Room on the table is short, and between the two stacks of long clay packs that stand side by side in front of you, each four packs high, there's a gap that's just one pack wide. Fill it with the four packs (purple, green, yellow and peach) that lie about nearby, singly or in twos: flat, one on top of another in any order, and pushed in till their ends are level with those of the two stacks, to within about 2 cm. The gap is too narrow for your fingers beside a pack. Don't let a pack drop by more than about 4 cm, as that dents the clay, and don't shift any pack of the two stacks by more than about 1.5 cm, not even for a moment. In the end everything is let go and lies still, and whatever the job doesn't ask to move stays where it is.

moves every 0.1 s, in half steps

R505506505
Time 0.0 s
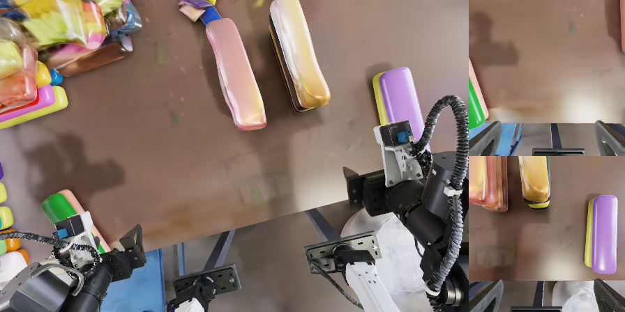C597 R550627245487589544597501526094 L423629209488590542596500529094

R517520521501500502500
R537542544504500507500
R565566564509500511500
R586582579516498515500
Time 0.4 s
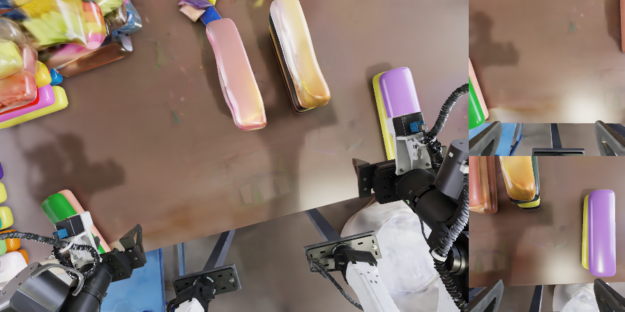C597 R559636249487589544598504521094 L423629209488590542596500529094

R602590581525494515500
R616592575534490512500
R623590558543488508500
R624582540549488504500
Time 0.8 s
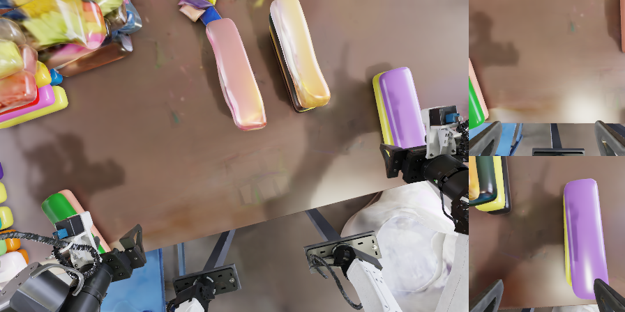C597 R577653255484586549598509516094 L423629209488590542596500529094

R614570522550486500500
R597552511549486495500
R571534506546486492500
R541514508538486492500
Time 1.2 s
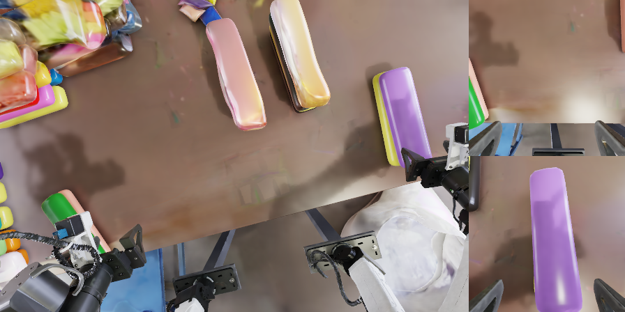C597 R597668252485575564599507516094 L423629209488590542596500529094

R518496516529486494500
R503486518520488495500
R496488513513490499500
R494494507508492502500
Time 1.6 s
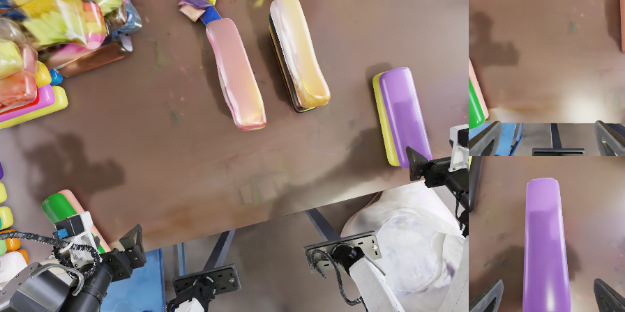C597 R598667254485571569598501520094 L423629209488590542596500529094

R495498505507494504500
R495498505507494504500
R495498503505496504500
hold
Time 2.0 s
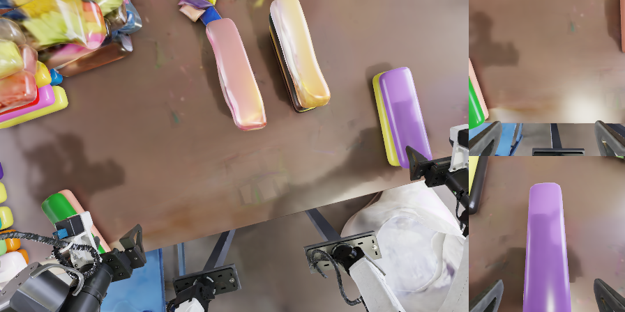C597 R598667255483569571598501522094 L423629209488590542596500529094

hold
hold
hold
hold
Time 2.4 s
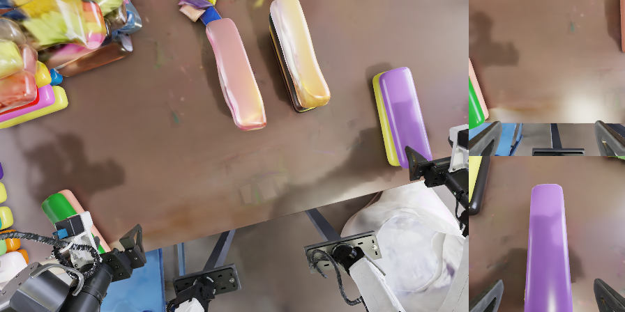C597 R598667254482568571597502523094 L423629209488590542596500529094

hold
R500526506
R499552512
R496568513
R498560516
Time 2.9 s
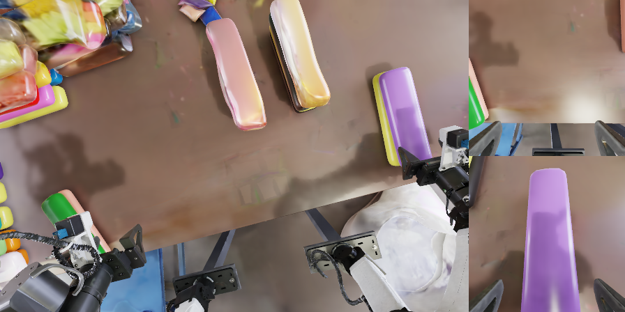C597 R597674254481569570597504522094 L423629209488590542596500529094

R503540520503500497500
R504516522504500495500
R501514519
R498514514
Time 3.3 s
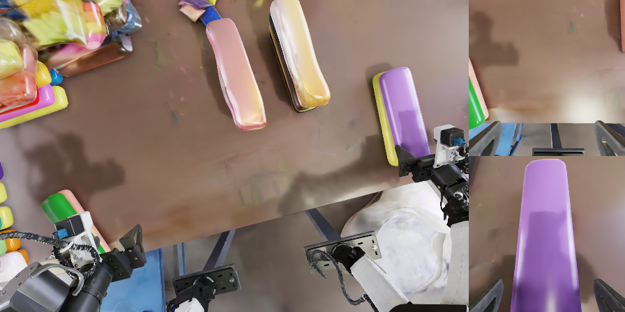C597 R598680256482568571597503523094 L423629209488590542596500529094

R495520511
R495522509
R495520511
R495518511
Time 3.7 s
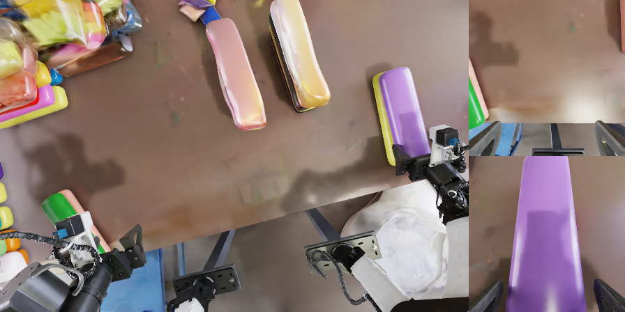C597 R598684256481568571597503523094 L423629209488590542596500529094

R495518509
R495514509
R496508507
R496504507
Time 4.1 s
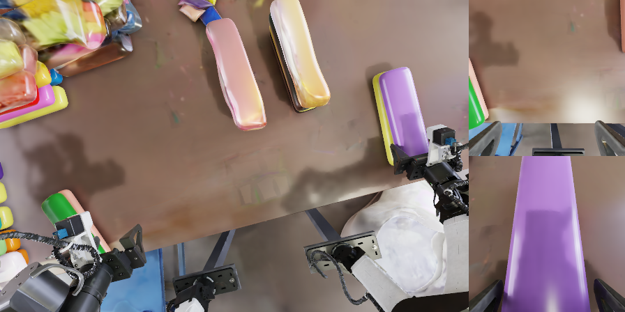C597 R598685256482568571597502523094 L423629209488590542596500529094

R496502507
R495502505
R495504505
R497504503
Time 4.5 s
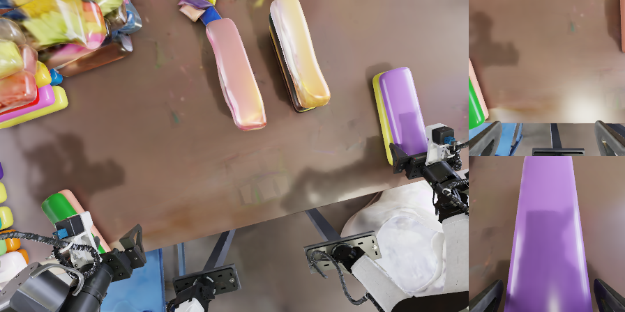C597 R597685257481568571597503524094 L423629209488590542596500529094

hold
R504504499
R504502499
hold
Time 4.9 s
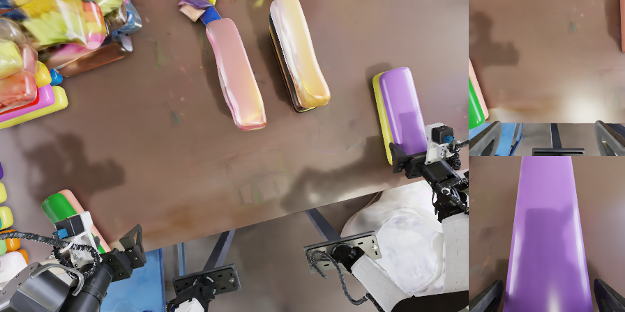C597 R597686257482569570597503522094 L423629209488590542596500529094

hold
hold
hold
R499498502500498500460
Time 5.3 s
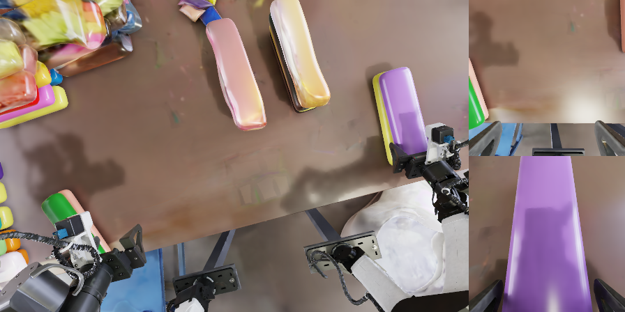C597 R597686257482569570597502522085 L423629209488590542596500529094

R499500502500498500460
R499498502500498500460
R500498500500500500460
R500498500500500500460
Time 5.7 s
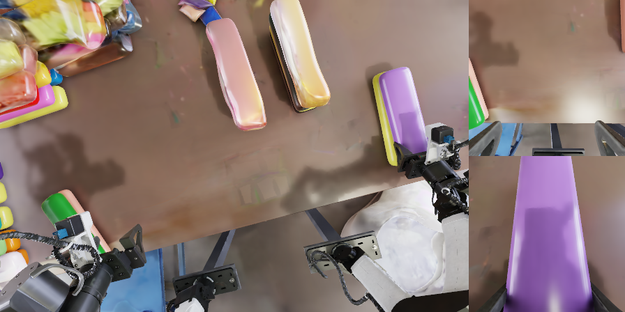C597 R597686257482569570597503522070 L423629209488590542596500529094

R500498500500500500460
R501460498
R499422498
R490412470501498498490
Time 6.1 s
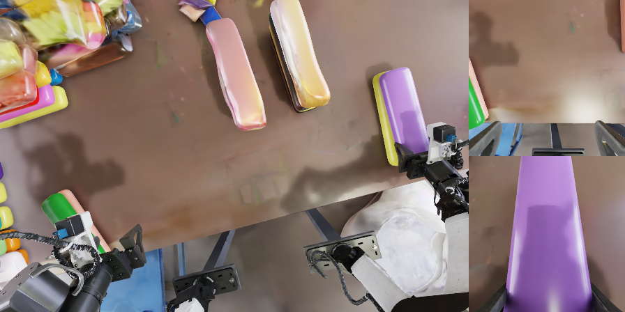C597 R597684256481571568597505522070 L423629209488590542596500529094

R483410451505498497490
R479420444509496496490
R487442459509496498490
R484462462508496500490
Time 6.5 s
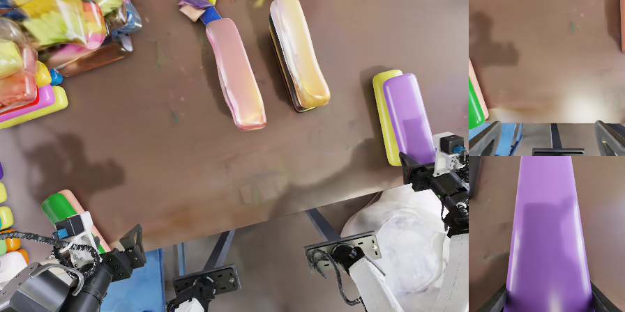C597 R595676250483572567598503522070 L423629209488590542596500529094

R479470465508494502490
R479466465512494501490
R480462467515494500490
R481464474514494502490
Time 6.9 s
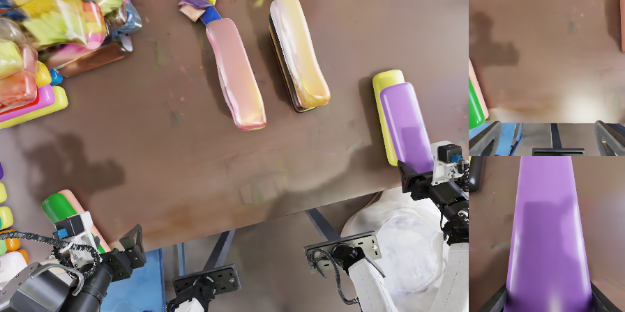C597 R594675244483573566598503522070 L423629209488590542596500529094

R479466479514494502490
R478468483514492502490
R478468481516494502490
R480466482516494502490
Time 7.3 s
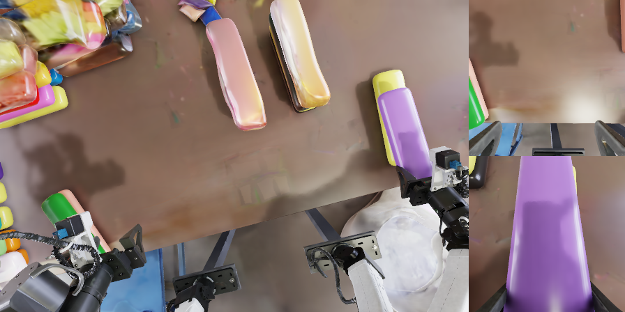C597 R593674241483574566597503523070 L423629209488590542596500529094

R481468486515494504490
R483470493515494504490
R484472498515494504490
R485470500516496502490
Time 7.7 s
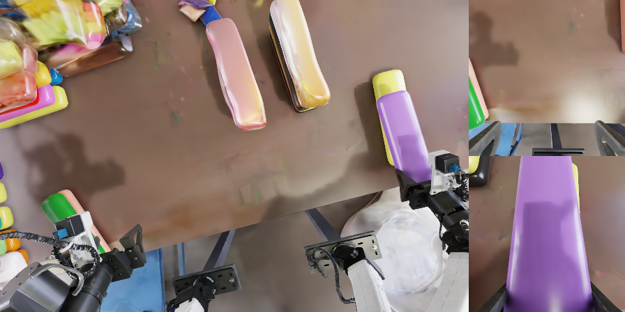C597 R593674240482574565597503523070 L423629209488590542596500529094

R487470502516496502490
R487470502516496502490
R489474503513496504490
R491484504510496503490
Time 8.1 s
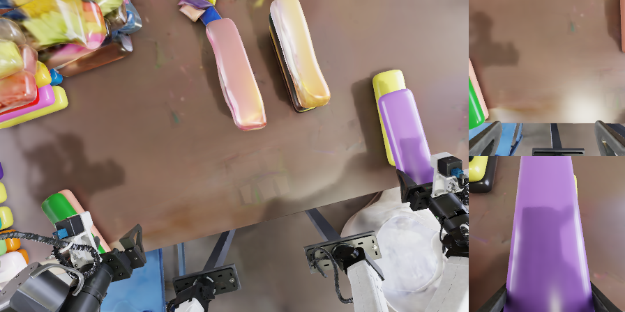C597 R592671240482570569597502524070 L423629209488590542596500529094

R493492502505498504490
R496498501
hold
hold
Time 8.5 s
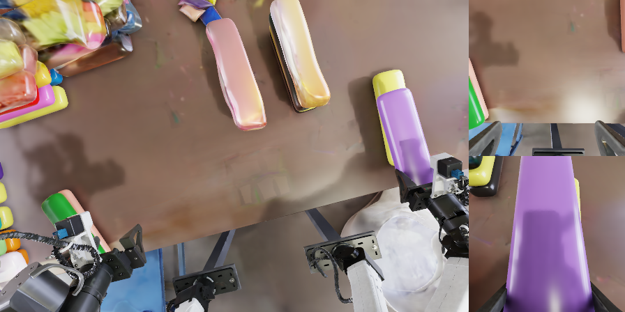C597 R591670240480569570597503525070 L423629209488590542596500529094

hold
hold
R473508492498500499490
R446514485498498499490
R431518480
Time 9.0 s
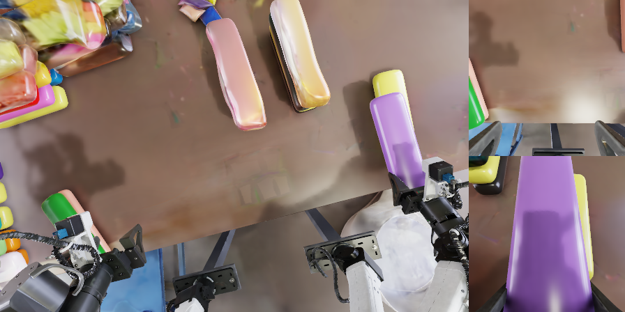C597 R587671238479568570597504525070 L423629209488590542596500529094

R427518485499496498490
R431520487
R439522487497502495490
R441522487498504493490
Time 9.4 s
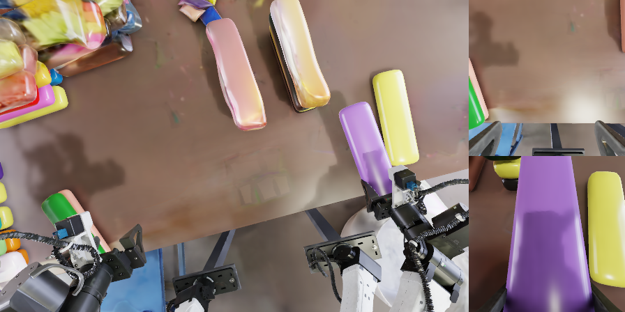C597 R570675233473568569595505532070 L423629209488590542596500529094

R443522488498504493490
R448522491498506493490
R450522492498508493490
R450520494500510492490
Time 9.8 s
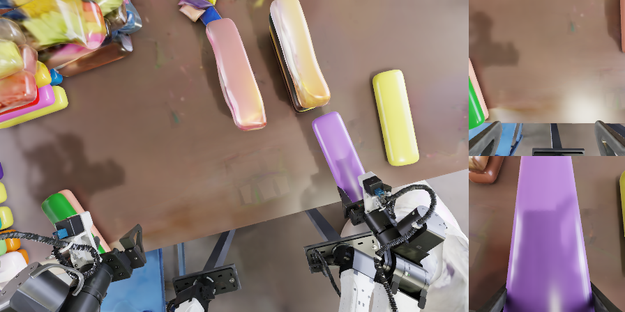C597 R556679229469568566592506538070 L423629209488590542596500529094

R455518498500512492490
R457516498502516492490
R462512504502520492490
R466510509505522491490
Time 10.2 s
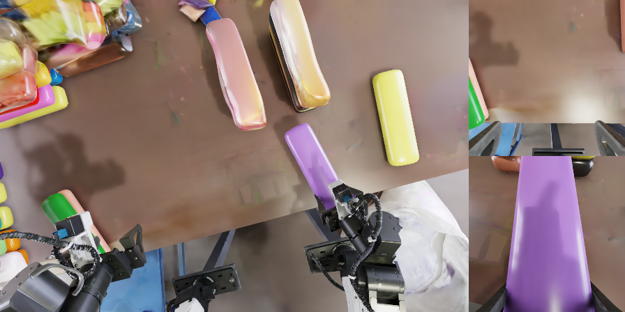C597 R542683223464570561589506545070 L423629209488590542596500529094

R490500520507526491490
R502492530513530491490
R505484535517530492490
R496482534521526493490
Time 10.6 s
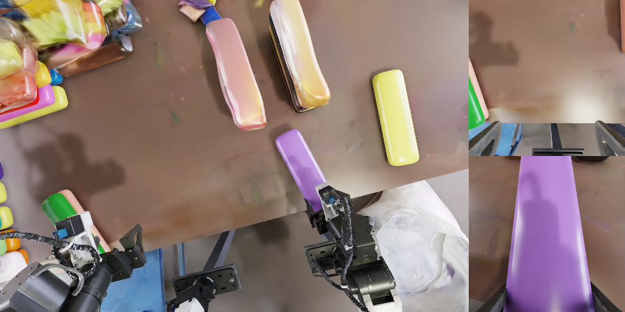C597 R536687220466574558590507544070 L423629209488590542596500529094

R494480534520522495490
R499478539522524496490
R502474542522524496490
R501474542521522498490
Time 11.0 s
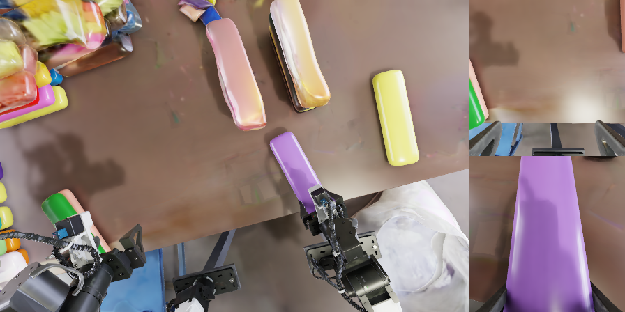C597 R533688219467574558590506543070 L423629209488590542596500529094

R501474540521522498490
R499476539521520498490
R499476539521520498490
R505474541521520498490
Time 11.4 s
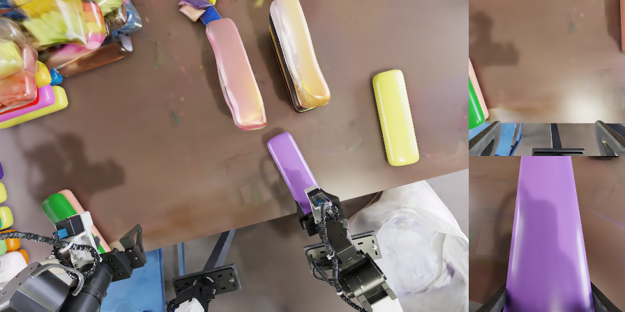C597 R531689218467574558590506543070 L423629209488590542596500529094

R509472542521520498490
R511472543521518498490
R509472540522516496490
R509472540522516496490
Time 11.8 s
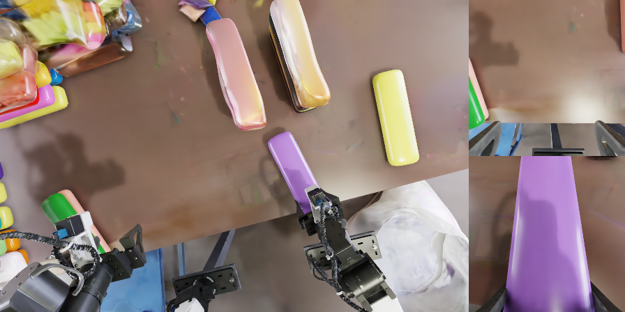C597 R531689219468574559591506542070 L423629209488590542596500529094

R509472540520516495490
R510474538520514497490
R510474532517514499490
R507476527516510501490
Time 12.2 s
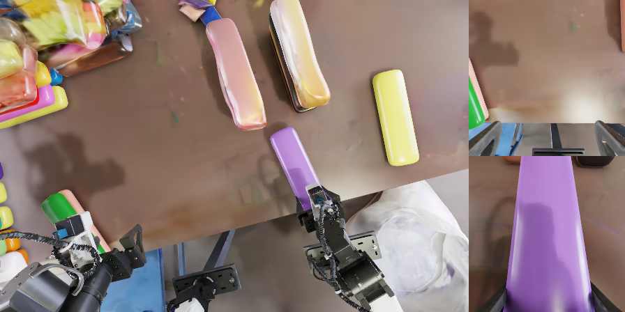C597 R532688221471572563592504539070 L423629209488590542596500529094

R507480519513508499490
R503488511506504500490
R503492505
R499494502
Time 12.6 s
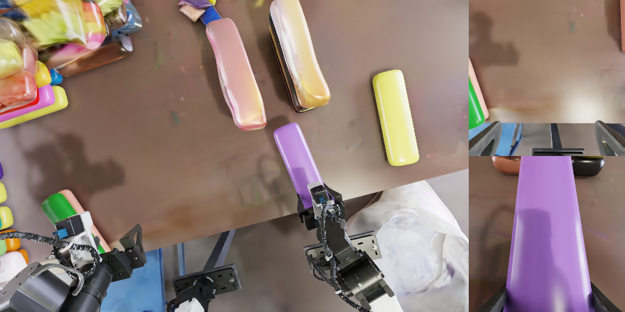C597 R533686223473569567593502536070 L423629209488590542596500529094

R500496500
R500496500
R500496500
R498496499
R498496499
R498496499
R498496499
R498496499
R498496499
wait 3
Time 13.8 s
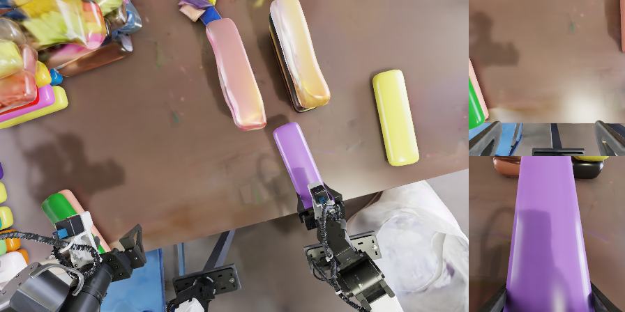C597 R532685224473569567593502536070 L423629209488590542596500529094

R499504498
R499504498
R495504509500500500490
R491504523502502501490
R485504539506504502490
R476500554511504505490
R469490566516504509490
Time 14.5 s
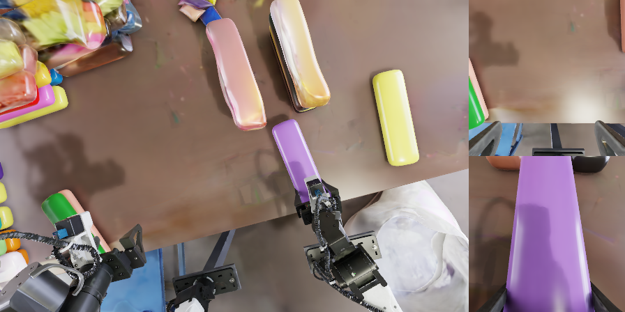C597 R531688227475572565594501534070 L423629209488590542596500529094

R467486572518506511490
R466482576518506511490
R465476579518506511490
R464472581518504511490
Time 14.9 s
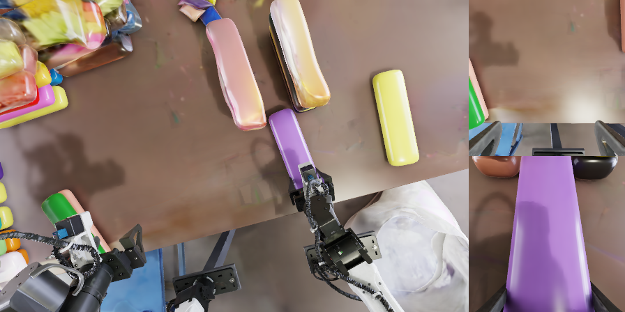C597 R528691234477572565595500532070 L423629209488590542596500529094

R464474581518504511490
R466482576514504508490
R468488570511504505490
R470492568509504505490
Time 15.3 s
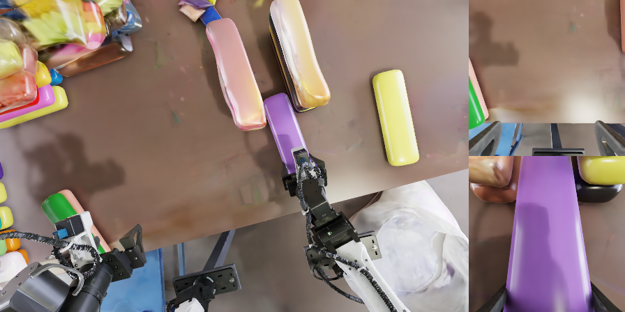C597 R523690246477570568595501531070 L423629209488590542596500529094

R476494564509504505490
R484496549509504505490
R488506536505504504490
R490512526
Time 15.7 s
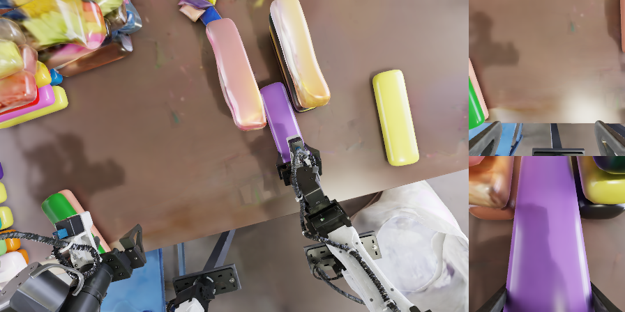C597 R520691252478569569596502529070 L423629209488590542596500529094

R493516525
R496512522504502501490
R497510518
R496510515504502501490
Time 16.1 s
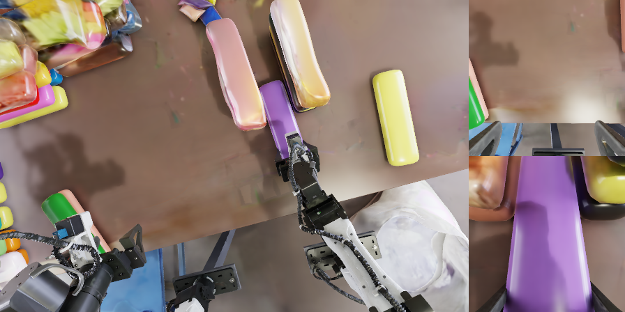C597 R519693254478570568596501529070 L423629209488590542596500529094

R497514512
R497518510500502500490
R500514508
R500508508
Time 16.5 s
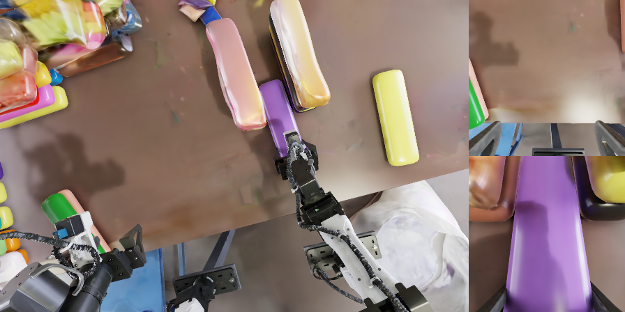C597 R519695255478570568596501529070 L423629209488590542596500529094

R501508504
R501508504
R501508504
R501508502
R502506501
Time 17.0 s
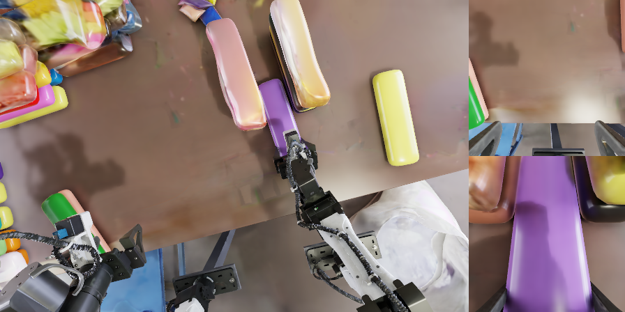C597 R519695256478570568596501529070 L423629209488590542596500529094

R504506499
R504506499
R505504497
R505504497
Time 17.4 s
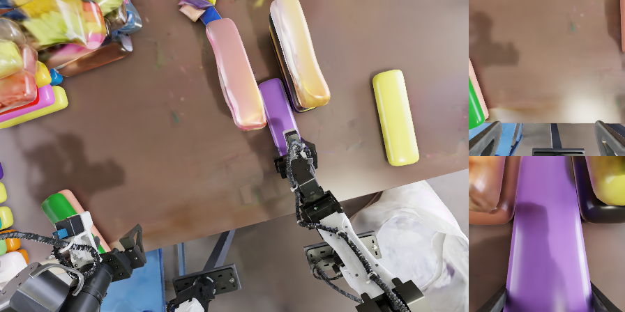C597 R518695256478569569596502529070 L423629209488590542596500529094

R503504497
R503504497
R503504497
R503504497
R503504497
R503504497
R503504497
R503504497
R503504497
R503504497
R503504497
R503504497
R503504497
R503504497
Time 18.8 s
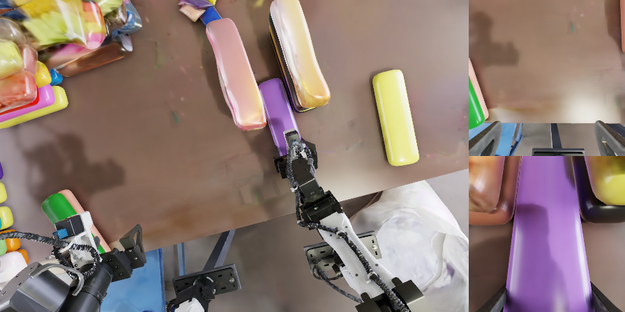C597 R519695256478569569596502528070 L423629209488590542596500529094

R503504497
R503504497499500498525
R503504497499500498525
R503504497499500498522
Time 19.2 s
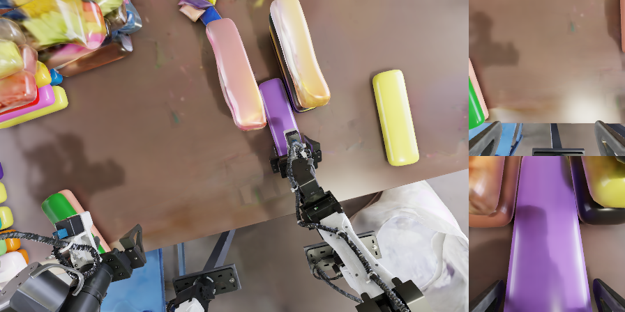C597 R519695257479568570596502528093 L423629209488590542596500529094

R502506494
R502508492
R500508492
R510464478
R519422464
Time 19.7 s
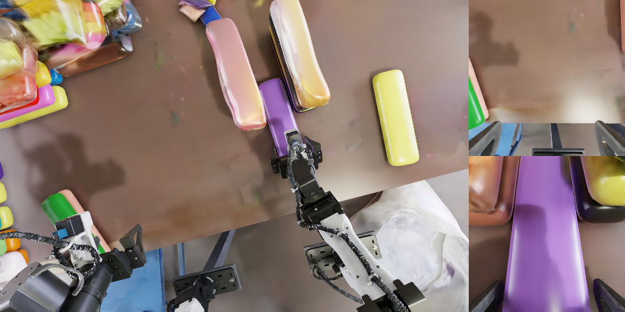C597 R519695256479569569596501528093 L423629209488590542596500529094

R543394460
R562392464
R580438475493500496500
R582478482487496496500
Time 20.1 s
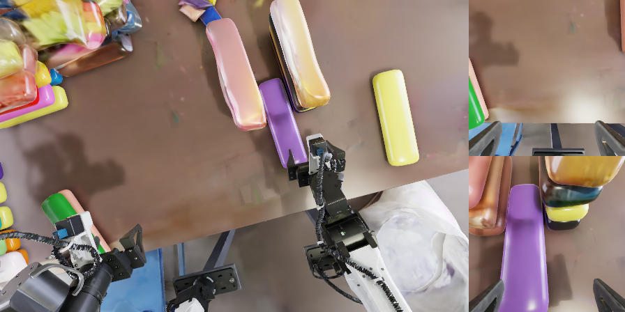C597 R532677253484565574598501521093 L423629209488590542596500529094

R575500484486492498500
R541502487490488499500
R532496488495484503500
R540492491497484503500
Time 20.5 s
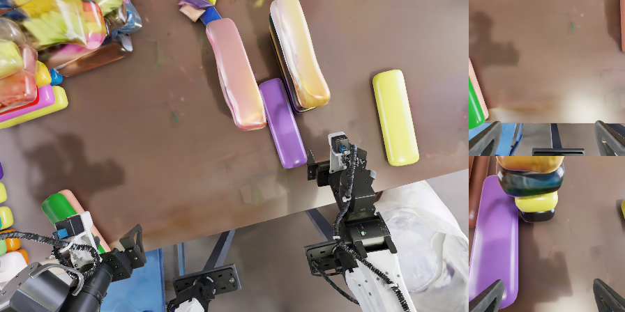C597 R542678253487568572598499519093 L423629209488590542596500529094

R562492493497488503500
R538494490497486503500
R529492492499482504500
R535488495501482504500
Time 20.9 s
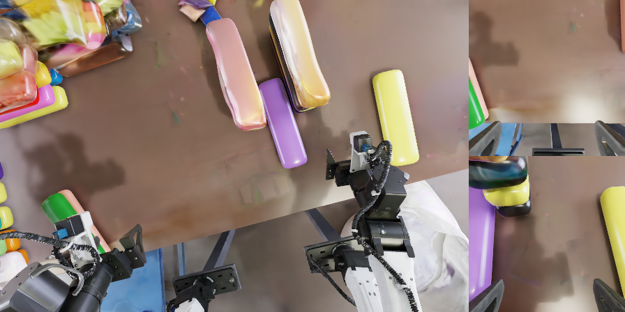C597 R556678252489570571599499516093 L423629209488590542596500529094

R558486500501486504500
R533484501503484505500
R529482506502482507500
R537476510504482507500
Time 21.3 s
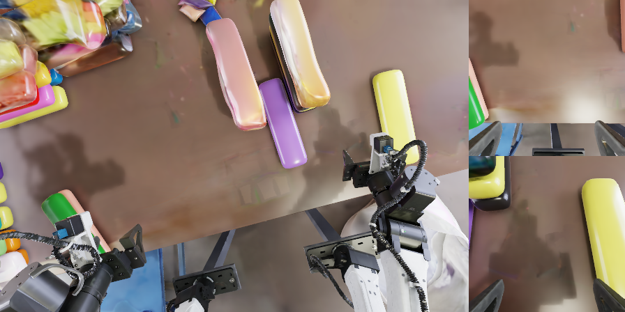C597 R565679251490571570599499515093 L423629209488590542596500529094

R559474513505486505500
R536474512505486505500
R530476513505482505500
R538476513507482506500
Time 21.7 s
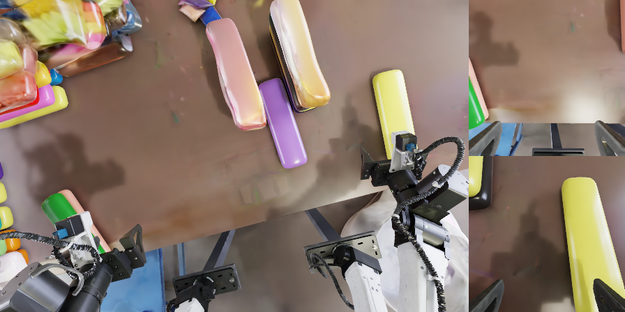C597 R578679252491571570599500514093 L423629209488590542596500529094

R557478512504488507500
R538476511507488506500
R523476513507484506500
R516476511506484508500
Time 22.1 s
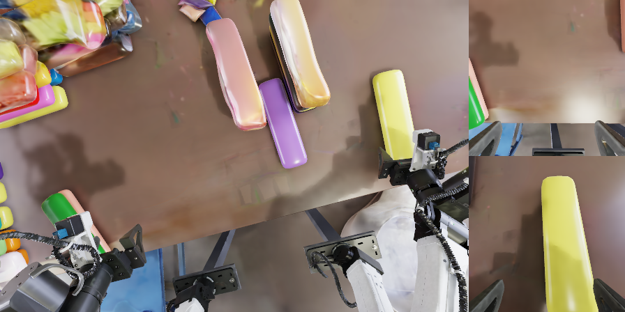C597 R588678253492571570599499513093 L423629209488590542596500529094

R522478510506486508500
R518480509506488508500
R508480509506488508500
R503480511506488508500
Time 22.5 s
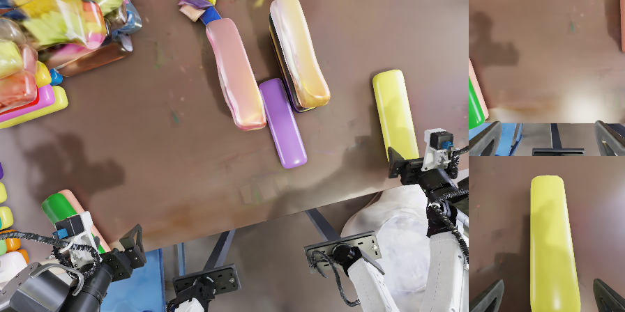C597 R594678253492571570599499513093 L423629209488590542596500529094

R501480511506488508500
R503480511505490510500
R504480509504490509500
R504480509504490509500
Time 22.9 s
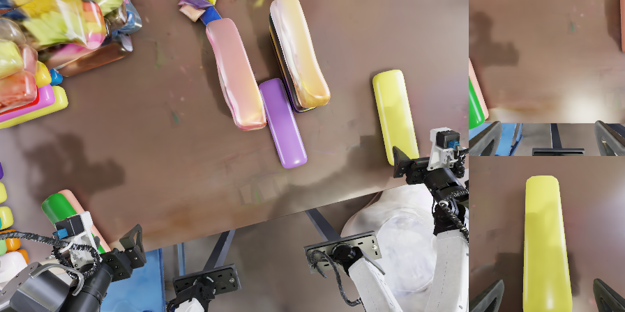C597 R596678253492571570599499513093 L423629209488590542596500529094

R495480509505490510500
R490482507505490510500
R486484506505490510500
R486484506505490510500
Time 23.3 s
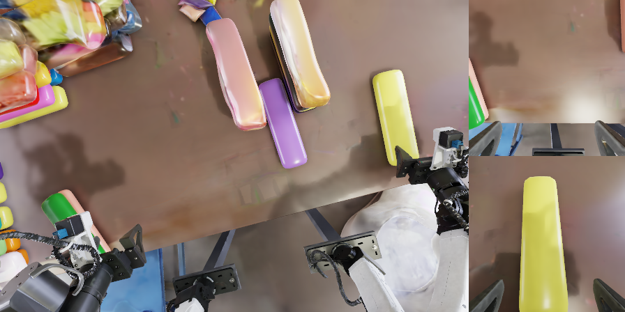C597 R597678254492571570599499513093 L423629209488590542596500529094

R486484506505490510500
R486484506505490510500
R488486507504492507500
R490488505503494505500
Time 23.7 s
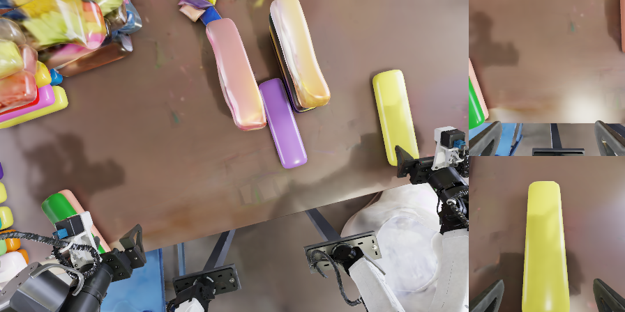C597 R597676254488569571599501516093 L423629209488590542596500529094

R493494502
R496498501
hold
hold
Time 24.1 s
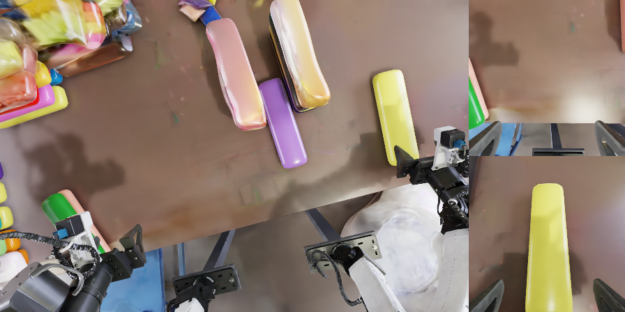C597 R596676254486569571598502518093 L423629209488590542596500529094

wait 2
R500526506
R499554510
R499550510
R496560507
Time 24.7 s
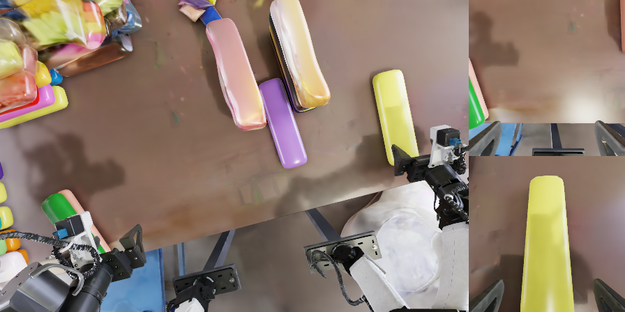C597 R596681255485569570598504518093 L423629209488590542596500529094

R495554509
R495556511
R494544507
R496536505
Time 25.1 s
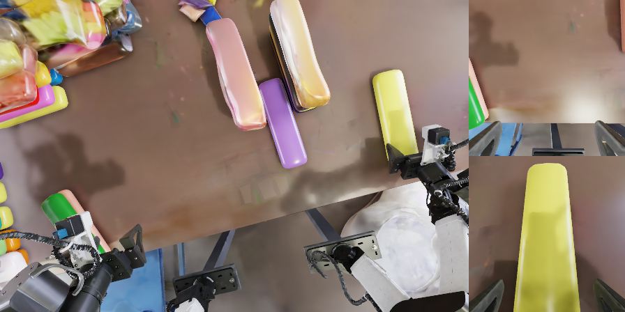C597 R596688256484569571598503518093 L423629209488590542596500529094

R496532505
R495536503
R492538500
R492534500
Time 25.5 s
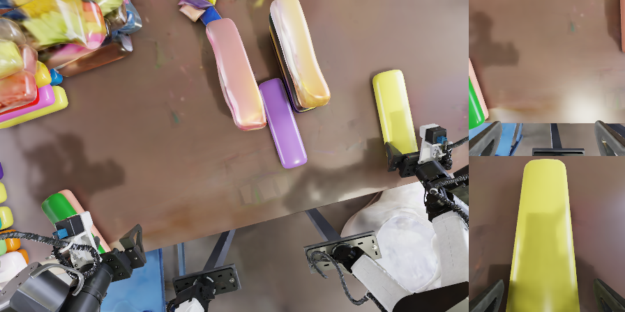C597 R597691257485568571598503518093 L423629209488590542596500529094

R492532500
R490532497
R490532497
R491526495
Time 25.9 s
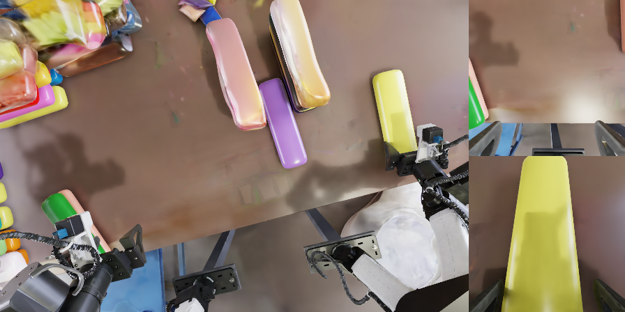C597 R597693258485568572598502518093 L423629209488590542596500529094

R491522495
R491516495
R491518493
R490518493
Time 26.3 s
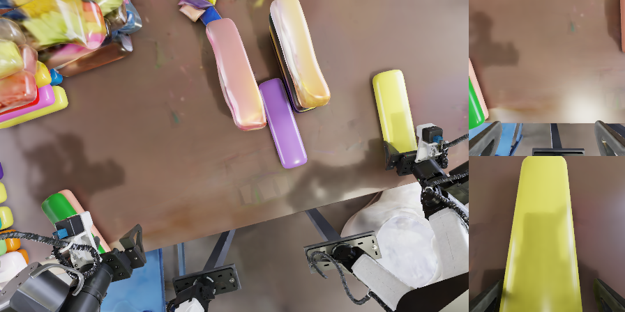C597 R597694258485568572598502518093 L423629209488590542596500529094

R490518493
R493516494
R501510496
R504504499
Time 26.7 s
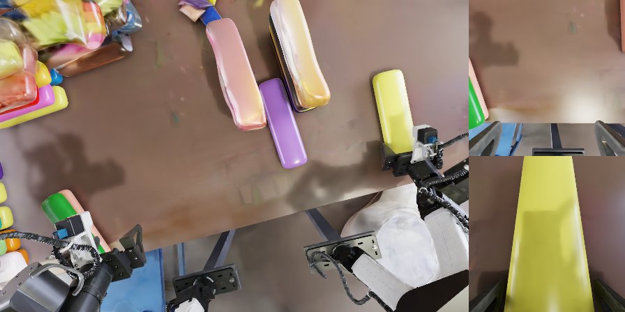C597 R595696257486569571598502518093 L423629209488590542596500529094

hold
hold
hold
hold
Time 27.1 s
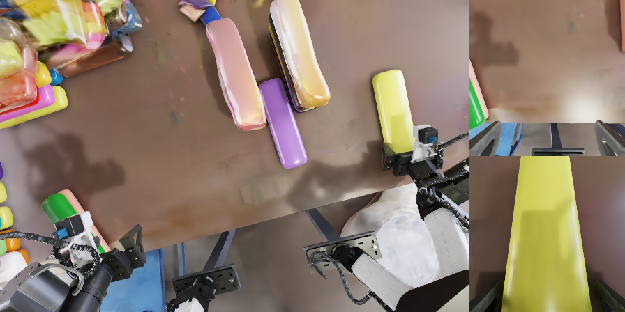C597 R596696257487569571599502517093 L423629209488590542596500529094

hold
R498500499499498502460
R499500498499498502460
R499500498499498502460
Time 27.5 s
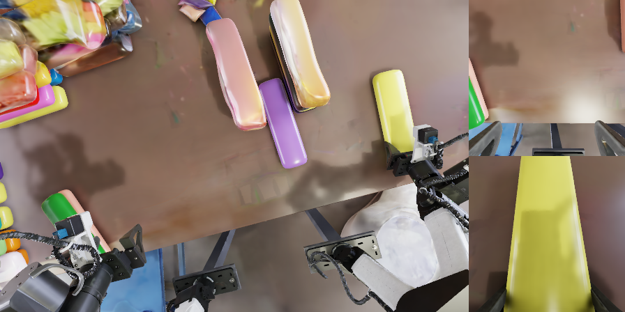C597 R596696257487569571599502517070 L423629209488590542596500529094

R498500499500498500460
R498500499500498500460
R498500499499498502460
R498456493
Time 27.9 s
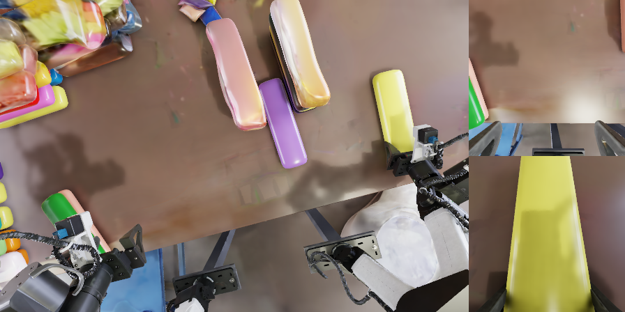C597 R596696257487569571599502517070 L423629209488590542596500529094

R497412489
R486390454
R480378426505494497490
R476392418510494495490
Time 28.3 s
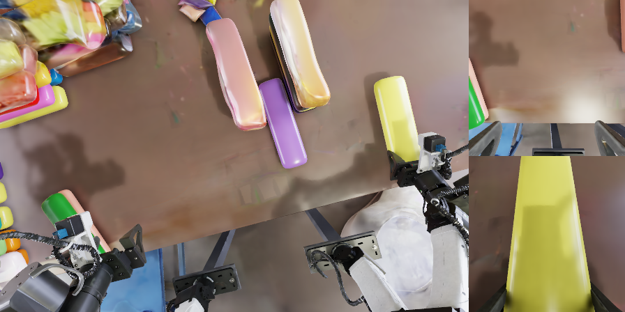C597 R594684249487572569599503516070 L423629209488590542596500529094

R460418420509490498490
R442442427507486504490
R419466441507484506490
R407474455509486507490
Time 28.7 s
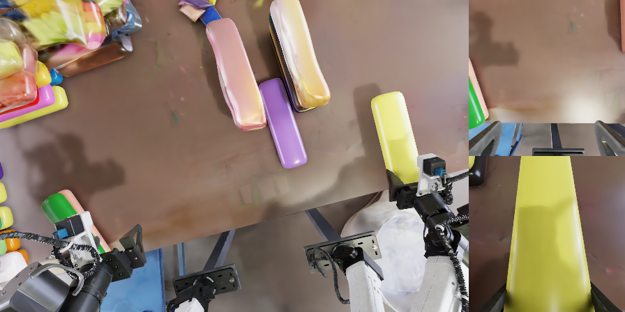C597 R587678238486572568598502518070 L423629209488590542596500529094

R399476467509486505490
R427474485512488503490
R432474491512492503490
R431480488509494505490
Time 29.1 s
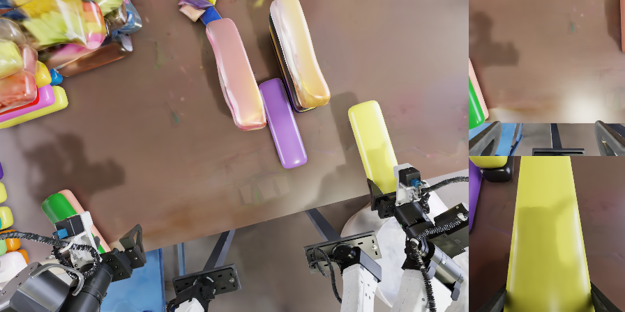C597 R575677233481571568597502525070 L423629209488590542596500529094

R413482483508494502490
R439480489508498502490
R445484488506502502490
R443488488505504504490
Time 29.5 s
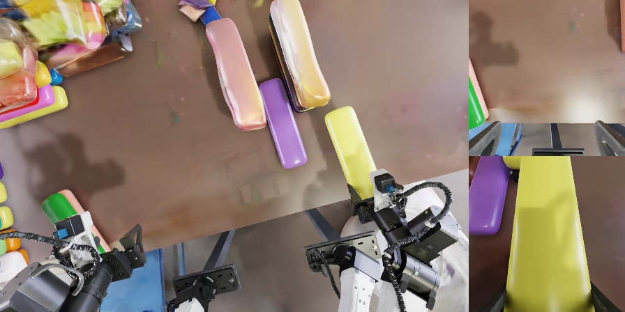C597 R562677230476571567595502531070 L423629209488590542596500529094

R426488483506500502490
R451484490508504502490
R459482492508508502490
R456484494508512500490
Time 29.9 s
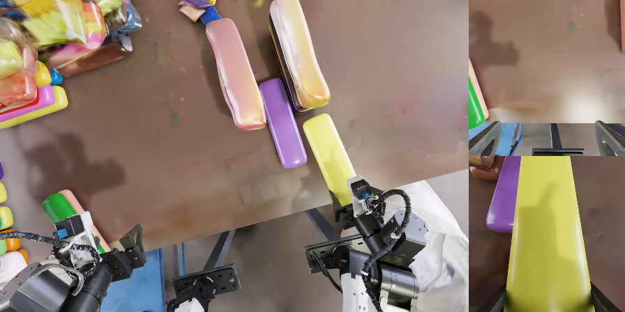C597 R551677227472571565593503537070 L423629209488590542596500529094

R440486491508506500490
R459480499510510501490
R479476509512520501490
R485476515514522502490
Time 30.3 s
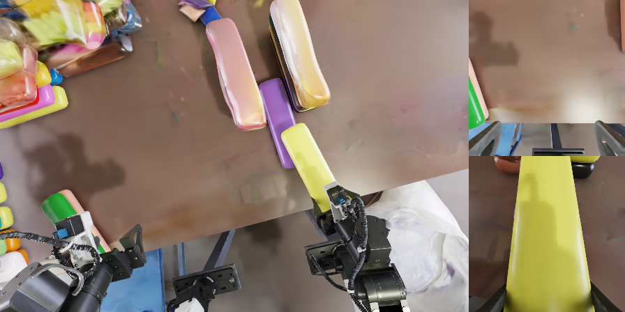C597 R540679222469573561591503542070 L423629209488590542596500529094

R481472515516518502490
R484470518517516505490
R491466523519518506490
R493466525519518506490
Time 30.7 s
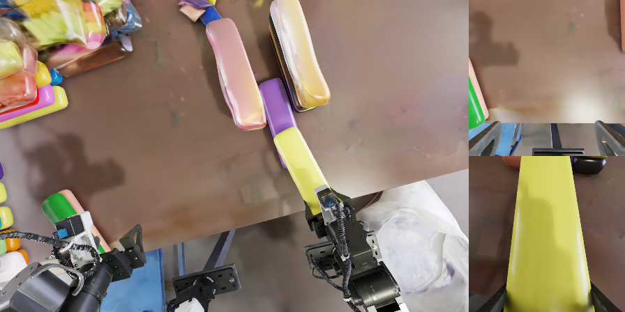C597 R536679220470574560591503542070 L423629209488590542596500529094

R491464524521516506490
R488464526521514506490
R488464526521514506490
R488464528519512507490
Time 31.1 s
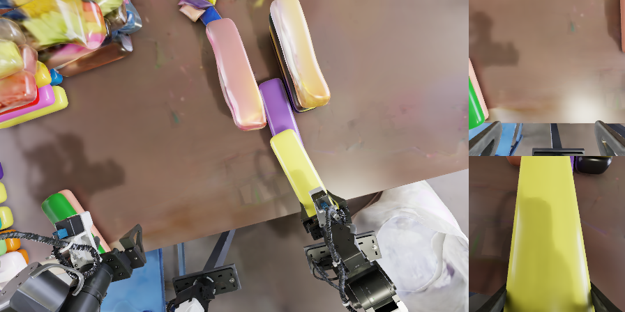C597 R534680219471575560591502542070 L423629209488590542596500529094

R493464531521514508490
R497462532521514508490
R496458534522512510490
R496458534522512510490
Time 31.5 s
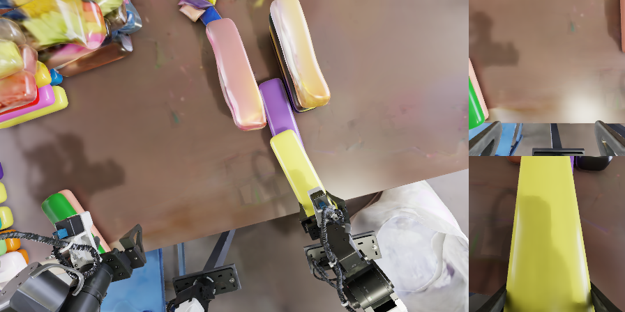C597 R533680219472576559591501541070 L423629209488590542596500529094

R496458534522510510490
R496458534522510510490
R495458532522508510490
R492462527520506510490
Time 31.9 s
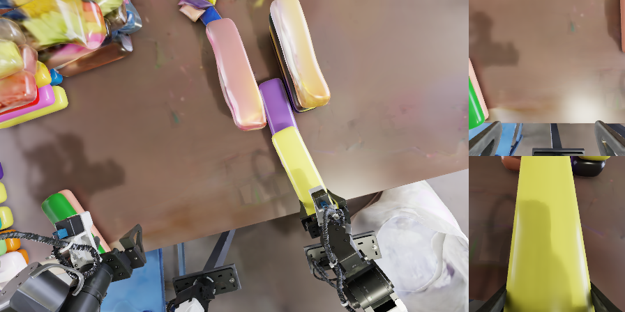C597 R533679221473573563592501538070 L423629209488590542596500529094

R494468519514504508490
R496478513511502505490
R496484507505500504490
R497490503
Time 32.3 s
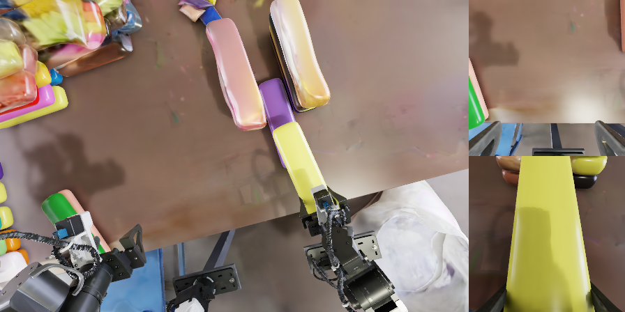C597 R533676223472569567593501537070 L423629209488590542596500529094

R498494501
R498494499
R498494499
R498494499
R498496499
R498496499
hold
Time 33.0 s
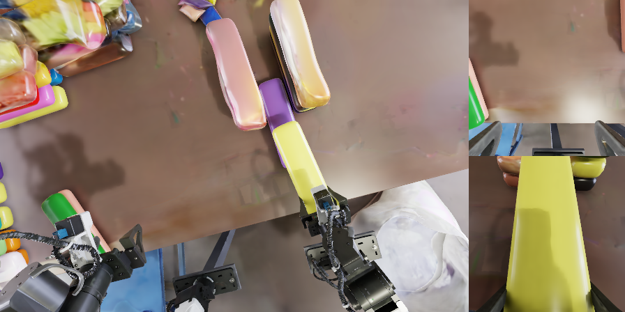C597 R533675223472569567593501537070 L423629209488590542596500529094

hold
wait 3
R495502511502502501490
R489504524504504501490
R482504541505506504490
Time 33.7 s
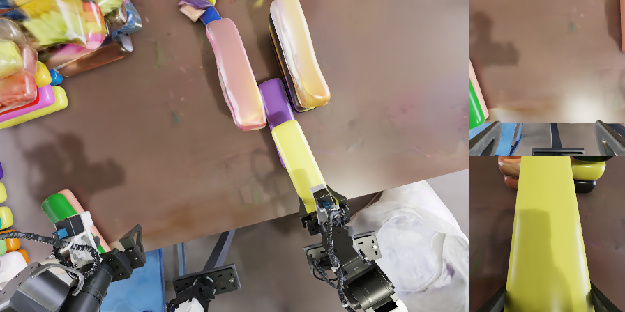C597 R532675223472568568593502537070 L423629209488590542596500529094

R476506554507508504490
R474504561509510505490
R475500566510510507490
R476496570512512508490
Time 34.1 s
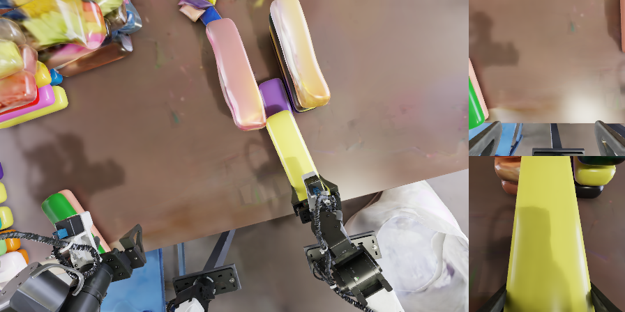C597 R528678230473569567593502536070 L423629209488590542596500529094

R477492574512512508490
R476490576511510505490
R476482578513510506490
R476484578513510506490
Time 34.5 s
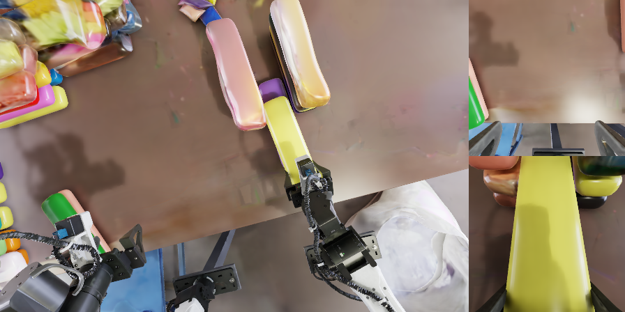C597 R524680241475569568594502533070 L423629209488590542596500529094

R475490574511510505490
R480496571508510502490
R483498566506510502490
R491498554506508502490
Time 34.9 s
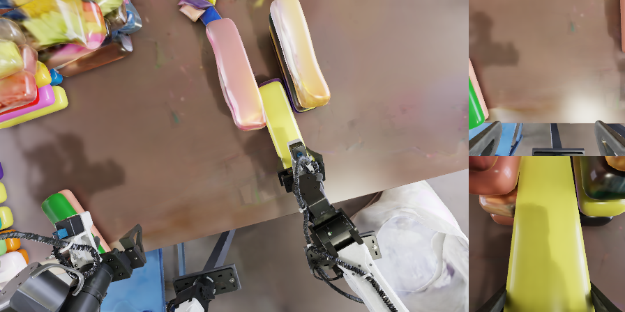C597 R519680250475568569595502532070 L423629209488590542596500529094

R495506540504508501490
R498514530502508501490
R499522527501506498490
R502520521501506498490
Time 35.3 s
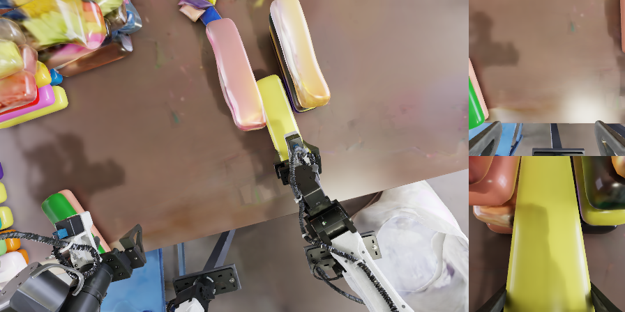C597 R518681254476568569595502531070 L423629209488590542596500529094

R503518518501506498490
R504516516502506499490
R504518514501506498490
R507522512501506498490
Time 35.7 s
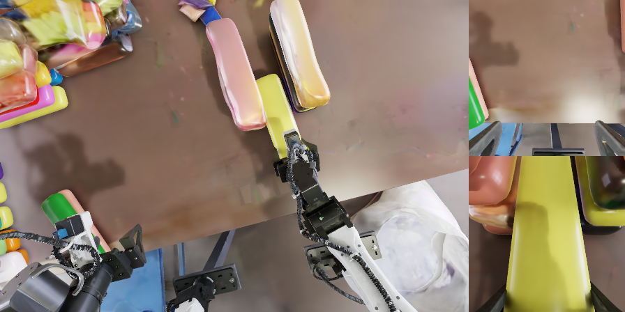C597 R517684255476568569595502531070 L423629209488590542596500529094

R507520510499506498490
R508516509501506498490
R509512507501506498490
R509508507501506498490
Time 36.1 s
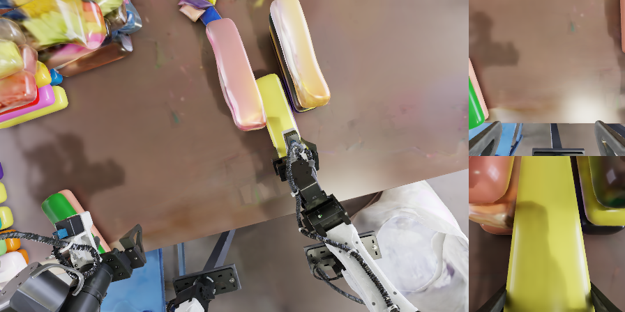C597 R517685256477569569595502531070 L423629209488590542596500529094

R509510505501506498490
R509510505501506498490
R509510505501506498490
R510508503
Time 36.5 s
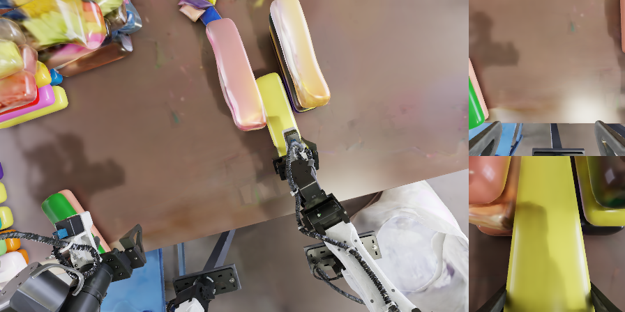C597 R517685256478568569596501529070 L423629209488590542596500529094

R508506500
R505504497
R503506497
R502506494
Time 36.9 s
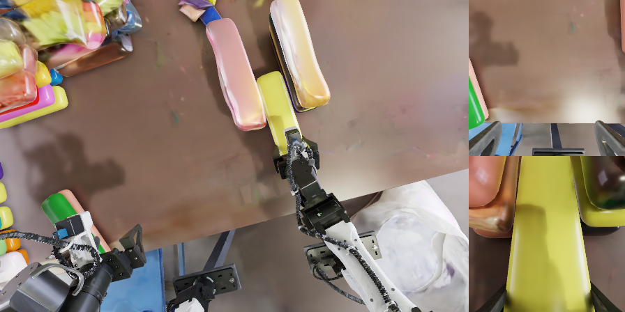C597 R518685257479568570596501528070 L423629209488590542596500529094

R502506494
R502506494
R502506494
R502506494
R502506494
R502506494
R501506496
R501504496
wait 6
R501502498498500499525 L476514489504496501500
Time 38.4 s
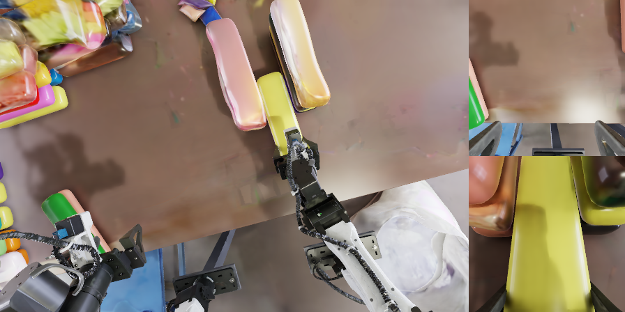C597 R518685257479568570596501528071 L423630209487590541596500529094

R501502498498500499525 L452530478508492502500
R501502498498500499521 L448532477508492502500
R506478485 L452522484513496506500
R513450477 L452512493518502509500
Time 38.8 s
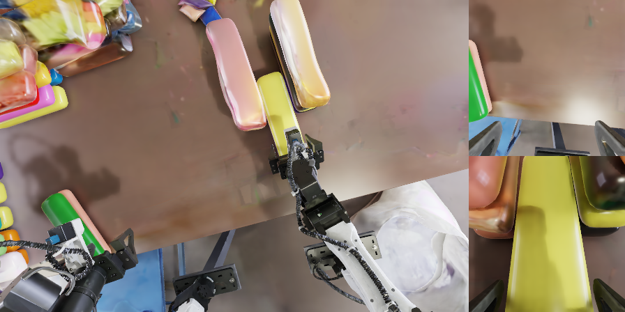C597 R518684257479567571596501528093 L414637203485591539593499538094

R518426468 L451518490520502510500
R528416468 L446520487520500510500
R538422469491500495500 L445520490520500510500
R547438468485498494500 L446516493519502512500
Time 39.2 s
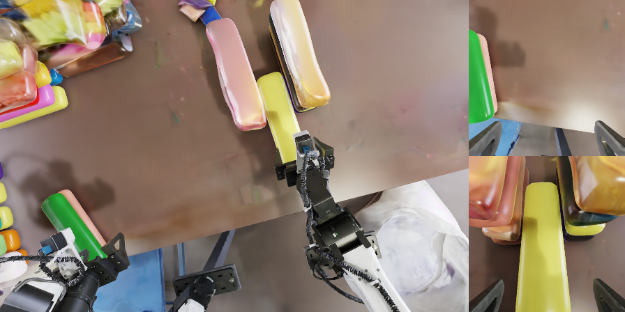C597 R521670254478564574596503526093 L406642198482589542590498543094

R561454468481496493500 L444516492519502512500
R569464470479492492500 L444516492519502514500
R571472470479488492500 L444516492519500514500
R566472471479484494500 L444516492519502514500
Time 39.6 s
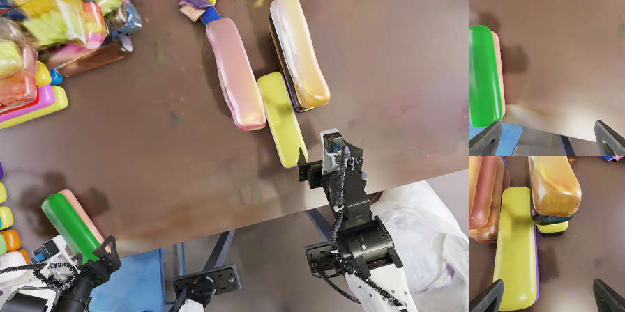C597 R536662254485567573598500520093 L396648193477586545588498548094

R561468470480482496500 L442516492519500514500
R558464471482480499500 L440518491517500513500
R554462470482480499500 L440524493517500513500
R552462469481478501500 L436528492515500513500
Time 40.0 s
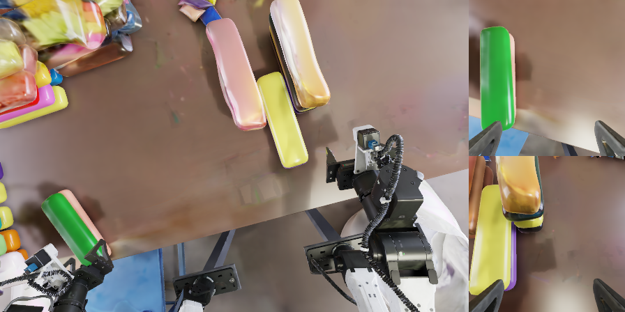C597 R549657254487571570598499519093 L388652189472583548585499552094

R548464470483478501500 L436530492516500511500
R548470472480478503500 L434530491513500512500
R548478472478478504500 L434528490515500513500
R545476473478478504500 L436528490515500513500
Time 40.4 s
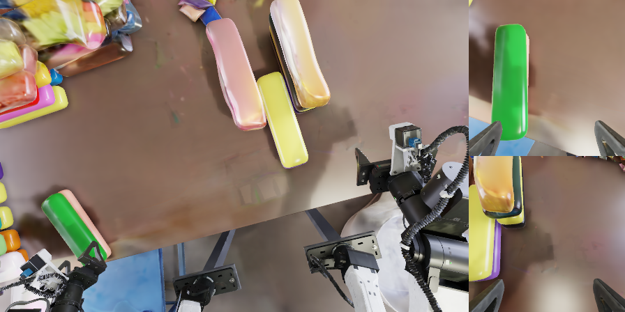C597 R565649253490574566598497519093 L378658184467580550582498557094

R543474473481478507500 L434528490515500513500
R541472474481476507500 L434528490513500512500
R536474475483478510500 L438528491513500512500
R513482477485478510500 L454518495511502512500
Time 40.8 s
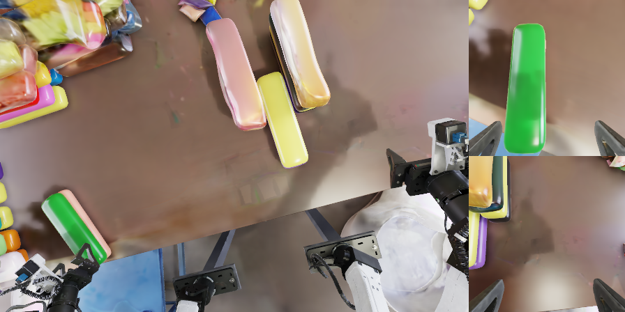C597 R578643252490577563598495521093 L369664181462577551579498561094

R503488476487480511500 L461514497511502512500
R498488477488482513500 L465510500509502511500
R504486480488484513500 L467514499510502509500
R501488482490486514500 L473516499509502507500
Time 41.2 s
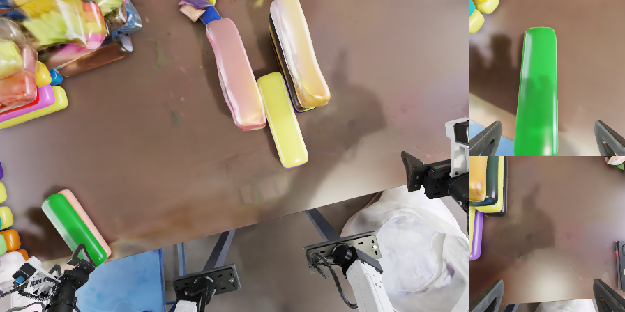C597 R584641251490579560597495523093 L364666179459575552578499563094

R492490483490486514500 L477514500507502506500
R488492482492488514500 L481510501507504506500
R487492486492488514500 L482510503507504506500
R487492486494488515500 L483510501507504504500
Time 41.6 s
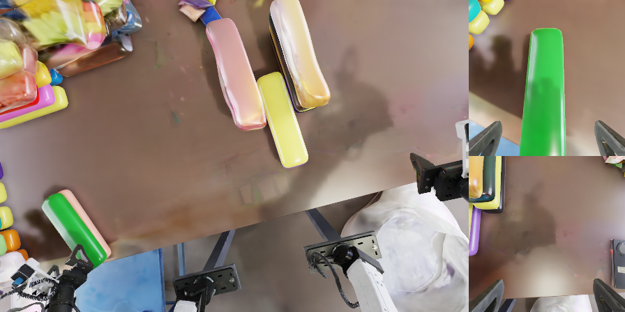C597 R587639251490580558597495525093 L361667178457573552577500564094

R487492488493490517500 L485512502507504504500
R487494488493490517500 L487512501507504504500
R481494488493490517500 L491508504505504504500
R476498489494490515500 L495506505505504504500
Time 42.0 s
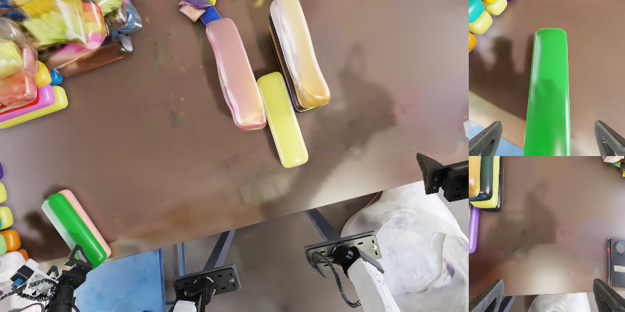C597 R589638251489581558597495525093 L359668177456573553576500564094

R472498488494490515500 L496506505506504502500
R472498488496492515500 L498506506504504501500
R474498490496492515500 L498506506504504501500
R474498490496492515500 L498506506504504501500
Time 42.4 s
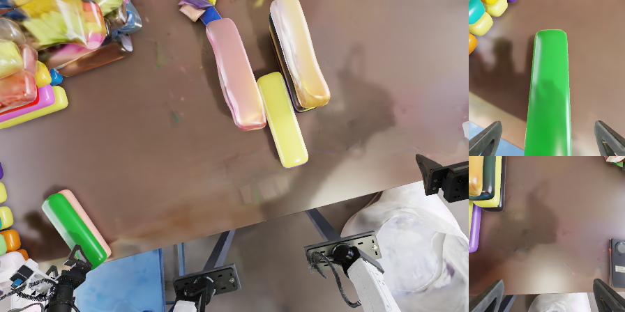C597 R588638251488581557596495526093 L359668177456572553577500564094

R476500491496492515500 L498506506
R482502491495496511500 L499504504
R488504492495498509500
R493502494
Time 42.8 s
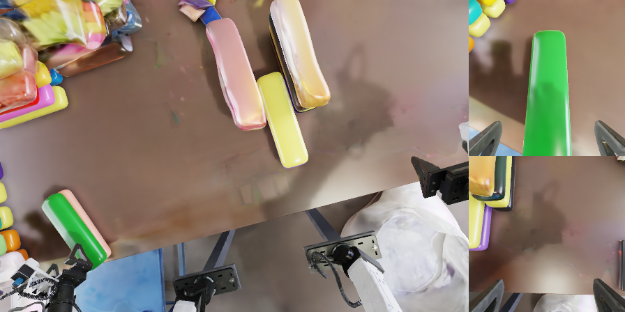C597 R585638250482581555596502529093 L359669178456571555577499563094

hold
hold
hold
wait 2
L499526504
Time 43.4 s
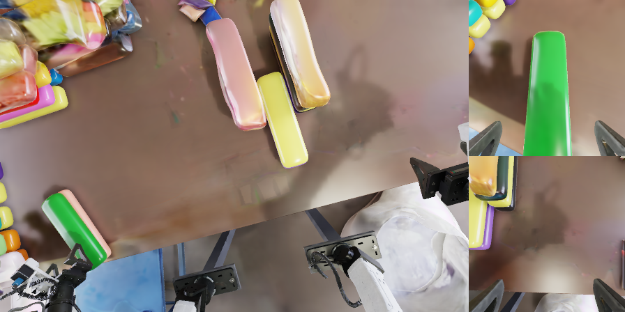C597 R585638249481581555596503529093 L359668178456571555578499563094

L496552507500502500500
L493568510
L488560511
L484538512500502506500
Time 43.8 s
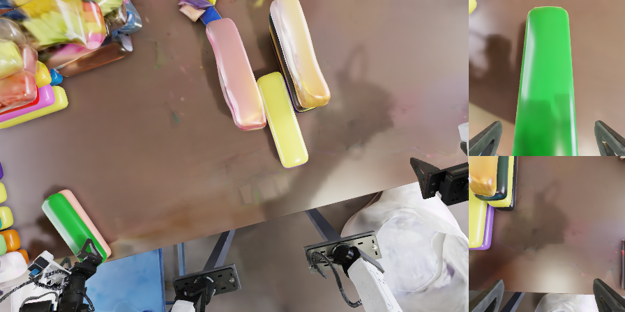C597 R585638249481581555596503529093 L360680178459573555578496563094

L483514510502502509500
L485510510502502509500
L491512510500502506500
L495518511
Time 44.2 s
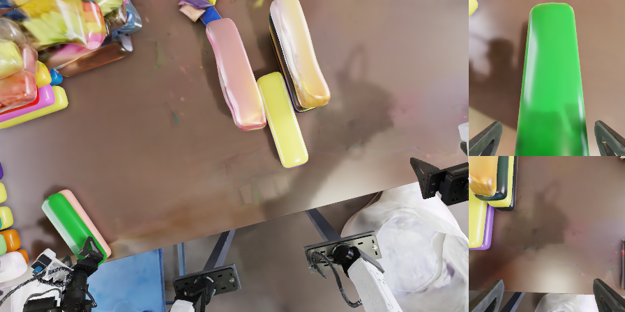C597 R585638249481581555596503529093 L358683178457572555578498563094

L497518512
L497516512
L497514512
L497514512
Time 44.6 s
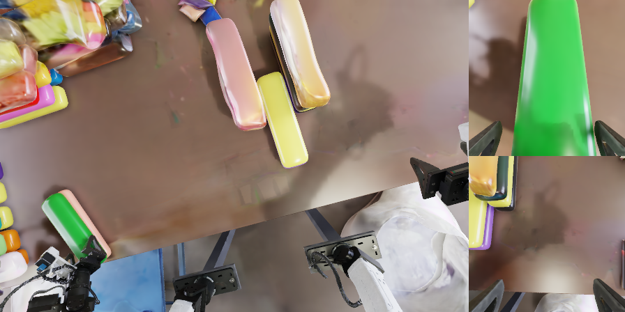C597 R585638249481581555596503529093 L357687178457571555578499563094

L497512512
L499508512
L499502512
L501500511
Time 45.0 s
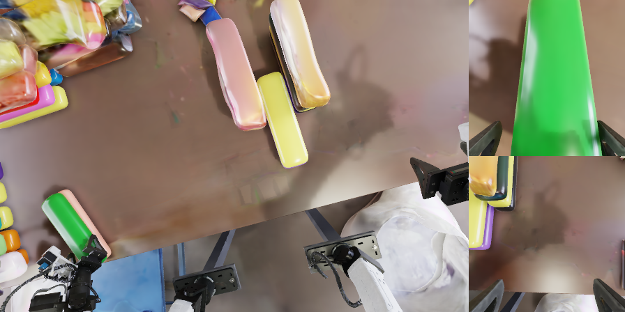C597 R585638249481581555596503529093 L357688178456571555578499563094

L501500511
L501500511
L502500509
L501500504
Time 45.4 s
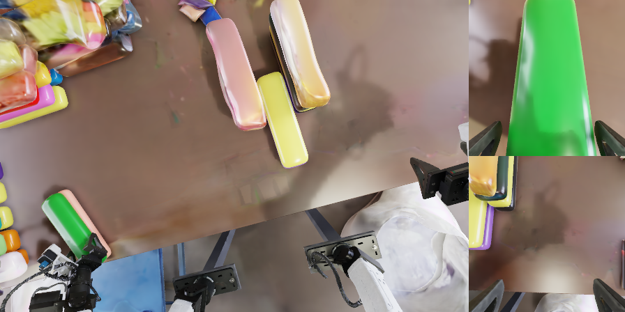C597 R585638249481581555596503529093 L357688180457571556579499562094

hold
hold
hold
L498500499500498500460
L498500499500498500460
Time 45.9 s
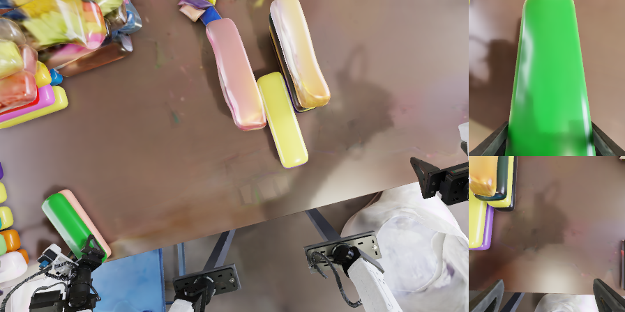C597 R585638249481581555596503529093 L357688180457571556579499562072

L498500499500498500460
L499500498500498500460
L499500498500498500460
L499500498500498500460
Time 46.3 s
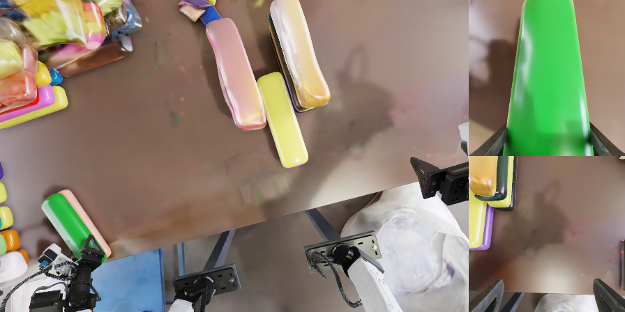C597 R585638249481581555596503529093 L357688180457571556579499562070

L501460498
L501420498
L516388509
L532358520
L546344534502502507490
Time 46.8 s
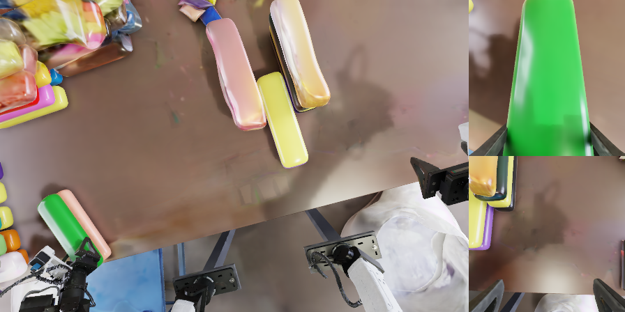C597 R585638249481581555596503529093 L360678182458573554578498563070

L557348539505502505490
L543390525
L526430510
L509458498
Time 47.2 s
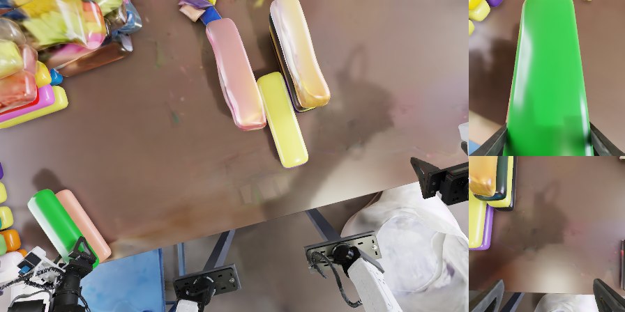C597 R585638249481581555596503529093 L366667186459573555579498562069

L503462497
L498456501502500509490
L495454503504500509490
L493454502503500511490
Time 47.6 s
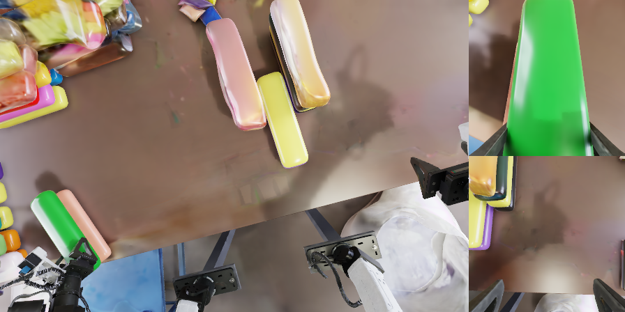C597 R585638249481581555596503529093 L367666185460574554578497563069

L495458503503502511490
L497474503502502507490
L499490502
hold
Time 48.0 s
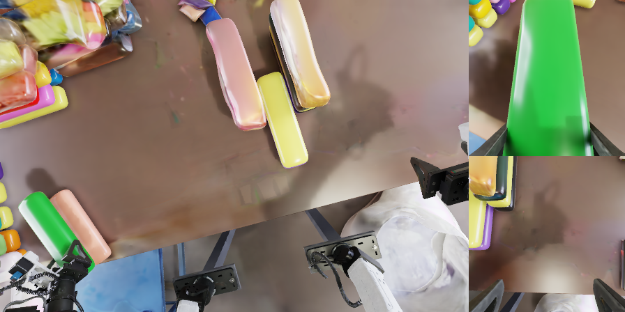C597 R585638249481581555596503529093 L366661186456571555578500563069

L502506501
L499504502
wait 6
L501502504
L502502515
L503502532499502498490
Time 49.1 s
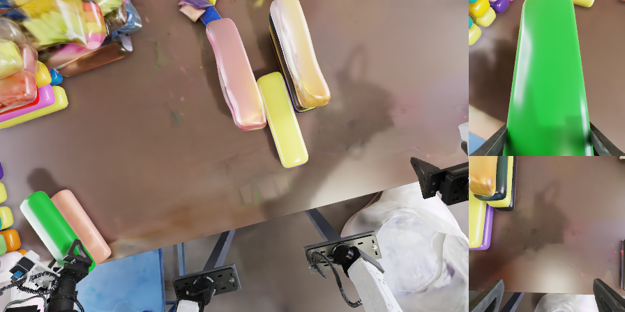C597 R585638249481581555596503529093 L367661187457572555579499562069

L508500552499504496490
L508498567497502495490
L511500576494500492490
L517502586492496491490
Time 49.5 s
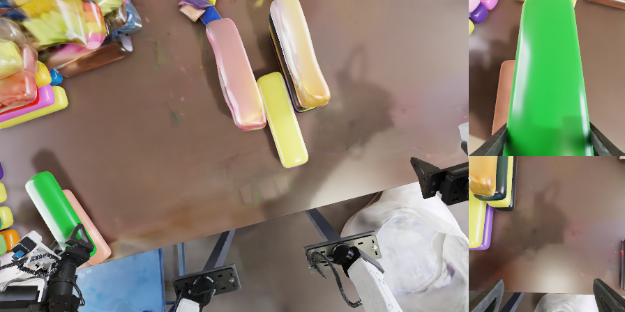C597 R585638249481581555596503529093 L370659200463572559584498555069

L526504597490494491490
L538506607490494491490
L550504614490492491490
L561502620490490493490
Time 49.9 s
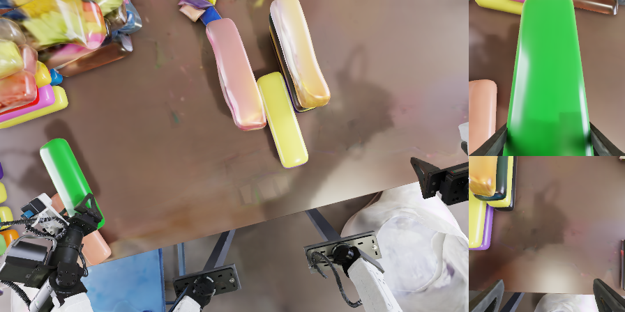C597 R585638249481581555596503529093 L380658222471575560588496548069

L577500622491488495490
L591498624492488498490
L607496620494486498490
L621492616498484501490
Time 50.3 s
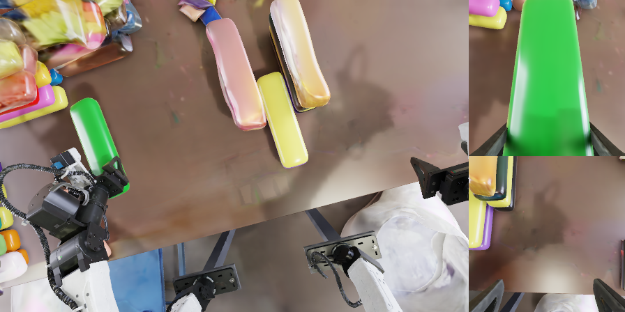C597 R585638249481581555596503529093 L399657244477576561591494541069

L636490607499484502490
L647488596503482505490
L655486584507482504490
L663484570509480505490
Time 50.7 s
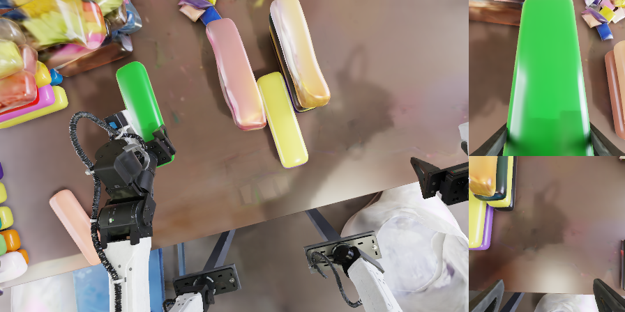C597 R585638249481581555596503529093 L435654265483575564594492534069

L668482554513480504490
L668478540515480504490
L664478522518480503490
L656476507518478501490
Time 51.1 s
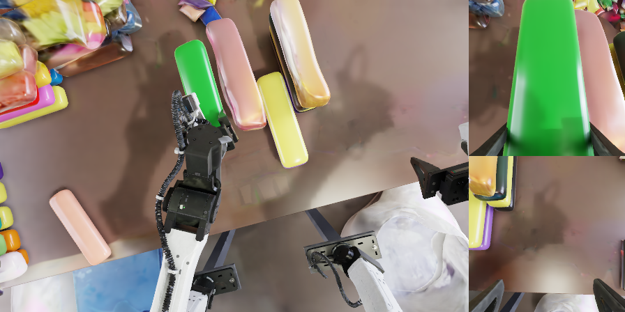C597 R585638249481581555596503529093 L468651272489572569595488528069

L647478494520478502490
L634480484520478502490
L617482477520478502490
L597482474521478500490
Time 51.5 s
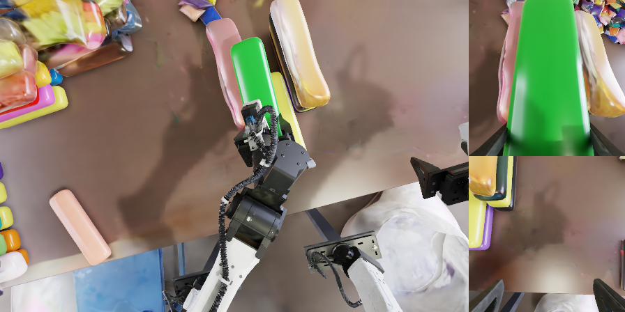C597 R585638249481581555596503529093 L503647268496566575596481522069

L576484476518478501490
L552484479518478501490
L531486488516476502490
L504490495513476506490
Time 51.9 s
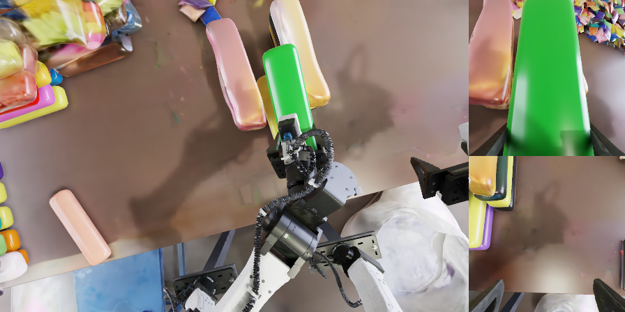C597 R585638249481581555596503529093 L517645263499563578595476520069

L484494506512476508490
L468498510510478509490
L466500509509478511490
L468502510507480510490
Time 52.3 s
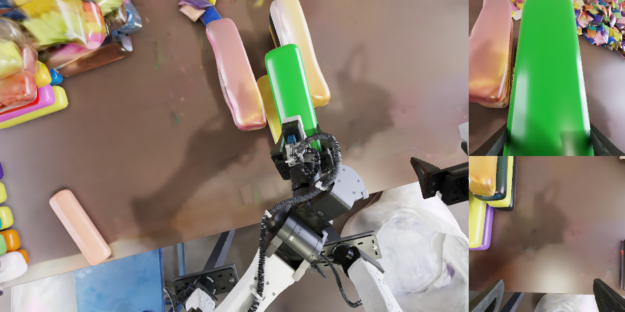C597 R585638249481581555596503529093 L519644262499562579594474522069

L468500510507480510490
L468502510507480510490
L471502508507482512490
L475500507505486510490
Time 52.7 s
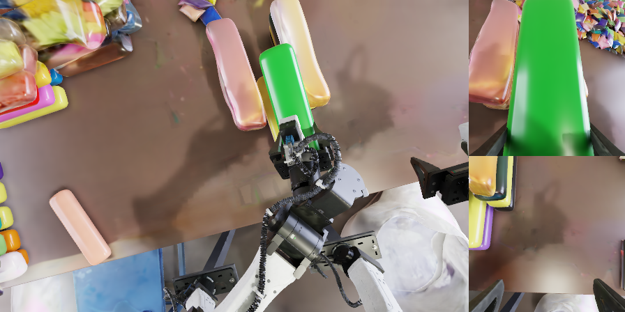C597 R585638249481581555596503529093 L518645263495561579594475525069

L480498505506490508490
L485496502505492505490
L489496501503496505490
L496498501
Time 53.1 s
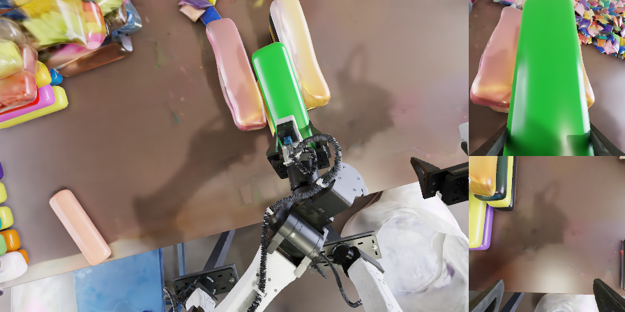C597 R585638249481581555596503529093 L515644264489559580593478529069

hold
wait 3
L503520497495500503490
L503538497492500506490
L505550497489500509490
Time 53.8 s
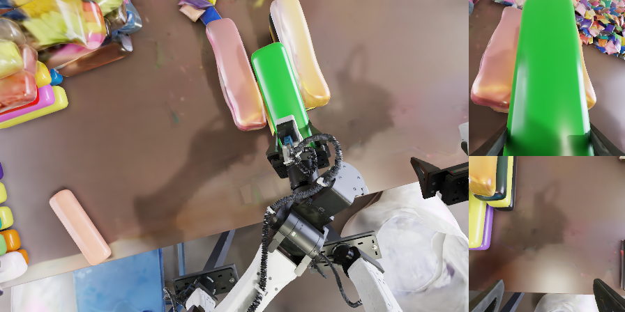C597 R585638249481581555596503529093 L515645264488559580593479529069

L504556495489500509490
L504554493489502509490
L501538490491502508490
L501536490491500508490
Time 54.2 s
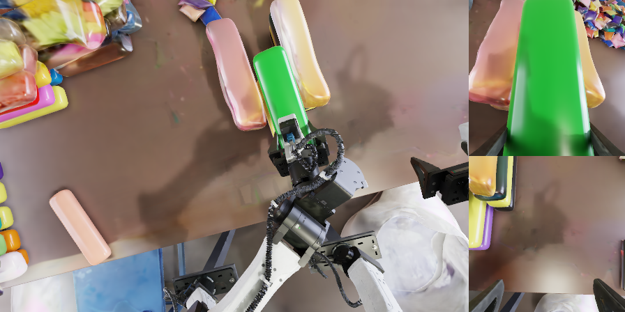C597 R585638249481581555596503529093 L516650264486561578594482530069

L501538490491500508490
L501544490490500507490
L501544490489500509490
L499542489490500507490
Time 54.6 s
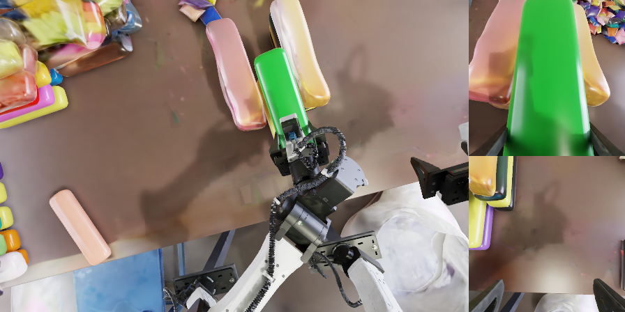C597 R585638249481581555596503529093 L516652264485562577594484530069

L499540489490500507490
L499532489492500506490
L499528489492500506490
L499526489495500505490
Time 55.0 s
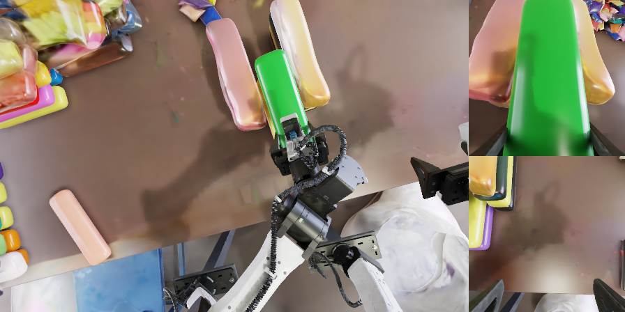C597 R585638249481581555596503529093 L516655264485563576594486530069

L499524489495500505490
L499524489495500505490
L497524489495500505490
L496520491495500505490
L497514495
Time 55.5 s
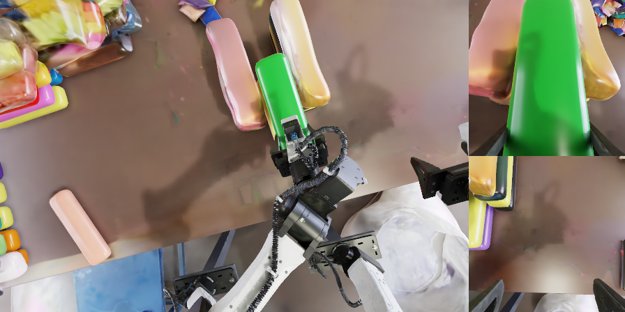C597 R585638249481581555596503529093 L516657263484564575595488530069

L497508497
L498504499
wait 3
L500512500498500501490
L500524500495500503490
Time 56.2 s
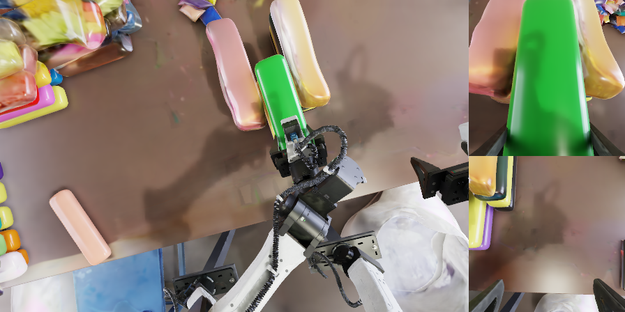C597 R585638249481581555596503529093 L516658263483565574595489531069

L500534500495500505490
L500540500492500506490
L500542500492500506490
L500540500492500506490
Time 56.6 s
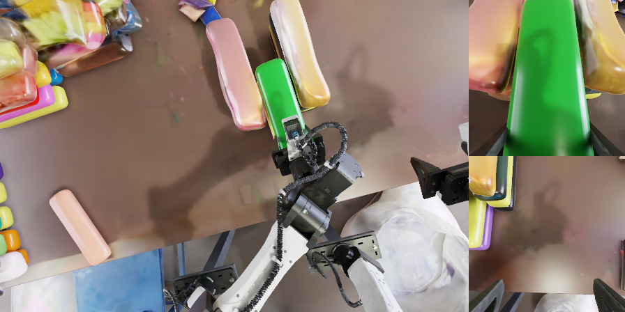C597 R585638249481581555596503529093 L516664263481567572595494531069

L499538498492500506490
L497538497492500506490
L497526497495500505490
L497526497495500505490
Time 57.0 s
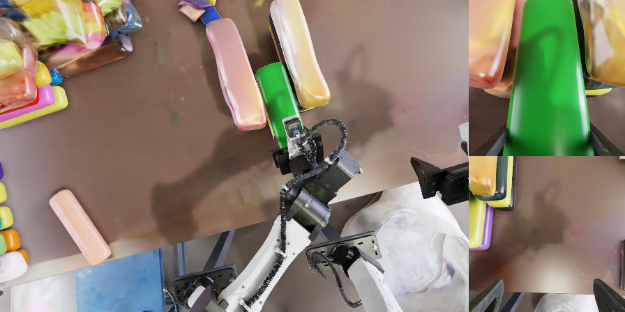C597 R585638249481581555596503529093 L516669263479569569595498531069

L497524497
L497524497495500503490
L499520498
L500516500498500501490
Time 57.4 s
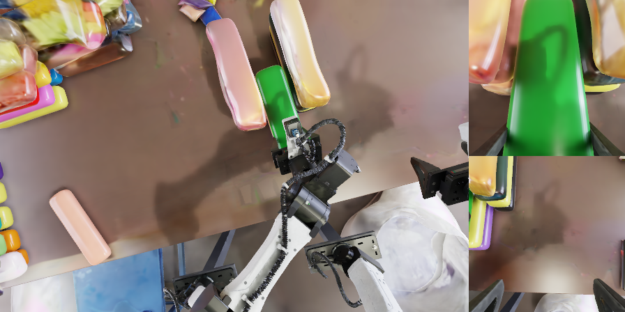C597 R585638249481581555596503529093 L515672262478570568595500531069

L500516500498500501490
L500518500497500503490
L500522500
L500518500
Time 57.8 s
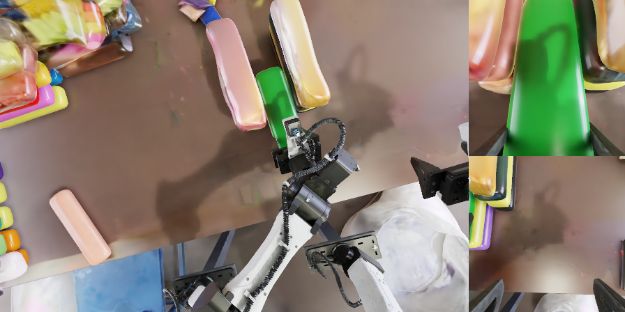C597 R585638249481581555596503529093 L515675262477571567595502531069

L500510500
L500504500
L500504500
L500504500
L500504500
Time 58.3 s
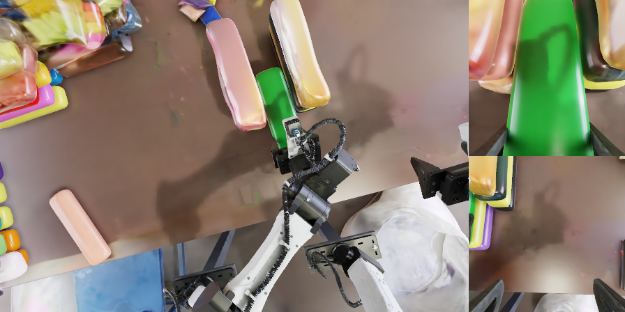C597 R585638249481581555596502529093 L515676262476570567595502531069

L502504501
hold
hold
hold
L500502500498500499525
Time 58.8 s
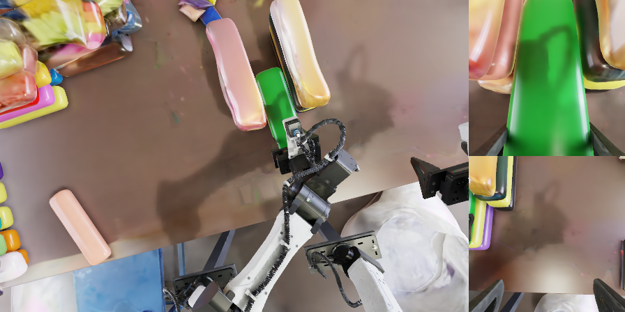C597 R585638249481581555596502529093 L515676262476570567595502531071

L500502500498500499525
L502502501498500499521
hold
hold
hold
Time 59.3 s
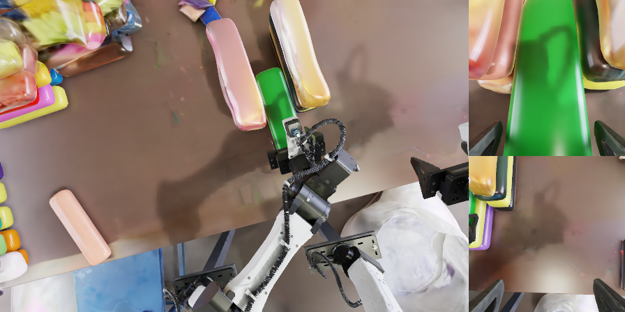C597 R585638249481581555596502529093 L515676262476570567595502532093

L502458501506500493500
L501412502515502485500
L501370502523502479500
L501328502531502473500
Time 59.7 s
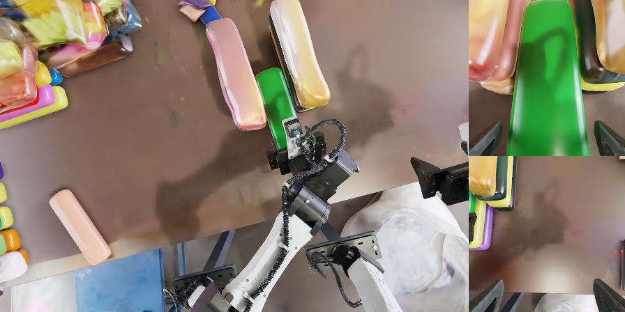C597 R585638249481581555596502529093 L515672262478569569595499532093

L501344502528502475500
L503338503529502473500
L501340502528502475500
L502372501523502479500
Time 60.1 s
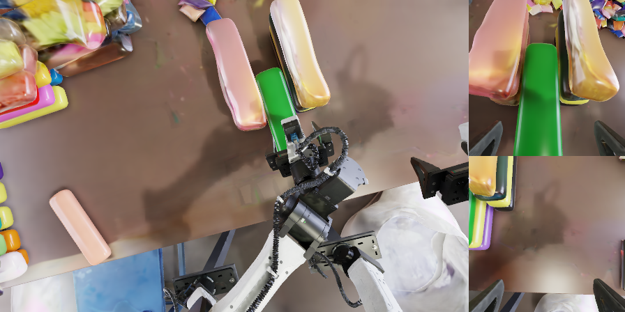C597 R585638249481581555596502529093 L516654263484563576594486531093

L497400497517502484500
L493428494512502489500
L495444495509502492500
L495448495509502492500
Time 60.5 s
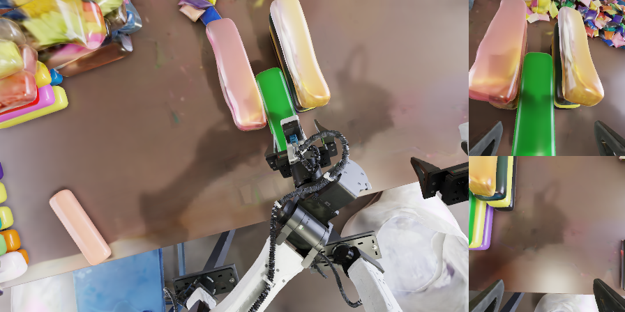C597 R585638249481581555596502529093 L516650264486561578594483530093

L495448495509502492500
L495450495507502491500
L497460497506502493500
L501480498
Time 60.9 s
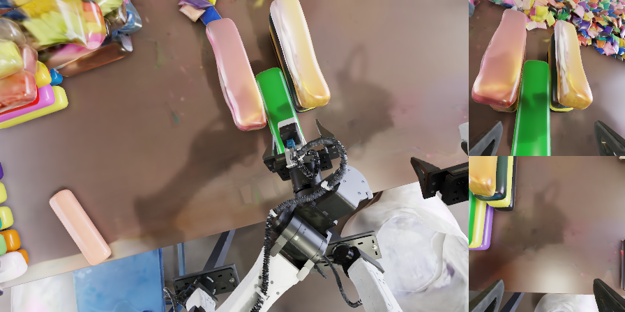C597 R585638249481581555596502529093 L516643263488557581593478529093

hold
L504512501
L504514501
L502512501
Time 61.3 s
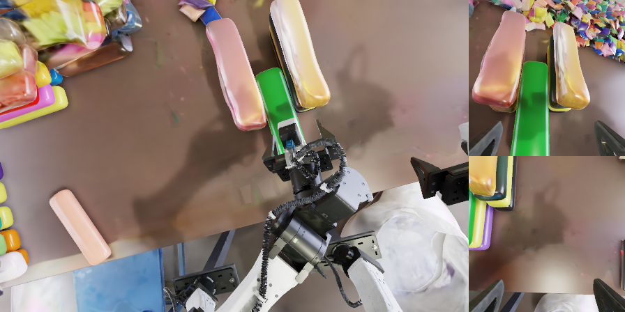C597 R585638249481581555596502529093 L516642263489557581593477529093

L502512501
L502512501
L502510501
L500510500
L500510500
L500510500
L500510500
L500510500
L500510500
L500508500
L500508500
L500508500
L495510503
L481512509497498503500
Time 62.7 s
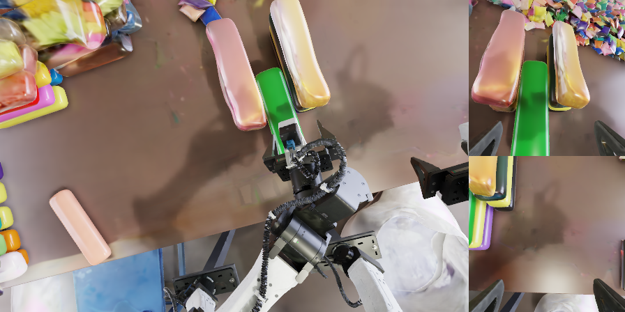C597 R585638249481581555596502529093 L516642263489558581593478528093

L462514518495496505500
L435514529492496506500
L406518538490494507500
L383522539485494508500
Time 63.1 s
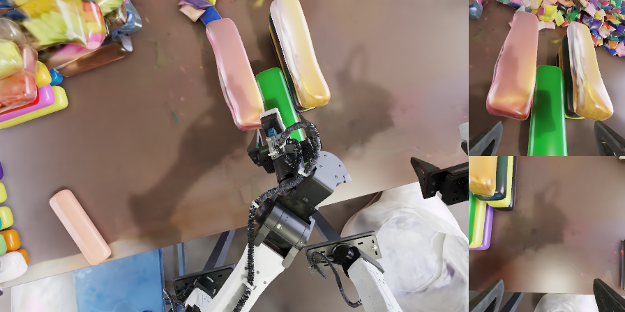C597 R585638249481581555596502529093 L505646267484561577593483533093

L367518537485496508500
L354512531483498508500
L338508522483500508500
L324498512484500504500
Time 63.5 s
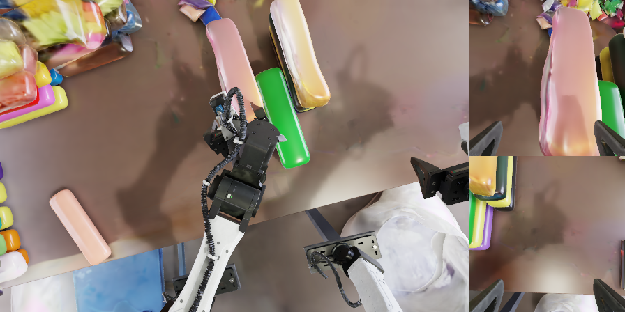C597 R585638249481581555596502529093 L478654274475569568591493541093

L314492497487502502500
L307488482487502501500
L306488467489504501500
L307488455490506499500
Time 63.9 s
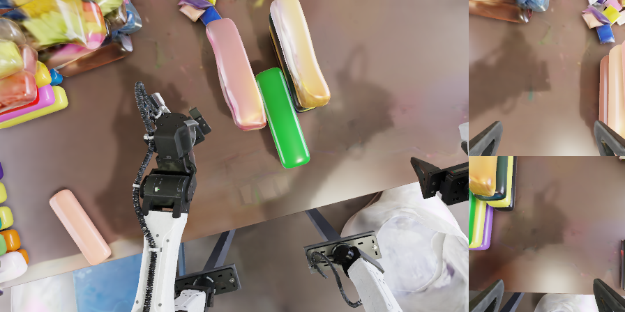C597 R585638249481581555596502529093 L441658271470576557588499548093

L310492437492508498500
L318490423495510496500
L328488409499510496500
L339482400503510497500
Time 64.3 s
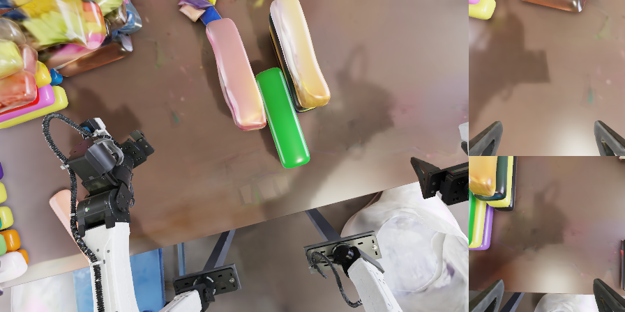C597 R585638249481581555596502529093 L405663255469582548585501553093

L353480389507512498500
L368478381511512499500
L382476375512512501500
L399470373515512504500
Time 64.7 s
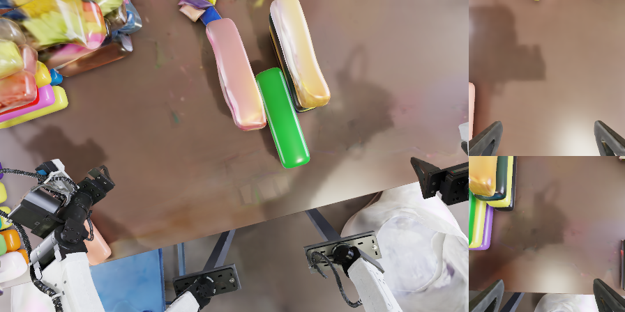C597 R585638249481581555596502529093 L379667231470584545582499557093

L413468375519512507500
L429466378520512510500
L442464382521512512500
L453462389523512515500
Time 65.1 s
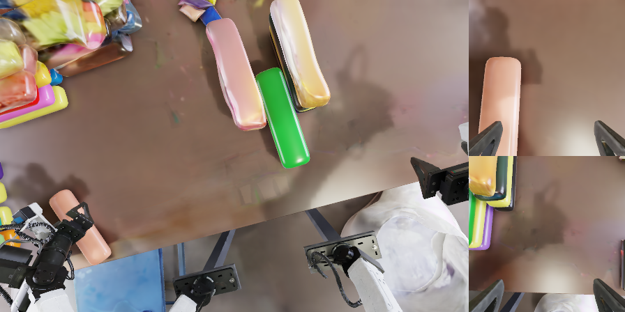C597 R585638249481581555596502529093 L364668205469583546580496560093

L465460396522510517500
L475460407522510519500
L484458418519510520500
L488458432519510520500
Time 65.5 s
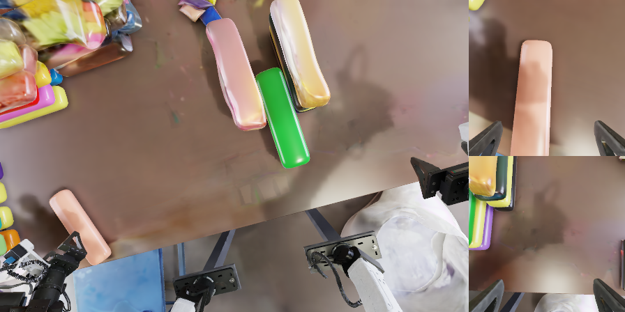C597 R585638249481581555596502529093 L359667186465579550579496562093

L493460444517510521500
L499460458515510519500
L503462474513510518500
L503460490514508516500
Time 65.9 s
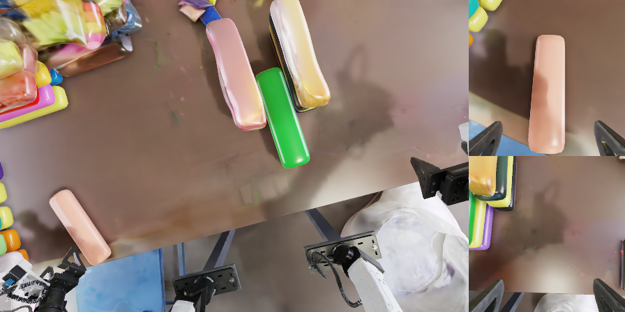C597 R585638249481581555596502529093 L357667176462576552579497561093

L505464504513508514500
L503464511511508512500
L503464511509506511500
L501466511509506511500
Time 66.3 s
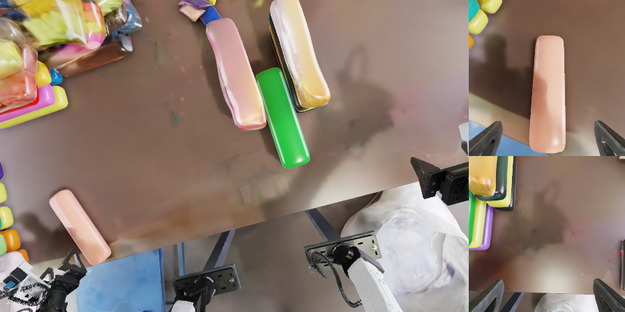C597 R585638249481581555596502529093 L358666176462575554580497560093

L501466511509504511500
L502470509508504509500
L501480504505502505500
L499494502
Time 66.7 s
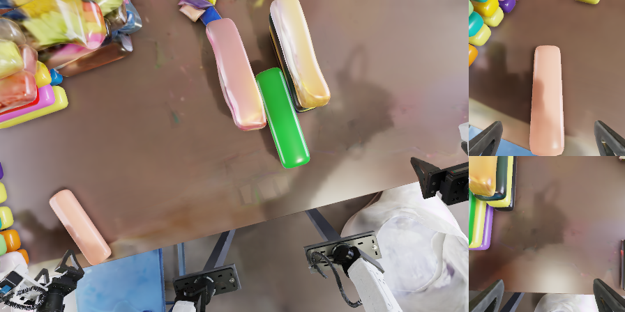C597 R585638249481581555596502529093 L358662177460571557581499559093

hold
hold
hold
L498532499
L498562501
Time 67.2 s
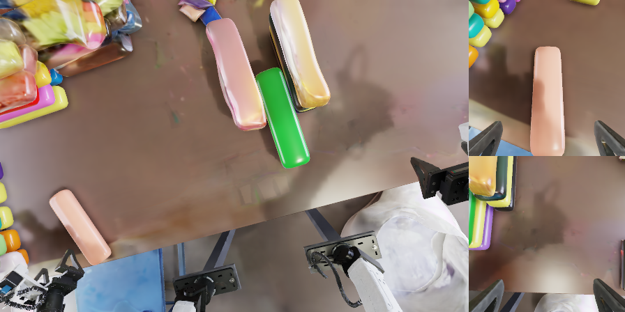C597 R585638249481581555596502529093 L358663177459571558581499558093

L498568501
L493576504
L484582506
L488580507
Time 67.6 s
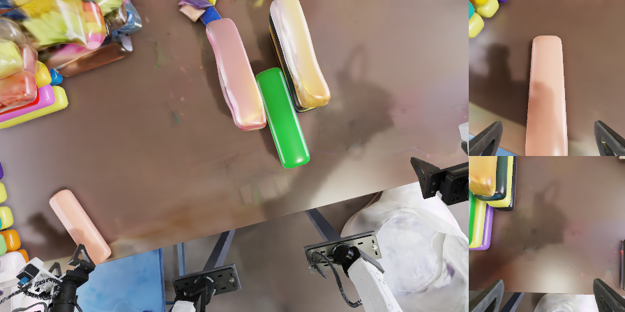C597 R585638249481581555596502529093 L358672177459571558581500558093

L490584505
L486576506
L486576504
L490558505
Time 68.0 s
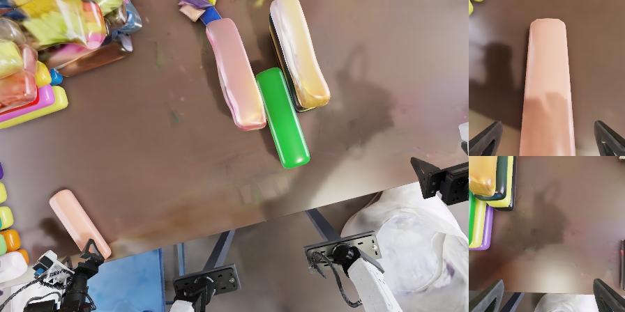C597 R585638249481581555596502529093 L358683177459571558581499558093

L492550506
L492544506
L494550507
L500554508500500494500
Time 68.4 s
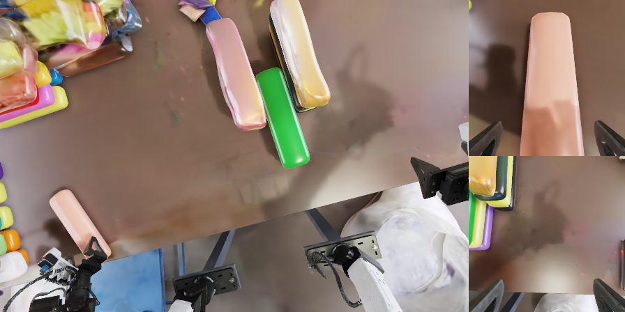C597 R585638249481581555596502529093 L356688177458570558581501558093

L500548508500500494500
L502542509500500494500
L504540509500500494500
L504542507500500494500
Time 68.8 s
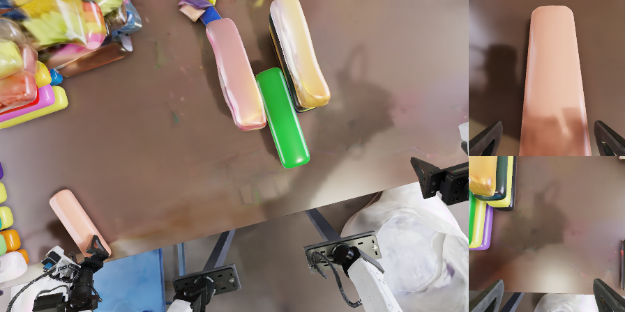C597 R585638249481581555596502529093 L356691177457569558581502558093

L506542508498500491500
L508538509498500491500
L508530509498500491500
L508528509498500491500
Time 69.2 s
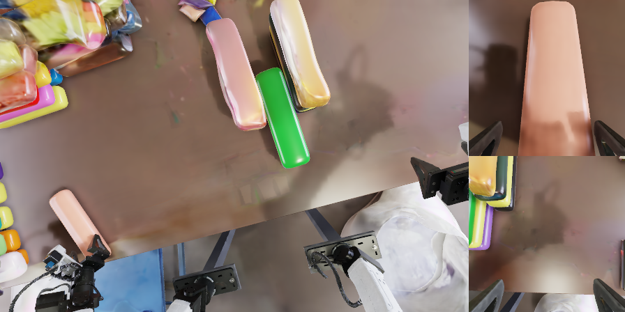C597 R585638249481581555596502529093 L355693177457569558581502558093

L508528509498500491500
L508528509498500491500
L508528509498500491500
L509524507498498491500
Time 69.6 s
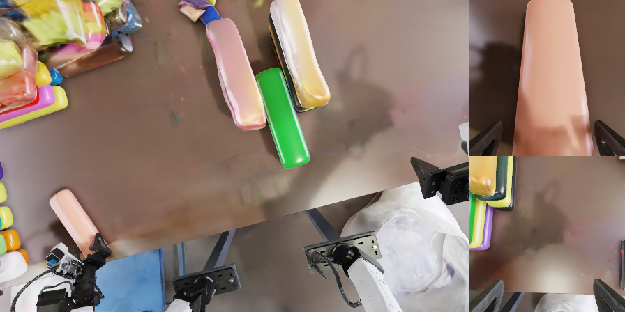C597 R585638249481581555596502529093 L356695179459570558582500558093

L506514502
L502508499
L499506496
L499504496
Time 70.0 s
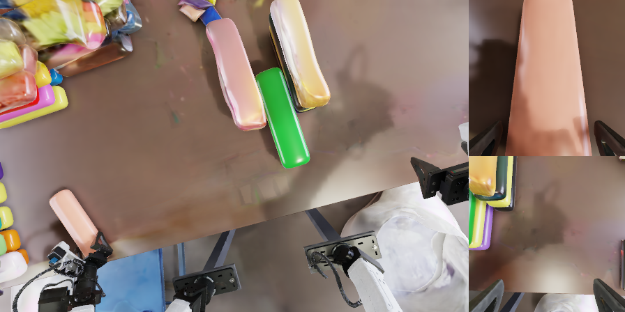C597 R585638249481581555596502529093 L357696179460571558581499558093

L499504498
hold
hold
hold
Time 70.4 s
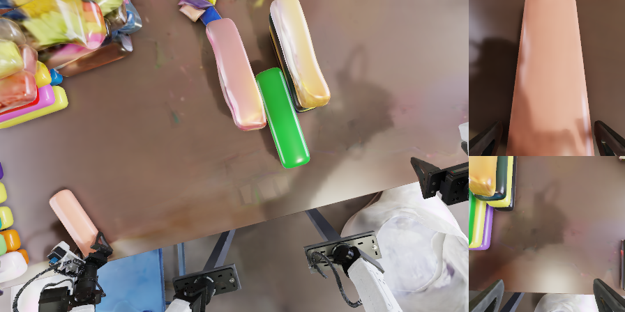C597 R585638249481581555596502529093 L357696179459571557581499559093

hold
hold
L500500500500502500460
L500500500500502500460
L500498500500502500460
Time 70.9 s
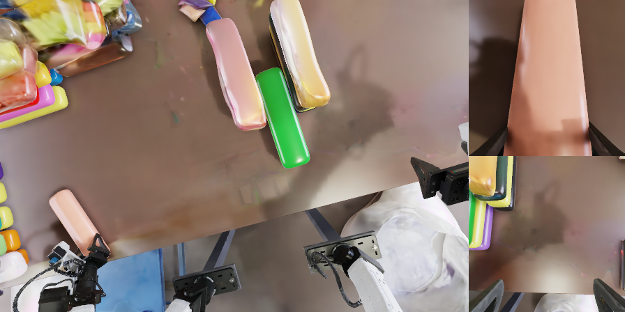C597 R585638249481581555596502529093 L357697179459571557581499559069

L500498500502502501460
L500498500502500501460
L500498500502500501460
L500462500
L502424501
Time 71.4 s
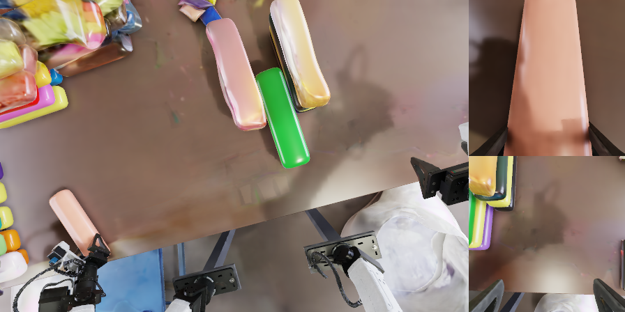C597 R585638249481581555596502529093 L357697179459571557581499559069

L511390505
L518360511
L521340523502502509490
L527338531504502509490
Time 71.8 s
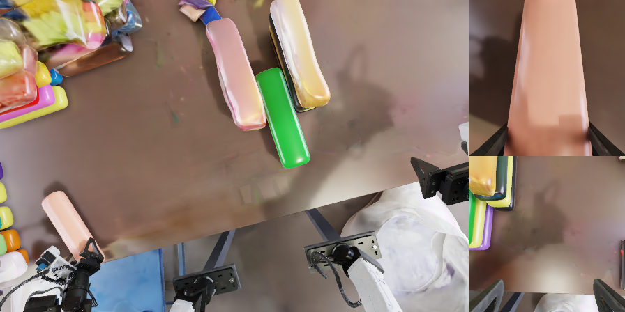C597 R585638249481581555596502529093 L360682180461573556581498558069

L539348532503500505490
L544358529
L532392518
L517422507503496505490
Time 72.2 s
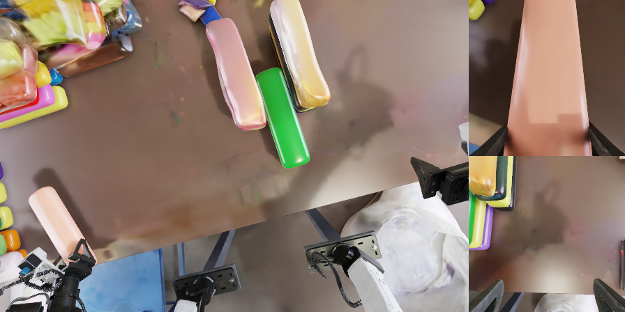C597 R585638249481581555596502529093 L365668185462573557582498557069

L506448500503496505490
L500456500504496507490
L495450503505498510490
L493448504505498512490
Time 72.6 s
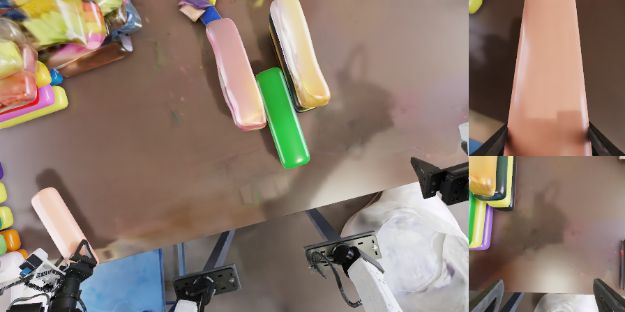C597 R585638249481581555596502529093 L367667184464574556581496558069

L493450504505500512490
L493458504505500512490
L495474503502500507490
L499494502
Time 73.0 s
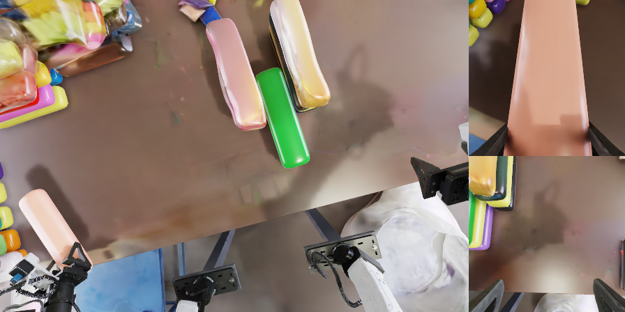C597 R585638249481581555596502529093 L366661184459572557581499559069

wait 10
L499502504
L500502515
L503500532499502496490
L505500549497502495490
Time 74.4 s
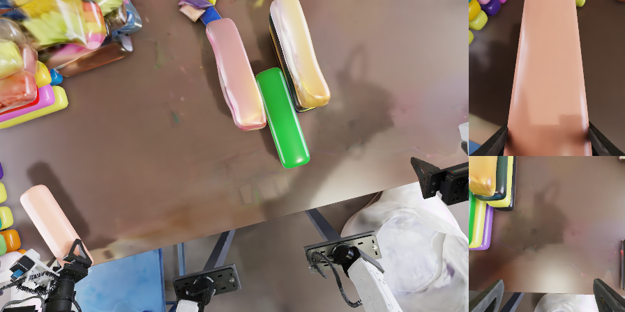C597 R585638249481581555596502529093 L367661187461571558582498557069

L505498564494502492490
L511502576493500490490
L518504588489498488490
L530506598487498488490
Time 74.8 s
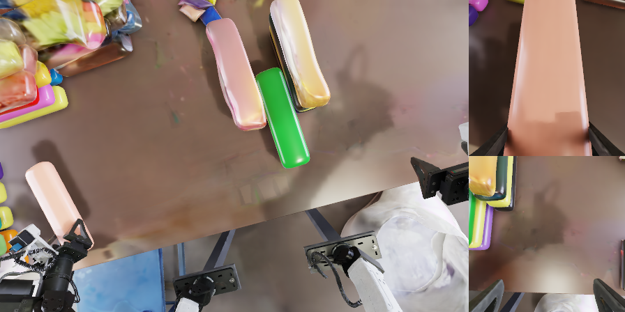C597 R585638249481581555596502529093 L370659202467573559585497552069

L540504609487496488490
L550504616486494490490
L563502622486492492490
L577500624487490494490
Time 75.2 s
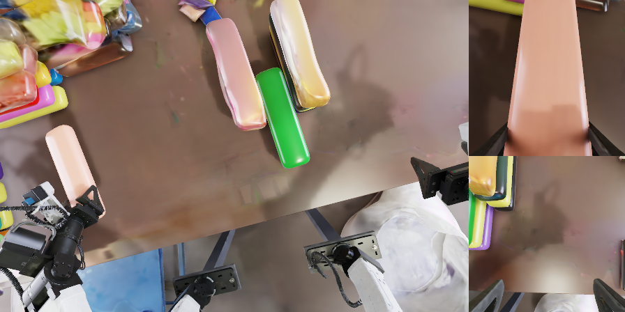C597 R585638249481581555596502529093 L384657228476578558589494544069

L593496624487488496490
L609494621490486499490
L623492616491484502490
L638490608495484505490
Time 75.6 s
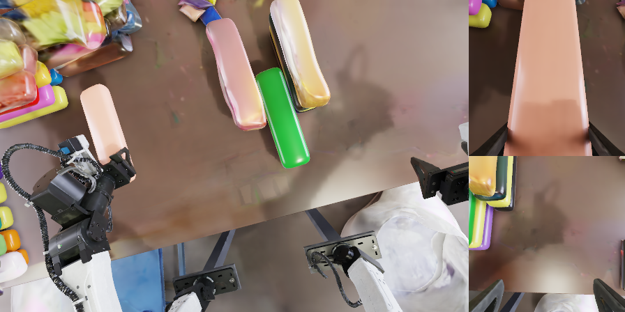C597 R585638249481581555596502529093 L410654252482580558592493539069

L649488597498482508490
L657486583502482509490
L664484566505482510490
L669482550508480509490
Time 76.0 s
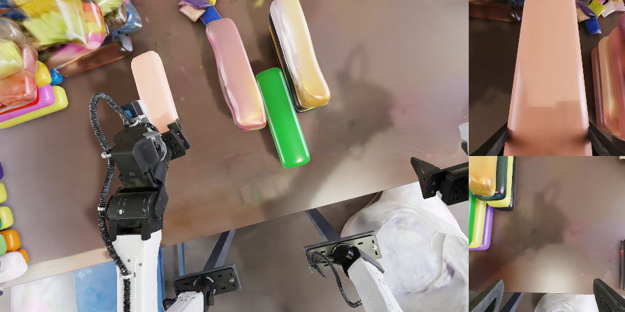C597 R585638249481581555596502529093 L446650267486579560594492533069

L669480536512480510490
L665478520514480508490
L657478503517480507490
L644480491519480507490
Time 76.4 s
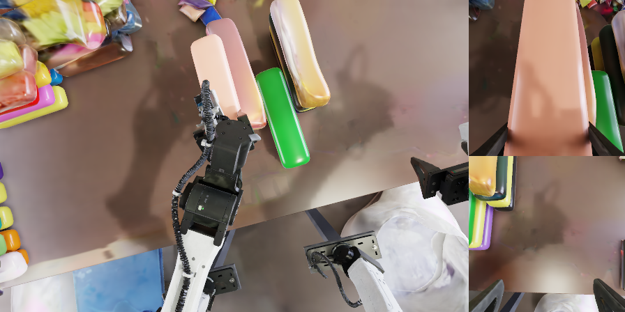C597 R585638249481581555596502529093 L479647271490576565595488529069

L630480481521480508490
L615482477521480508490
L595482475521480506490
L574484475519480506490
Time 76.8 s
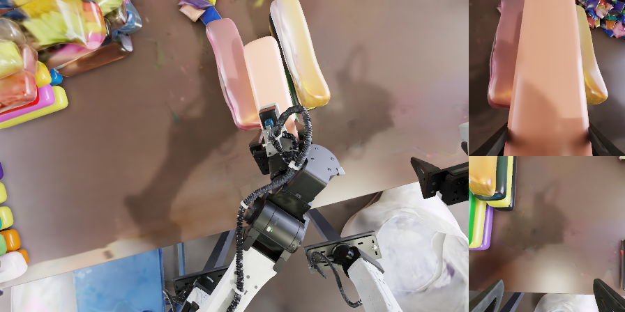C597 R585638249481581555596502529093 L510643264495570571595482524069

L549486481519478507490
L526490489516478509490
L502494499514480510490
L479500509511480513490
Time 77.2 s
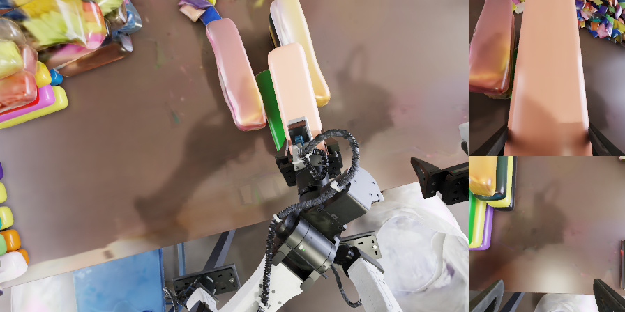C597 R585638249481581555596502529093 L521641259497567574595478524069

L466500515510480515490
L464502517510480515490
L466502515508482515490
L468502516508484515490
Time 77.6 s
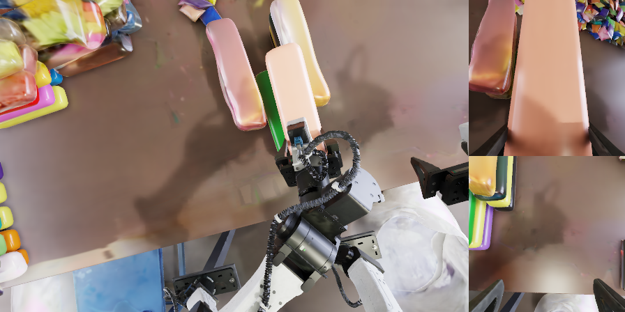C597 R585638249481581555596502529093 L520641259495567574594478526069

L468502516508484515490
L471502515506486514490
L476498512507488512490
L479494509506490508490
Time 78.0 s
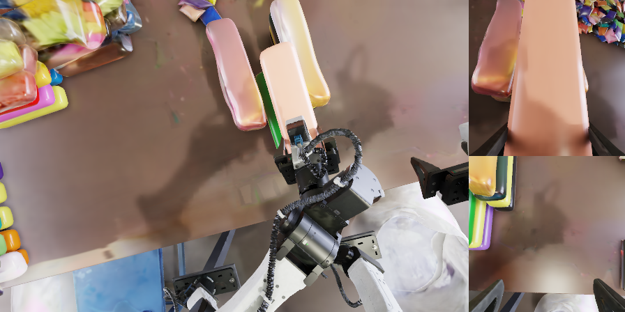C597 R585638249481581555596502529093 L519642261489565575594482529069

L484492504505494505490
L489494503
L496496501
hold
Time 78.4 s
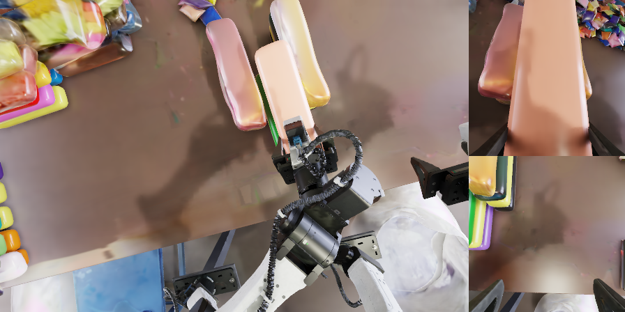C597 R585638249481581555596502529093 L517641261486564576594483531069

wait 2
L501526498495500505490
L501556498489500509490
L499580498484500512490
L497600497480500517490
L497590495481500515490
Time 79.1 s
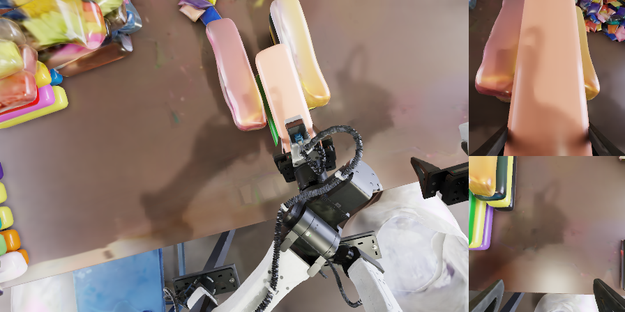C597 R585638249481581555596502529093 L517647261484566573594488532069

L497584495484500514490
L495574495484500512490
L494562492487500511490
L494564492487500511490
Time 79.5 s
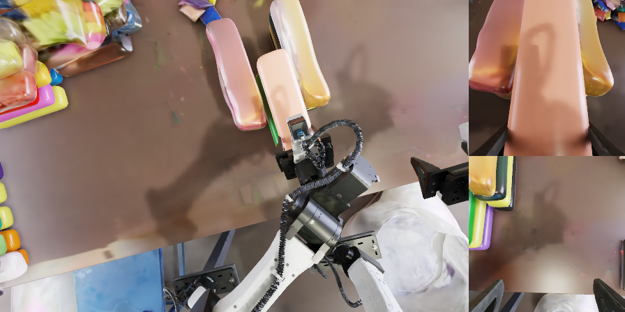C597 R585638249481581555596502529093 L518653262481568571594493532069

L493564490487500511490
L493564490487500511490
L495558490487500509490
L494554492489500509490
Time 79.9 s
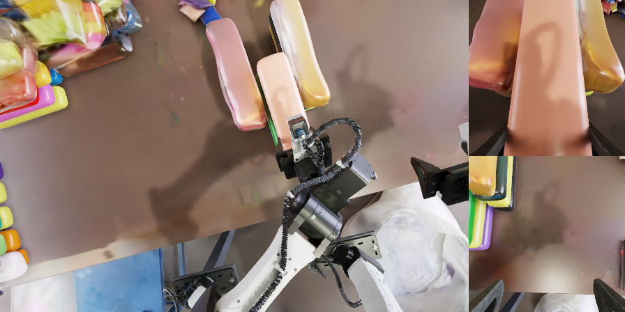C597 R585638249481581555596502529093 L517657261480570569595496532069

L494554492489500509490
L494556492489500509490
L492558491487500509490
L492556491487500509490
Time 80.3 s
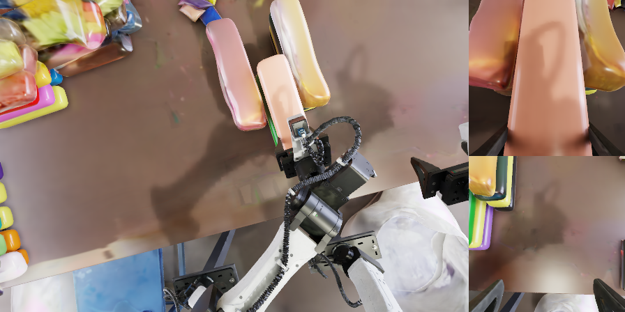C597 R585638249481581555596502529093 L517660261479571568595497532069

L494550492490500507490
L495544490490500507490
L495540490491500508490
L493538490492500506490
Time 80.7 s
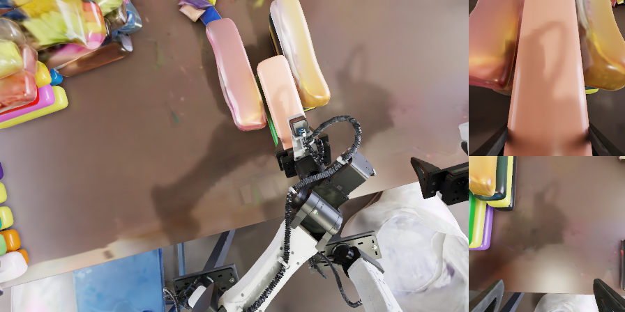C597 R585638249481581555596502529093 L517661261479571567595498532069

L493538490492500506490
L492538491492500506490
L495528495493500504490
L499516498
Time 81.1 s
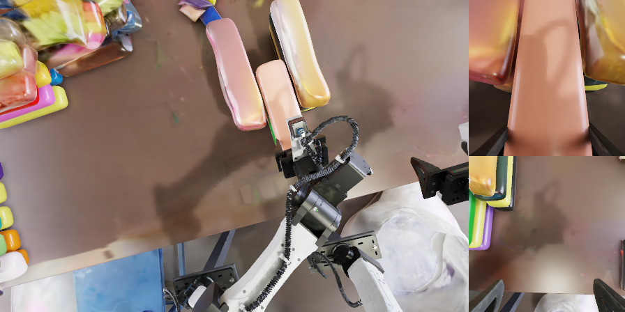C597 R585638249481581555596502529093 L517664260477572565595502532069

L501510498
L501506496
L499506498
L499506498
L499506498
L501504496
L501506496
L501504498
L499504498
L501504498
L501504498
L501504498
L501504498
L501504498
L501504498
L501504498
L501504498
L501504498500502500525
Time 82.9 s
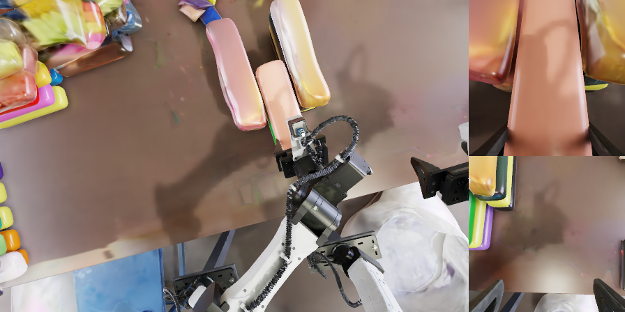C597 R585638249481581555596502529093 L517665260477572565595502532069

L501504498500502500525
L501502498500502500522
hold
L502496501
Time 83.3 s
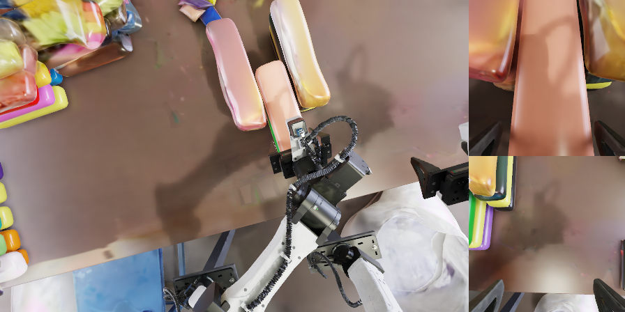C597 R585638249481581555596502529093 L516666260476573564595503532093

L502494501
L508454486512504493500
L516410471524508488500
L519408447529512492500
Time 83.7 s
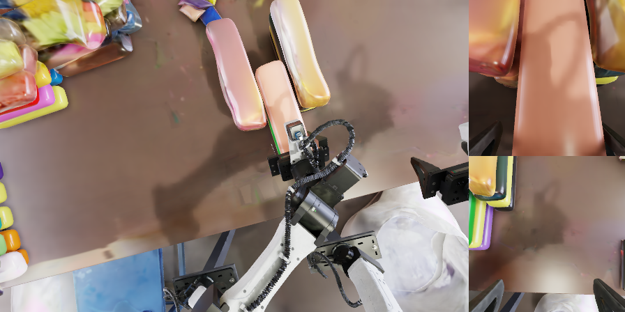C597 R585638249481581555596502529093 L516667257477573564595503531093

L532406430535516495500
L535424423535518500500
L526444445530512502500
L518466451532510505500
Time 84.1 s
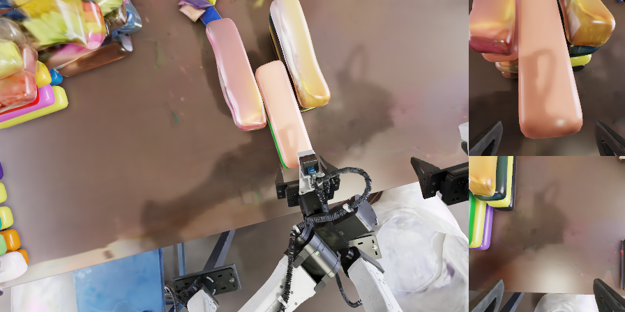C597 R585638249481581555596502529093 L521662244484566573598501521093

L516472451534510506500
L518478437538512507500
L520462458534510499500
L515476485535504495500
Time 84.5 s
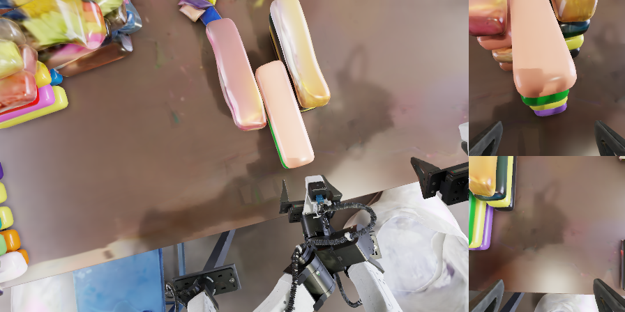C597 R585638249481581555596502529093 L524667233487559580599506512093

L507496506535500493500
L500524506535498495500
L504514509529498494500
L513516514529500492500
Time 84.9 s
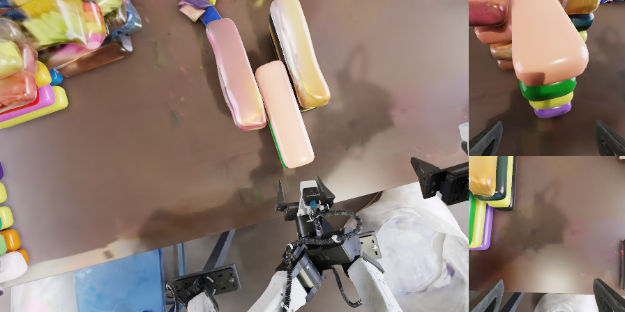C597 R585638249481581555596502529093 L522674233486552584599506513093

L518532518529500494500
L511556513528500498500
L511546512523498498500
L512528518522498496500
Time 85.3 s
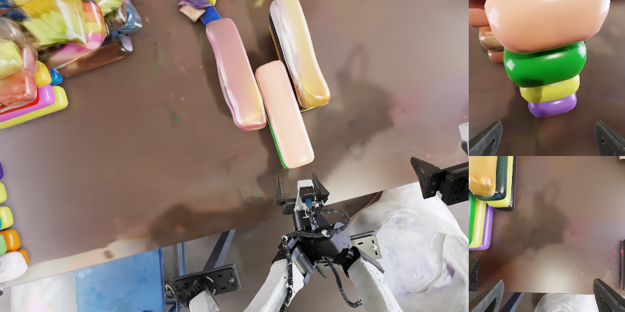C597 R585638249481581555596502529093 L522686234487546588599505512093

L514508525523496492500
L508508523521496493500
L500514521517496499500
L497510518515496500500
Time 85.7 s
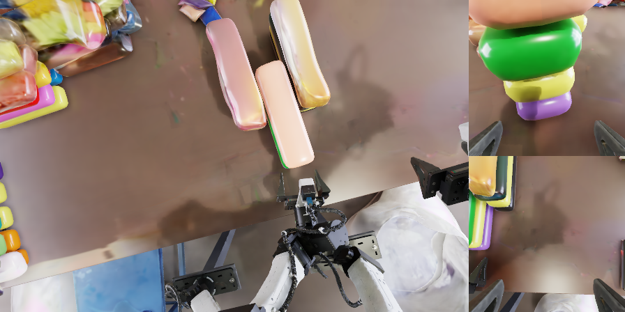C597 R585638249481581555596502529093 L524691236489541590599502511093

L498504516513496499500
L493502517513494499500
L491502516513494499500
L489506516510494501500
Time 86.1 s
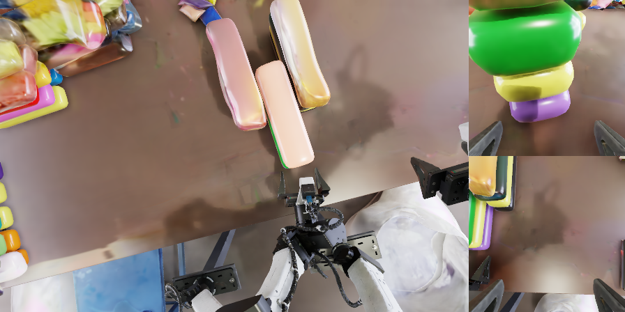C597 R585638249481581555596502529093 L525693237490539592599501511093

L489508516510494503500
L490502514508494500500
L491496510508494500500
L491492508508494500500
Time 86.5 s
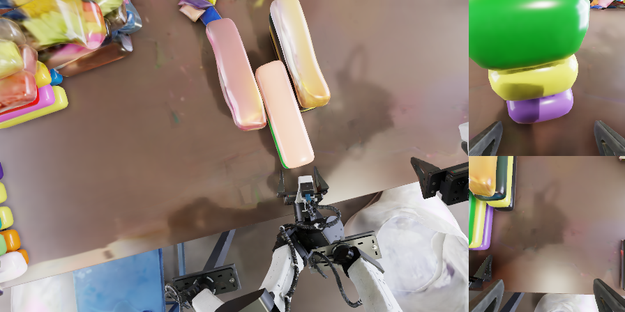C597 R585638249481581555596502529093 L525695238490538592599500511093

L491492508508494502500
L490494505506494502500
L490494505505494504500
L492494506505494504500
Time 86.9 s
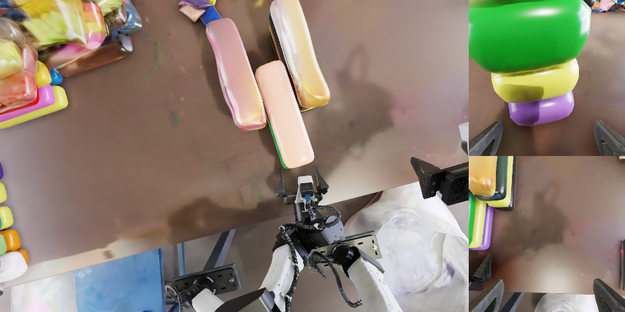C597 R585638249481581555596502529093 L524694238489537592599500512093

L495496505
L497498503
L499496502
L501496502
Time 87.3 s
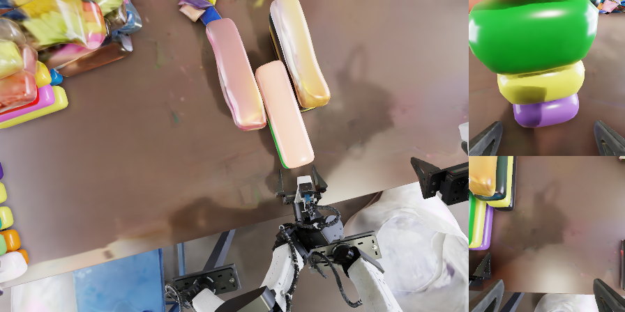C597 R585638249481581555596502529093 L523694239486535593599502514093

L504496501
hold
L504498501
L504498501
L504498501
L504498501
L504498501
hold
L504498501
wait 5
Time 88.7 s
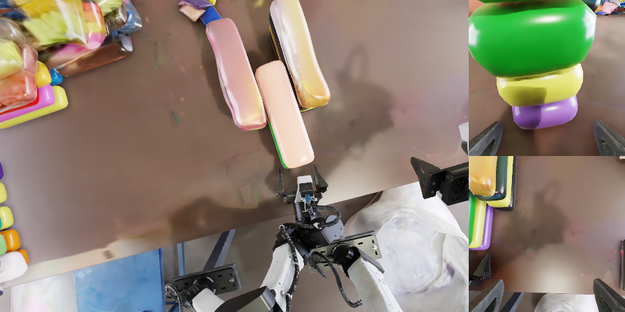C597 R585638249481581555596502529093 L523694239486534593599501514093

L500504500498502499460
L500506500498502499460
L500506500498502499460
L500510500498502499460
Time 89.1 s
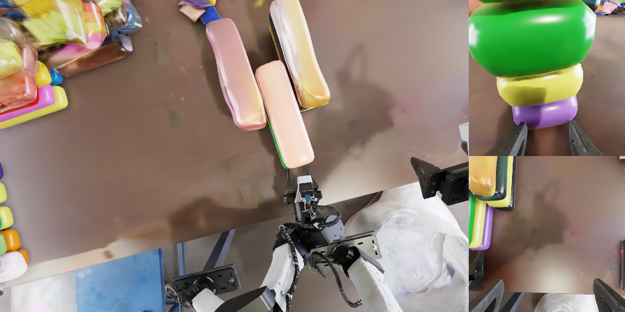C597 R585638249481581555596502529093 L523694239486534593599501514033

L500510500498502499460
L499514502498502499477
L499514502498502499494
L501514502
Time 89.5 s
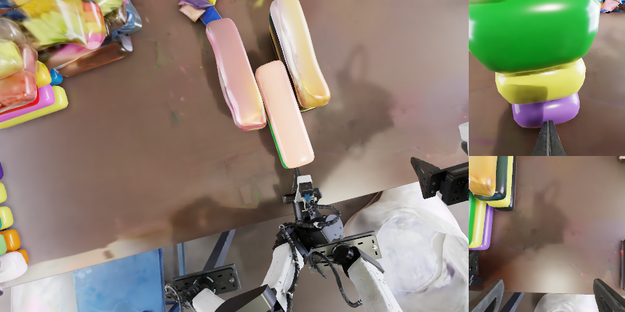C597 R585638249481581555596502529093 L523695239486535593599502514000

L501512502
L503510503
L500508508
L498506514499502496500
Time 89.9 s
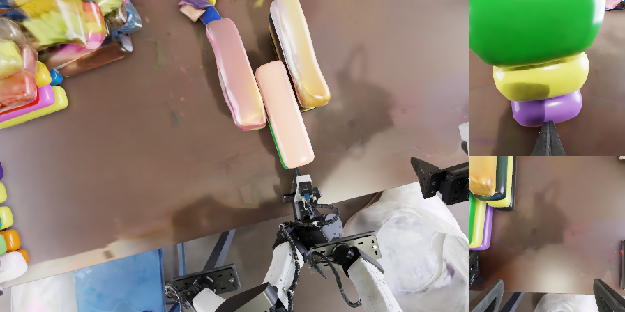C597 R585638249481581555596502529093 L523696239486535593599503514000

L496506520
L496506522
L498504530497504497500
L497504539
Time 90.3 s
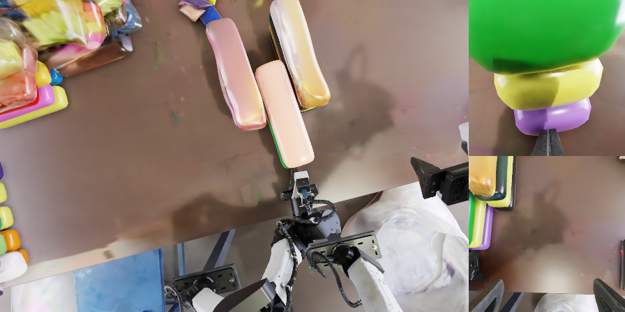C597 R585638249481581555596502529093 L521697242485536592599503515000

L491502552499502496500
L485502558
L480500561501498498500
L480498561
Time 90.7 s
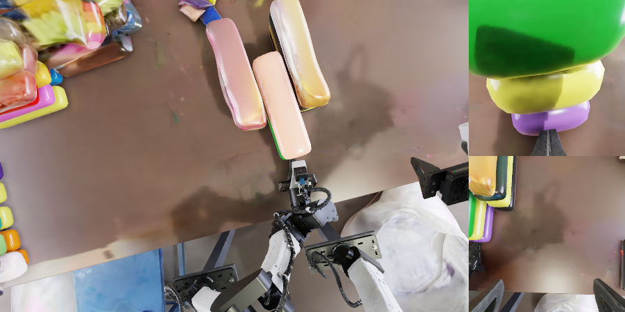C597 R585638249481581555596502529093 L520697248485537592599502515000

L480498561501498498500
L480498561
L485498546
L486496542503500497500
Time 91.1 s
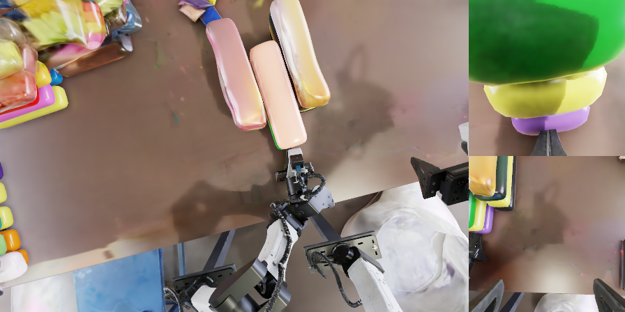C597 R585638249481581555596502529093 L517697256483537591599502517000

L488498540
L488498542503498497500
L488498536
L489496532
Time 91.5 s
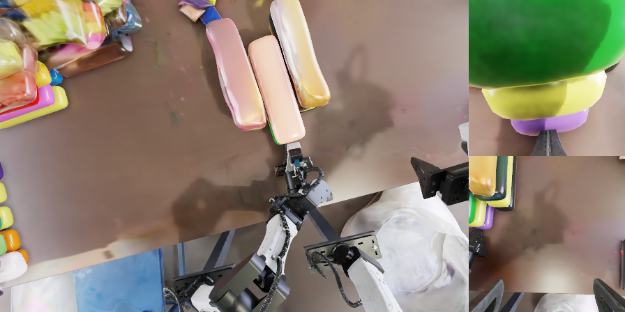C597 R585638249481581555596502529093 L517697260483537591598502518000

L487498530
L487498532
L486500534
L486500534
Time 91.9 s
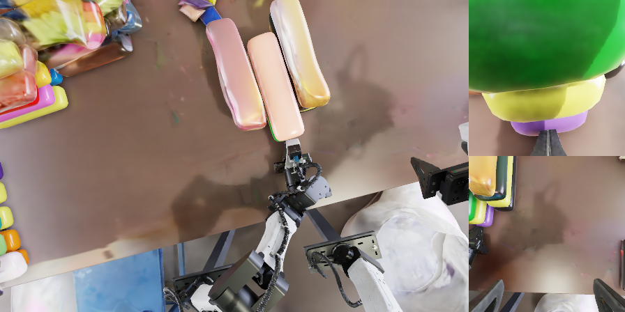C597 R585638249481581555596502529093 L516697262482537591598502518000

L487500530
L489500524
L489502518
L489502516
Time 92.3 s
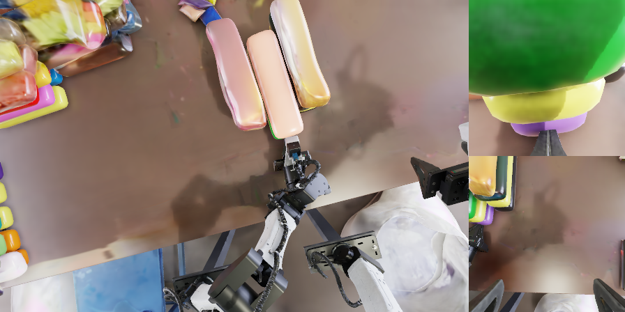C597 R585638249481581555596502529093 L516697264483537591598502518000

L491502516
L492502514
L493502510
L497500503
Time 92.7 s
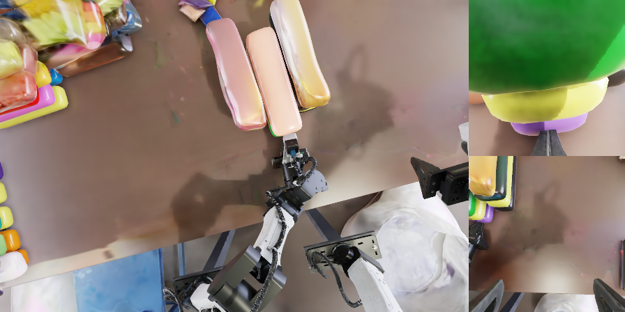C597 R585638249481581555596502529093 L515697265483537592598501518000

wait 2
L495498509
L494498519502498501500
L492498527
L491498531
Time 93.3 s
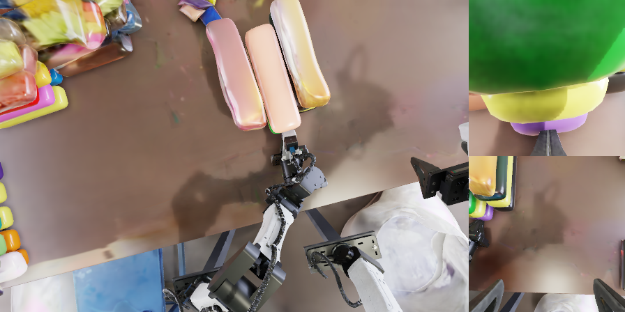C597 R585638249481581555596502529093 L514697267482536592598501518000

L489498530500498500500
L492498529
L494498529
L494500527
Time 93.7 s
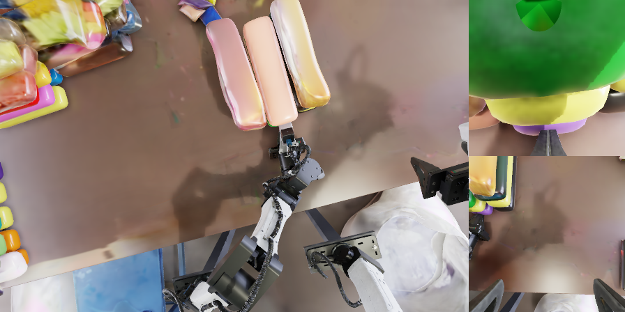C597 R585638249481581555596502529093 L512697273481535592598500520000

L497500526498500501500
L497502526
L498504516
L500508506495502503500
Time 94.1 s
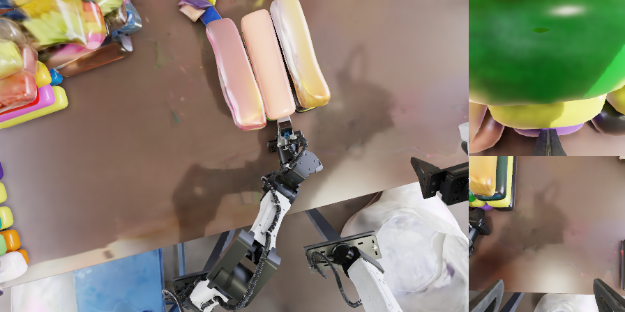C597 R585638249481581555596502529093 L511696277480534592598499521000

L502510499493502504500
L503510497493502504500
L507506483495502505500
L510504472495502503500
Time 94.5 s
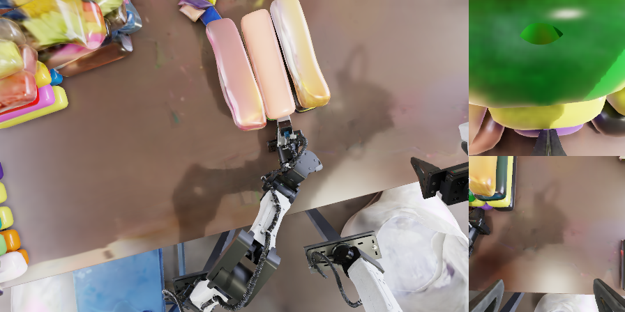C597 R585638249481581555596502529093 L511696278480534592598499521000

L511502468
L516492452497502503500
L518480437
L516476444
L520470454
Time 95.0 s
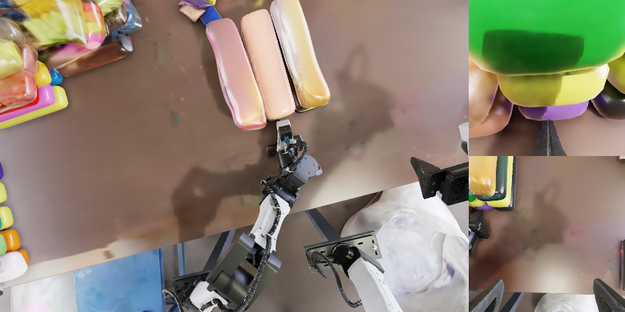C597 R585638249481581555596502529093 L510697274480536591598502521000

L518470468
L512470472
L510470472
L512470472
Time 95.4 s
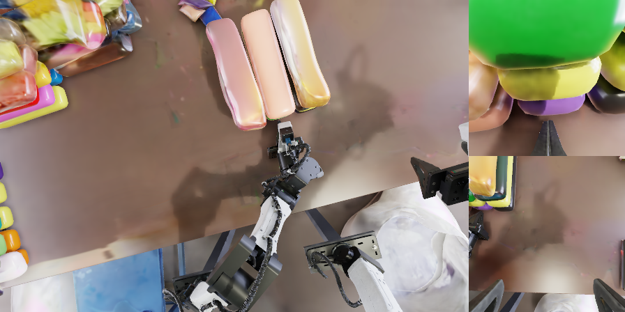C597 R585638249481581555596502529093 L511697272480536591598502521000

L512472479
L510478486
L502494492
L495506496
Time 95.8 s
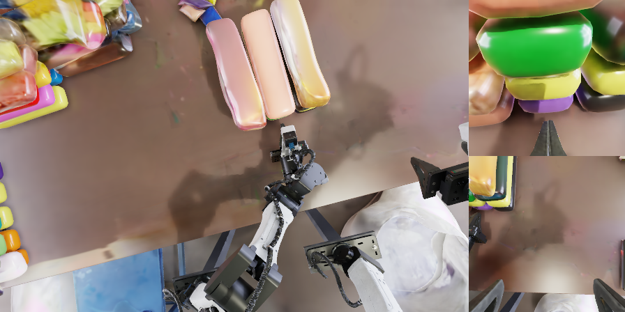C597 R585638249481581555596502529093 L513692270480534592598501521000

L496508499
L498504499
hold
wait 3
L514478466496502501540
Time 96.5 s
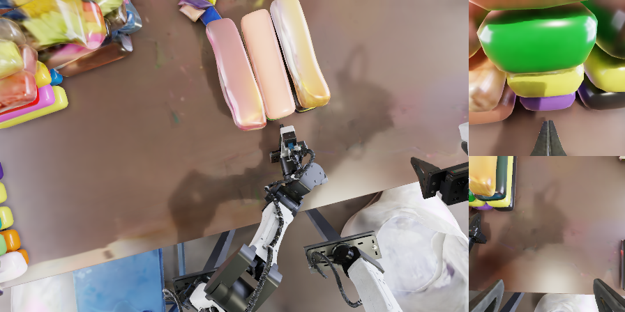C597 R585638249481581555596502529093 L512693270480535591598501521008

L528456433490502499540
L535420414484504498540
L538392417483504493540
L523388427478500496540
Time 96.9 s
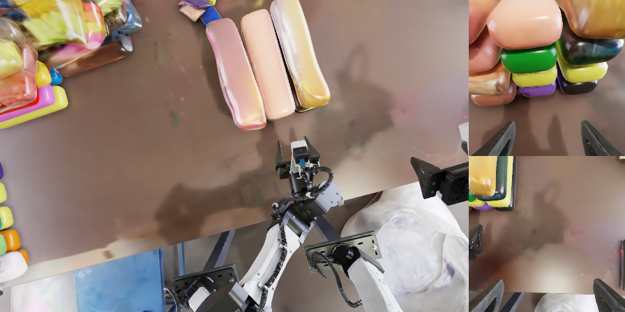C597 R585638249481581555596502529093 L519679258485541590599499517075

L508398436473498501526
L501440459476498504511
L498476472482498505500
L494508484488500507500
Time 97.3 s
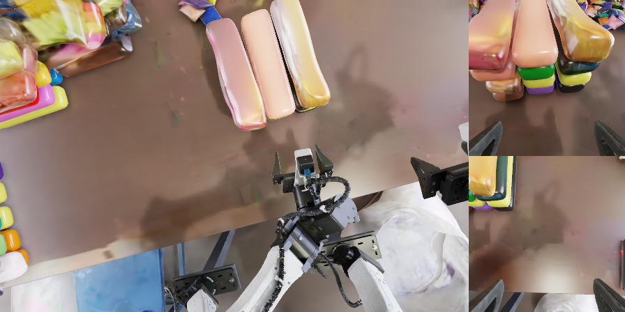C597 R585638249481581555596502529093 L519668252484548587598500518093

L500516492490500505500
L507506498
L508504500
L512498503
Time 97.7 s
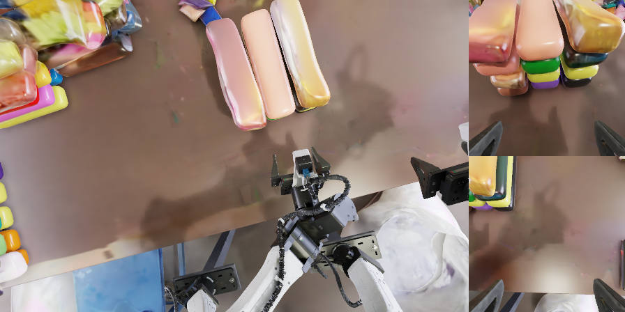C597 R585638249481581555596502529093 L518669251482550585598502519093

L513498504
L512502503
L508508502
L504510501
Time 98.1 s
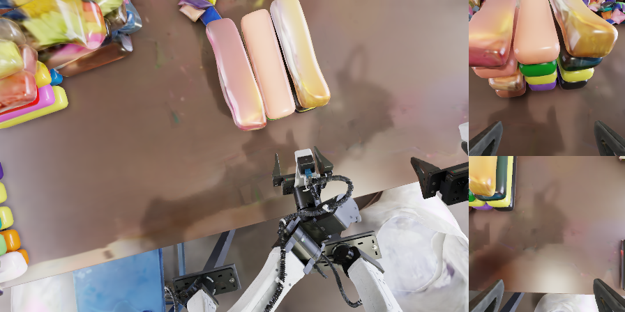C597 R585638249481581555596502529093 L519668251483549585598501519093

L502510501
L502510501
L502506501
L499504502
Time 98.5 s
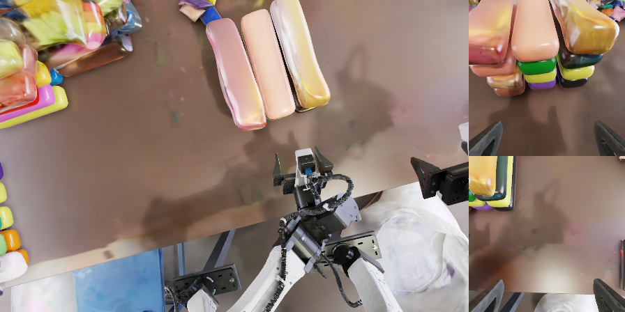C597 R585638249481581555596502529093 L520669251484550585598502518093

hold
hold
hold
hold
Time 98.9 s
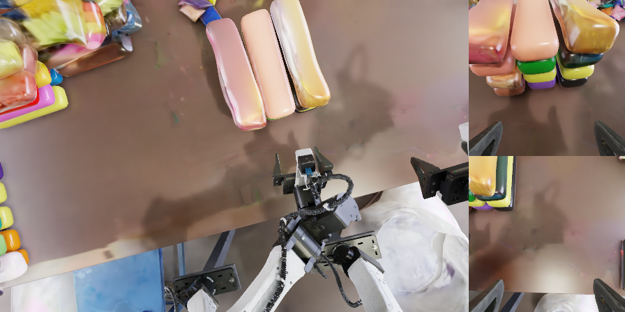C597 R585638249481581555596502529093 L520669251484550585598502518093

hold
hold
hold
hold
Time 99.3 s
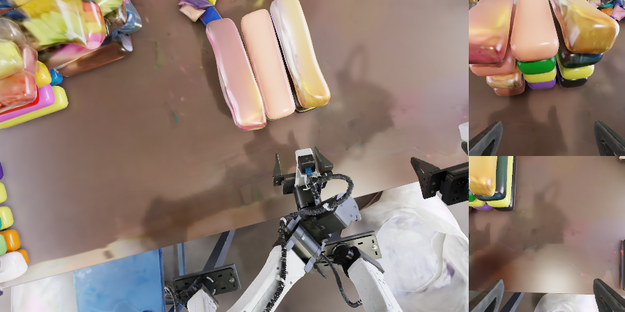C597 R585638249481581555596502529093 L520669251484550585598502518093

hold
hold
hold
hold
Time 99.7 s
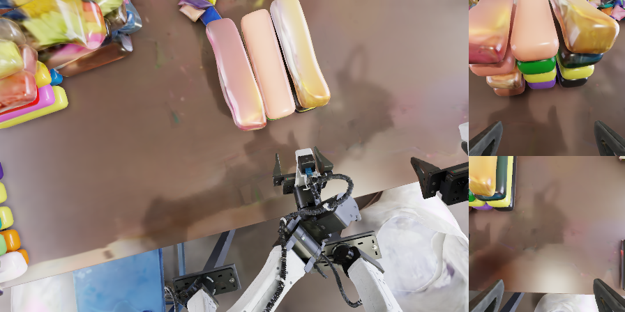C597 R585638249481581555596502529093 L520669251484550585598502518093

done
